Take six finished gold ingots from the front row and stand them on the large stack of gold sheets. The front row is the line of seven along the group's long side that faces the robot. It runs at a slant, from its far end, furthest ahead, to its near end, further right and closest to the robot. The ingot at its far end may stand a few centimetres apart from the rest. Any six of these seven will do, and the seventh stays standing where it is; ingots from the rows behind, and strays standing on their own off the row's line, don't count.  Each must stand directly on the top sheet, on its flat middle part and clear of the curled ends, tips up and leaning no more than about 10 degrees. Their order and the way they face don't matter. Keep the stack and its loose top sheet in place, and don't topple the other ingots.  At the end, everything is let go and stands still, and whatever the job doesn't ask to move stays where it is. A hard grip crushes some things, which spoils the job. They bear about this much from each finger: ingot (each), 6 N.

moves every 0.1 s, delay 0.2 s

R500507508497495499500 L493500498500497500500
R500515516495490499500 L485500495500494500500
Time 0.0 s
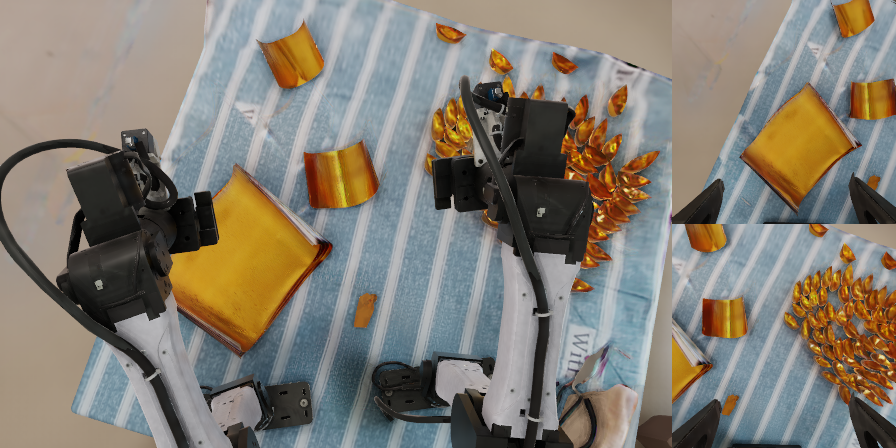C576 R549694314494589546599500514092 L449692297492588547599501515092

R499534528489479496500 L470500488500487500500
R497545535485470495500 L458500482500481500500
R498556540483464492460 L448500473500476500500
R498560541484460491460 L444500467500473500500
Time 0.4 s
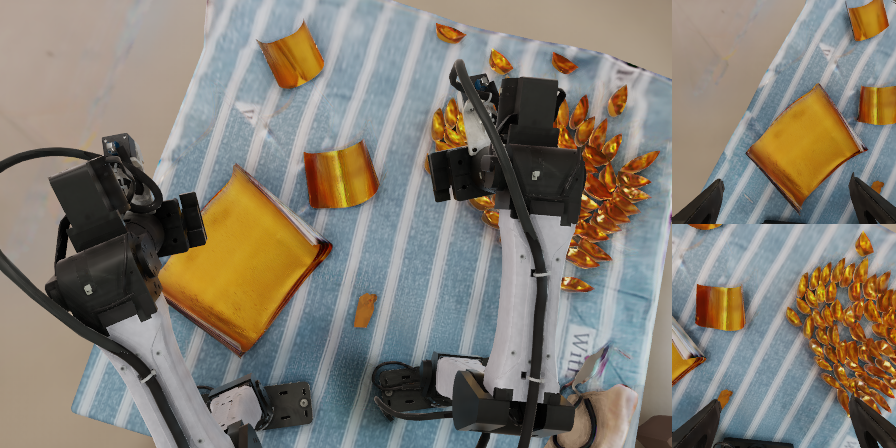C576 R549703319491594534597500525092 L443692294488588546597501524092

R498562537487461489464 L445500459500472500500
R499563536489461488481 L447500455500472500500
R501564527492468489491 L455500455500474500500
R503566520493474490500 L462499456500476500500
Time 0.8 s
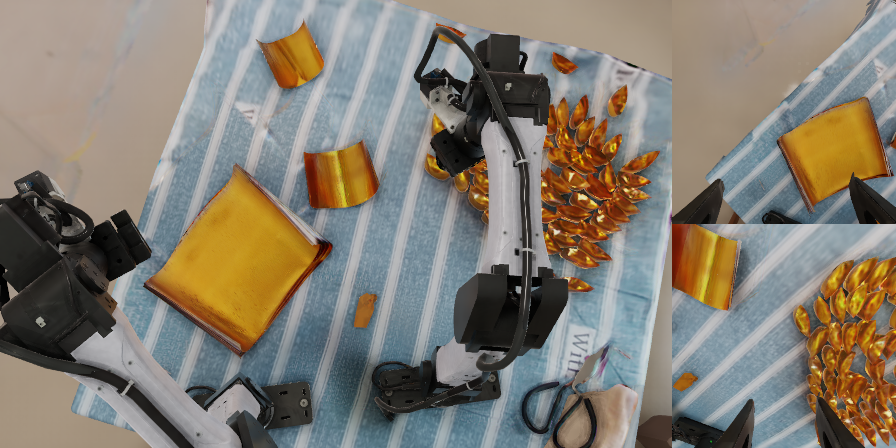C576 R549728330490599506582504557038 L424692283474588539584501554092

R503550511496483493500 L474499466500482500500
R502539507498489495500 L482499474500487500500
R502520505500494497500 L491499486500493500500
R501508502500496498500 L495499494500497500500
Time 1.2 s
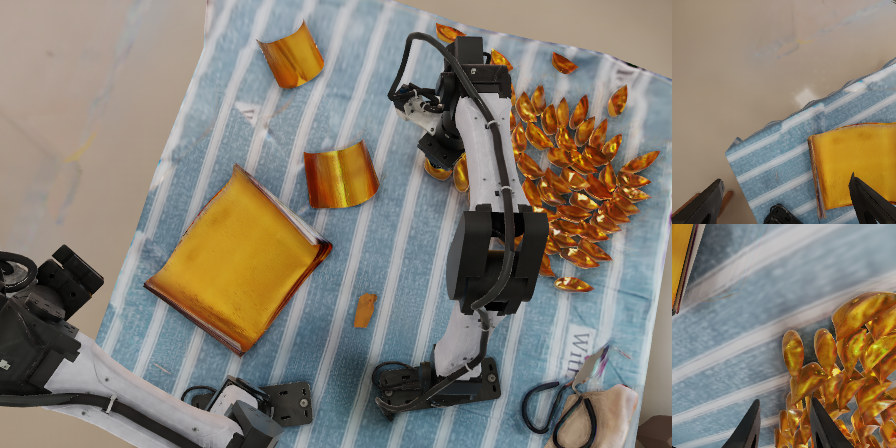C576 R549748337498600498567503575034 L412692269465588531567501574092

R500504500 L498499498
R499503500 L498499498
R499503500 L499499498
R499503501 L499498498
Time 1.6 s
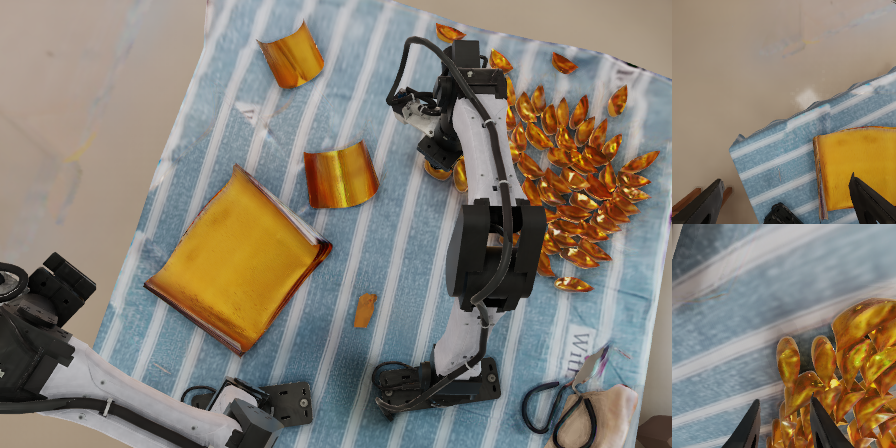C576 R549751337499600499565502576034 L410692267464588530564501576092

R499503501 L499499499
R499503500 L499498499
R499502500 L499498500
L499498500
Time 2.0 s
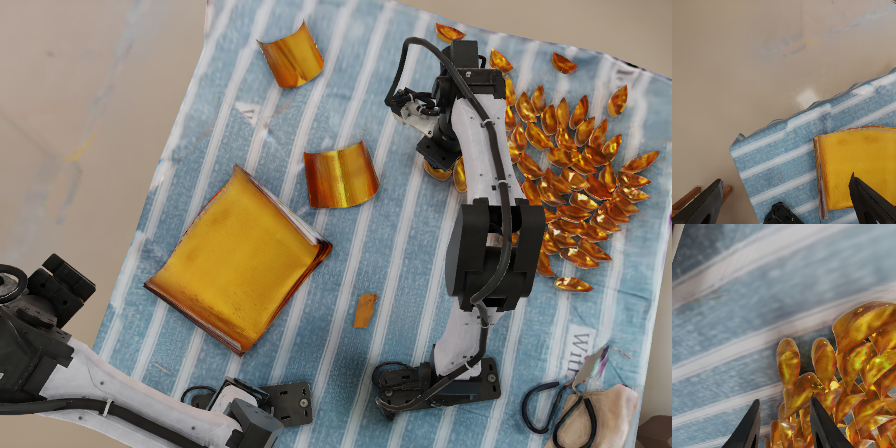C576 R549751338499600499563502577034 L410692267464589529564501577092

L499498500
L500498500
L500498501
L500498501
R501514500 L500498501
R502529499499499500500 L500498501
R502533496 L500498501
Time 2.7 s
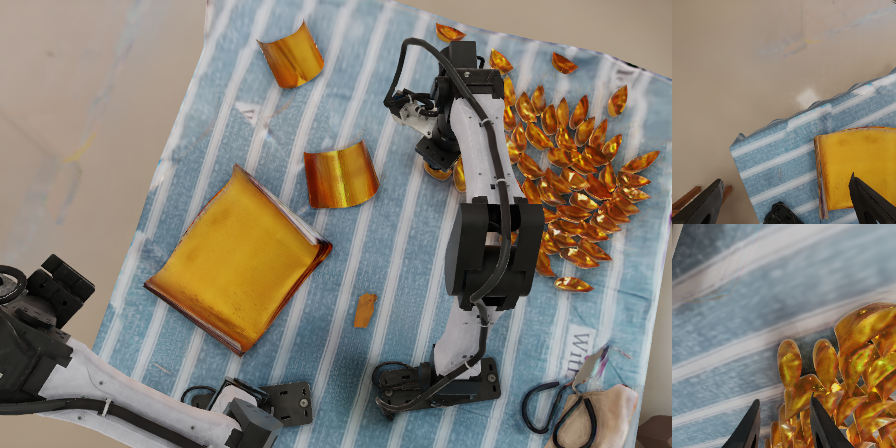C576 R549752338499600499563501578034 L410692266464589529564501577092

R502528496
R502517499
R502511500
R502508500501500500500
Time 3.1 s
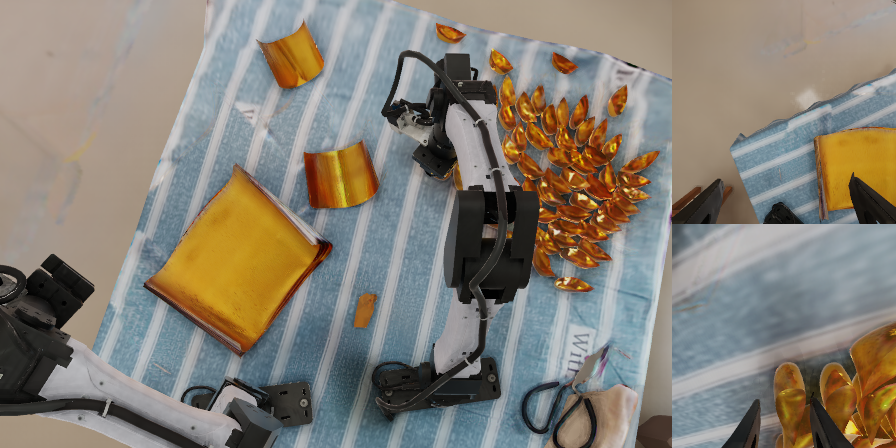C576 R549762338499600498562502578034 L410692266464588529564501577092

R502506499
R502503499500500500485
R502501499500501500485
R502501499500501500493
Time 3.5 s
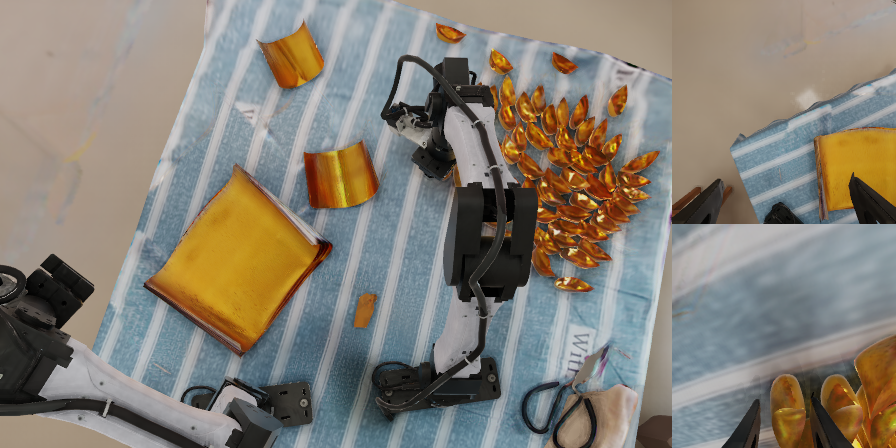C576 R549765338499600499562502578030 L410692267464588529564501577092

R502501499
R502500499
R502500499
R501494503501501500500
R501487508502500500500
R501476509
R501466511504500500500
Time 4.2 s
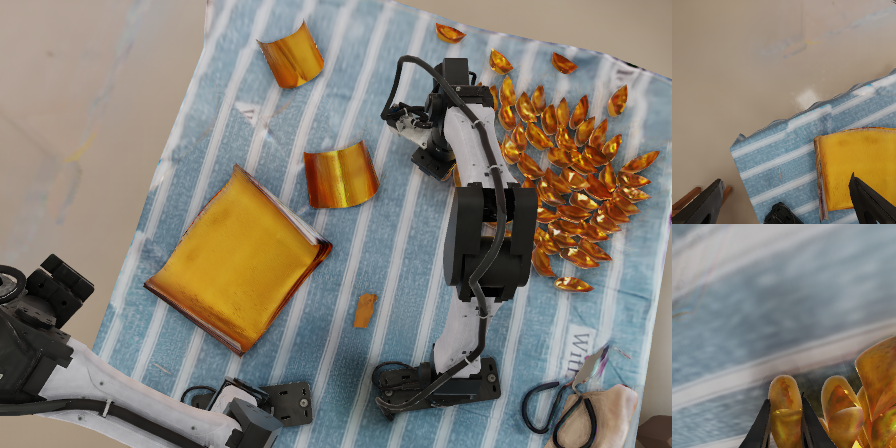C576 R549765338499600498562502579019 L410692267464588529564501577092

R500459513505500500500
R500455511505500500500
R500462508505500500500
R500471504505500500500
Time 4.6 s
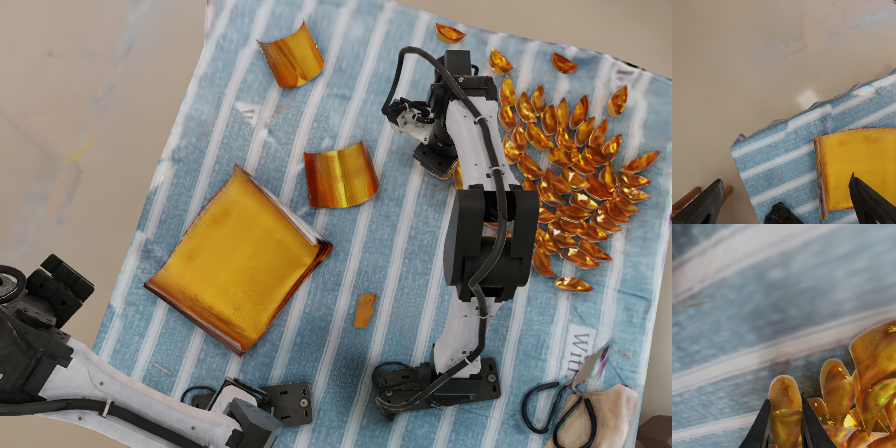C576 R549759338499600495562504578019 L410692267464588529564501577092

R500477503505500500500
R501478505506500500500
R501478506506500500500
R500478506506500500500
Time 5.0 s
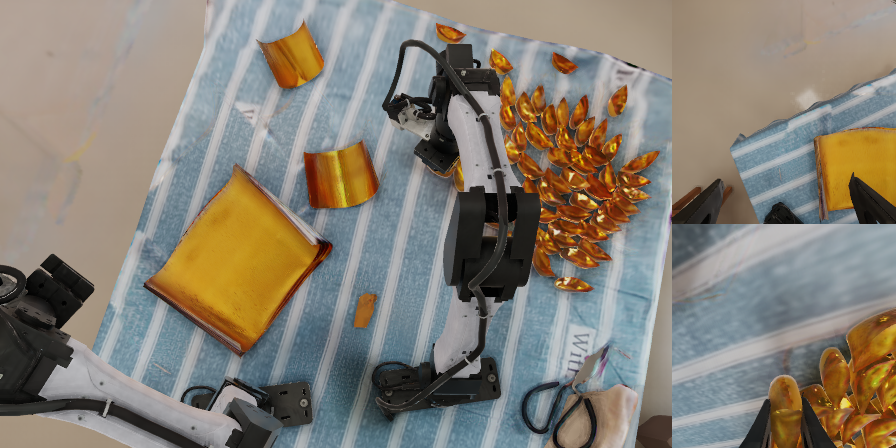C576 R549756337499600493562506578019 L410692267464588529564501577092

R500478506506500500500
R500478507507500500500
R500480508507500500500
R500485507505500500500
R500493504
hold
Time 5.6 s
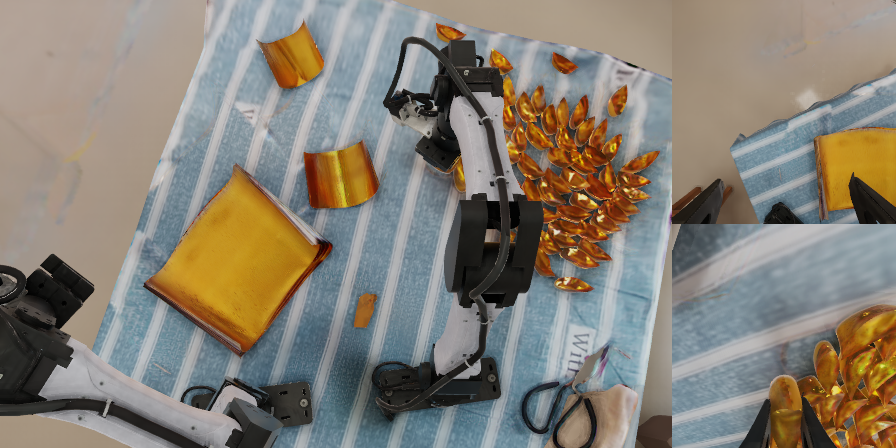C576 R549752338499600498562502579019 L410692267464588529564501577092

hold
hold
R492499491498500500500
R484497483496500500500
R465495474497500500500
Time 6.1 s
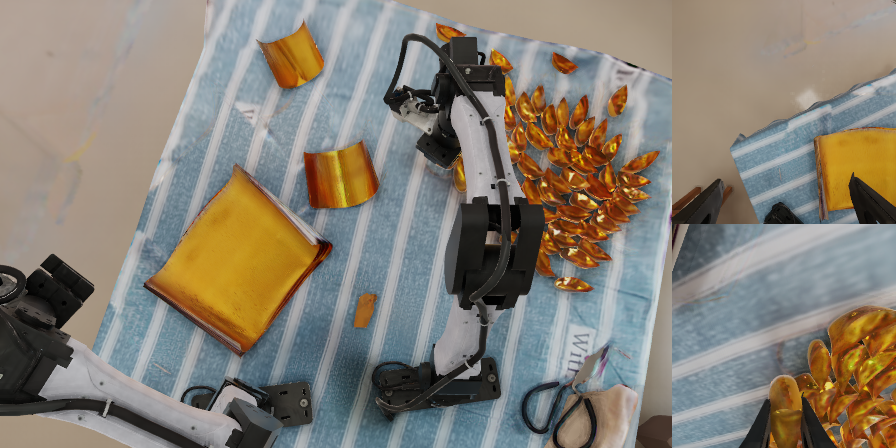C576 R549750339499600499562501579019 L410692267464588529564501577092

R446494467
R433497463
R429499463498503500500
R428503464498505500500
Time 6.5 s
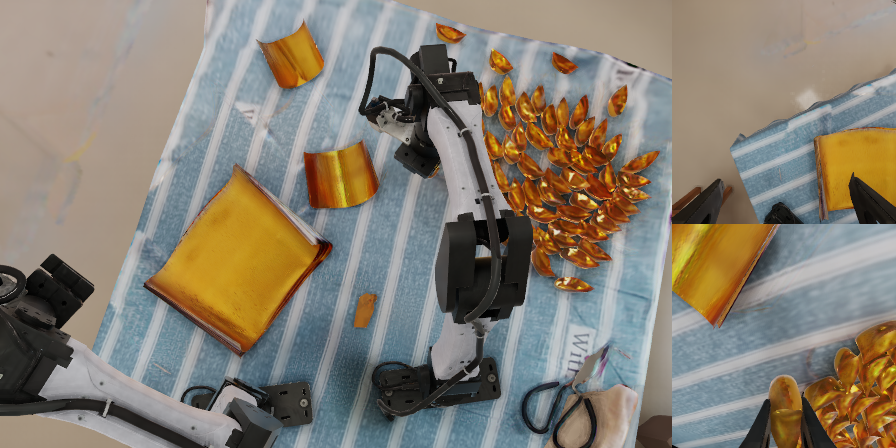C576 R537747332500600499558501581019 L410692267464588529564501577092

R428504464498506500500
R426503467499507500500
R424501469500508501500
R422499471501508501500
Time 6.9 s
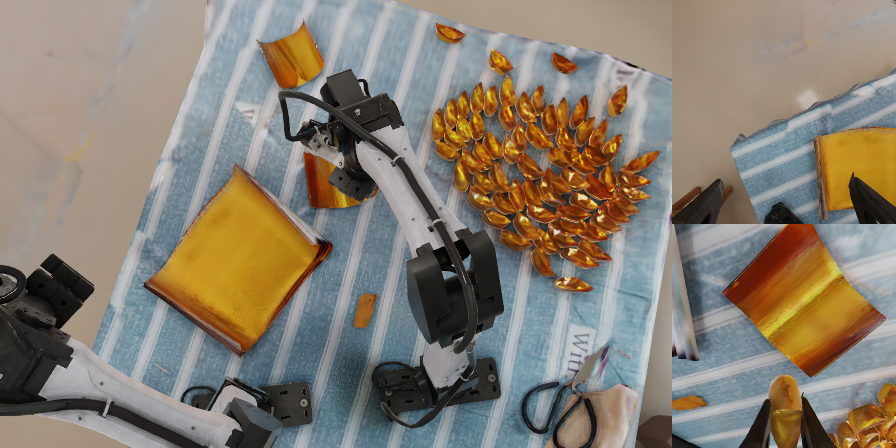C576 R511745322500600500554500584019 L410692267464588529564501577092

R421500474500508502500
R423509471498508500500
R425515468496508499500
R425518466496507498500
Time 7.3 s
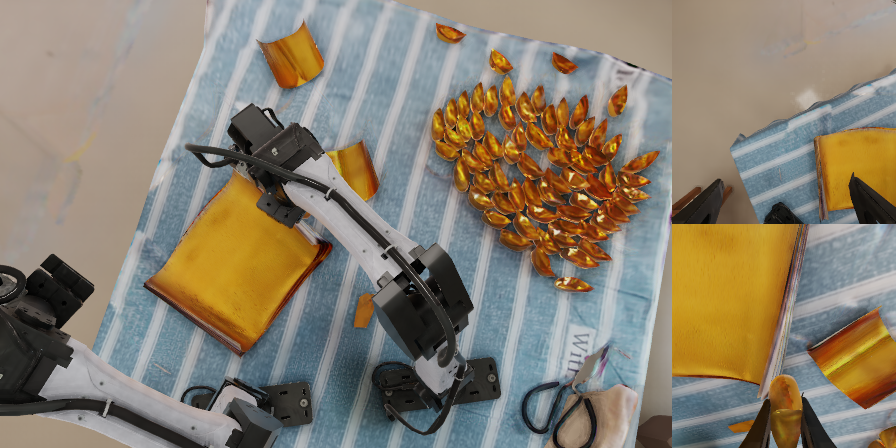C576 R483740312496600504554498584019 L410692267464588529564501577092

R425520466496507498500
R431531466496507497500
R437541466496507496500
R469555474495507493500
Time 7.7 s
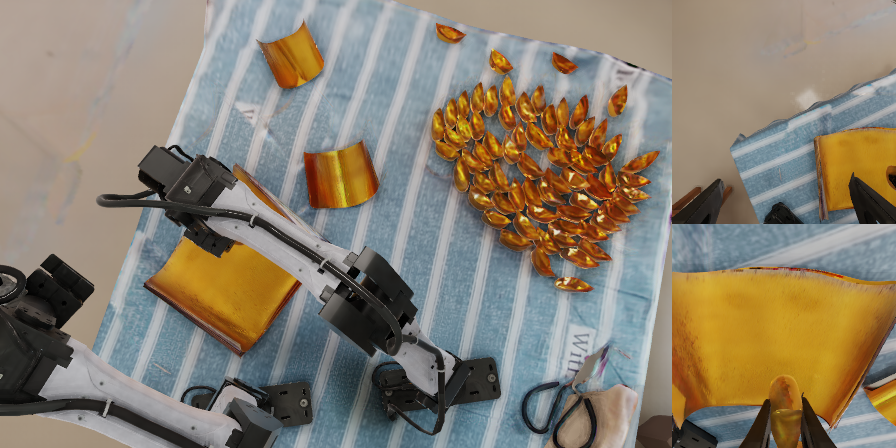C576 R457741301496600503553500585019 L410692267464588529564501577092

R496565482495507492500
R505553493496506494500
R506541498496505495500
R501526501498504497500
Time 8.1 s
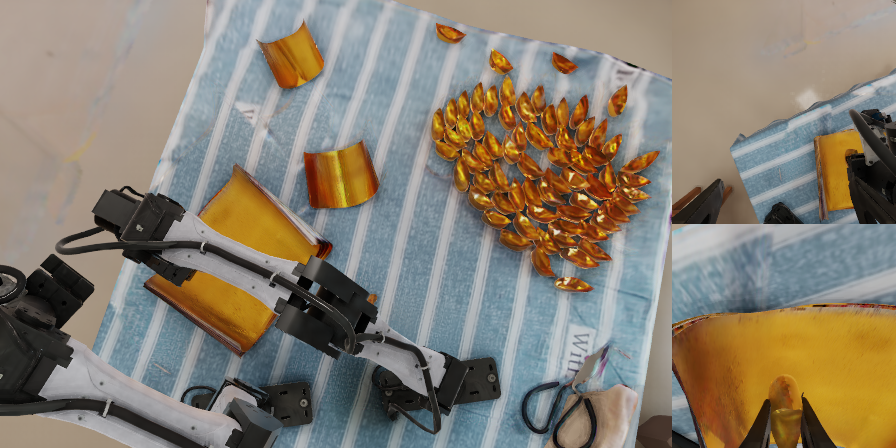C576 R444753292498600501555500584019 L410692267464588529564501577092

R505525499497503496500
R507525498497503495500
R507525498496503495500
R508525497496503495500
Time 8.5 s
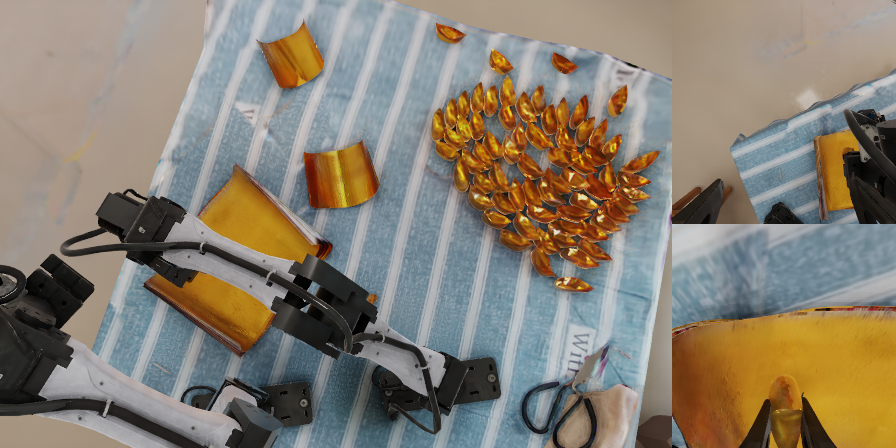C576 R443755293497600502556500583019 L410692267464588529564501577092

R508525497496503495500
R507522498497502495500
R505515499498502496500
R502506500
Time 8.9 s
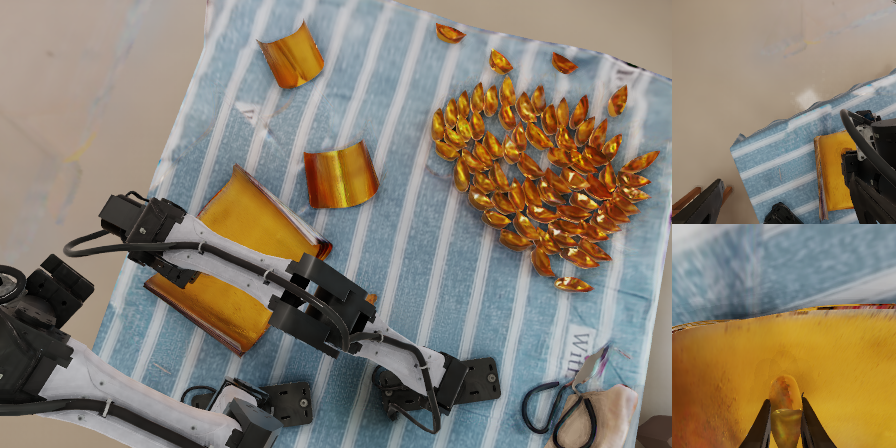C576 R445759292499600501557500582019 L410692267464588529564501577092

hold
hold
hold
R500500500500499500511
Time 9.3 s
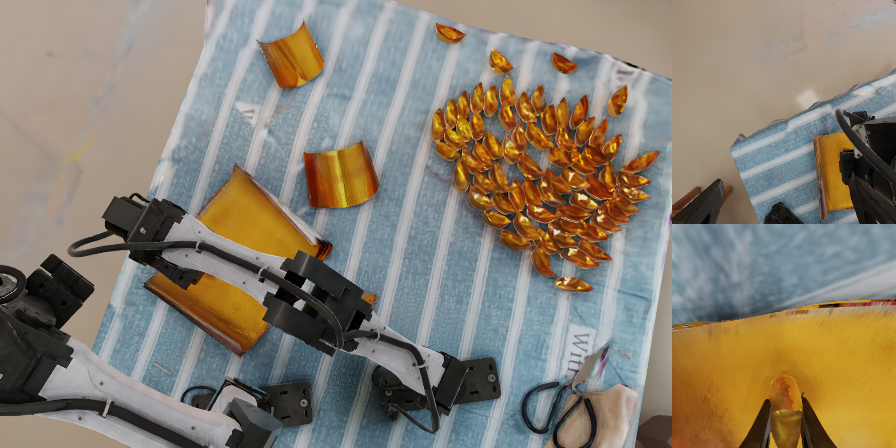C576 R445761292502600499558500581019 L410692267464588529564501577092

R500500500500499500511
R500500500500499500505
hold
hold
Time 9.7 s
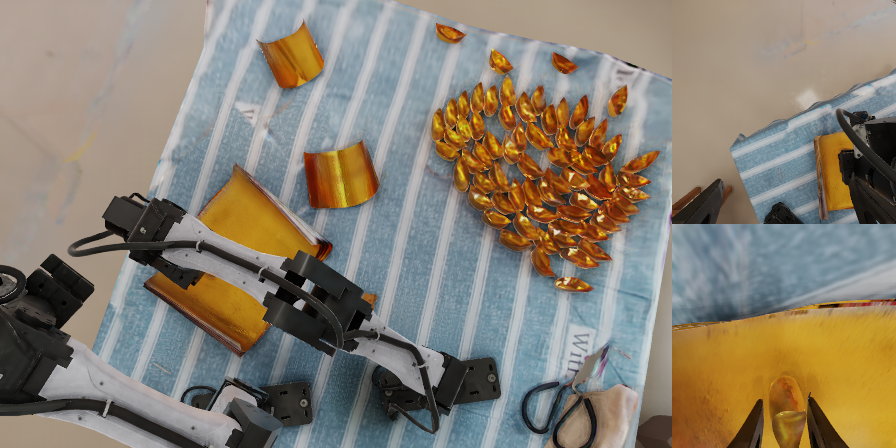C576 R445762292502600499558500581029 L410692267464588529564501577092

hold
R497491502500500501500
R493481503501500502500
R502470503501501501500
R509460504501502501500
R537465510500507501500
R555466519502512504500
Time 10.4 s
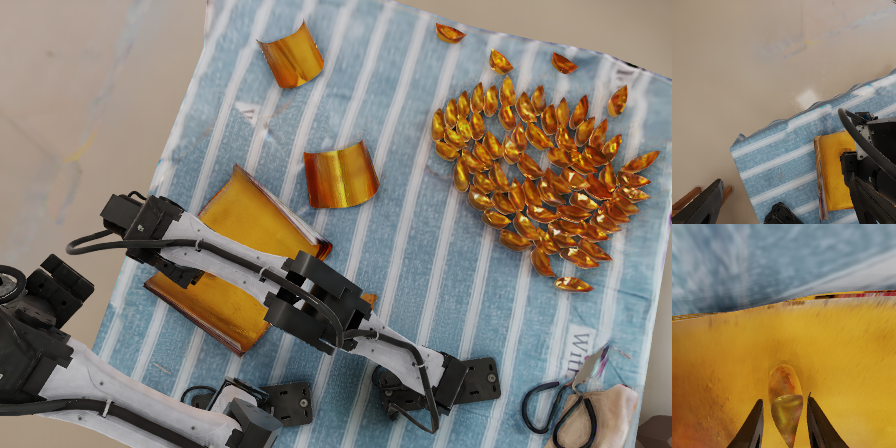C576 R448759292505600497559499581029 L410692267464588529564501577092

R570467524503516505500
R570470526503517505500
R568477524503516505500
R567483523503515504500
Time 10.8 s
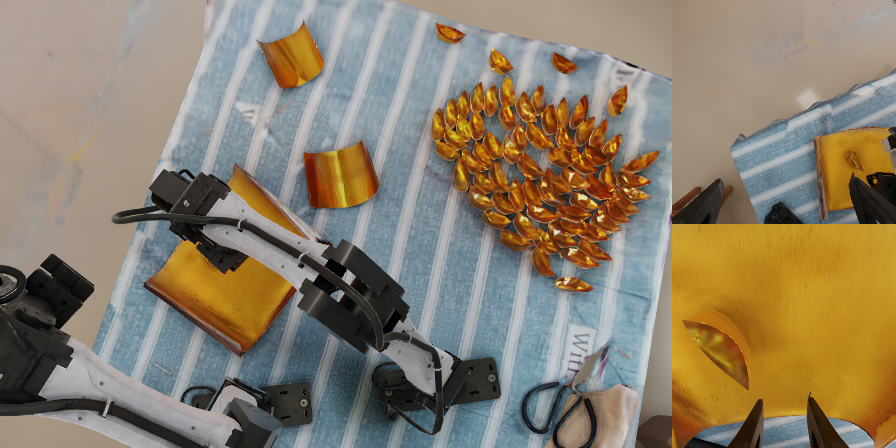C576 R468755297508600495570498572029 L410692267464588529564501577092

R566483524504514504500
R564482526505514505500
R567482529505514504500
R566483531506513503500
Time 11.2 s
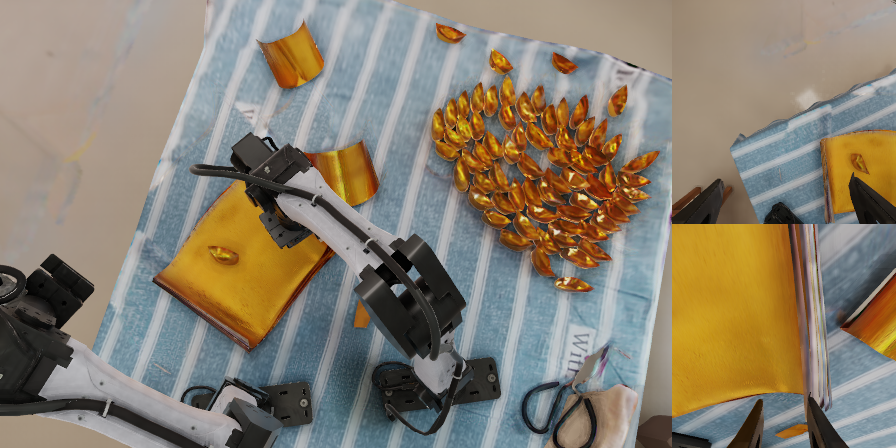C576 R492753306505600493584500555029 L410692267464588529564501577092

R566483531506512503500
R566483531506512502500
R568482534508512502500
R569480537509512502500
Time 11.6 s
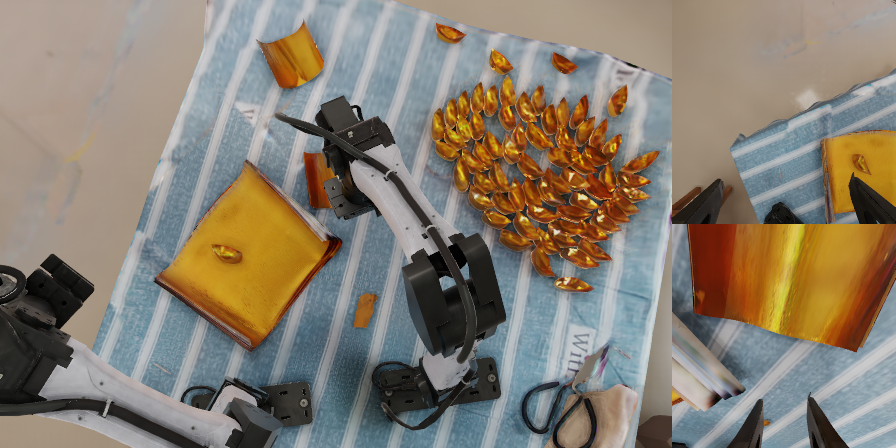C576 R516751316502600493593501536029 L410692267464588529564501577092

R570480538509511501500
R570482539509511500500
R566492532505509499500
R563501525502507499500
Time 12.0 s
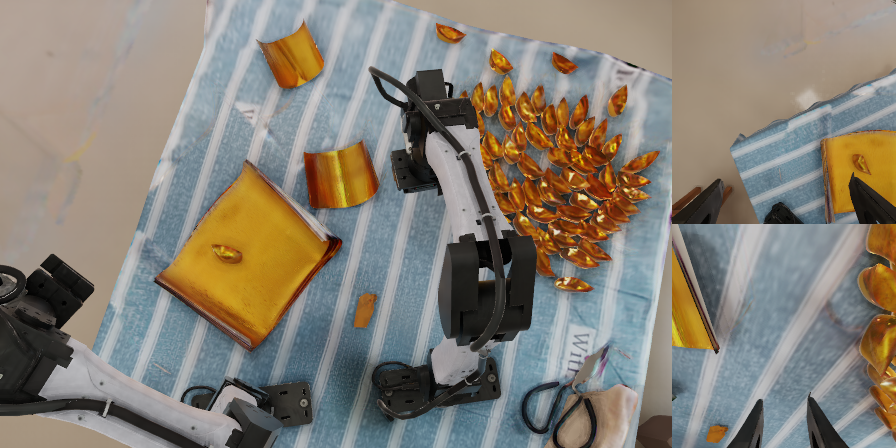C576 R542749326499600498599501516029 L410692267464588529564501577092

R540510514500502499500
R519516506500499499500
R504509504501497499500
R499504500500497500500
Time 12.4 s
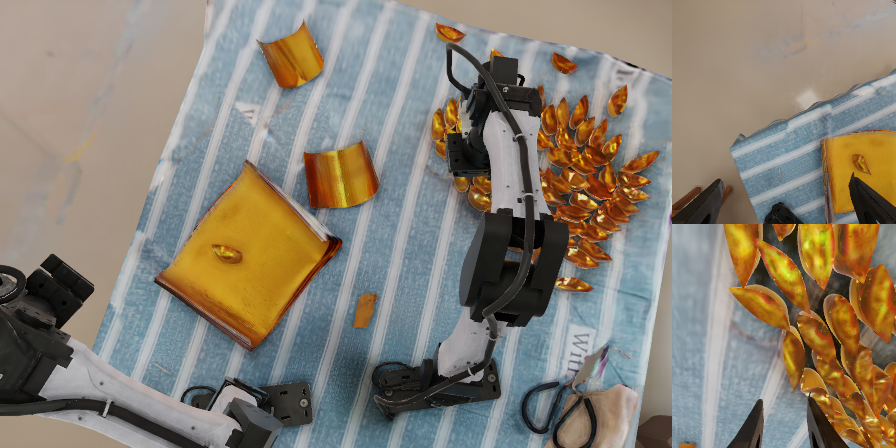C576 R561753332499600498600501504029 L410692267464588529564501577092

R498500500500497500500
R498499501
R498499501
R498499501
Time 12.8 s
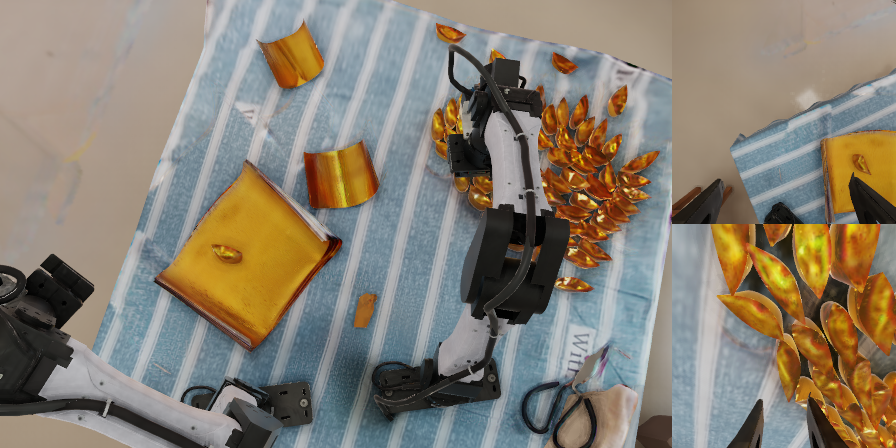C576 R562754333499600498600501505029 L410692267464588529564501577092

R498499501
hold
R500509499
R501519497500501500500
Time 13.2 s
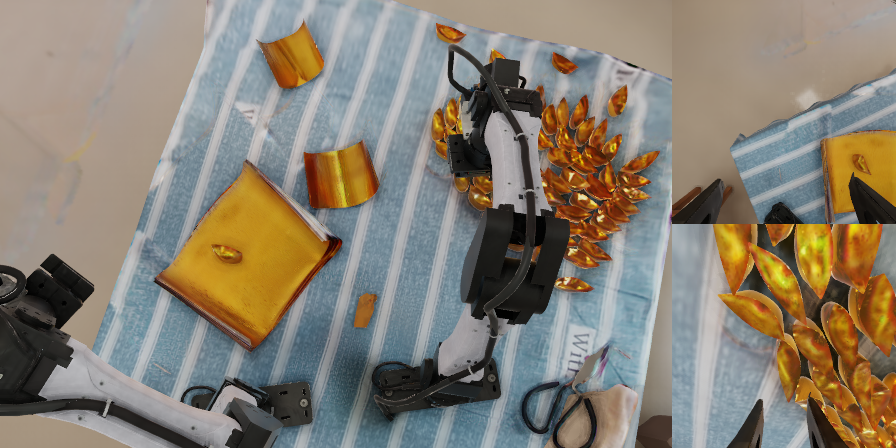C576 R562754333499600498600501507029 L410692267464588529564501577092

R500523495
R500522496
R500517499
R500513500
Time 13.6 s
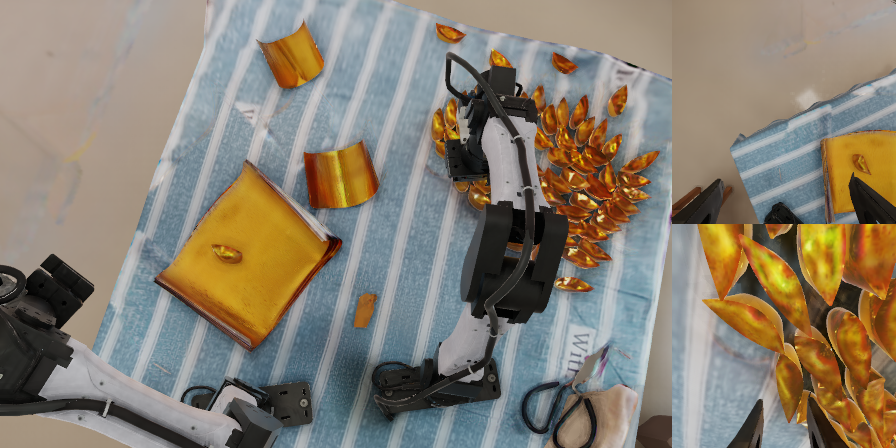C576 R562760332499600499600501507029 L410692266464588529564501577092

R500509500
R500507500
R500504500500501500488
R500503500500501500488
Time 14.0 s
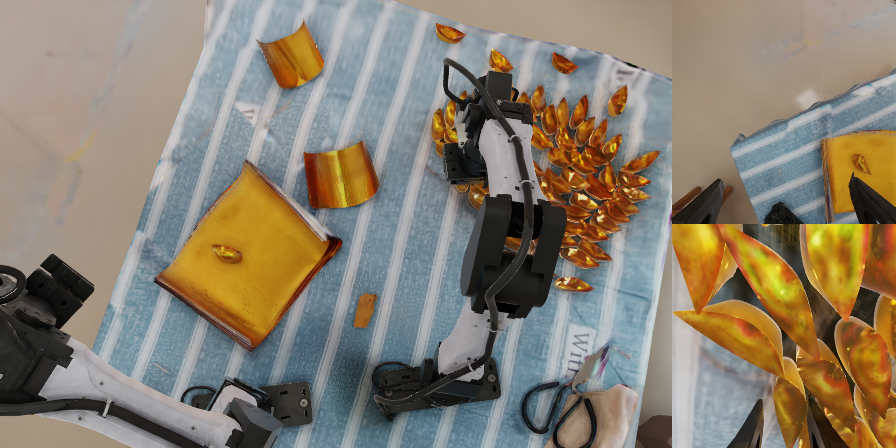C576 R562764333499600499600501507029 L410692266464588529564501577092

R500502499500501500494
hold
hold
hold
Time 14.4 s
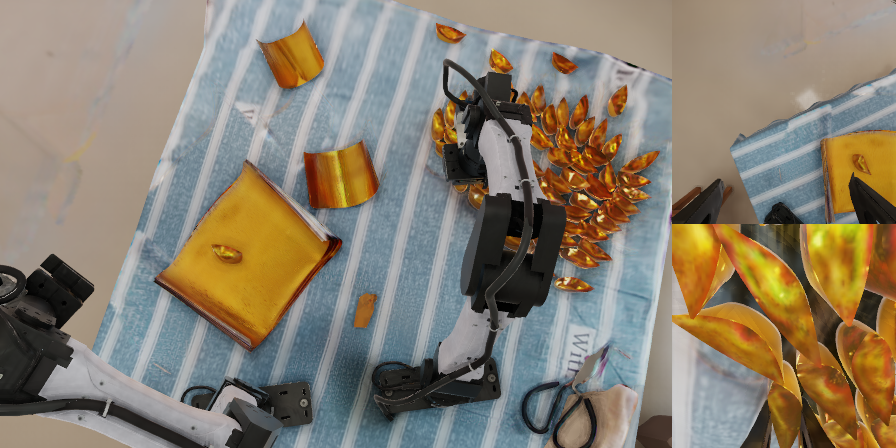C576 R562765333499600499600501507018 L410692266464588529564501577092

R499494503501501499500
R499487507502501499500
R498476508
R497465510503501499500
R497457514505501499500
R497453513506501499500
R497461509506501499500
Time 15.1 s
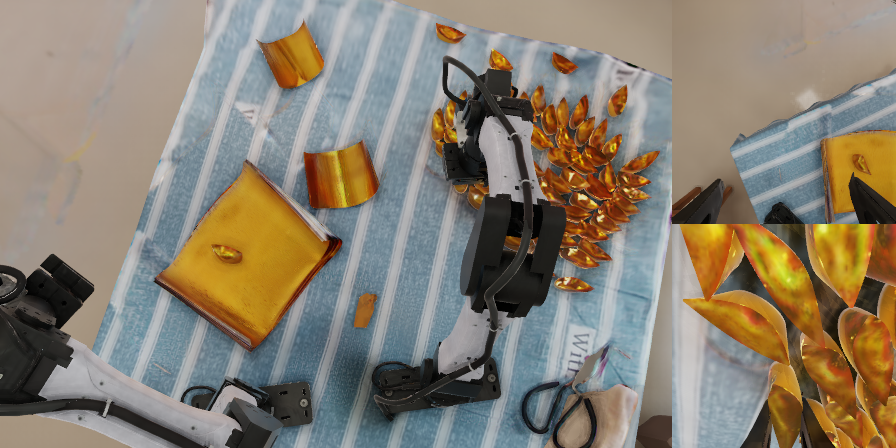C576 R561761331498600495600502507018 L410692266464588529564501577092

R497469505506501499500
R498475505506501499500
R498477506506501499500
R499478507506501499500
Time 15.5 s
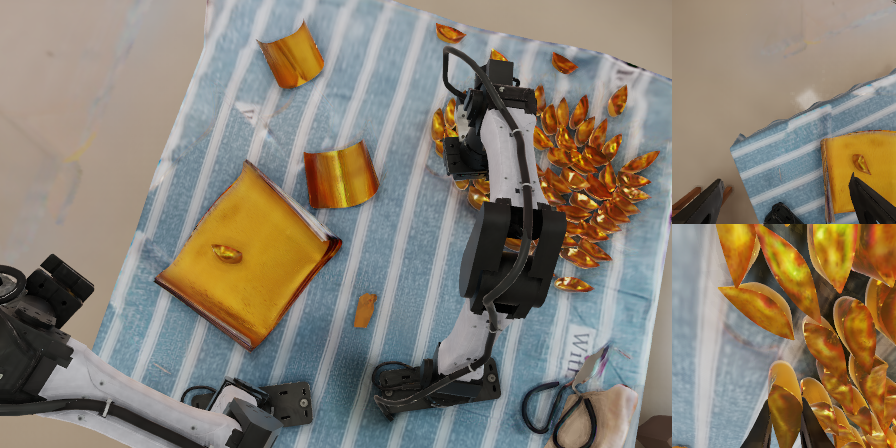C576 R560756331498600493600502507018 L410692266464588529564501577092

R499478507507501499500
R499478508507501498500
R499478508507501499500
R499482508506501499500
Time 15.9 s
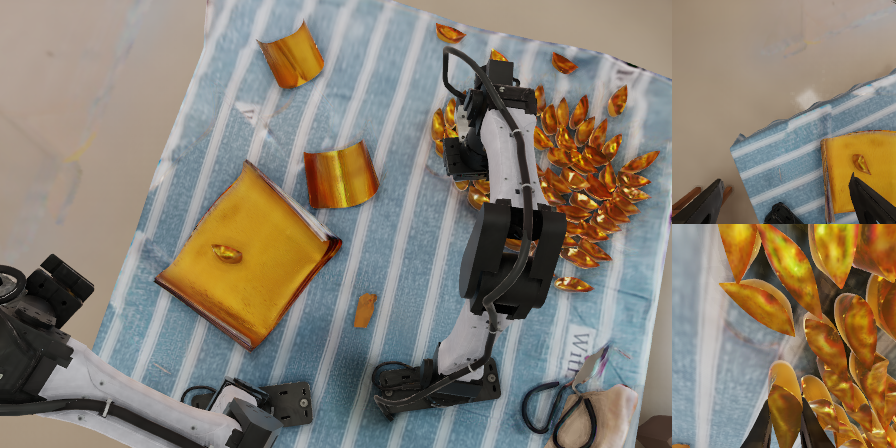C576 R560756331498600493600502507018 L410692266464588529564501577092

R500489506504501499500
R500495503
hold
hold
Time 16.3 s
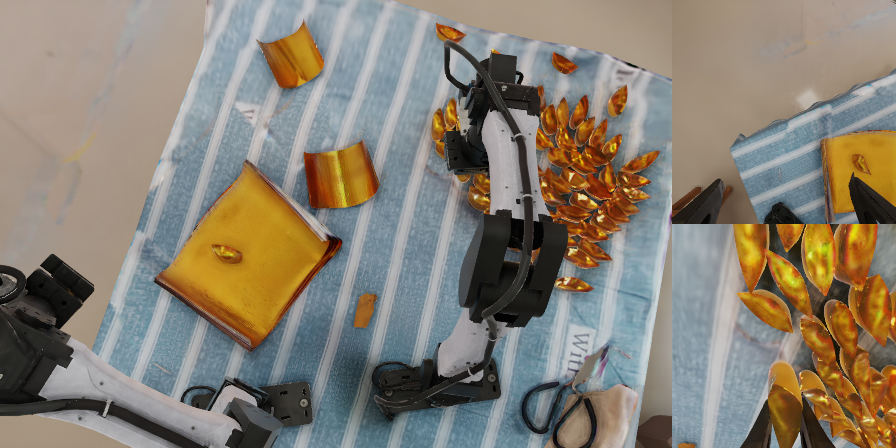C576 R560751333499600499600501506018 L410692266464588529564501577092

hold
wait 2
R496494496499498500500
R491487491498497500500
R474481480498492500500
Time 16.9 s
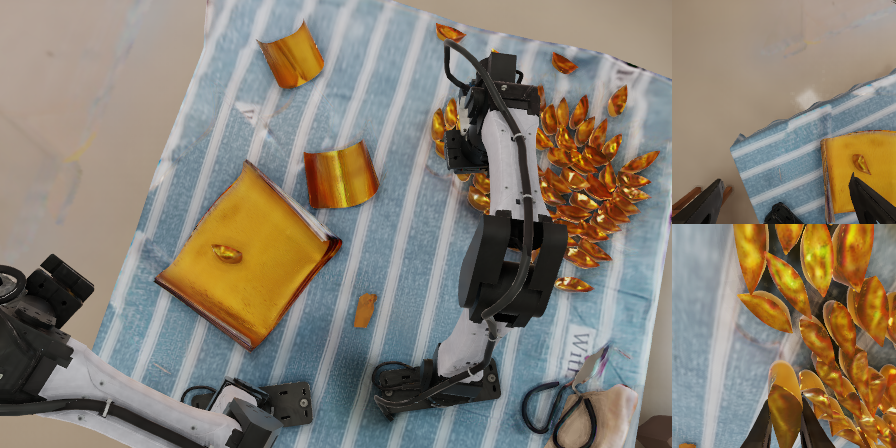C576 R560750333499600499600501506018 L410692266464588529564501577092

R460478471500488500500
R445483462500484500500
R438492453497482500500
R435503452495481500500
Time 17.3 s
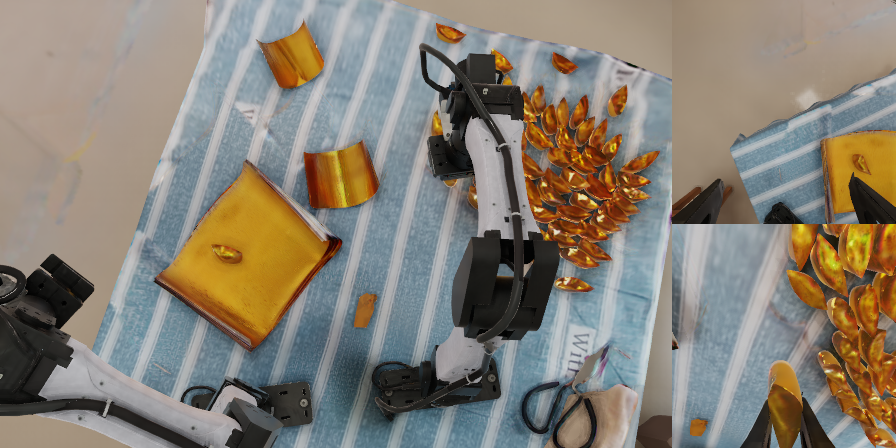C576 R550742327500600499599500516018 L410692266464588529564501577092

R436508453496481500500
R436508455497482500500
R435507456497483500500
R432504461498483500500
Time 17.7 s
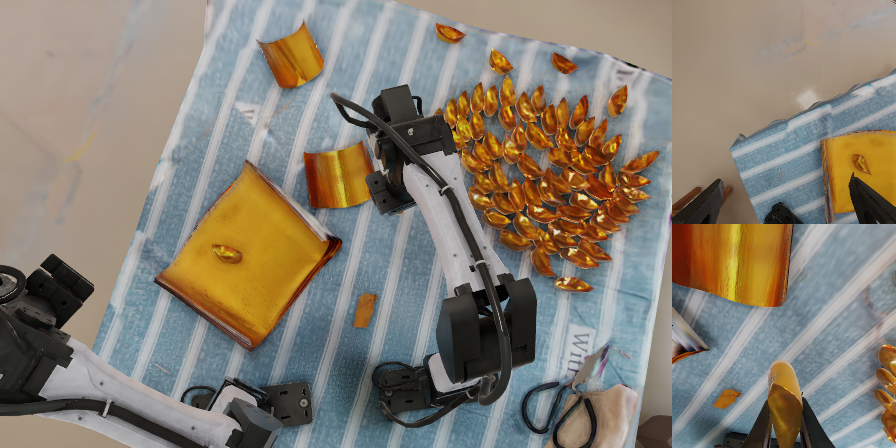C576 R526739313500600500591500541018 L410692266464588529564501577092

R430504463499484500500
R429504463499484501500
R428503464499484501500
R430514462497484499500
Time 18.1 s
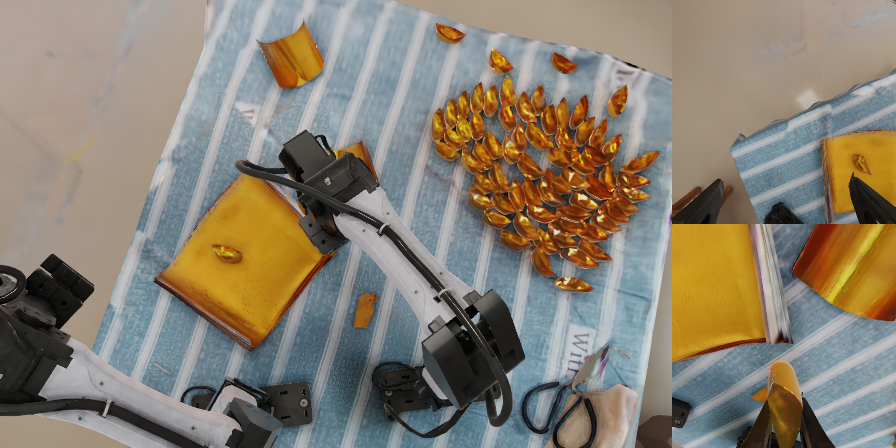C576 R501737299499600501578500563018 L410692266464588529564501577092

R433524459496484497500
R449544464496489495500
R462558471496494495500
R487564481496499493500
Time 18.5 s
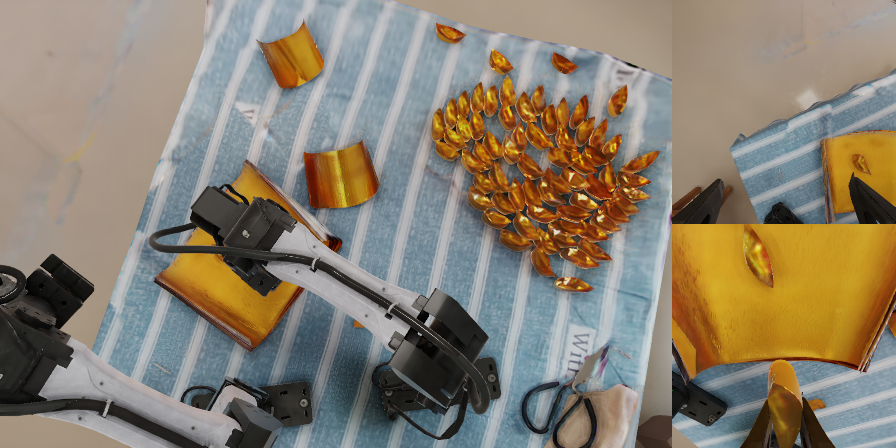C576 R477739286497600502561500579018 L410692266464588529564501577092

R508568486494501490500
R512554493495502492500
R506539498497501495500
R505526498497501496500
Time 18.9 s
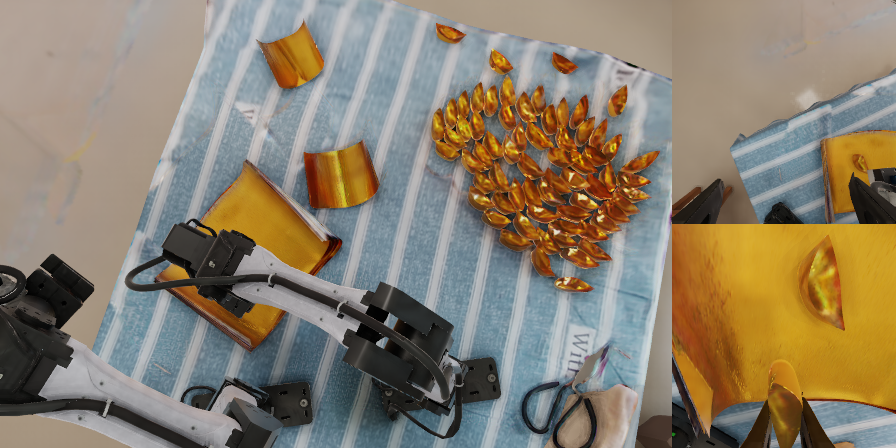C576 R468753281497600501558500581018 L410692266464588529564501577092

R508523497497501495500
R510522496496501494500
R510522496496501494500
R510522496496501494500
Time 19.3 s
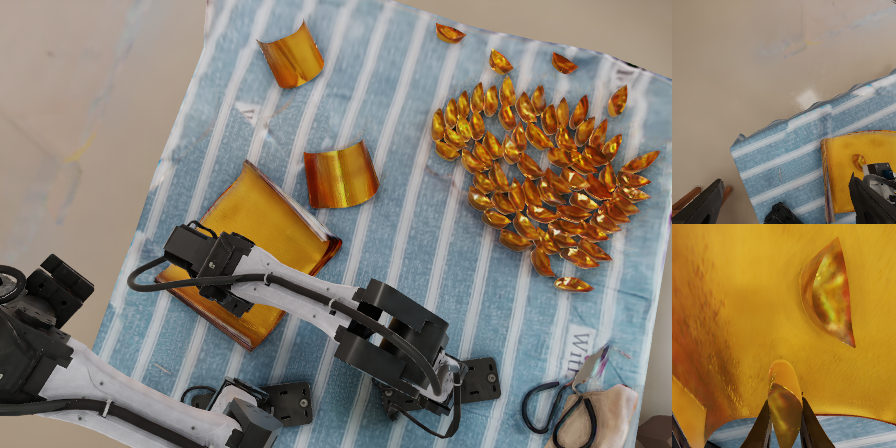C576 R467756281496600502558501581018 L410692266464588529564501577092

R510522496496500494500
R509518496497500495500
R505510497498500498500
R502503498
hold
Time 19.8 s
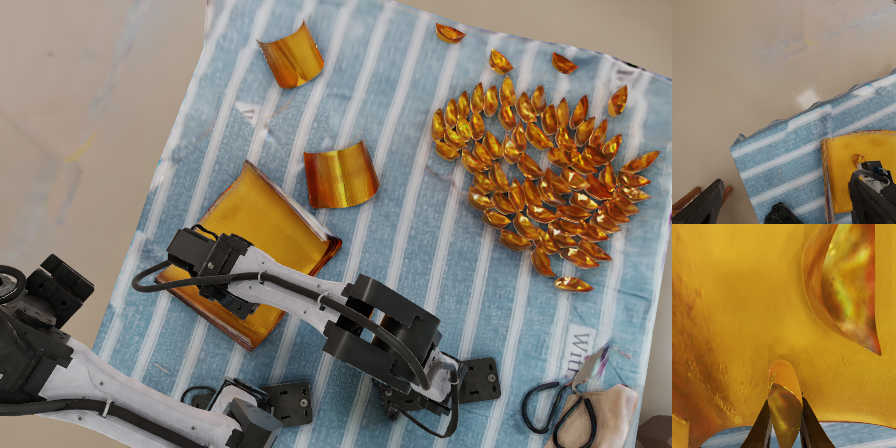C576 R469761280501600500559500581018 L410692266464588529564501577092

hold
hold
hold
R499499500500500500512
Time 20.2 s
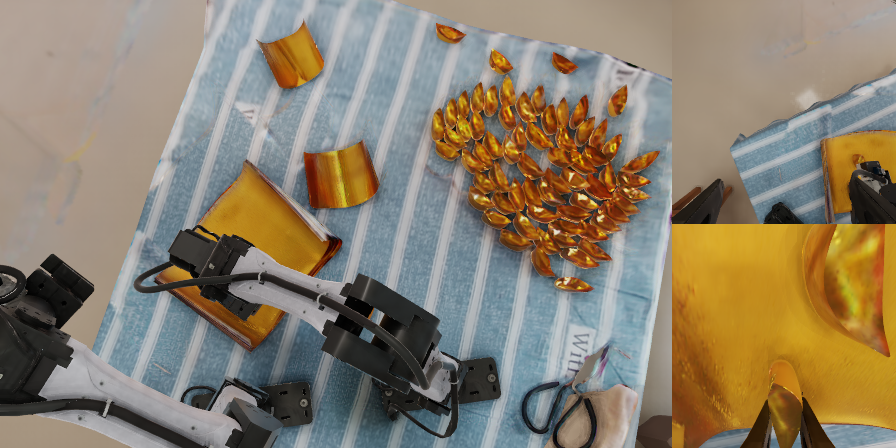C576 R469762280501600499559500581018 L410692266464588529564501577092

R499499500500500500512
R499499500500500500506
hold
hold
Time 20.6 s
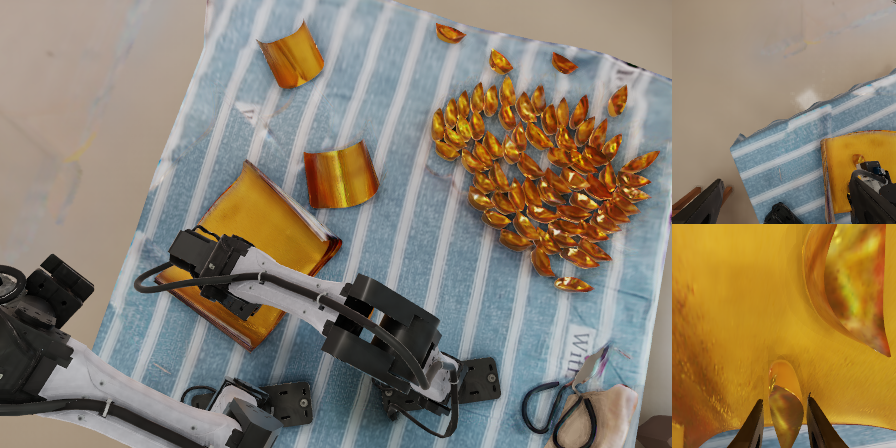C576 R469762280501600499559500581029 L410692266464588529564501577092

hold
R495490503501500501500
R491481505501500503500
R489469506502500504500
R488460506502500505500
R495452510502500504500
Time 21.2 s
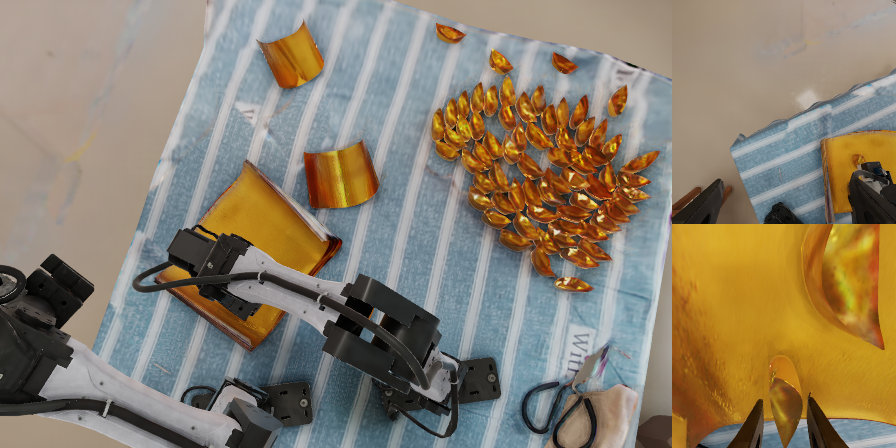C576 R469760280502600499558500581029 L410692266464588529564501577092

R501445514503500505500
R519451531503500505500
R535459546503499505500
R545471558503498505500
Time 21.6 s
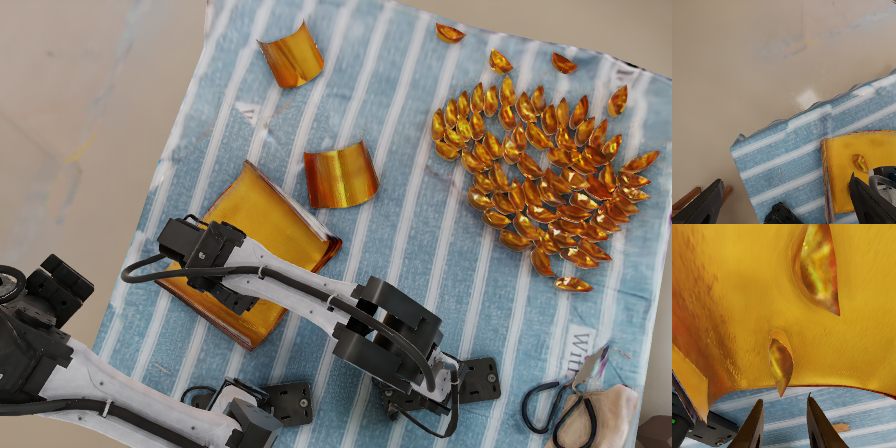C576 R471749281505600497559499580029 L410692266464588529564501577092

R546479561503496505500
R544485562504494505500
R542488562505493505500
R536503549503492503500
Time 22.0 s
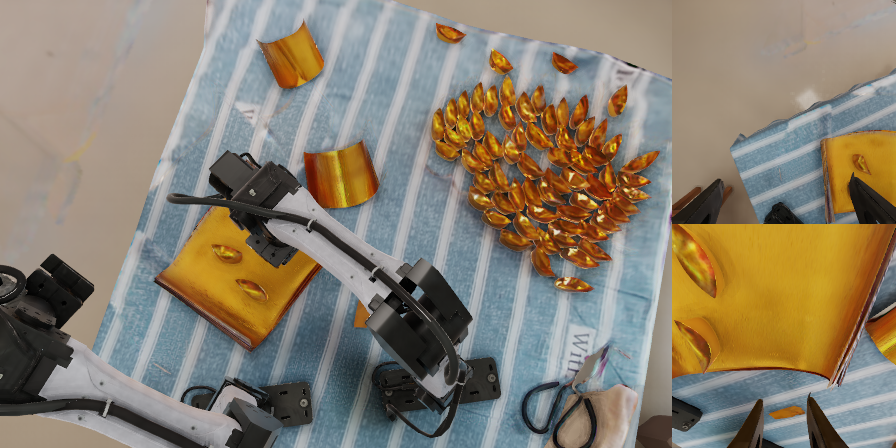C576 R487744300504600496564500577029 L410692266463588529564501577092

R531519535501492501500
R516527519500492500500
R509529506498494499500
R504519499498495499500
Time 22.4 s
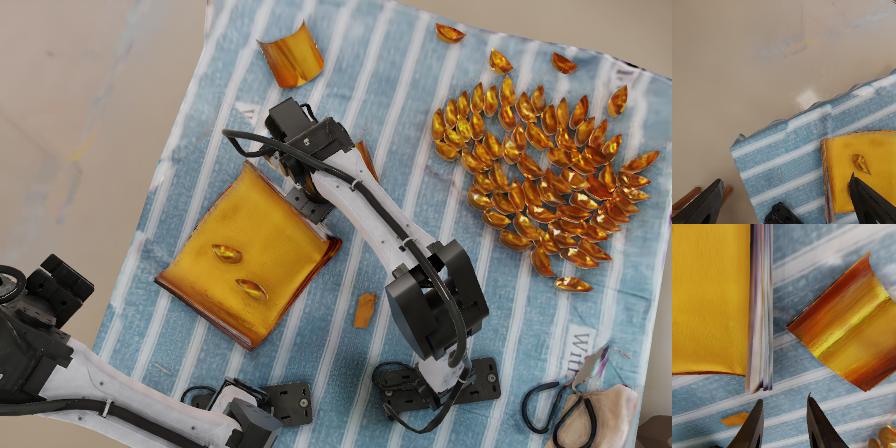C576 R498745315500600500563500578029 L410692266463588529564501577092

R503511499498497499500
R503506499
R503505500
R502505500
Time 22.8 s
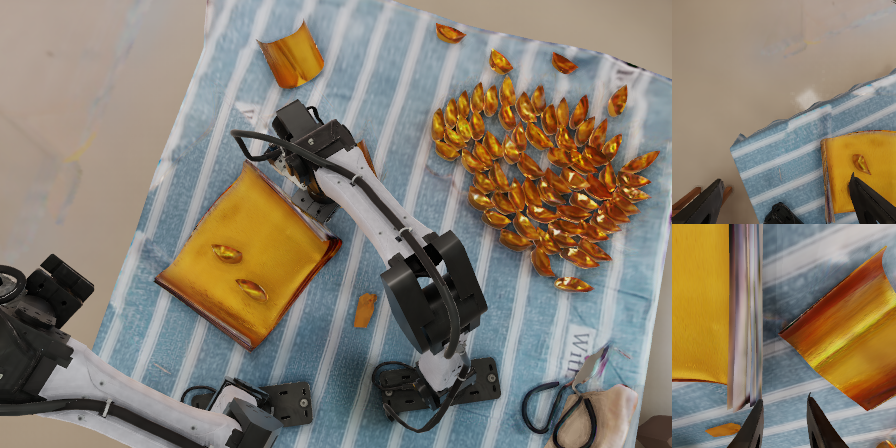C576 R500750316500600499560500580029 L410692266463588529564501577092

R502505500
R502505500
R502503500
R502501500
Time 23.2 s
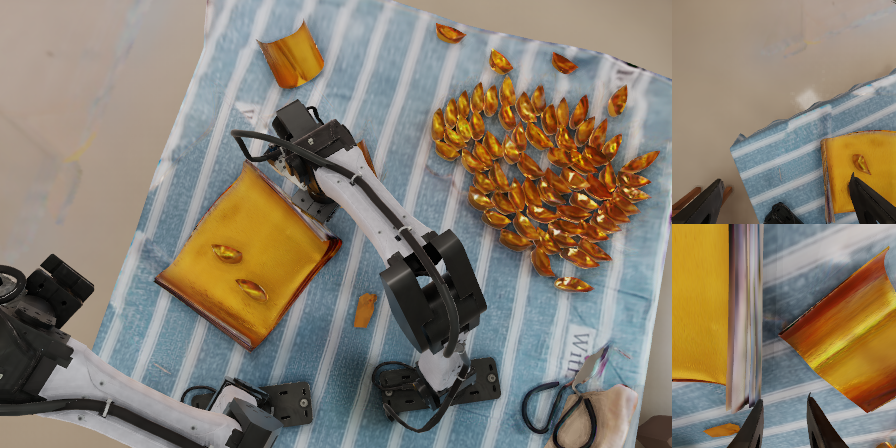C576 R500751316500600499559501581029 L410692266463588529564501577092

R501500500
hold
hold
hold
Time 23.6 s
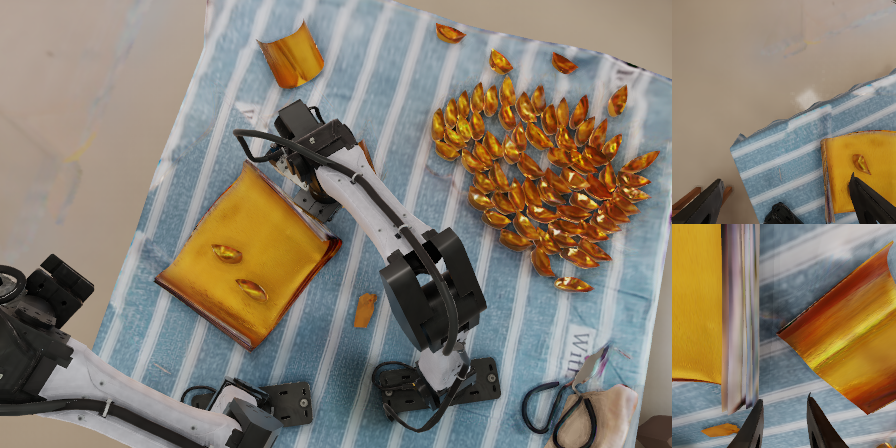C576 R500751316501600498559501581029 L410692266463588529564501577092

R503505500
R507510501
R507517500
R505521500
R501521499
R501519499
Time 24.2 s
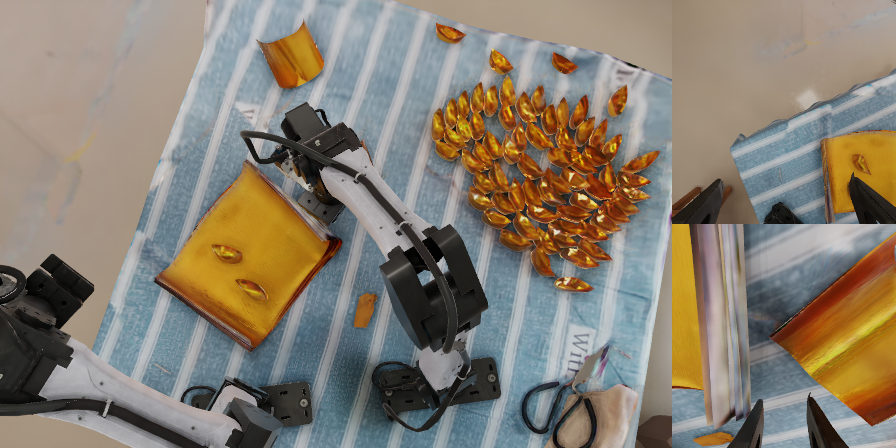C576 R502756317500600499559501581029 L410692266463588529564501577092

R498511497
R496505496
R491499498501500500500
R487497500502500501500
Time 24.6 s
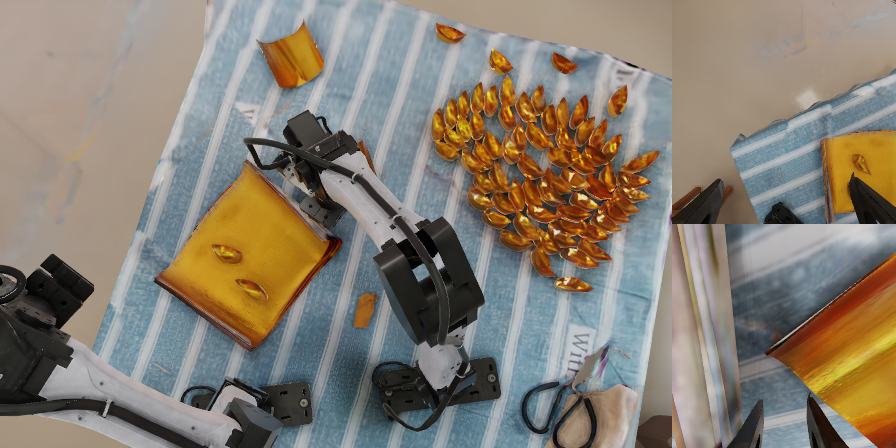C576 R502761316501600498559501581029 L410692266463588529564501577092

R486496500
R485497499
R489498498
R491500496500501500500
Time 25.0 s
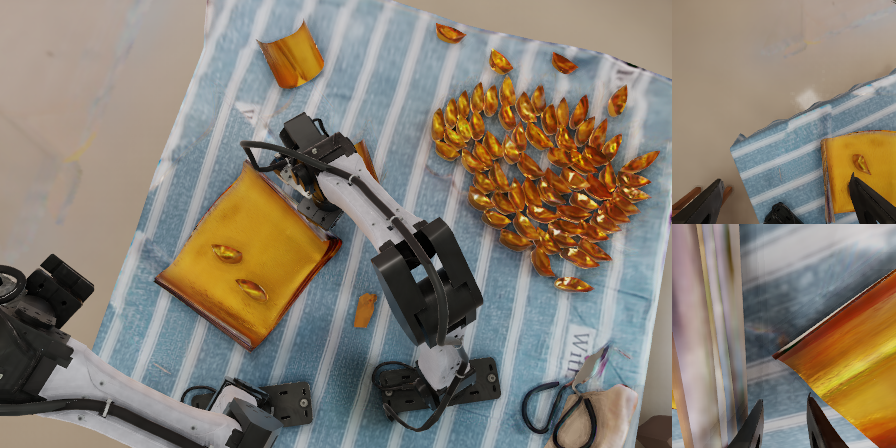C576 R501761316500600498558501581029 L410692266463588529564501577092

R493499496
R493499496
R494500497
R494499497
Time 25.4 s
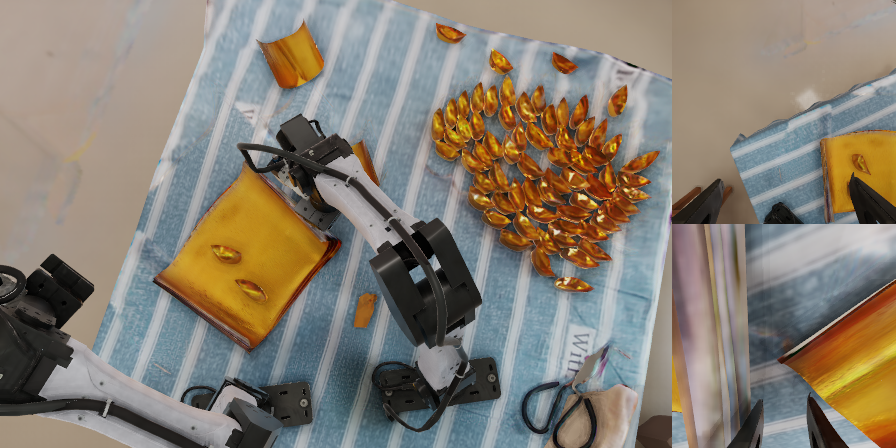C576 R500761315500600499559501581029 L410692266463588529564501577092

R494499497
R494499497
R494499497
R495499499
R497499501
R498498501
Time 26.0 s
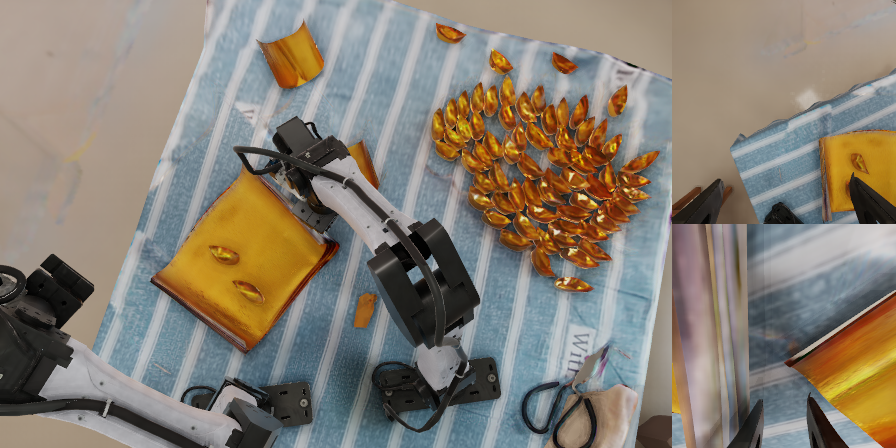C576 R499762315501600499559501581029 L410692266463588529564501577092

R498498502
R499498502
R498498502
R499498502
R499498502
R499498501
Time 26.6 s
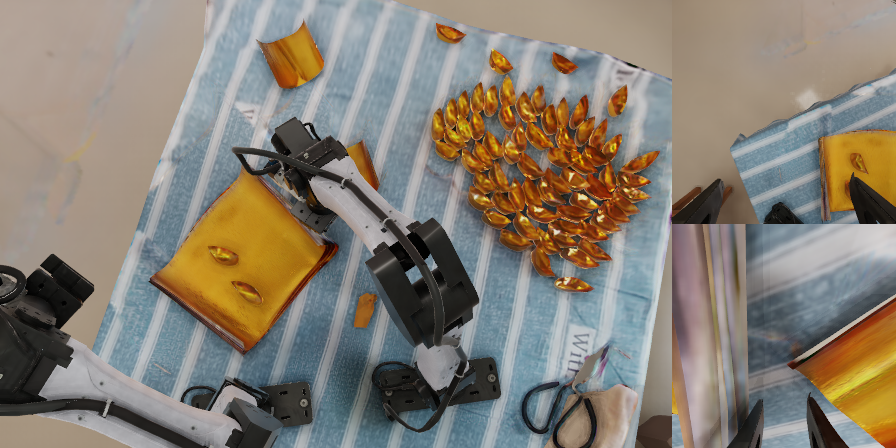C576 R498762314501600498559501581029 L410692266463588529564501577092

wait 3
R499499500
R498499500
R497499499
R497500499
R498500499
hold
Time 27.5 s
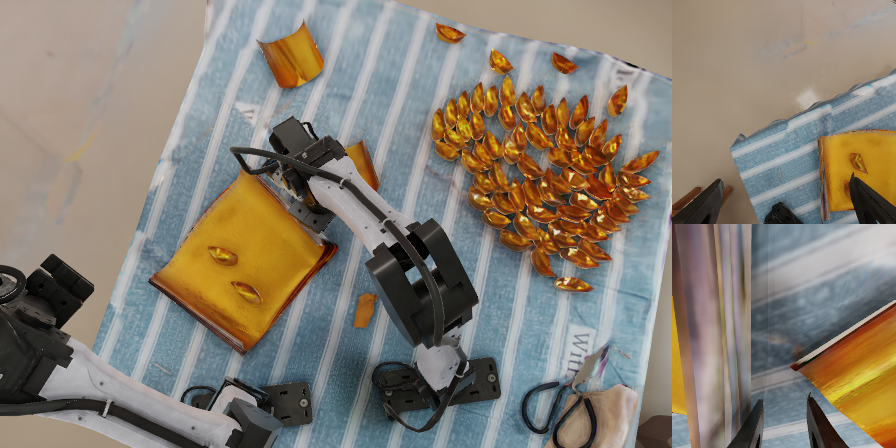C576 R497761315500600499558501581029 L410692266463588529564501577092

R500497502
R502494504501501500500
R501486506
R501480505
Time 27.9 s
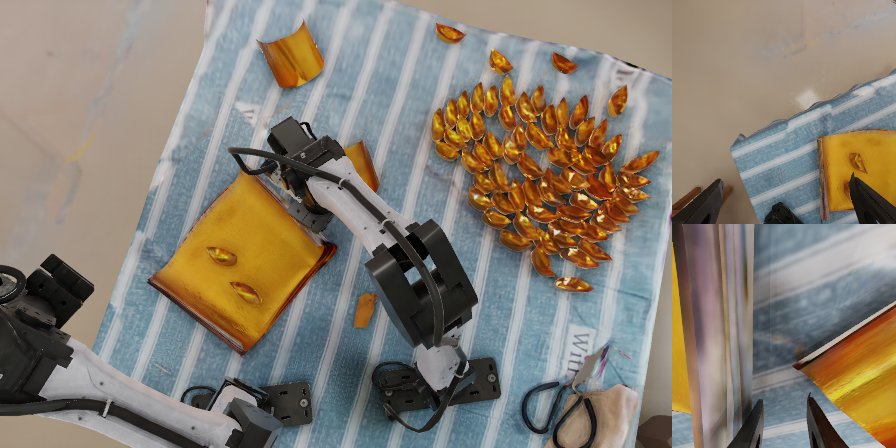C576 R497761315500600499558501581029 L410692266463588529564501577092

R502468505
R503459504
R524456501502502500500
R544454501502504501500
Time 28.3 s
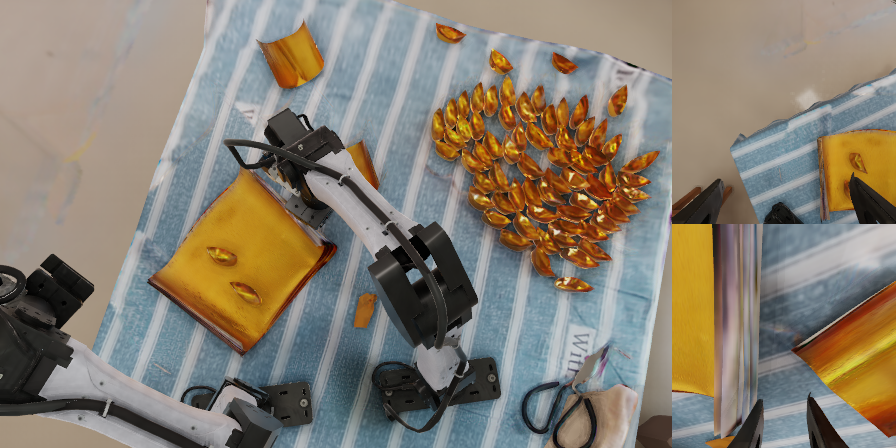C576 R497754314502600496558502581029 L410692266463588529564501577092

R566461505503506501500
R577470511504506502500
R582483510503505501500
R584494506501504500500
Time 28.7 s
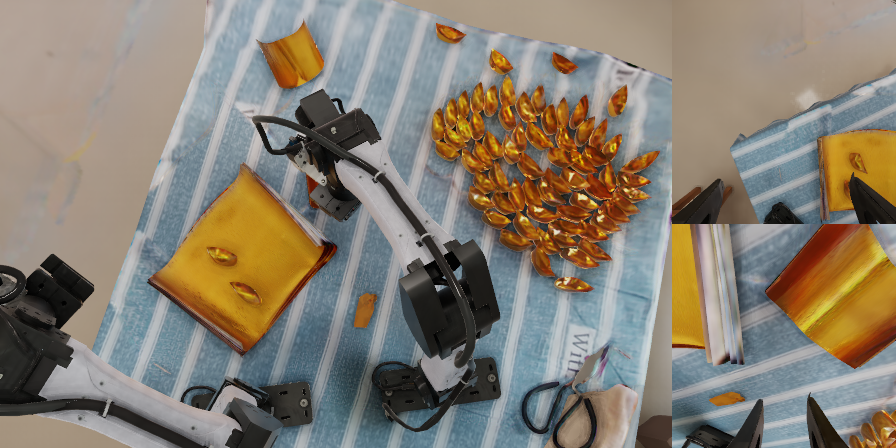C576 R511742315501600495564503576029 L410692266463588529564501577092

R584499507501502500500
R583499509503502500500
R581507505502501499500
R579515504502501499500
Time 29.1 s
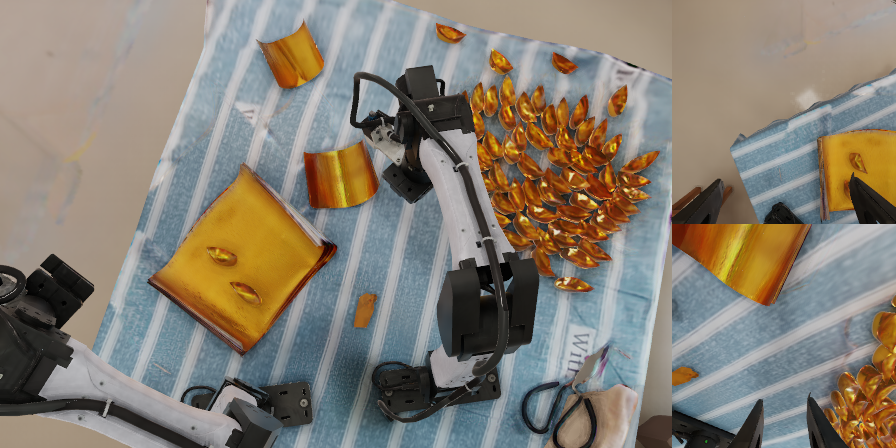C576 R538739321499600497573503568029 L410692266463588529564501577092

R563531497498499499500
R549547489494497500500
R527547489494496500500
R515537493496496500500
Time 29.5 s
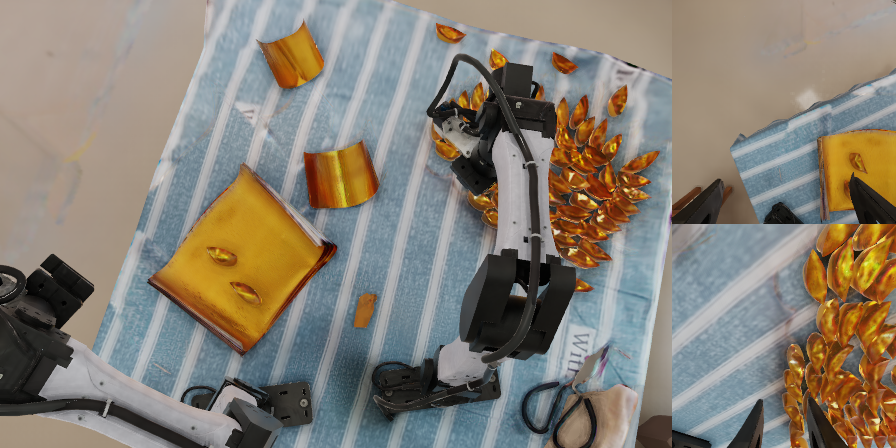C576 R563743325499600502578499563029 L410692266463588529564501577092

R507520495498497499500
R505513492497498500500
R504510490497499500500
R504510490497499500500
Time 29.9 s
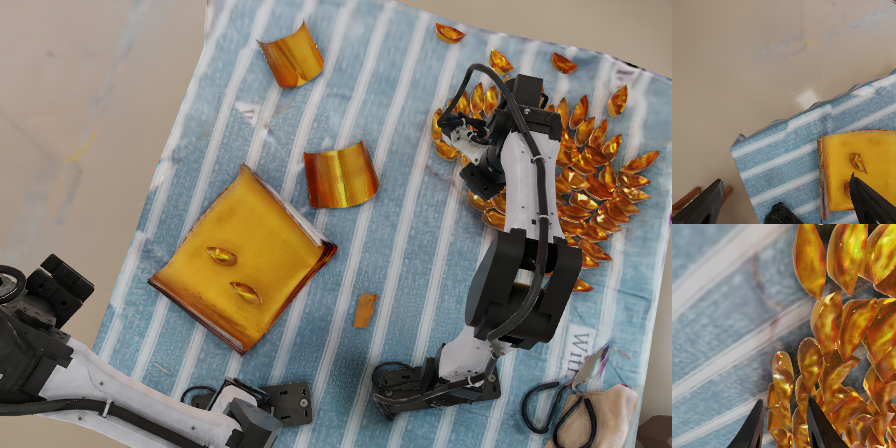C576 R567752326499600501576500565029 L410692266463588529564501577092

R504510490497500500500
R504510491
R504507493
R504504496
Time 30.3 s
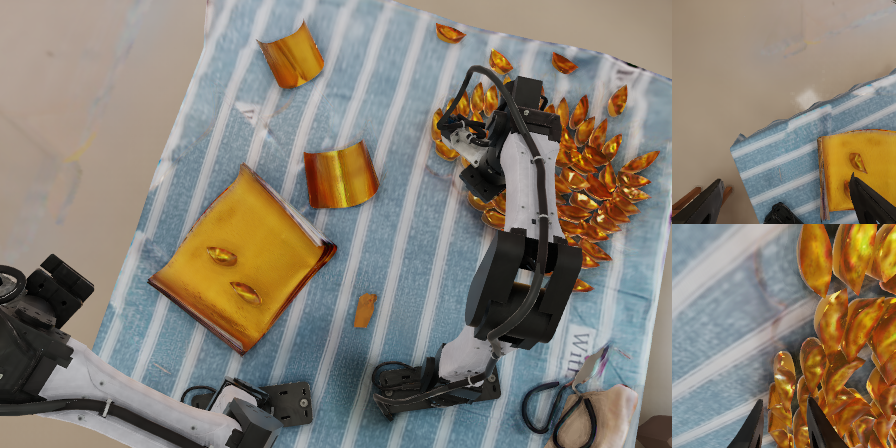C576 R567753325499600500575501566029 L410692266463588529564501577092

R502503497
R501502498
hold
hold
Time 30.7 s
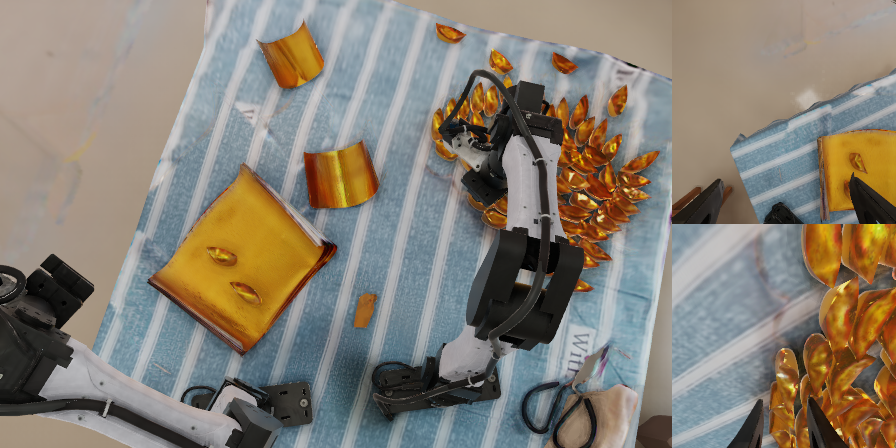C576 R568754323499600499575502566029 L410692266463588529564501577092

hold
R501509498499498499500
R501519496499496499500
R501523495498496500500
R500522496498497500500
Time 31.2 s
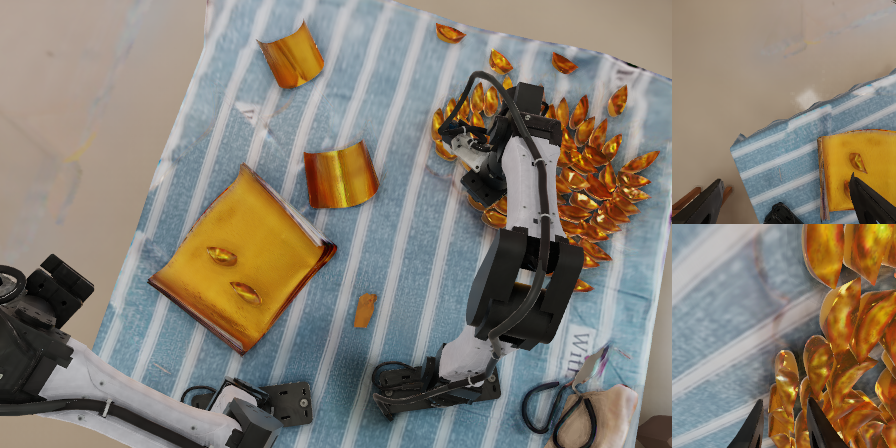C576 R568756323499600500575501566029 L410692266463588529564501577092

R501517499
R501513500
R500508500
R500505500
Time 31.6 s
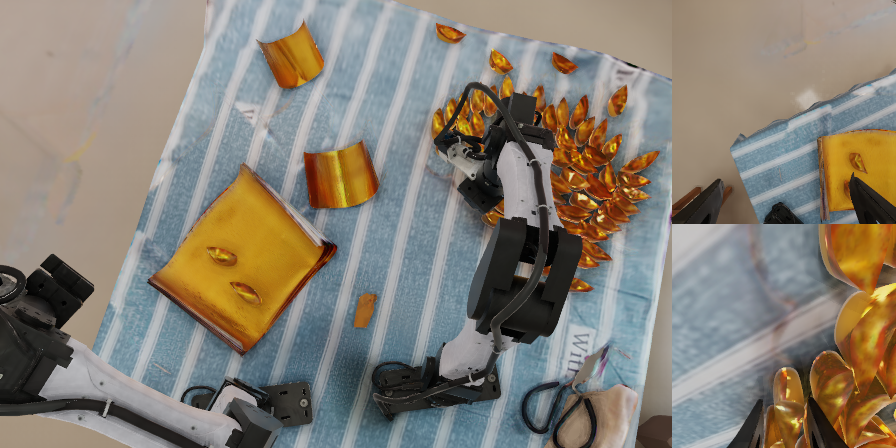C576 R568763323499600498573502568029 L410692266463588529564501577092

R500503500500500500488
R500502500500500500488
R500501499500500500494
hold
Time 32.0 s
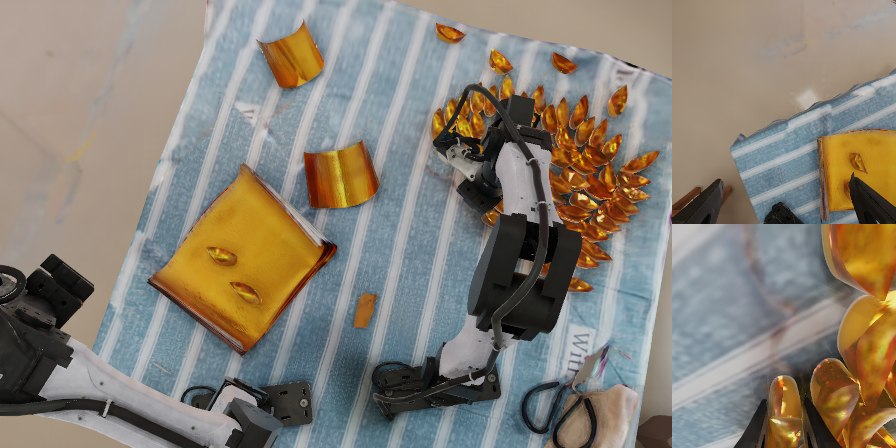C576 R568765323499600498573502569021 L410692266463588529564501577092

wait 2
R500493506501500500500
R501486511503500499500
R500475515504500499500
R499465517504500499500
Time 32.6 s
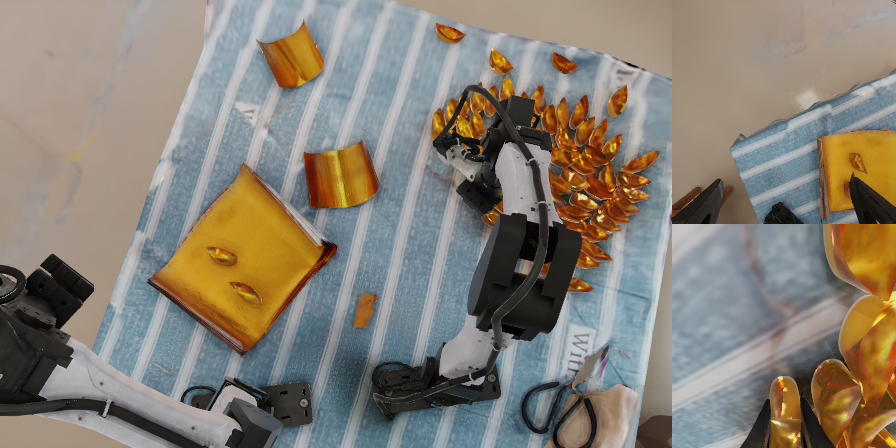C576 R568765323499600498573502569018 L410692266463588529564501577092

R497459517505500499500
R497457515505501499500
R496465510504501499500
R495473507504501499500
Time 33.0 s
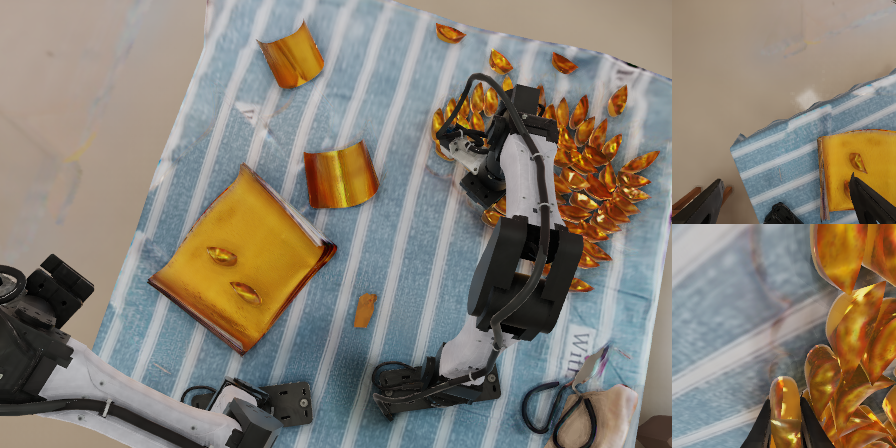C576 R568758323499600496573504569018 L410692266463588529564501577092

R495479506505500499500
R496480508506501499500
R496480509506501498500
R497480509506501498500
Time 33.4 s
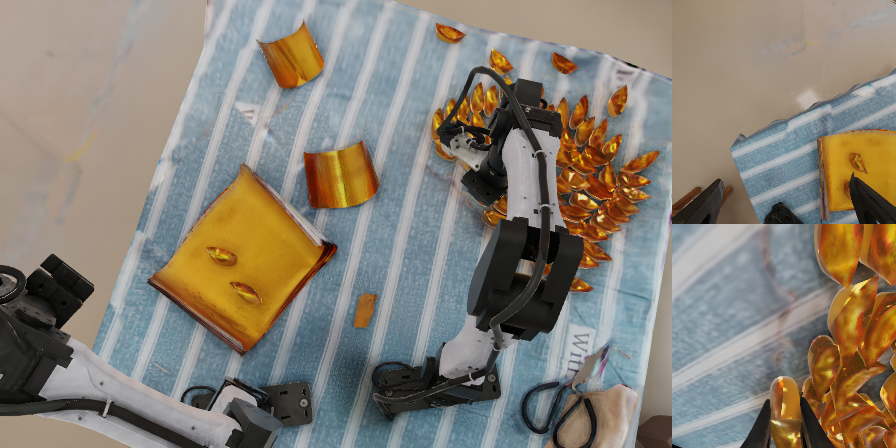C576 R568755323498600494573506568018 L410692266463588529564501577092

R497480509506501498500
R497480509506500499500
R498482509506500499500
R499489506504500499500
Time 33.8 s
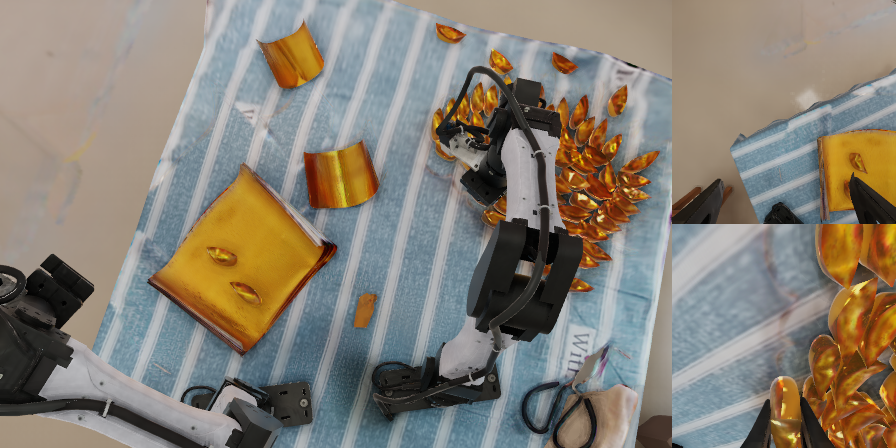C576 R567754323499600494573505568018 L410692266463588529564501577092

R499496502
hold
hold
hold
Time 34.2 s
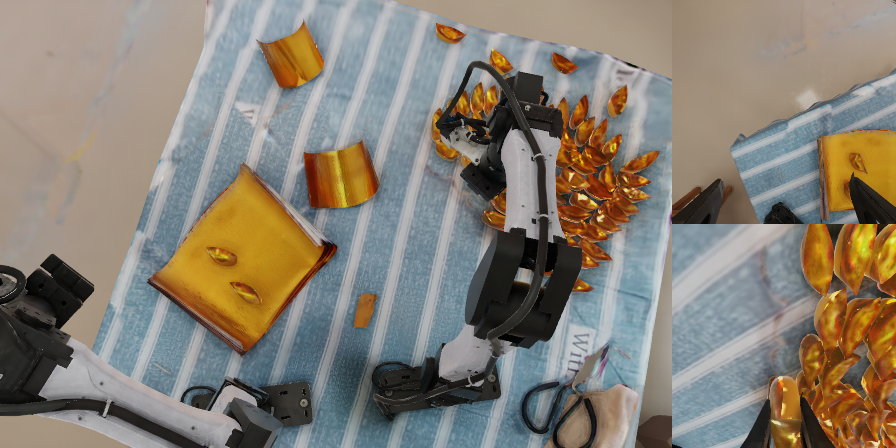C576 R567750325500600499573501568018 L410692266463588529564501577092

R495493498
R490486495
R472481486499499500500
R456478478499499500500
R440482474499499500500
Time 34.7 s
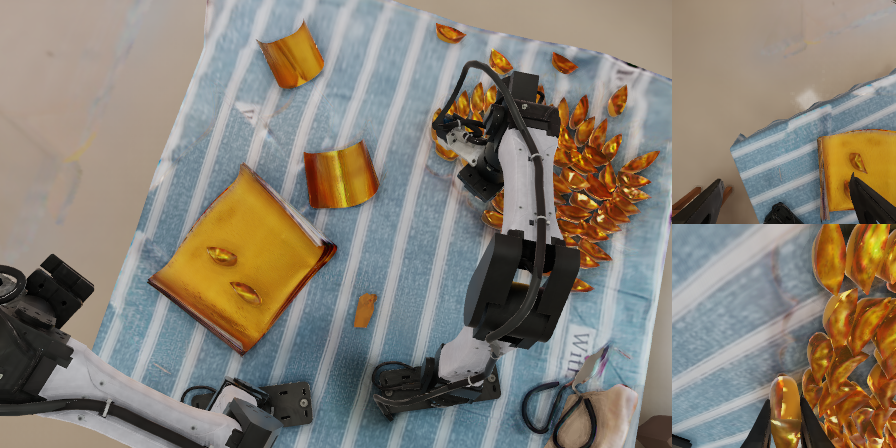C576 R564748323499600497572503569018 L410692266463588529564501577092

R432491469498500500500
R428501467497501500500
R428505468497503500500
R427504471498504500500
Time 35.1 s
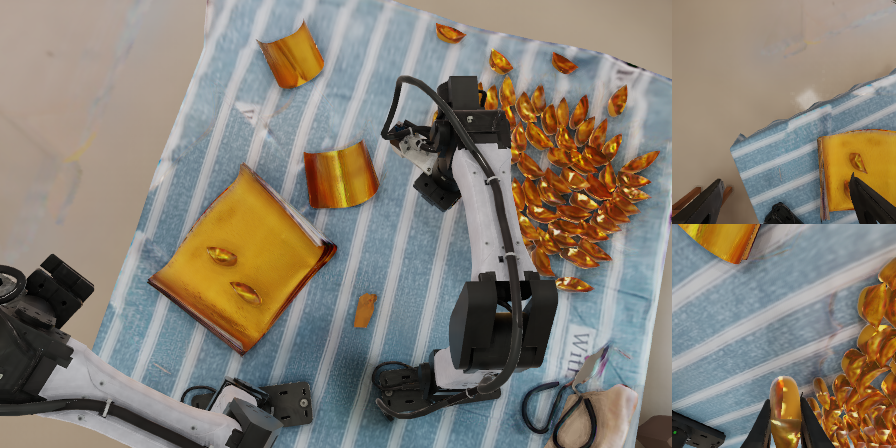C576 R543739317500600500567500574018 L410692266463588529564501577092

R425503475499505501500
R425503475499505501500
R423501476500505501500
R421502478499506501500
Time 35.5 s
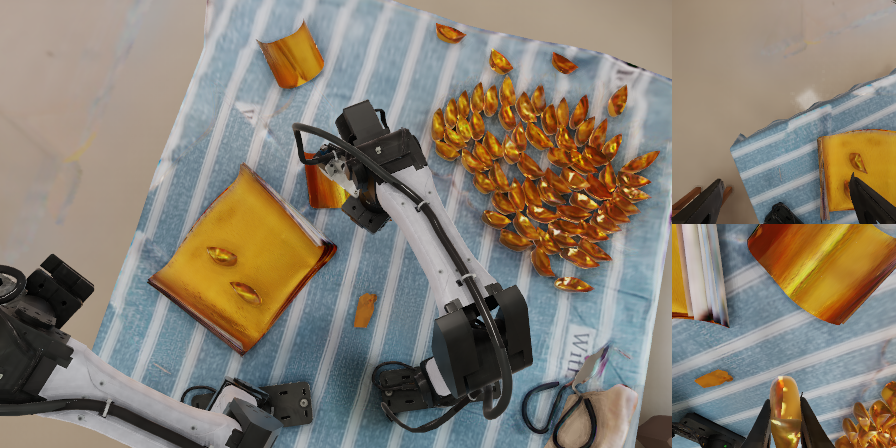C576 R516738309500600501563499578018 L410692266463588529564501577092

R421507477498506500500
R426517474496506499500
R429524472496505498500
R446543474495505496500
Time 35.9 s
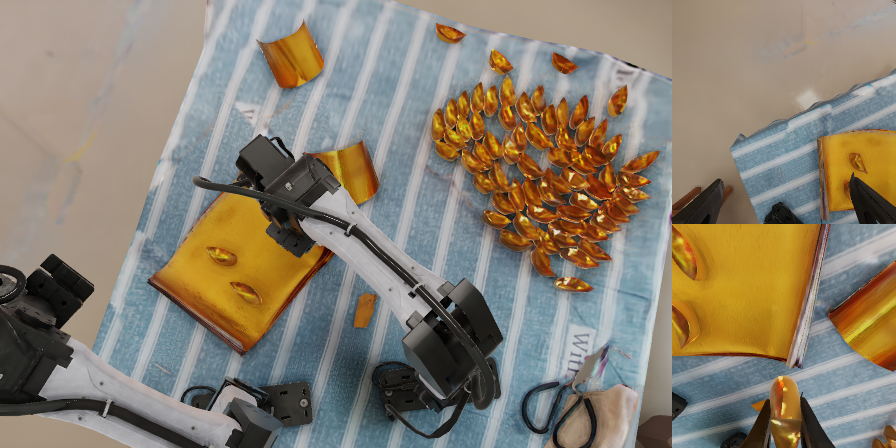C576 R488736300497600504561499580018 L410692266463588529564501577092

R460559477495505494500
R484565485495505494500
R504567488495505492500
R511553493495503493500
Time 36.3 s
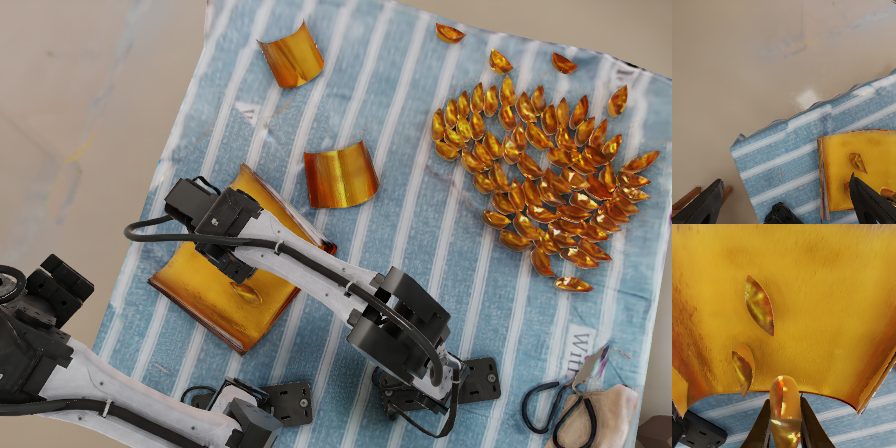C576 R468746292496600503561500579018 L410692266463588529564501577092

R506539498496502495500
R504526499497501497500
R506522497497501496500
R509521496497501495500
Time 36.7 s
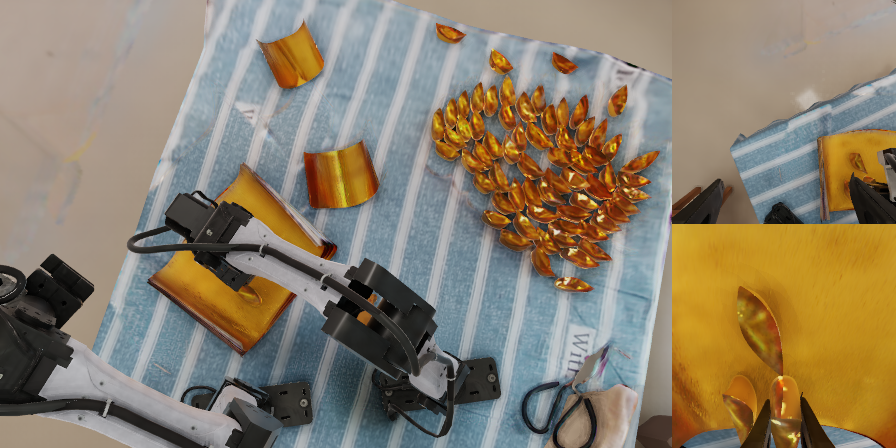C576 R466757291498600502563500578018 L410692266463588529564501577092

R510521496496501495500
R509521496496501495500
R509521496496501495500
R508518496497500496500
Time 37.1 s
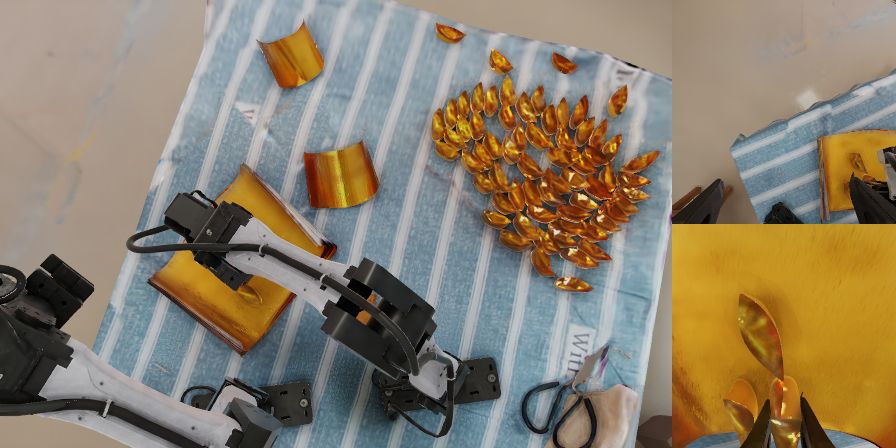C576 R466757292497600502563500577018 L410692266463588529564501577092

R505510497498500498500
R502503499
hold
hold
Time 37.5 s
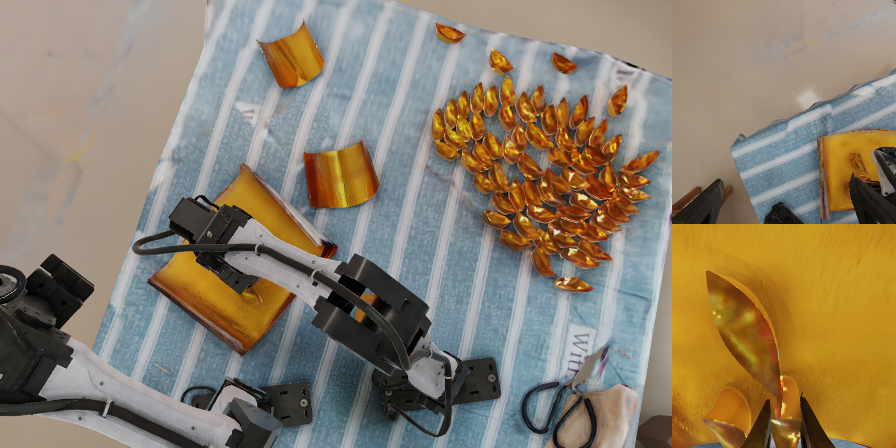C576 R468762290501600500563499577018 L410692266463588529564501577092

R500500500500500500512
R500500500500500500512
R500500500500500500506
hold
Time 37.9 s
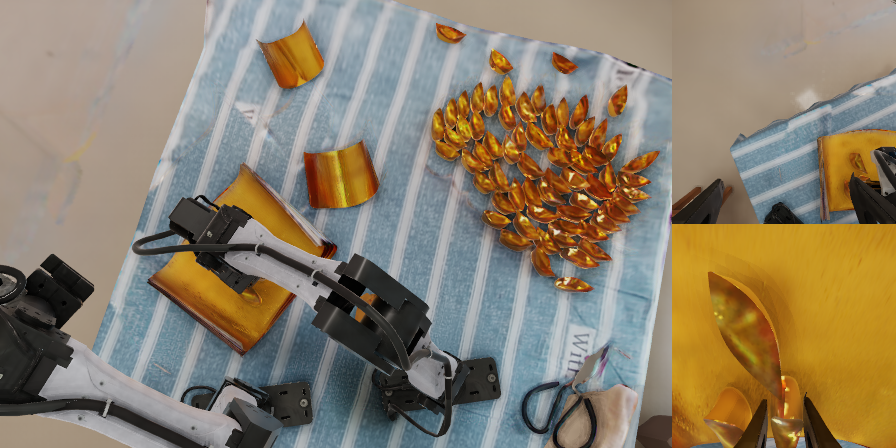C576 R468762290501600499563500577026 L410692266463588529564501577092

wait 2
R496490503501500501500
R492480505501500502500
R492468505
R490457507502500504500
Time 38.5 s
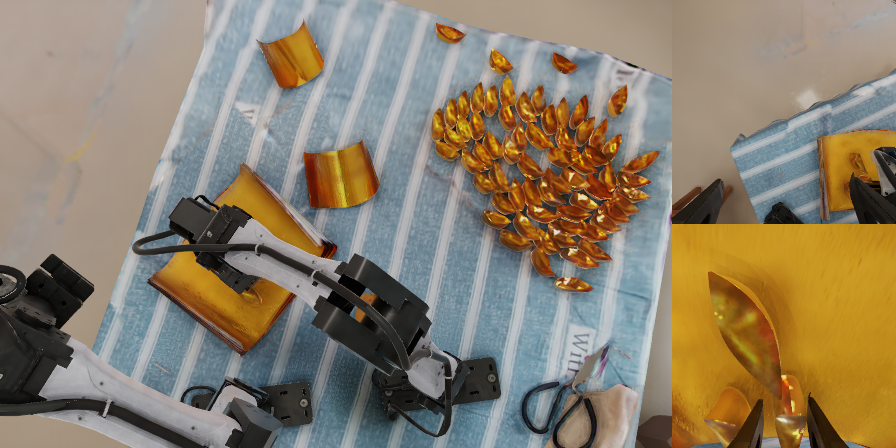C576 R468761290502600499563500577029 L410692266463588529564501577092

R505450505502500503500
R518444505502499502500
R545448509502498503500
R561452515503496506500
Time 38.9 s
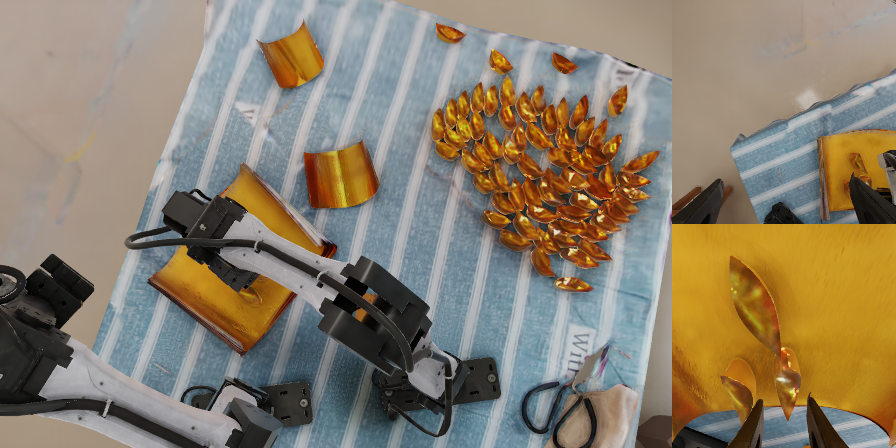C576 R471754289507600496564499577029 L410692266463588529564501577092

R576466516503495505500
R580480515501492503500
R577487516501490502500
R575488517502489503500
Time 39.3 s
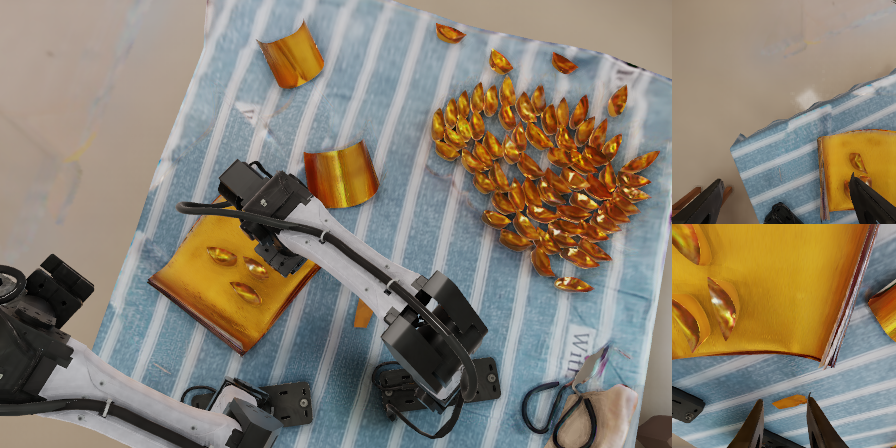C576 R492742294504600496566501575029 L410692266463588529564501577092

R575487519504488503500
R575486519504487503500
R576487520505486502500
R577488520505486502500
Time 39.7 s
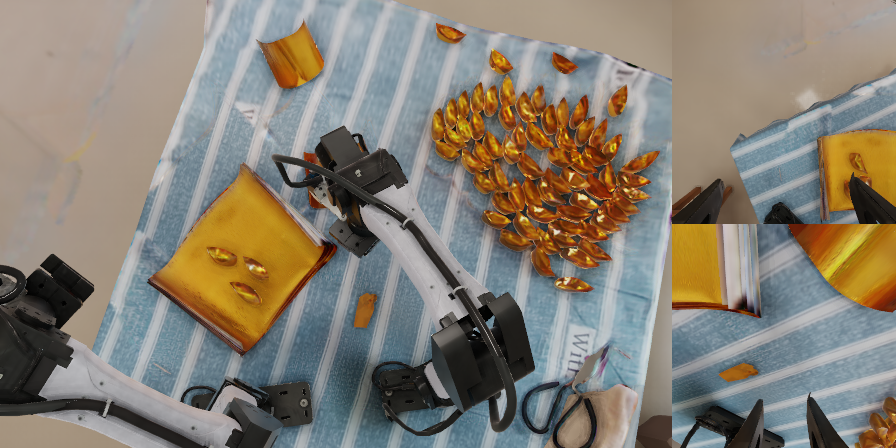C576 R518741301502600495565502576029 L410692266463588529564501577092

R579490521505485501500
R579490525506485500500
R577498525506484499500
R576507525504484499500
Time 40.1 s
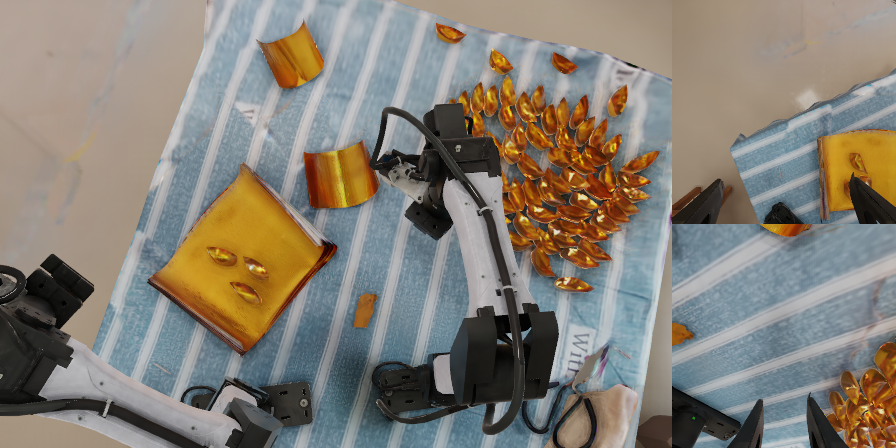C576 R546740307500600496564503577029 L410692266463588529564501577092

R562521515502486499500
R548529511501487499500
R525528503500489499500
R508529494497492500500
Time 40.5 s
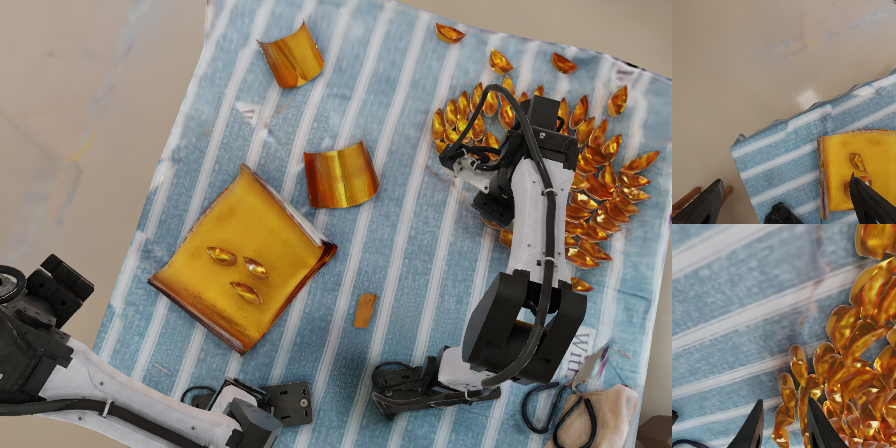C576 R570746314499600500558500581029 L410692266463588529564501577092

R501517493497494500500
R501506496499497500500
R502500499
R502499499
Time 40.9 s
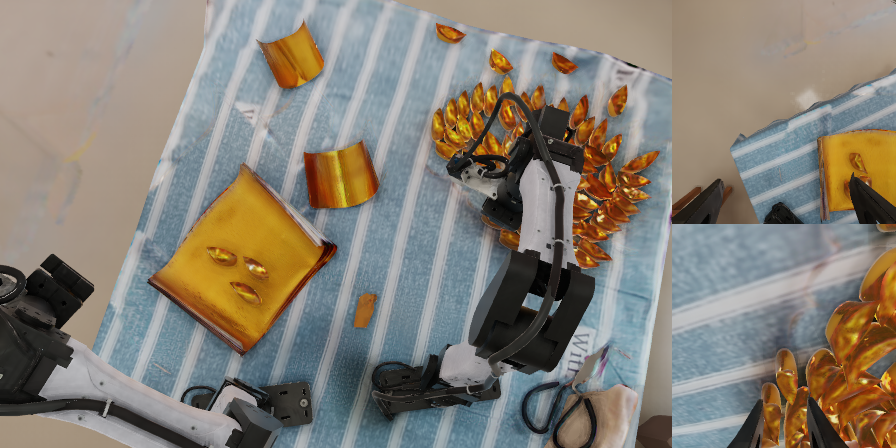C576 R574754314499600499553502585029 L410692266463588529564501577092

R502499499
R502499499
R501499499
hold
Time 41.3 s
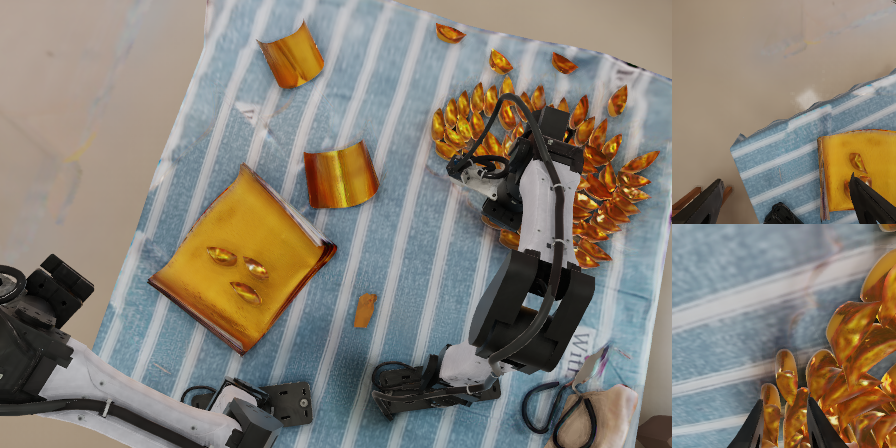C576 R574755314499600499553502585029 L410692266463588529564501577092

hold
R501498500
R501498500
R501498500
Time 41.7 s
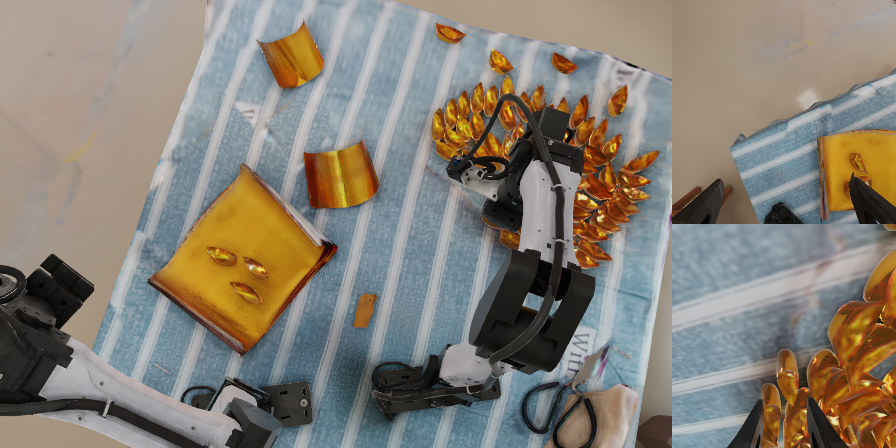C576 R574755313499600498552502585029 L410692266463588529564501577092

R501498500
R500498500
R500508498500499500500
R500517496
R500521496
R500521497
R500518499
R499518498497500501500
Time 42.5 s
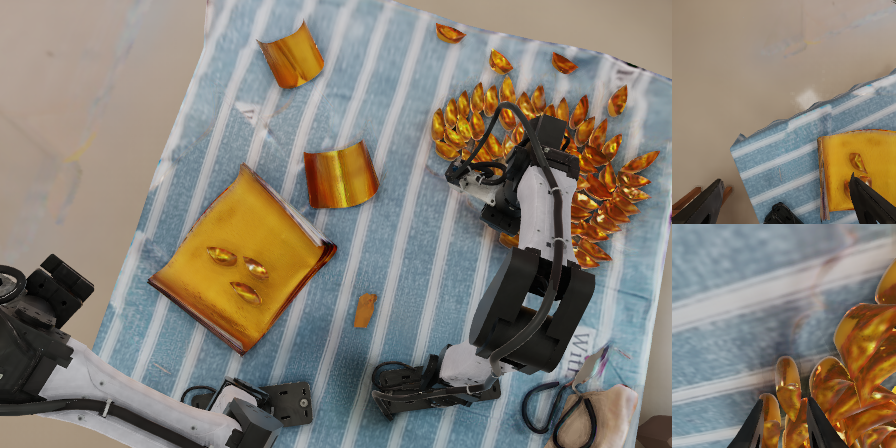C576 R574759313499600500551500586029 L410692266463588529564501577092

R499516498497500501500
R499513498497500501500
R499510498497500501487
R499509498497500501487
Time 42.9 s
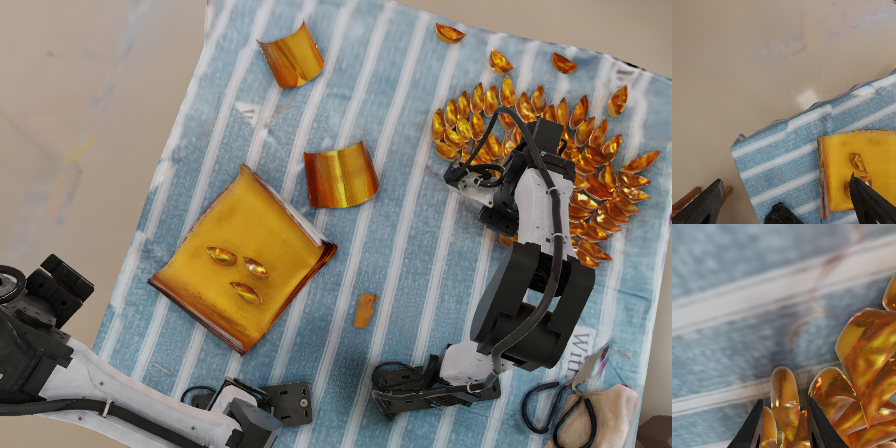C576 R574762314500600501551499586029 L410692266463588529564501577092

R499508498497500501494
R499508498497500501500
R499508498
R499506498
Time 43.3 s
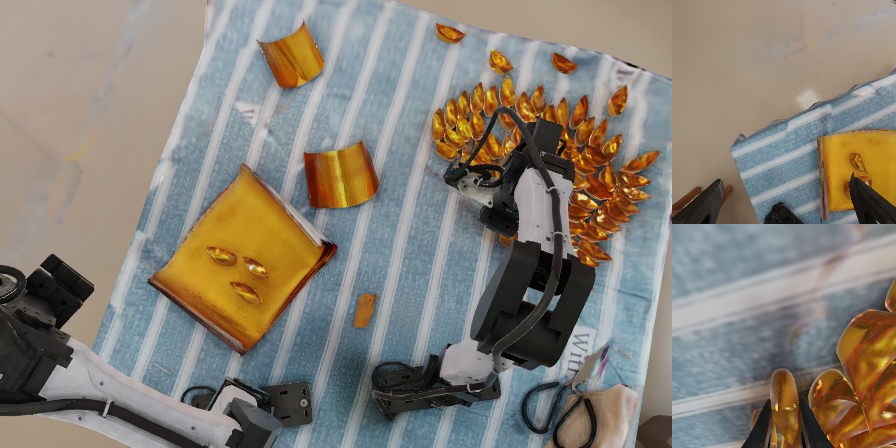C576 R574763314500600501551500586017 L410692266463588529564501577092

R499496504500500500500
R500488509502500499500
R498477511
R497466513503500498500
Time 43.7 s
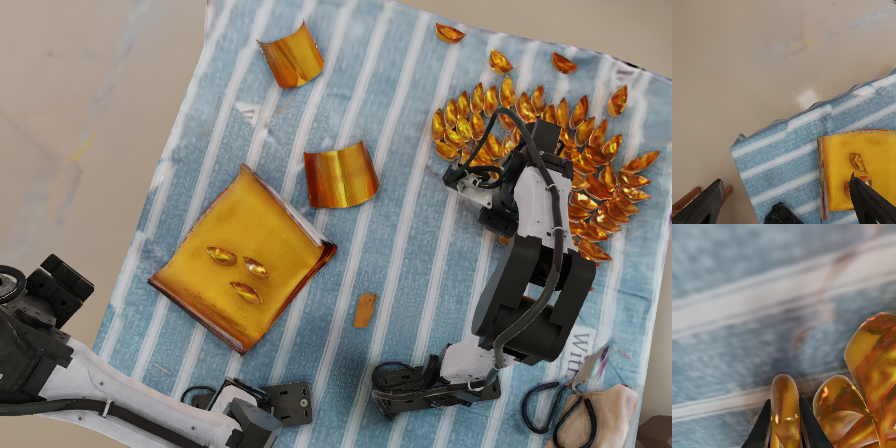C576 R574764313499600499551502586017 L410692266463588529564501577092

R498459514505500498500
R497455514506501498500
R496462510506501498500
R495470507505501498500
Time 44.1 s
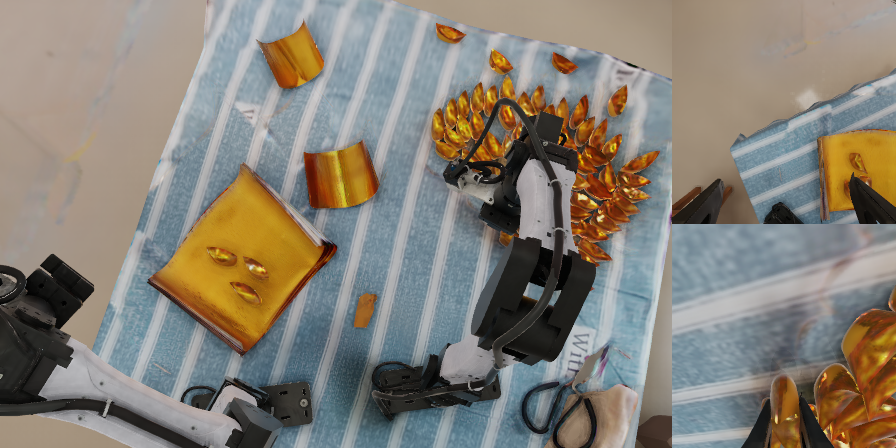C576 R573759313498600495551506586017 L410692266463588529564501577092

R496479506505501498500
R498482508505501498500
R499482509506501498500
R499482509506501498500
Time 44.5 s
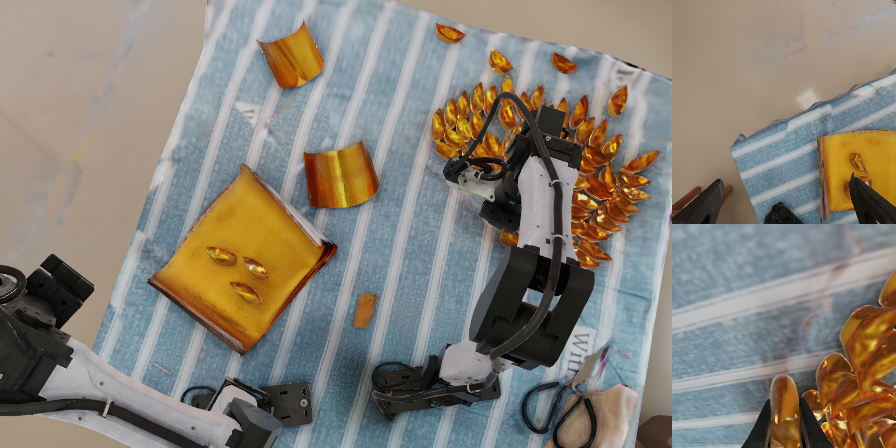C576 R572755312497600494551507586017 L410692266463588529564501577092

R499482509506501498500
R499482509506501498500
R500485508505501498500
R500491505503500499500
R500497502
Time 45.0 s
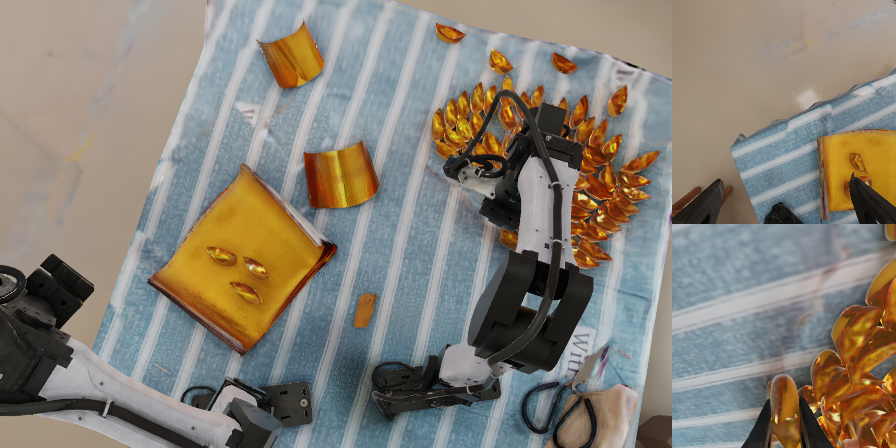C576 R572752313499600497551503586017 L410692266463588529564501577092

hold
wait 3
R495492500
R490484499
R470479497500499500500
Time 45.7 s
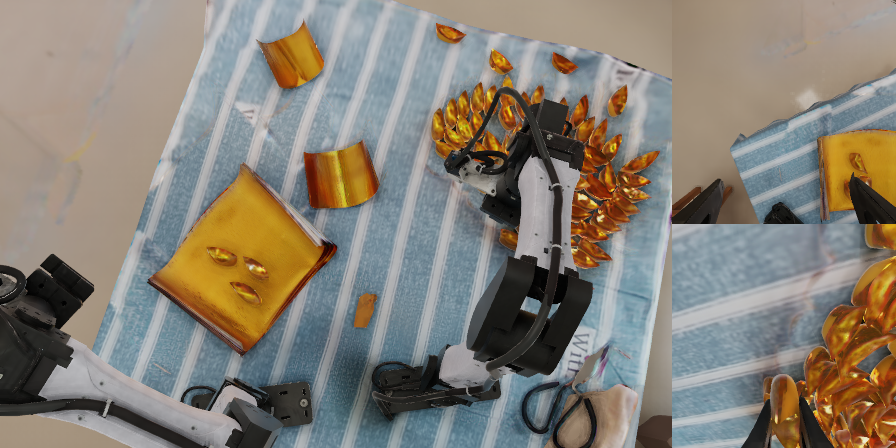C576 R572750314499600499551502586017 L410692266463588529564501577092

R452478493500499500500
R434481494501499499500
R427486496501500499500
R423492499501502500500
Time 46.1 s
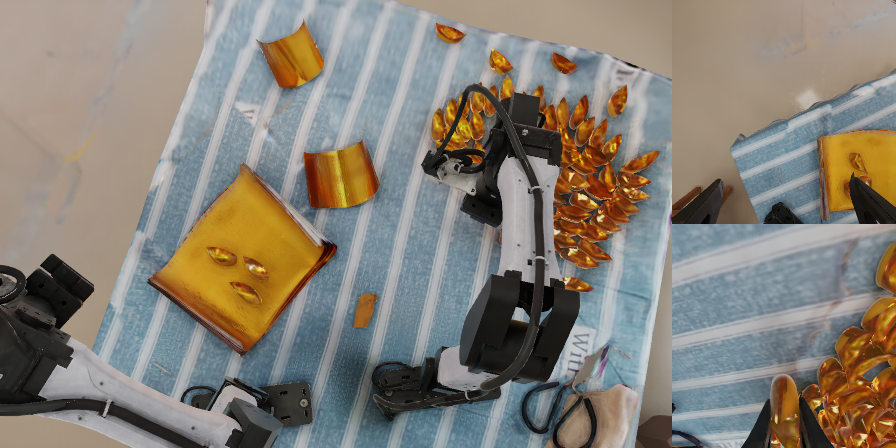C576 R560743313499600497546503589017 L410692266463588529564501577092

R422495502502504500500
R420495504503505501500
R419498503502505501500
R419504501499505501500
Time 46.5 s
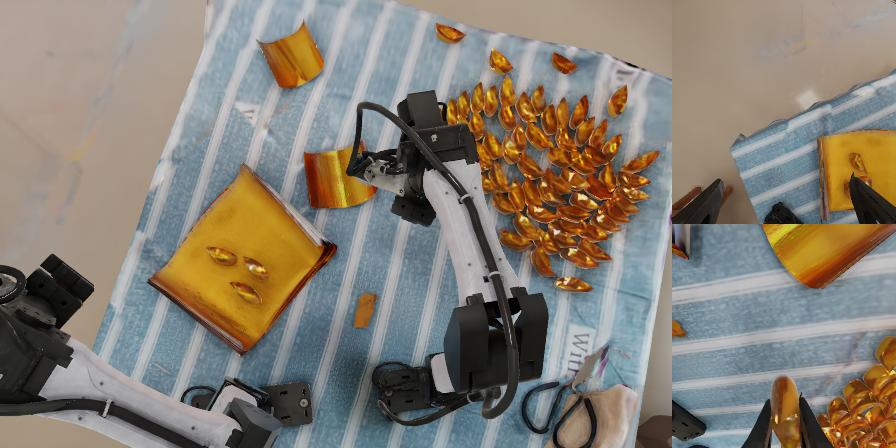C576 R532738313500600501539499592017 L410692266463588529564501577092

R418508498497505500500
R419509496497505499500
R419510496497505499500
R420511496497504499500
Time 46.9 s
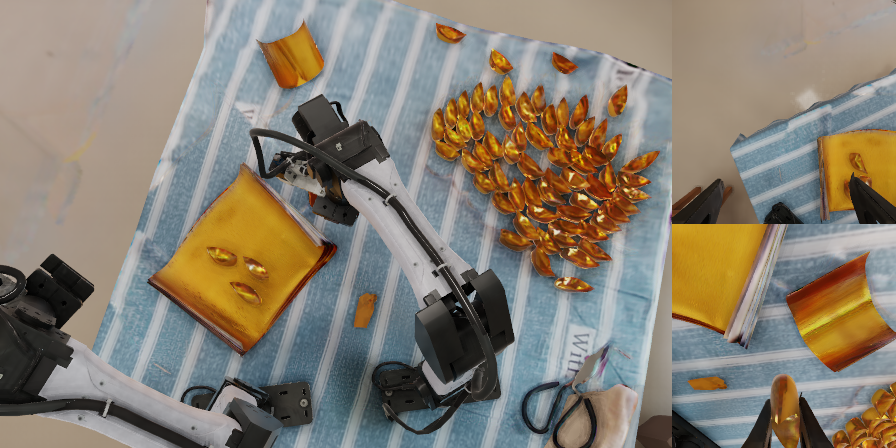C576 R502736312497600504536497593017 L410692266463588529564501577092

R420512496497503499500
R420517496497503499500
R420523496498502499500
R438544494497503497500
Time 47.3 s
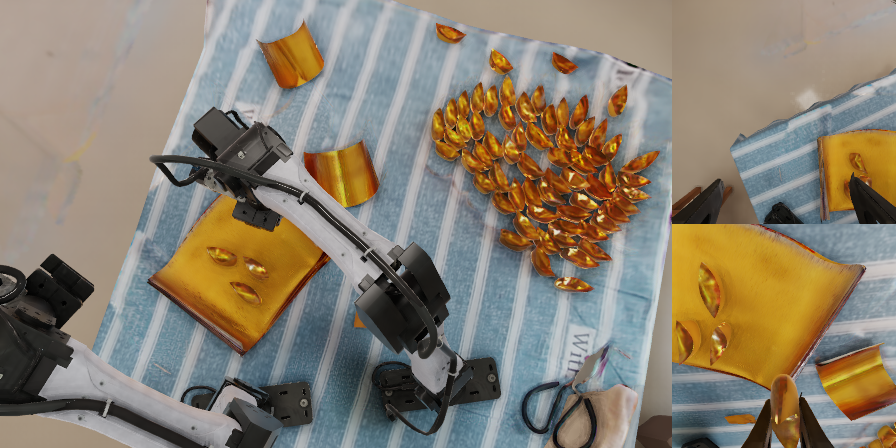C576 R473735310497600503533498594017 L410692266463588529564501577092

R455563492496503495500
R483571492495504493500
R500570495495503493500
R508553496496503494500
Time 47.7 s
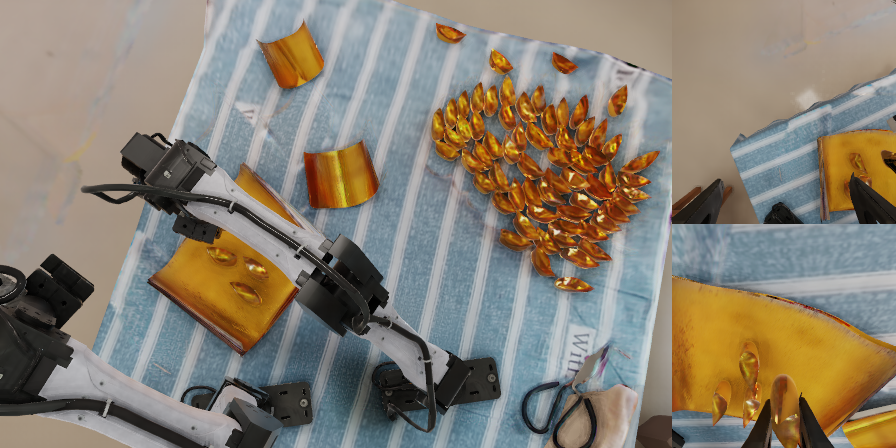C576 R452746307497600502532499595017 L410692266463588529564501577092

R505539500497502496500
R503527501498502497500
R506525499497501496500
R508525498496501495500
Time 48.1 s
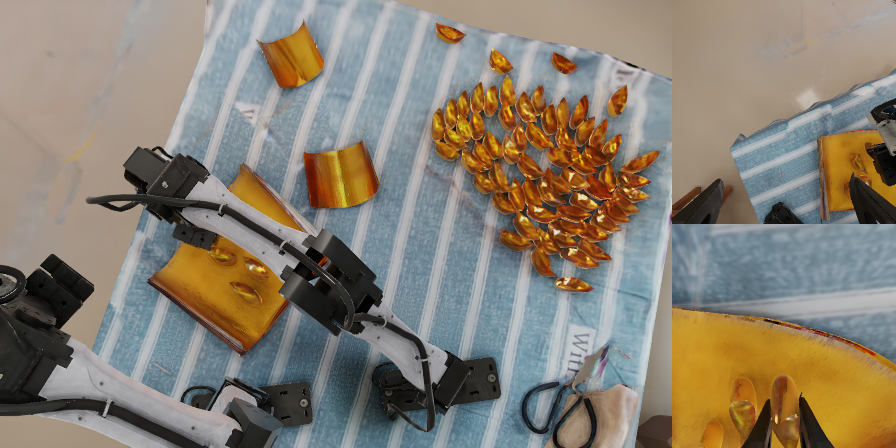C576 R450756307497600502534499594017 L410692266463588529564501577092

R508525498496501495500
R508525498496501495500
R508525498497501495500
R507522497497501495500
R505513498498500497500
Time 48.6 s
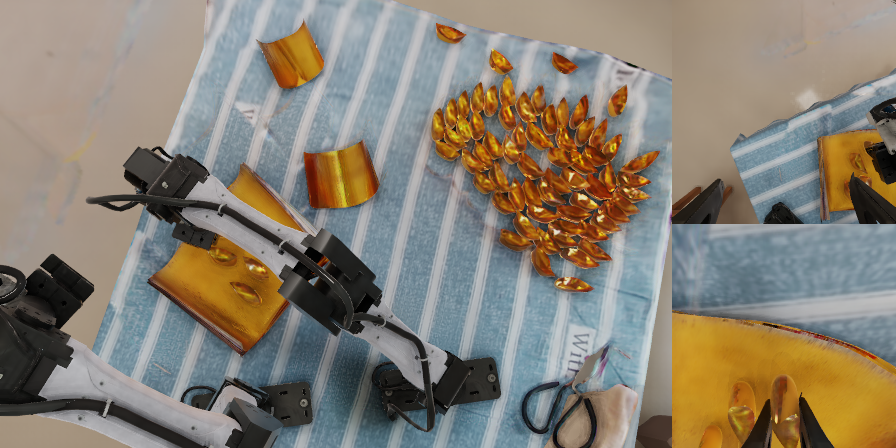C576 R450758307498600501534500594017 L410692266463588529564501577092

R502504500
hold
hold
hold
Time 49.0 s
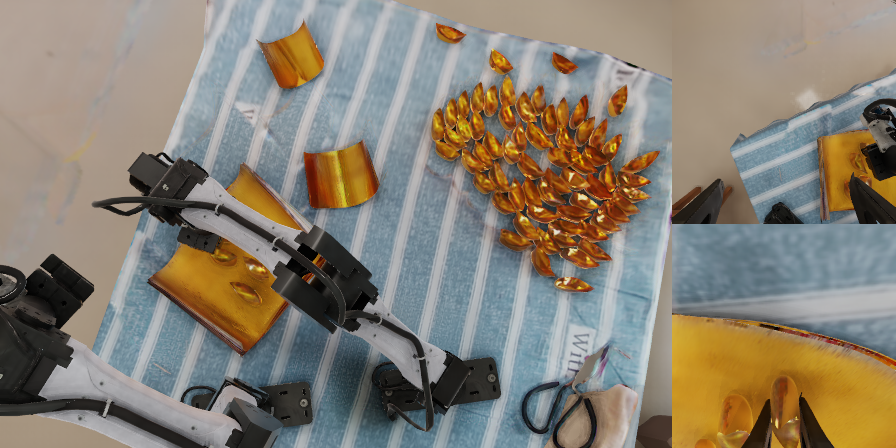C576 R452763306501600499534501594017 L410692266463588529564501577092

R500499501500500500513
R500499501500500500513
R500499501500500500506
hold
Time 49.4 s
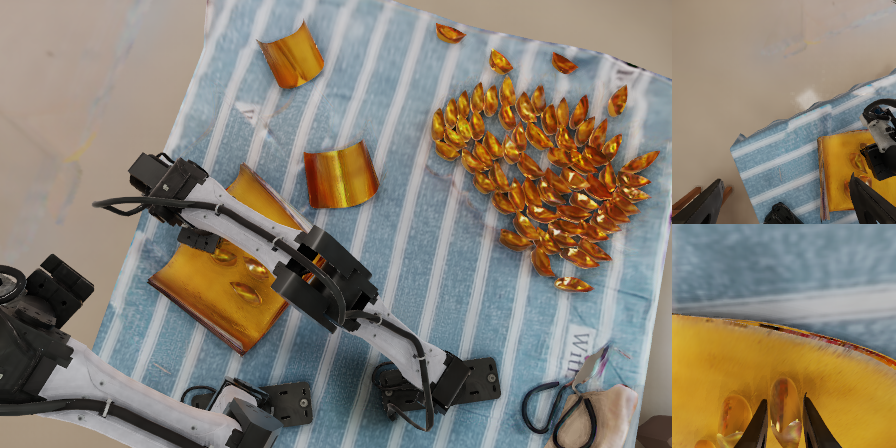C576 R452763306501600499534501594026 L410692266463588529564501577092

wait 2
R496489503501500502500
R492480506502500503500
R491468507502500503500
R492462506502500503500
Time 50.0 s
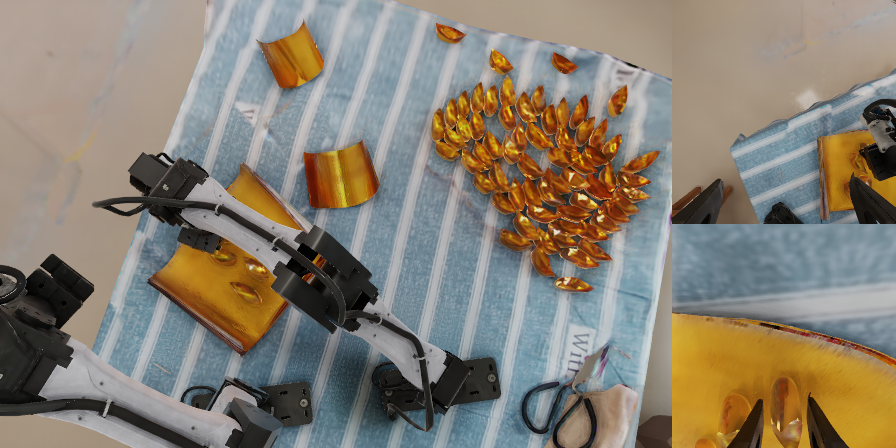C576 R452762306502600499534501594029 L410692266463588529564501577092

R507460501501500501500
R519460496500501499500
R545461495499502499500
R561455497502502503500
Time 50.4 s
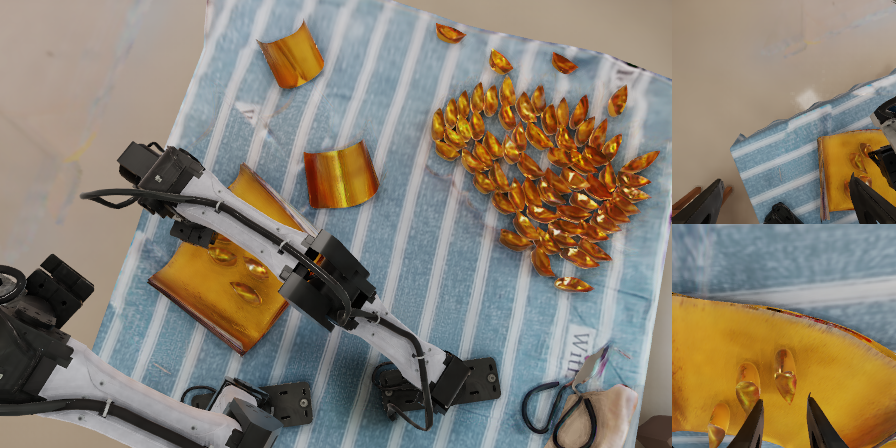C576 R453753306504600497535501594029 L410692266463588529564501577092

R575457499503502505500
R576466500504502506500
R577481498503501504500
R577489496
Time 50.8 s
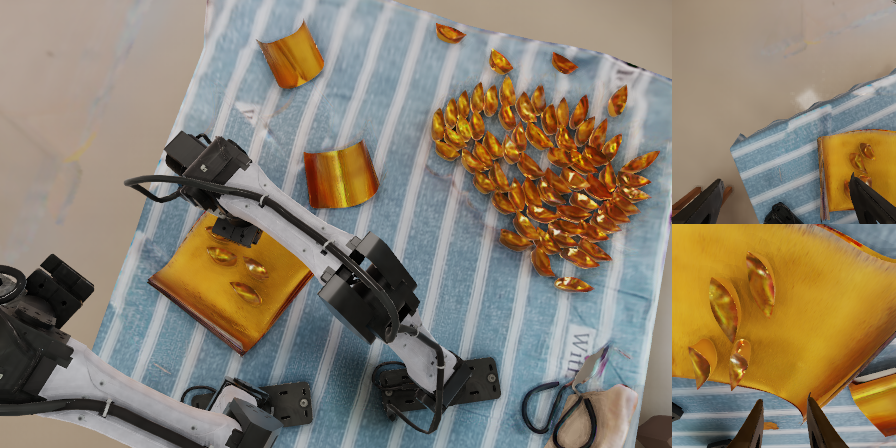C576 R474744304506600495540502592029 L410692266463588529564501577092

R576491495501499502500
R575490496502498503500
R574489498503498504500
R573489499504497504500
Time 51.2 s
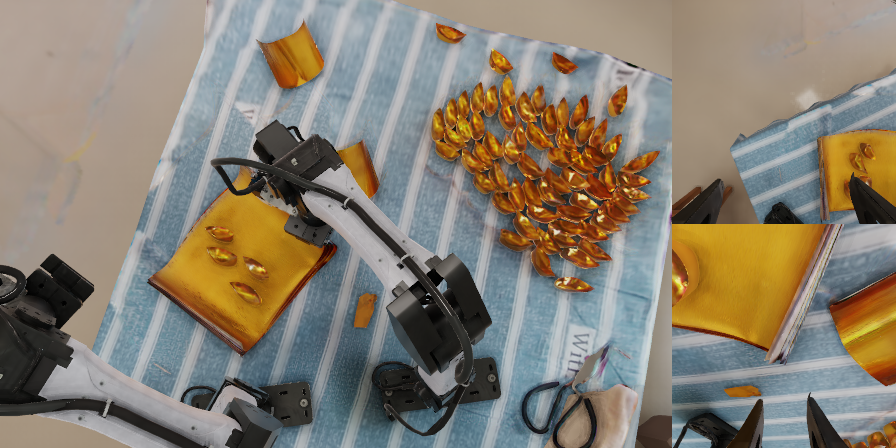C576 R501742304505600493545504589029 L410692266463588529564501577092

R572490500504496503500
R572491501505496503500
R573492501505495502500
R574492501505494502500
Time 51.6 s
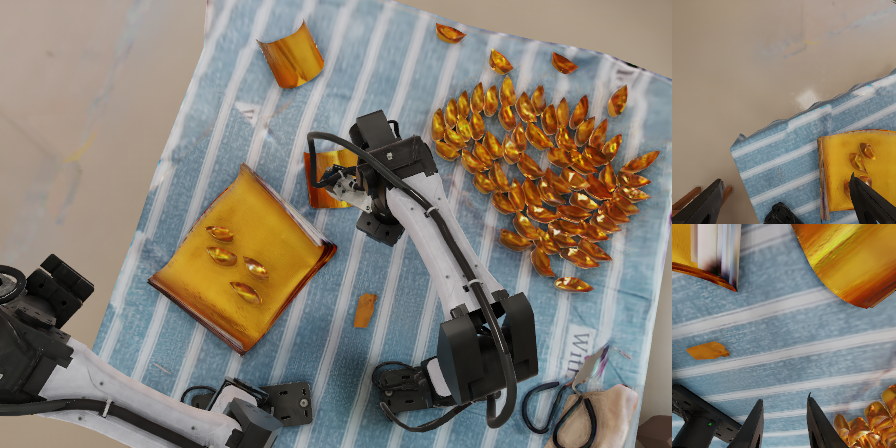C576 R527740304502600494550504586029 L410692266463588529564501577092

R575493503505494501500
R576495505506493500500
R574504503505493499500
R572513501503493499500
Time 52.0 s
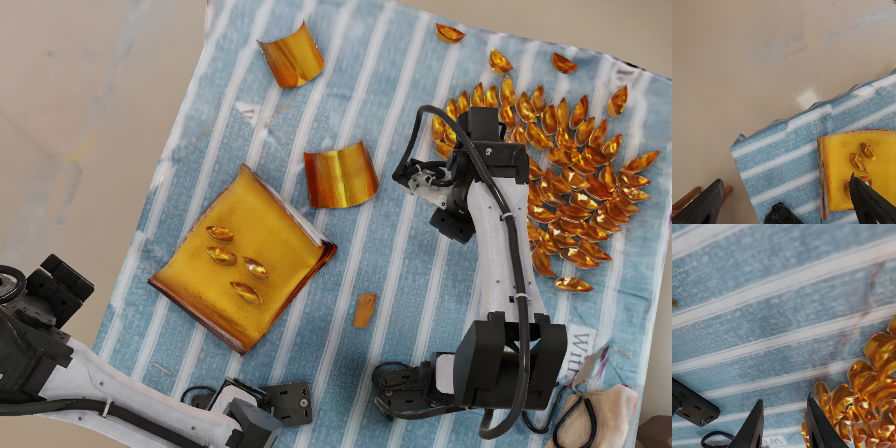C576 R554739305500600497555503583029 L410692266463588529564501577092

R555527496500492500500
R539537492498492501500
R518535492498492501500
R506530494498493501500
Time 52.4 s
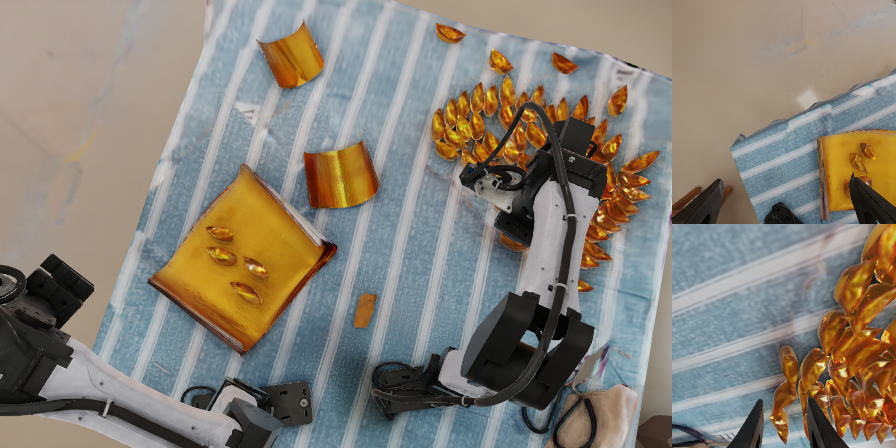C576 R578745306500600501556499583029 L410692266463588529564501577092

R500516497499495501500
R499507497499497501500
R499503497
R499503498
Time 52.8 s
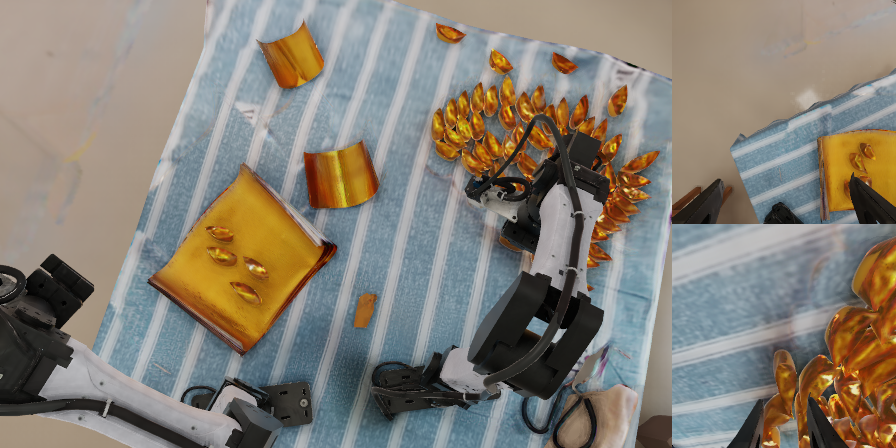C576 R581753305499600499551501586029 L410692266463588529564501577092

R499502498
R499503498
R499502498
hold
hold
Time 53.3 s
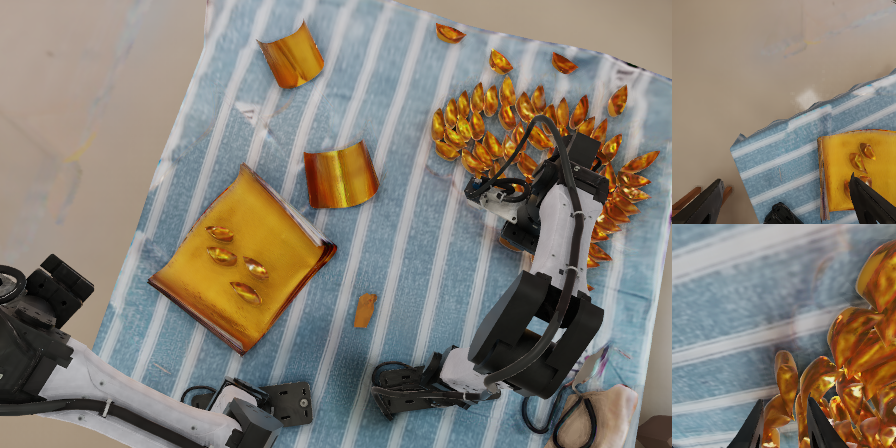C576 R581754304499600499551502586029 L410692266463588529564501577092

hold
hold
R500509498500499500500
R500519497500498500500
R499523496
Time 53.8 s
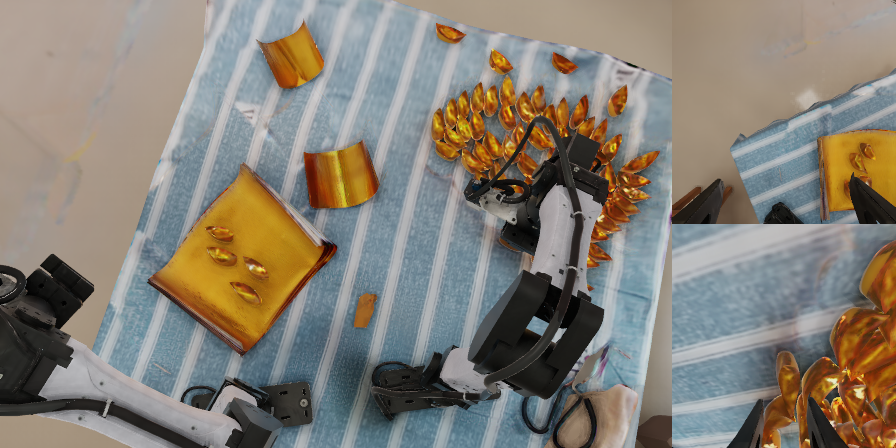C576 R581755304499600499550502586029 L410692266463588529564501577092

R499522497
R500517499
R500513499
R500509500
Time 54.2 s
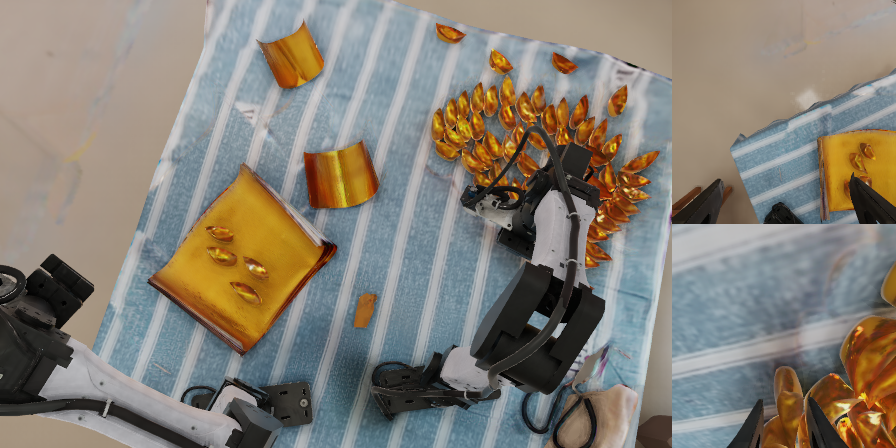C576 R581761304499600499549501587029 L410692266463588529564501577092

R500506500
R500504500500500500488
R500502500500500500488
R499502499499500500495
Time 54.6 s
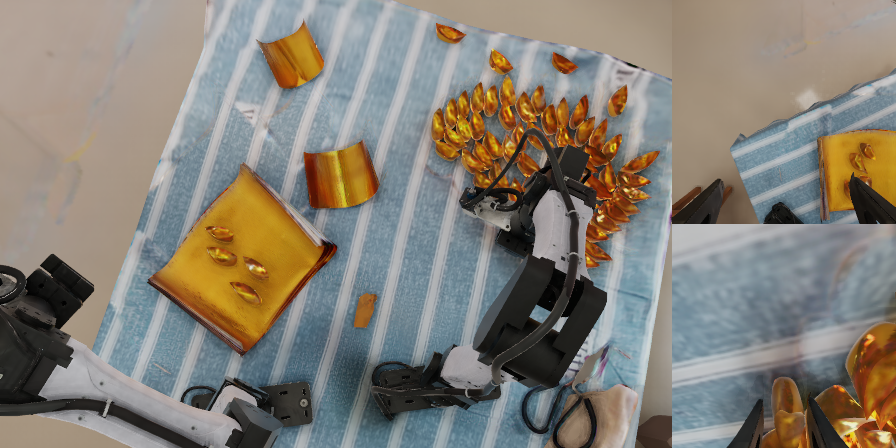C576 R581764304499600499549501587026 L410692266463588529564501577092

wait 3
R500494503501500500500
R500487507502500499500
R499476510
R499466513504500498500
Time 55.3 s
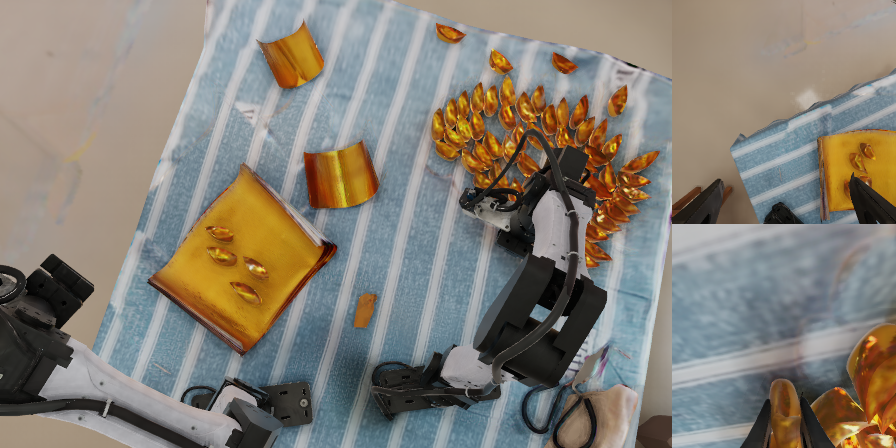C576 R581765304499600499549502587018 L410692266463588529564501577092

R501457516506500497500
R499452516507501497500
R498461512506501497500
R497472508505501497500
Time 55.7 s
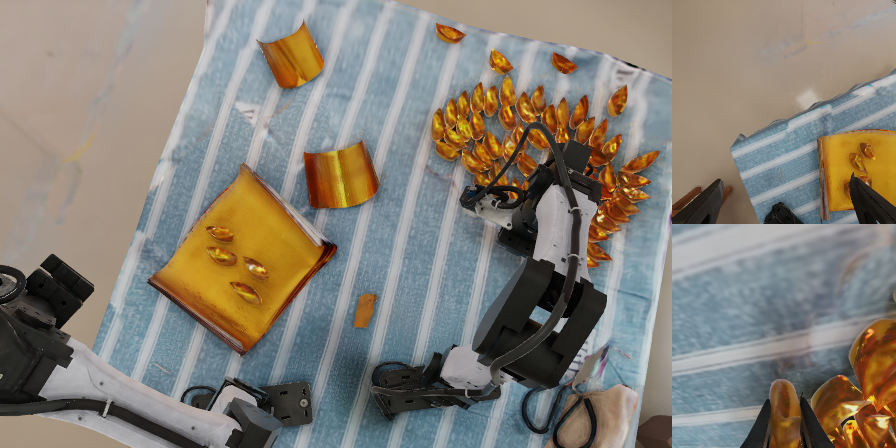C576 R580759303497600495548506587018 L410692266463588529564501577092

R497481506504501498500
R499484508505501498500
R501484509506501497500
R501484510506501497500
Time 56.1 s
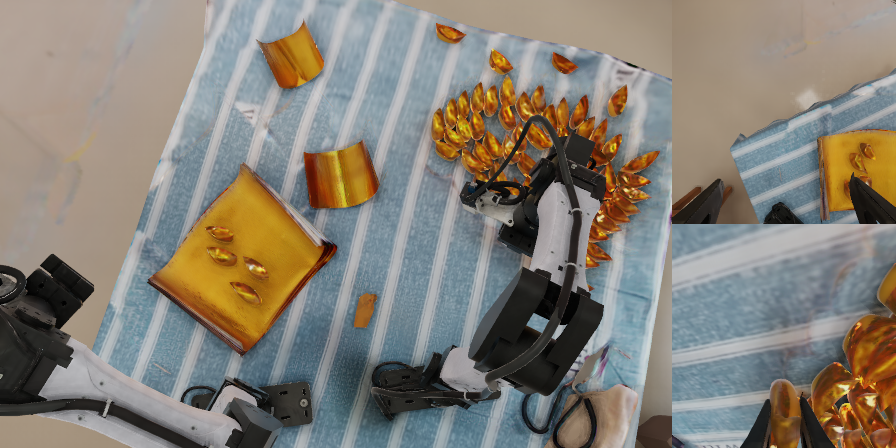C576 R579754302497600494548507587018 L410692266463588529564501577092

R501484510506501497500
R501484509506501497500
R501486509505500498500
R501491506503500499500
R500497503
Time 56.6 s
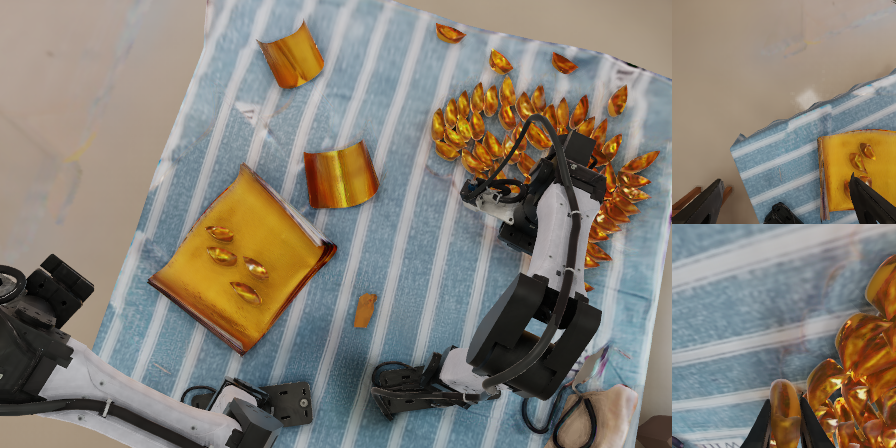C576 R579752304499600497549503587018 L410692266463588529564501577092

hold
hold
R495492500
R491484500
R472479498500501500500
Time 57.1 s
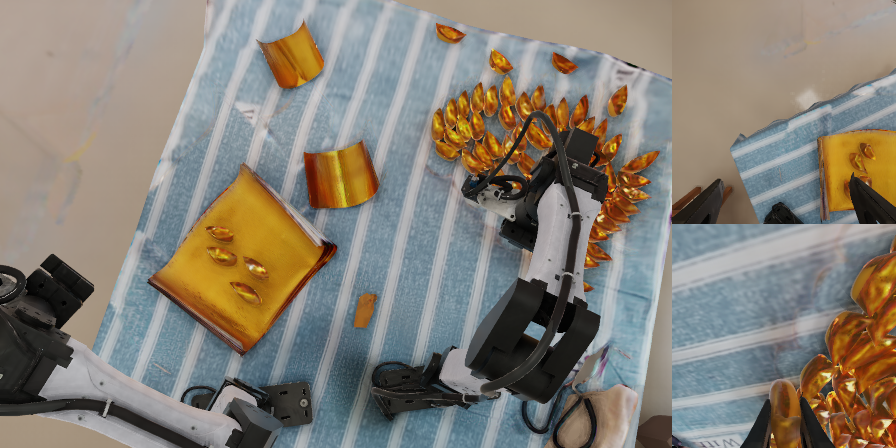C576 R579750304499600499549502587018 L410692266463588529564501577092

R456479496500503500500
R438483497500505500500
R431488498500508499500
R426495498500510500500
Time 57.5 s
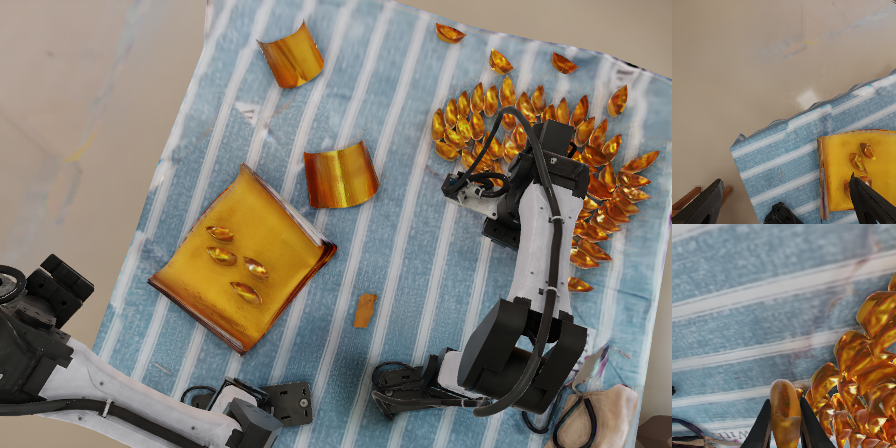C576 R568743304499600498546502589018 L410692266463588529564501577092

R426500498499512500500
R424500501500513501500
R422498505501514501500
R420498508501514501500
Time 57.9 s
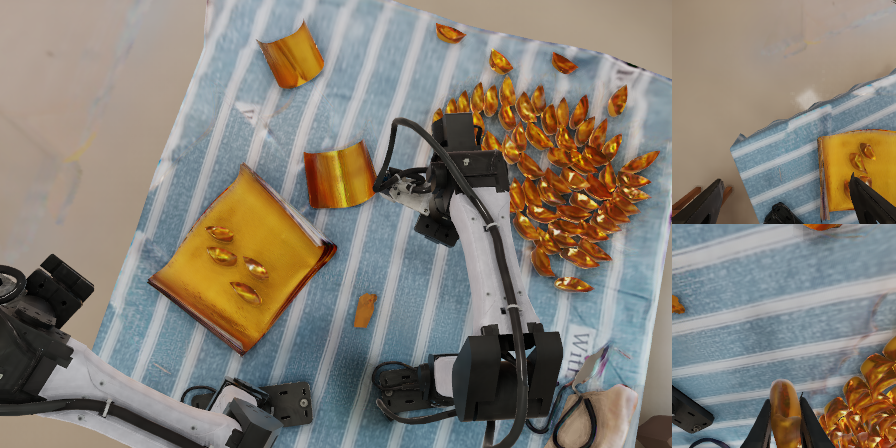C576 R541739304500600500546500589018 L410692266463588529564501577092

R420502506499514501500
R421506502497514501500
R422507501497514500500
R422509500497513500500
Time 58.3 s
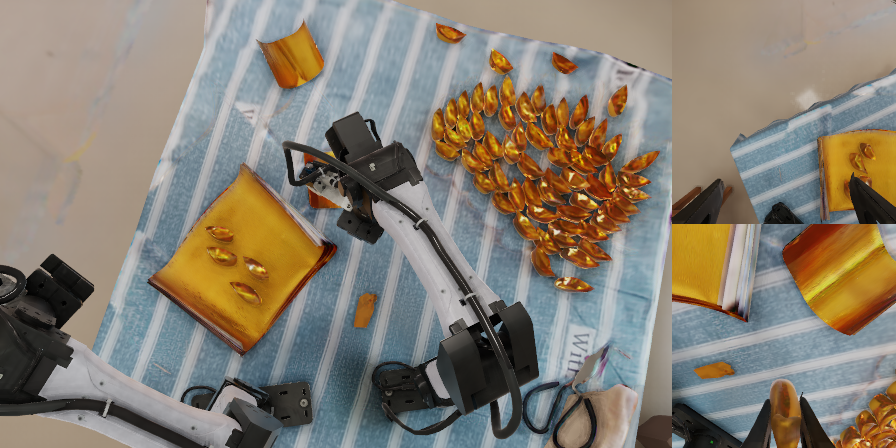C576 R512736306498600504549498587018 L410692266463588529564501577092

R422510499497512499500
R424517499497512499500
R424523499497511499500
R445545496496510496500
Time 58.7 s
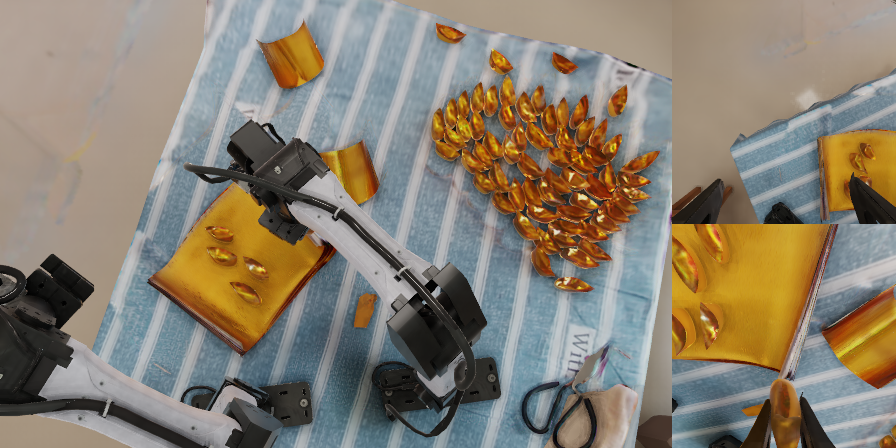C576 R484736306497600503555499584018 L410692266463588529564501577092

R465563493495508495500
R489568493495506494500
R507566491494504492500
R510552493495503493500
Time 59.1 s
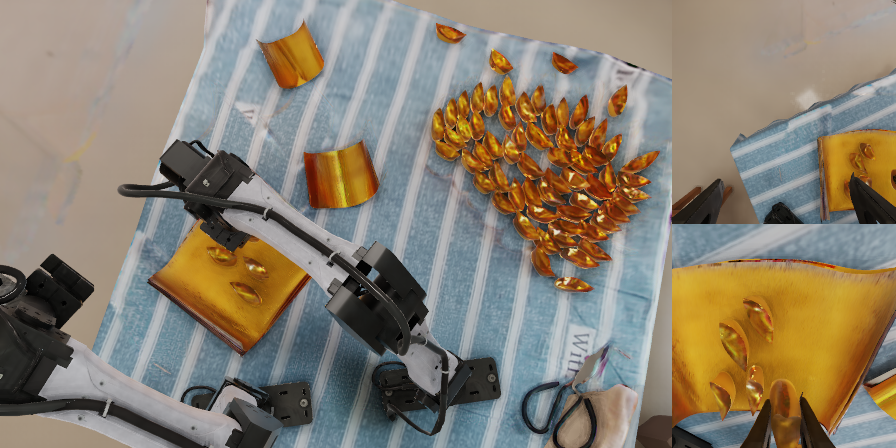C576 R464747305496600503560500580018 L410692266463588529564501577092

R504539498497502496500
R503527499498501497500
R506523497497500496500
R508523495496500495500
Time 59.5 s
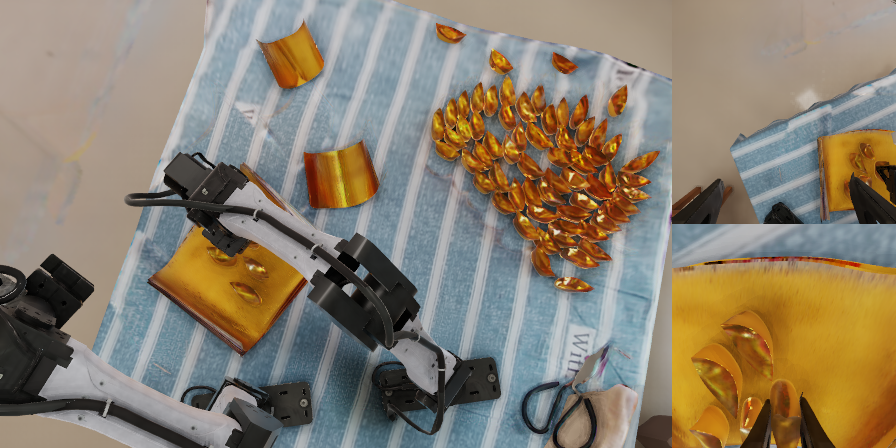C576 R464757305497600502562500578018 L410692266463588529564501577092

R508523495496500495500
R508523495496500495500
R508523495496500495500
R507519496497500495500
R505511498498500497500
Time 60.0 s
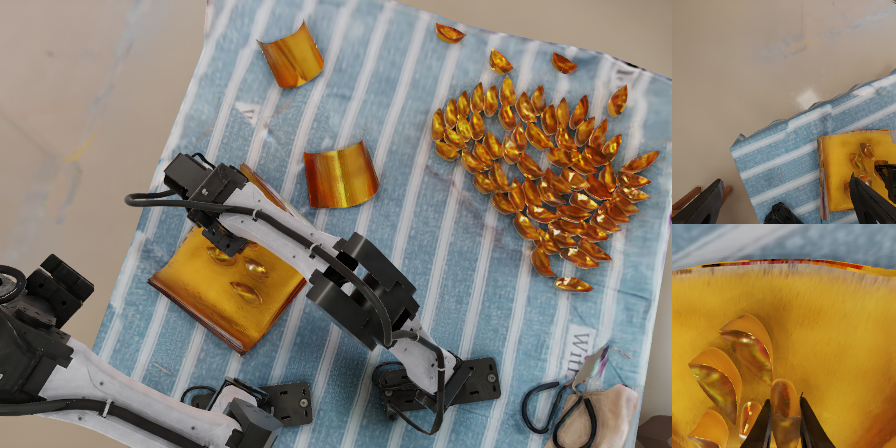C576 R464759304498600501562500578018 L410692266463588529564501577092

R502503500
hold
hold
R501500501501500500511
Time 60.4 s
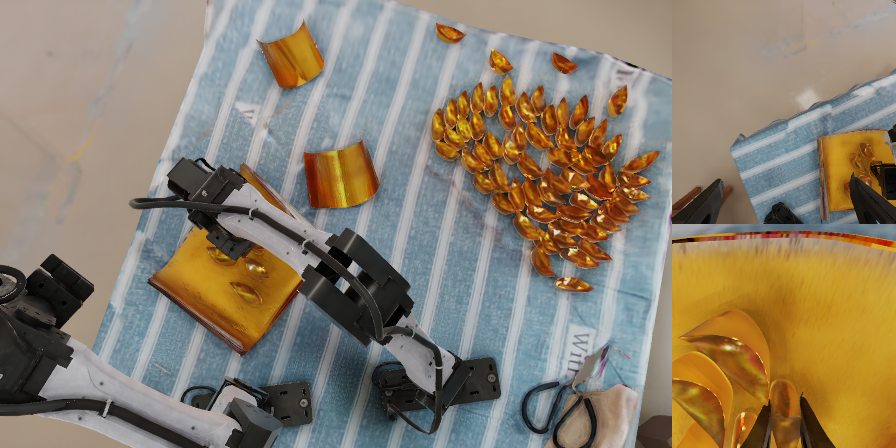C576 R465762303501600499562500578018 L410692266463588529564501577092

R501500501501500500511
R501499501500500500506
R500498501
R499498501
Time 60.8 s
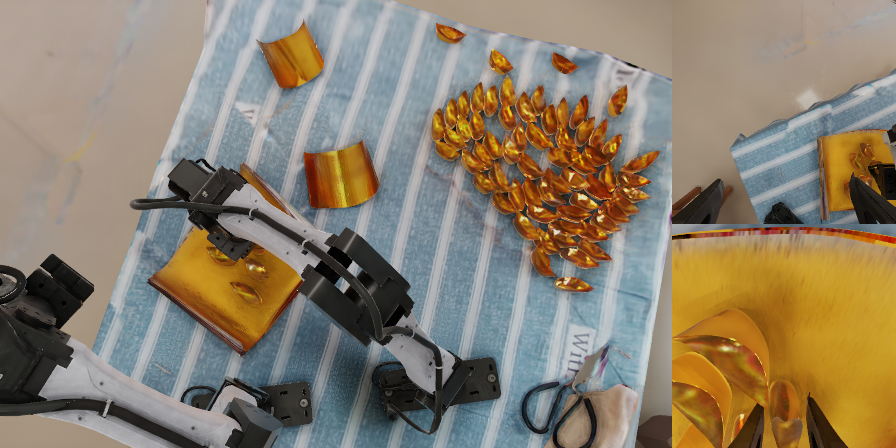C576 R465763303501600498562500578029 L410692266463588529564501577092

R499498501
R495488504502500501500
R492479506502500503500
R491467508503500503500
R491459507503500503500
R504454502502501502500
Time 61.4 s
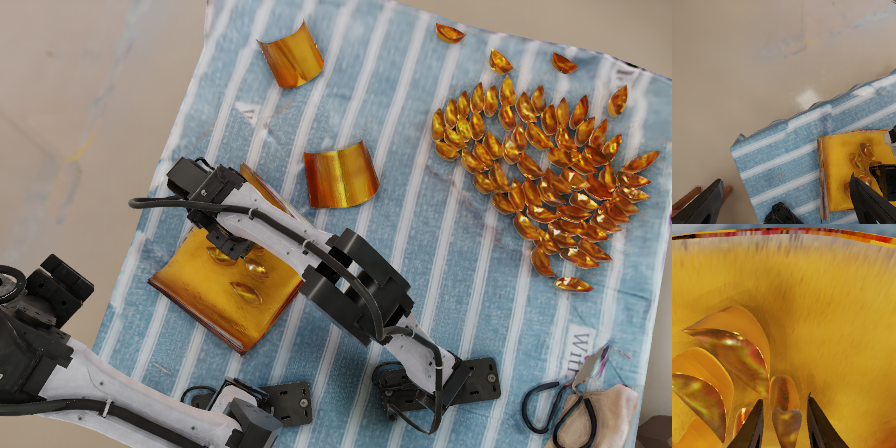C576 R465761303502600498562500578029 L410692266463588529564501577092

R515450499501502501500
R540452494501505501500
R557451497504508504500
R574462497504510504500
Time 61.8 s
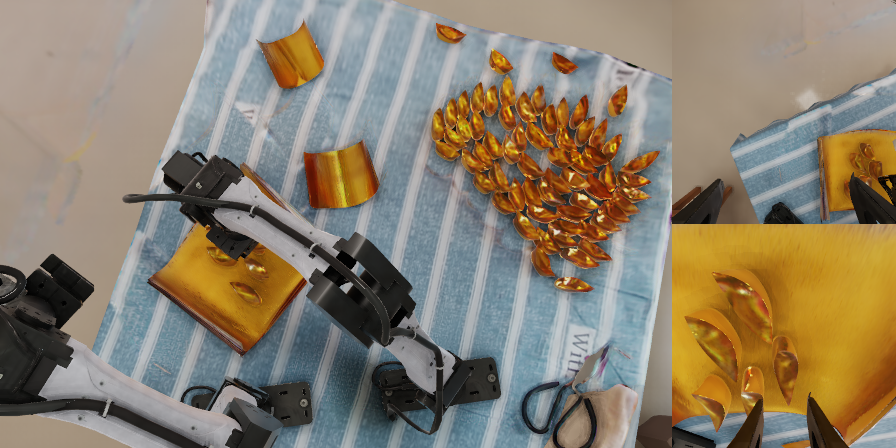C576 R469752301507600494563500578029 L410692266463588529564501577092

R578476496503510503500
R578488495502509502500
R577493495501509502500
R575492496502508503500
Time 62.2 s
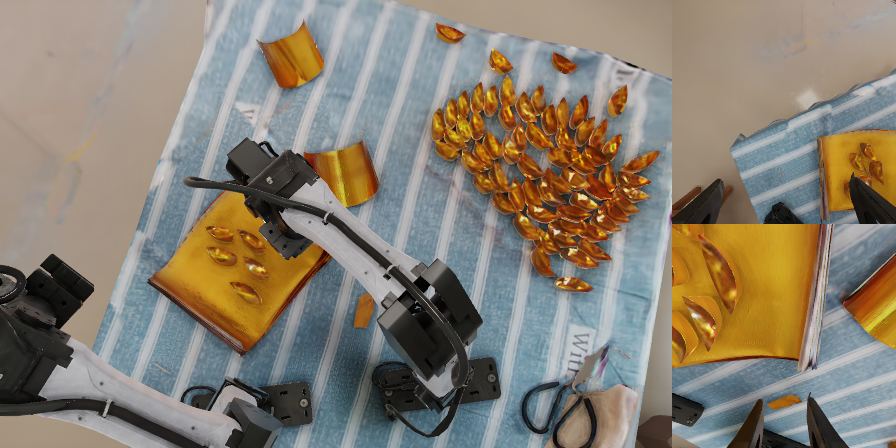C576 R494742299505600495573500569029 L410692266463588529564501577092

R574492497503507503500
R573492498504506503500
R573492498504505502500
R573492499504504502500
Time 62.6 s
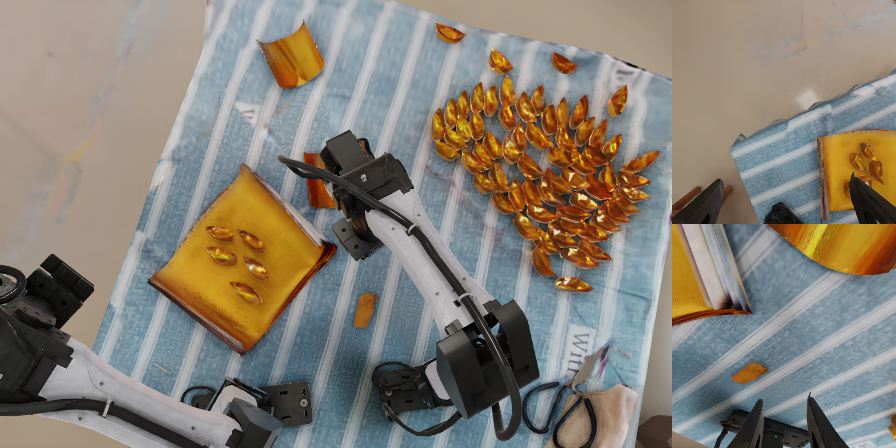C576 R520740298503600494582501557029 L410692266463588529564501577092

R574493499504503501500
R577492499504503500500
R578491500505502499500
R580494499504502499500
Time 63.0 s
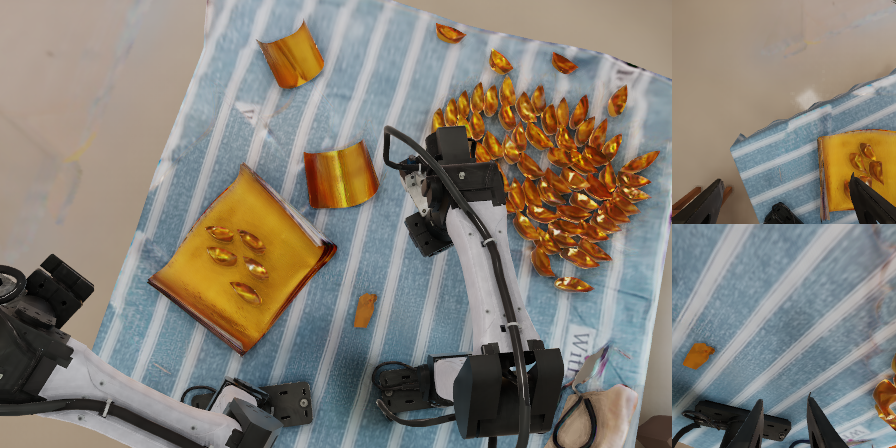C576 R546739299500600497590501544029 L410692266463588529564501577092

R580495500505501498500
R579504501504501498500
R576513499502500498500
R558526495500498500500
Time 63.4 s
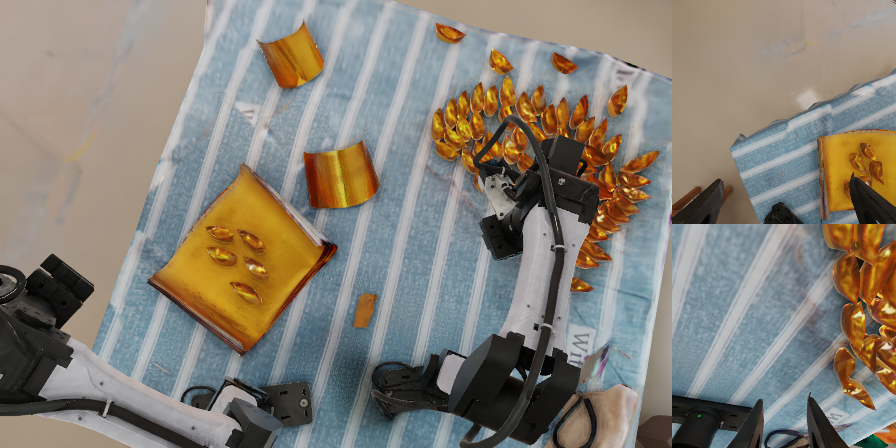C576 R574739297499600499595501532029 L410692266463588529564501577092

R541534493499496501500
R521531494499495500500
R507529494498495501500
R501517496498496501500
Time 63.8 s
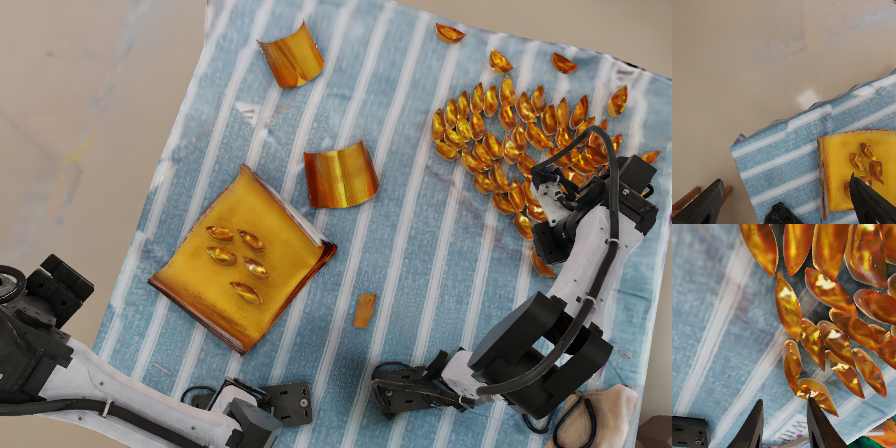C576 R593748296500600501596500528029 L410692266463588529564501577092

R501508496
R501503496
R501503496
R501503497
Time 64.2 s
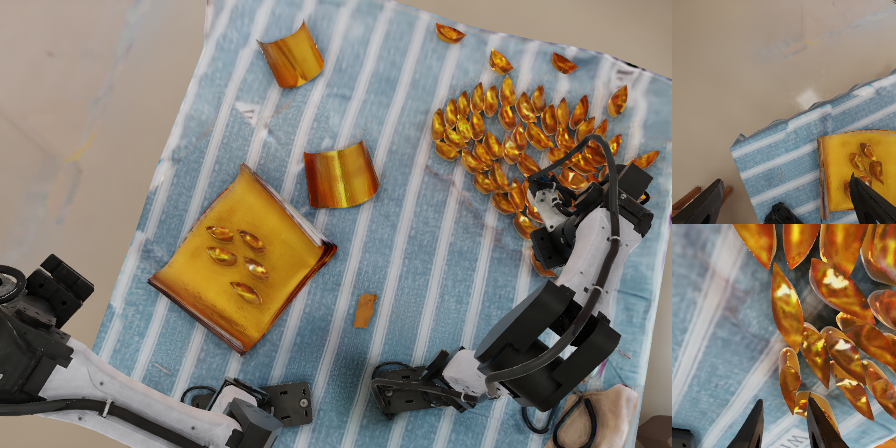C576 R593753296499600500595501531029 L410692266463588529564501577092

R501502497
R501502497
R501502498
R501501498
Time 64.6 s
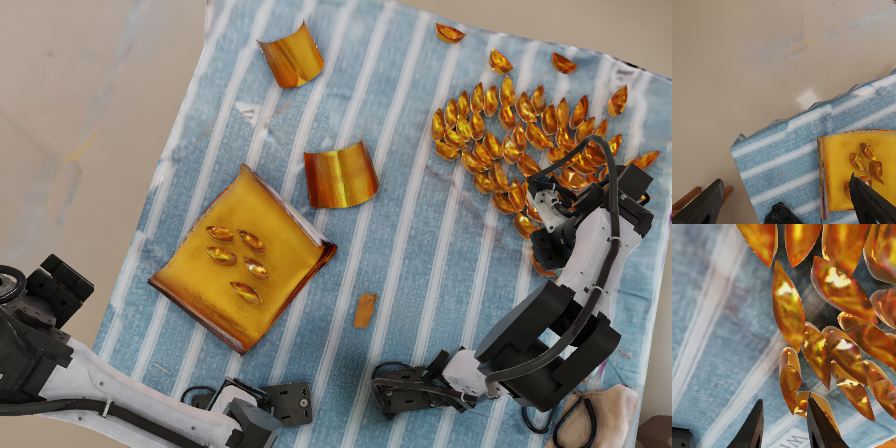C576 R593754295499600499595501532029 L410692266463588529564501577092

hold
hold
hold
hold
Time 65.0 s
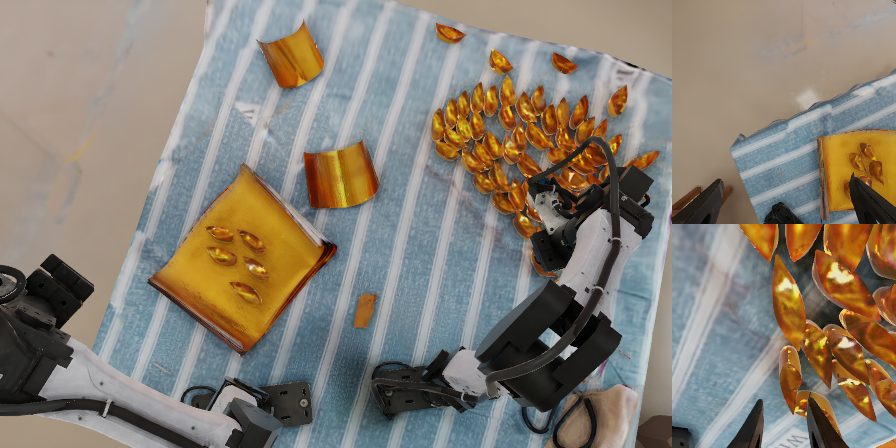C576 R594754295499600499595502532029 L410692266463588529564501577092

R501509498
R501519496500499501500
R500523495
R499522497
R499516500
R499512501
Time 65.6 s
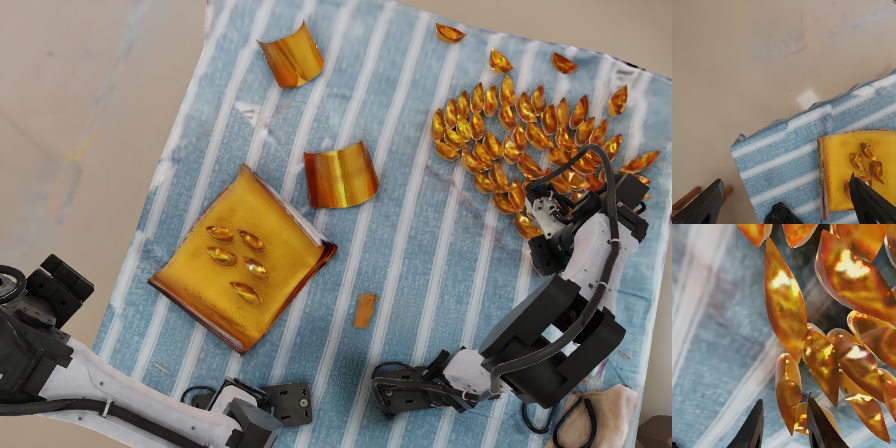C576 R594760294499600499595501532029 L410692266463588529564501577092

R499508501
R500505501501499500500
R499503501501499500485
R499501500500500500485
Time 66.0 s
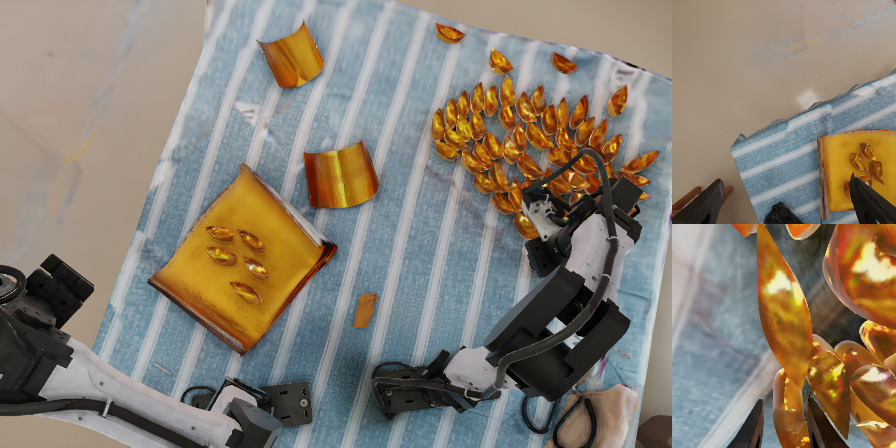C576 R595764294499600499594502533029 L410692266463588529564501577092

R499500500500500500493
hold
hold
hold
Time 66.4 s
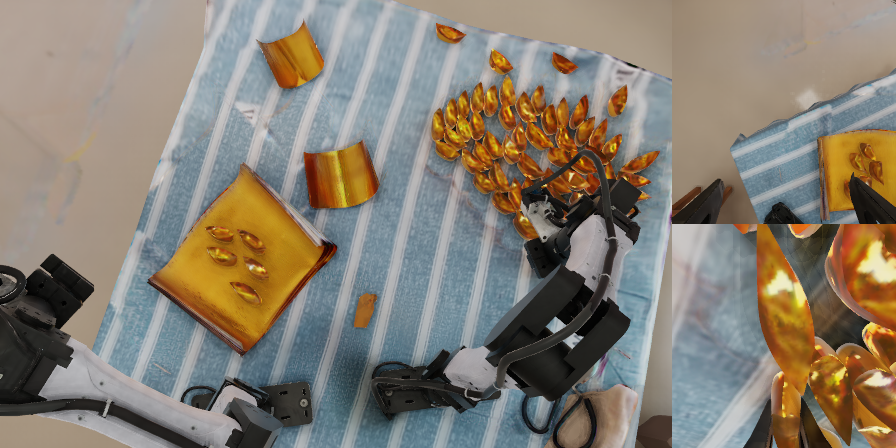C576 R595765294499600499594501533015 L410692266463588529564501577092

R501493504501500499500
R502486506502500498500
R501476507502500498500
R502465509503500498500
R505456512505501496500
R505451514507501494500
R502461510506501495500
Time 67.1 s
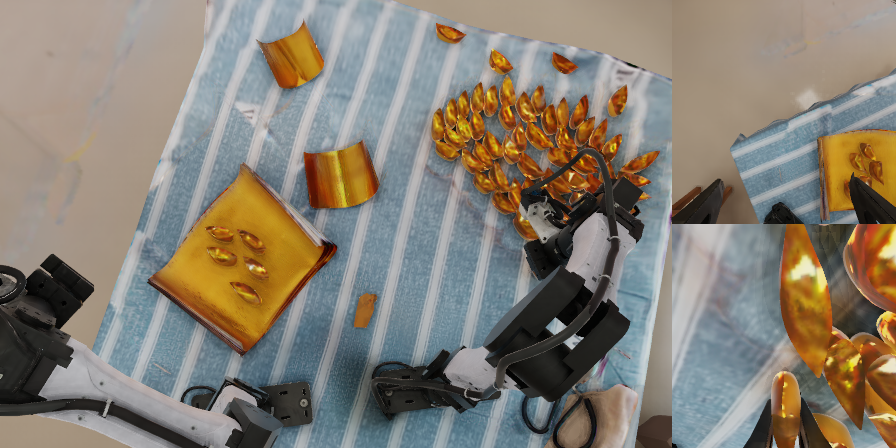C576 R593761292496600495594506533015 L410692266463588529564501577092

R499473506504500497500
R499482505503500498500
R501485508504500497500
R503485509504500496500
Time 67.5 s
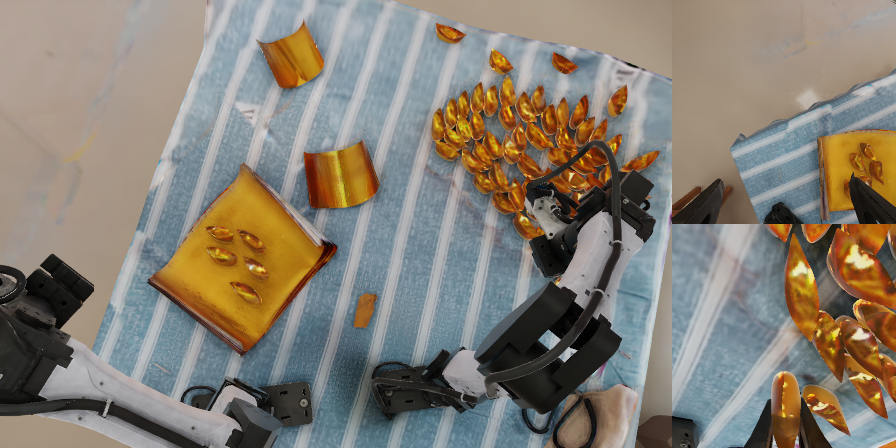C576 R592754292496600496594505533015 L410692266463588529564501577092

R503485509504500496500
R503485509504501496500
R503485509505501497500
R503487508504501497500
R502491505503501498500
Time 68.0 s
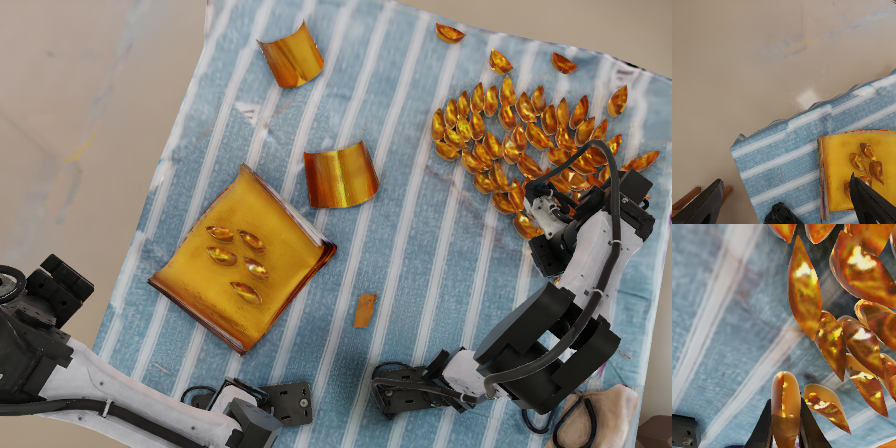C576 R592753293497600496594504533015 L410692266463588529564501577092

R500496503
hold
hold
hold
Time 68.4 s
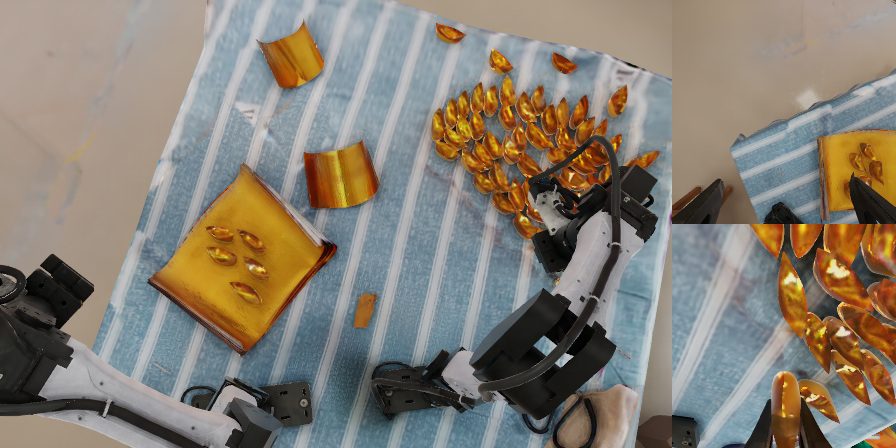C576 R593750294500600499595501533015 L410692266463588529564501577092

R494493500500499501500
R489486499
R470482496499498501500
R454481494499497501500
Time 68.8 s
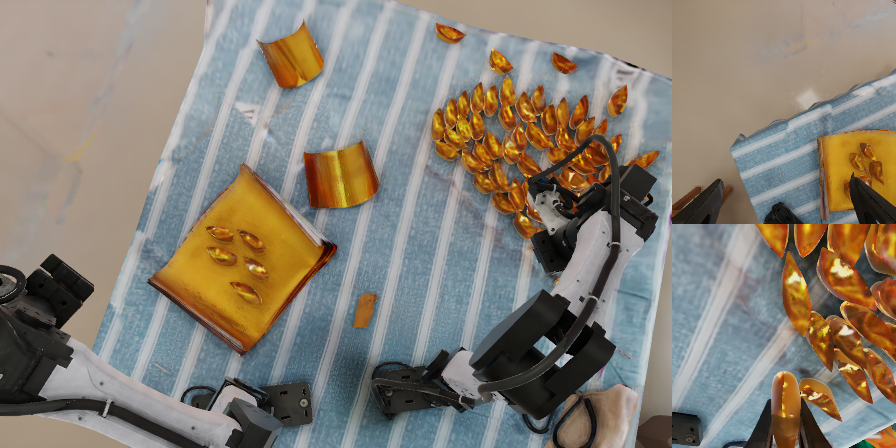C576 R592749294499600498594502533015 L410692266463588529564501577092

R437485494499496500500
R429493492498497501500
R424502492497499501500
R425506493497501501500
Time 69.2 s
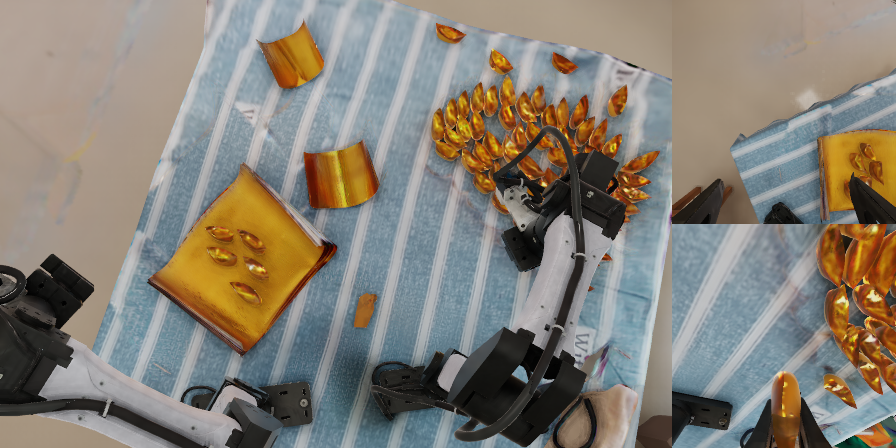C576 R576740294500600500591500541015 L410692266463588529564501577092

R425507494497502501500
R426507494497503501500
R424506497498504501500
R422503501499505501500
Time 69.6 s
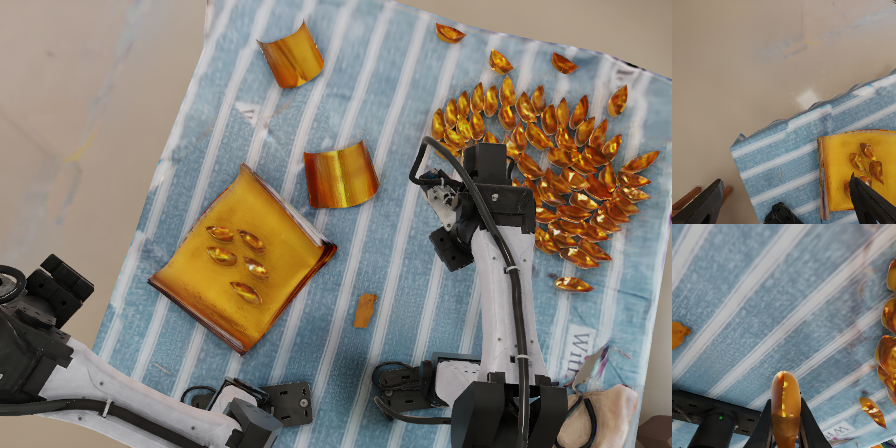C576 R548738295500600502586499551015 L410692266463588529564501577092

R421502503499505501500
R419502506499505501500
R420505504499505501500
R419507503499504501500
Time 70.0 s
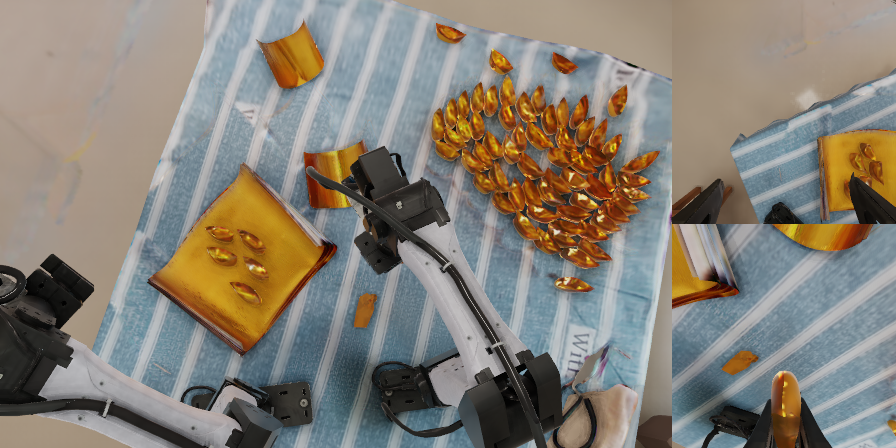C576 R521737294499600502582499557015 L410692266463588529564501577092

R423515500498503500500
R425522499497502499500
R445543496496503497500
R462559494496503496500
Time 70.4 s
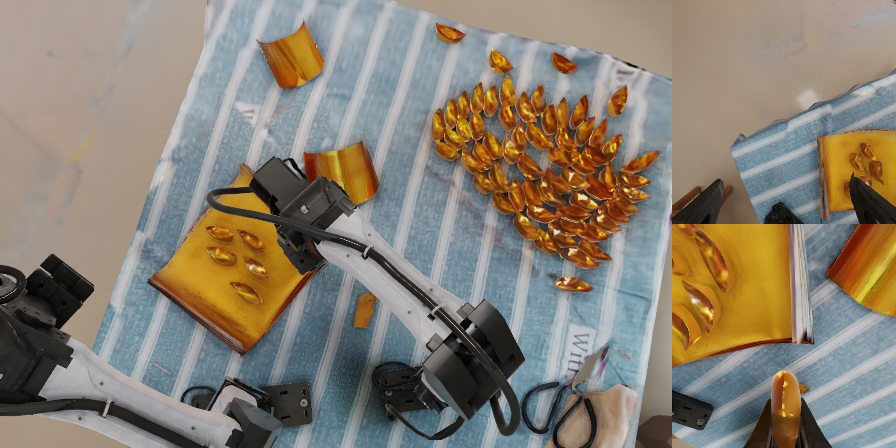C576 R493738294498600503580500560015 L410692266463588529564501577092

R488563492495504494500
R507564488493503492500
R511550492494502493500
R506536497496501496500
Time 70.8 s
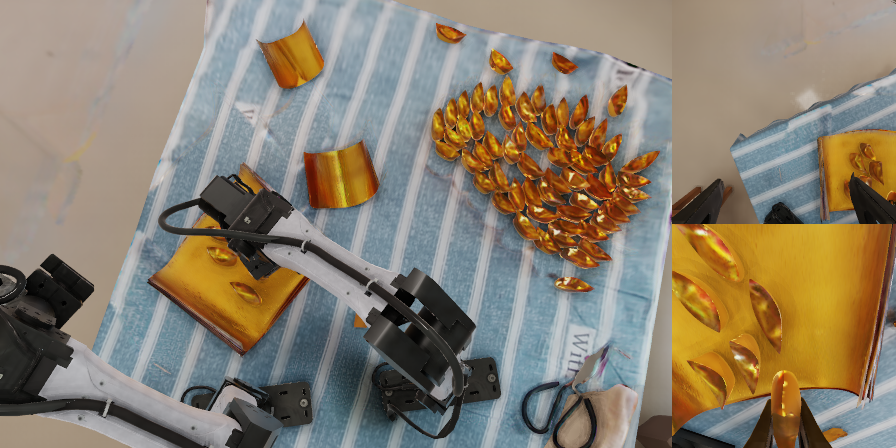C576 R478751294497600503580501559015 L410692266463588529564501577092

R504524498498501497500
R507520496497501496500
R510520494496501495500
R510520494496500495500
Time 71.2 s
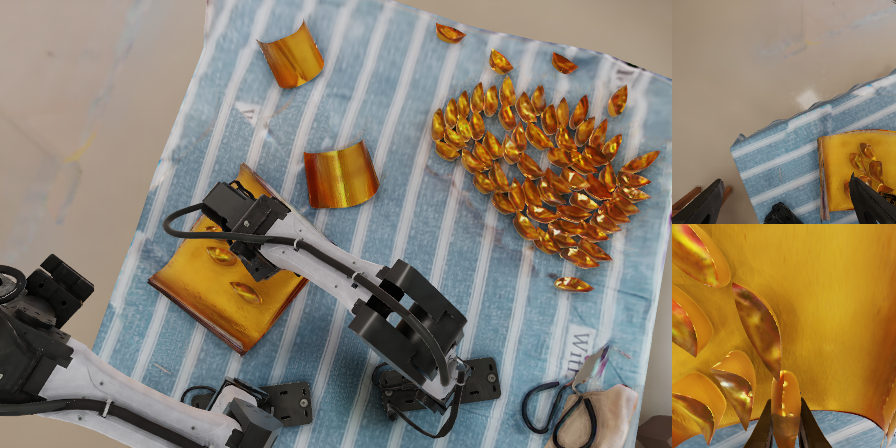C576 R478757294497600503581501559015 L410692266463588529564501577092

R510520494496500495500
R510520494496500495500
R508516495497500496500
R504509498
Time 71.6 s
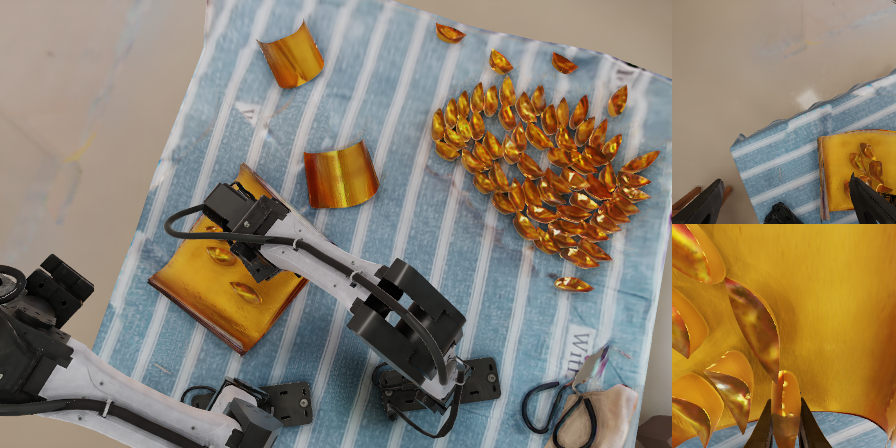C576 R479759294499600502581500558015 L410692266463588529564501577092

R502503500
hold
hold
hold
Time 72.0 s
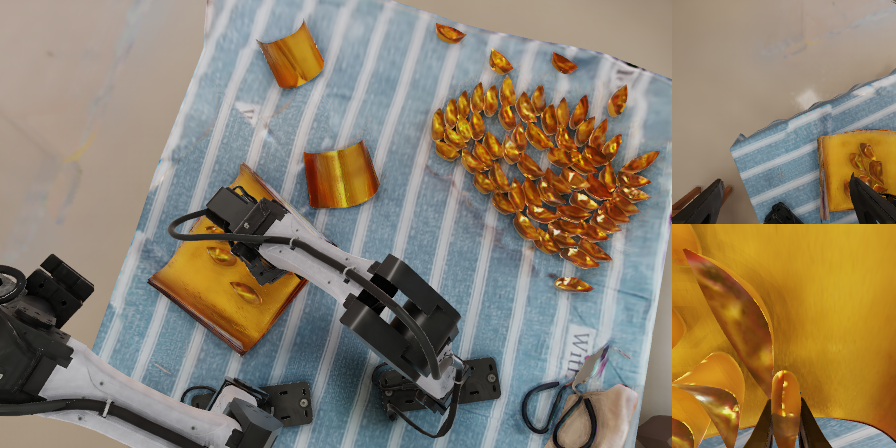C576 R480762293501600500581499558015 L410692266463588529564501577092

hold
R500500500500500500515
R500500499500500500515
R500500500500500500507
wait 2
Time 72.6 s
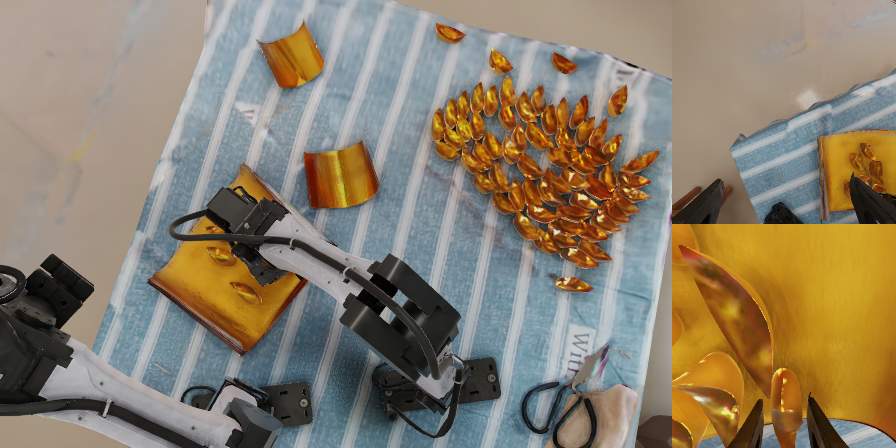C576 R480762293501600500581499558029 L410692266463588529564501577092

hold
R495489503501500501500
R491478506502500503500
R490458507502500503500
R490441508503500504500
R507431508503500504500
R525425506503500504500
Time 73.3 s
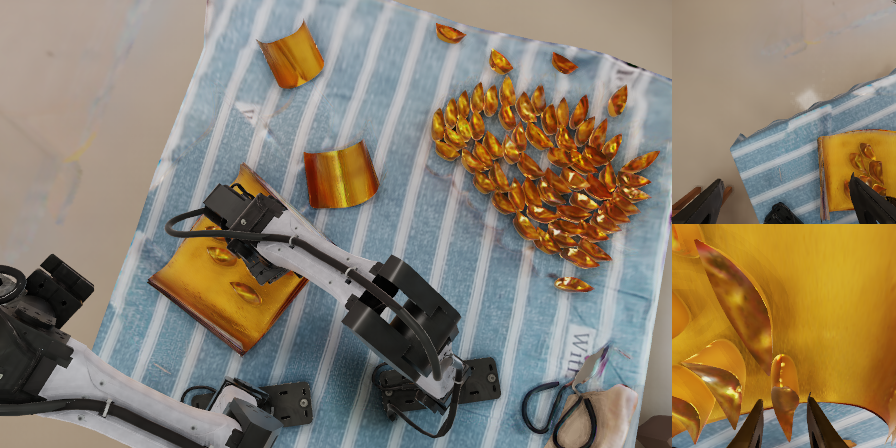C576 R481757292504600497581498558029 L410692266463588529564501577092

R549436507503500505540
R565452510504499506540
R572471510503498505518
R572484507502496503500
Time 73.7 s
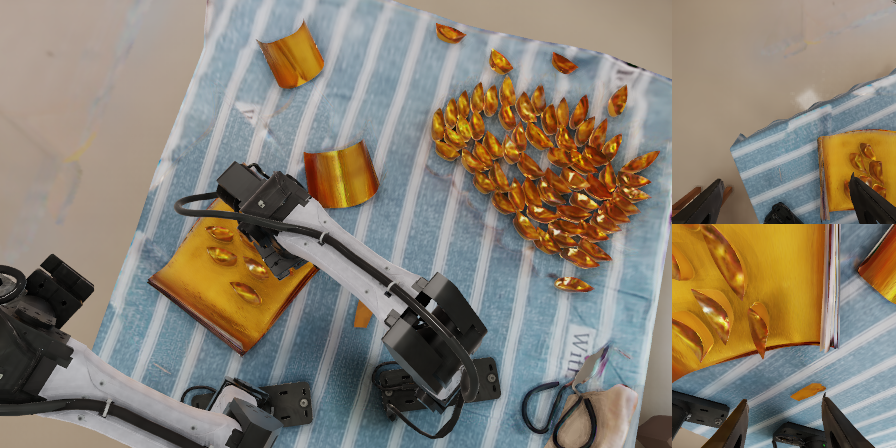C576 R492739293505600496583498556060 L410692266463588529564501577092

R553489508502494503500
R538488508503493503500
R520489504503493502500
R510491500502494501500
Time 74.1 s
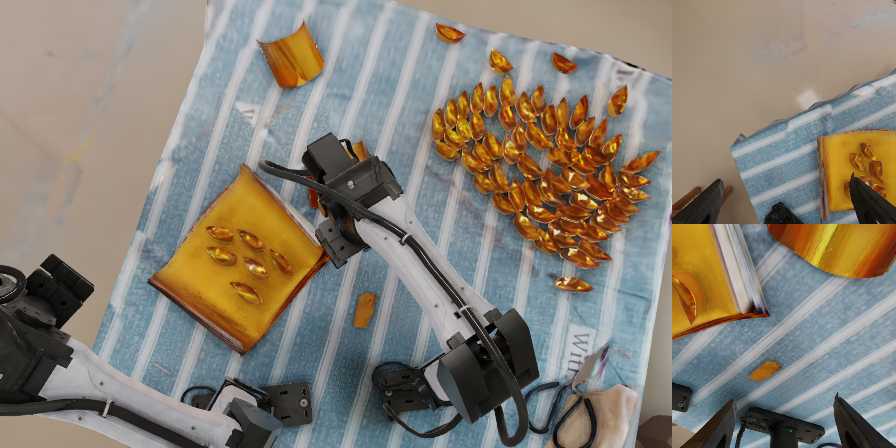C576 R513735297502600497584500554069 L410692266463588529564501577092

R505493497502496501500
R504493497502498501500
R504493497
R504492497
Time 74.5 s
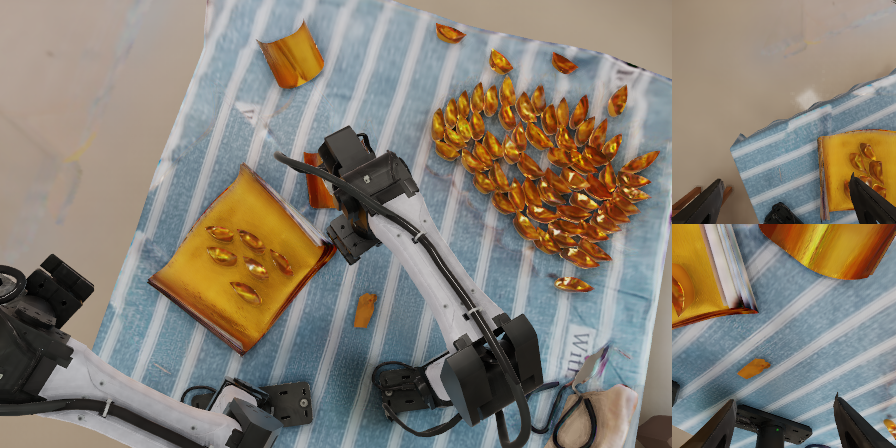C576 R516734298502600498582500558069 L410692266463588529564501577092

R503493498
R502496499
hold
hold
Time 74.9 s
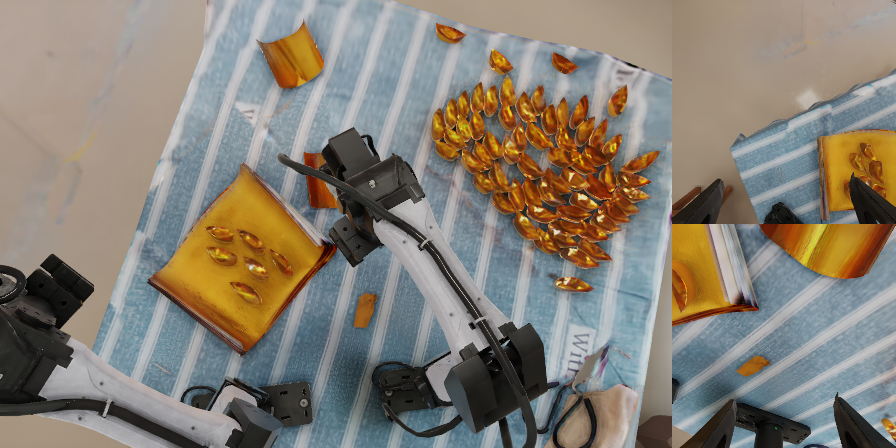C576 R517732298500600499581500558069 L410692266463588529564501577092

hold
hold
hold
hold
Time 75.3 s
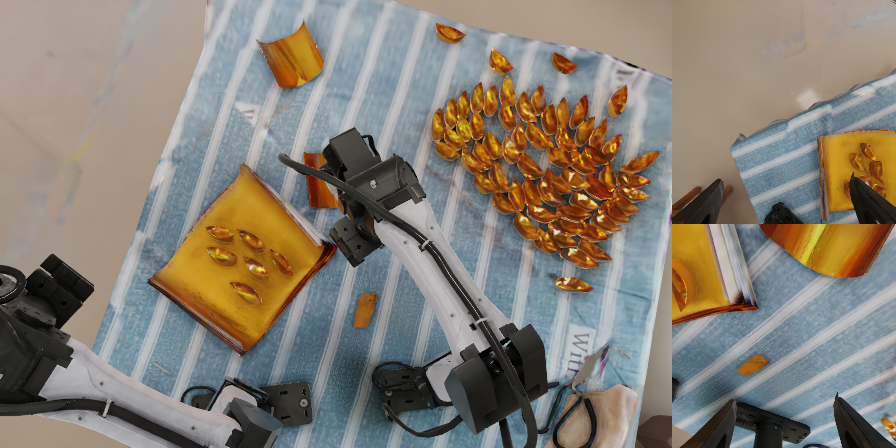C576 R517732298501600499581500559069 L410692266463588529564501577092

hold
hold
hold
hold
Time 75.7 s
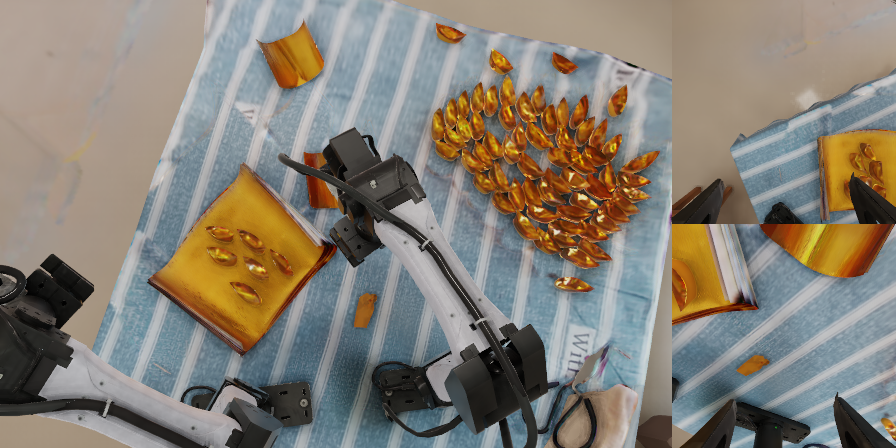C576 R517732298501600499581500559069 L410692266463588529564501577092

hold
hold
hold
hold
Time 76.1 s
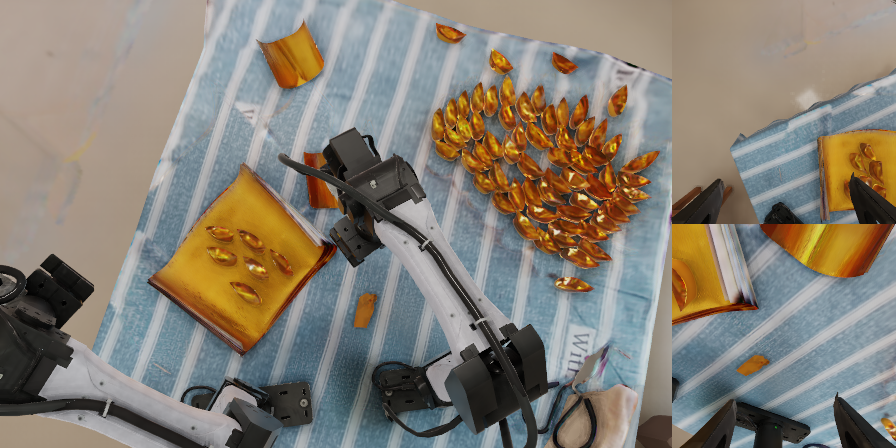C576 R517732298501600499581500559069 L410692266463588529564501577092

done
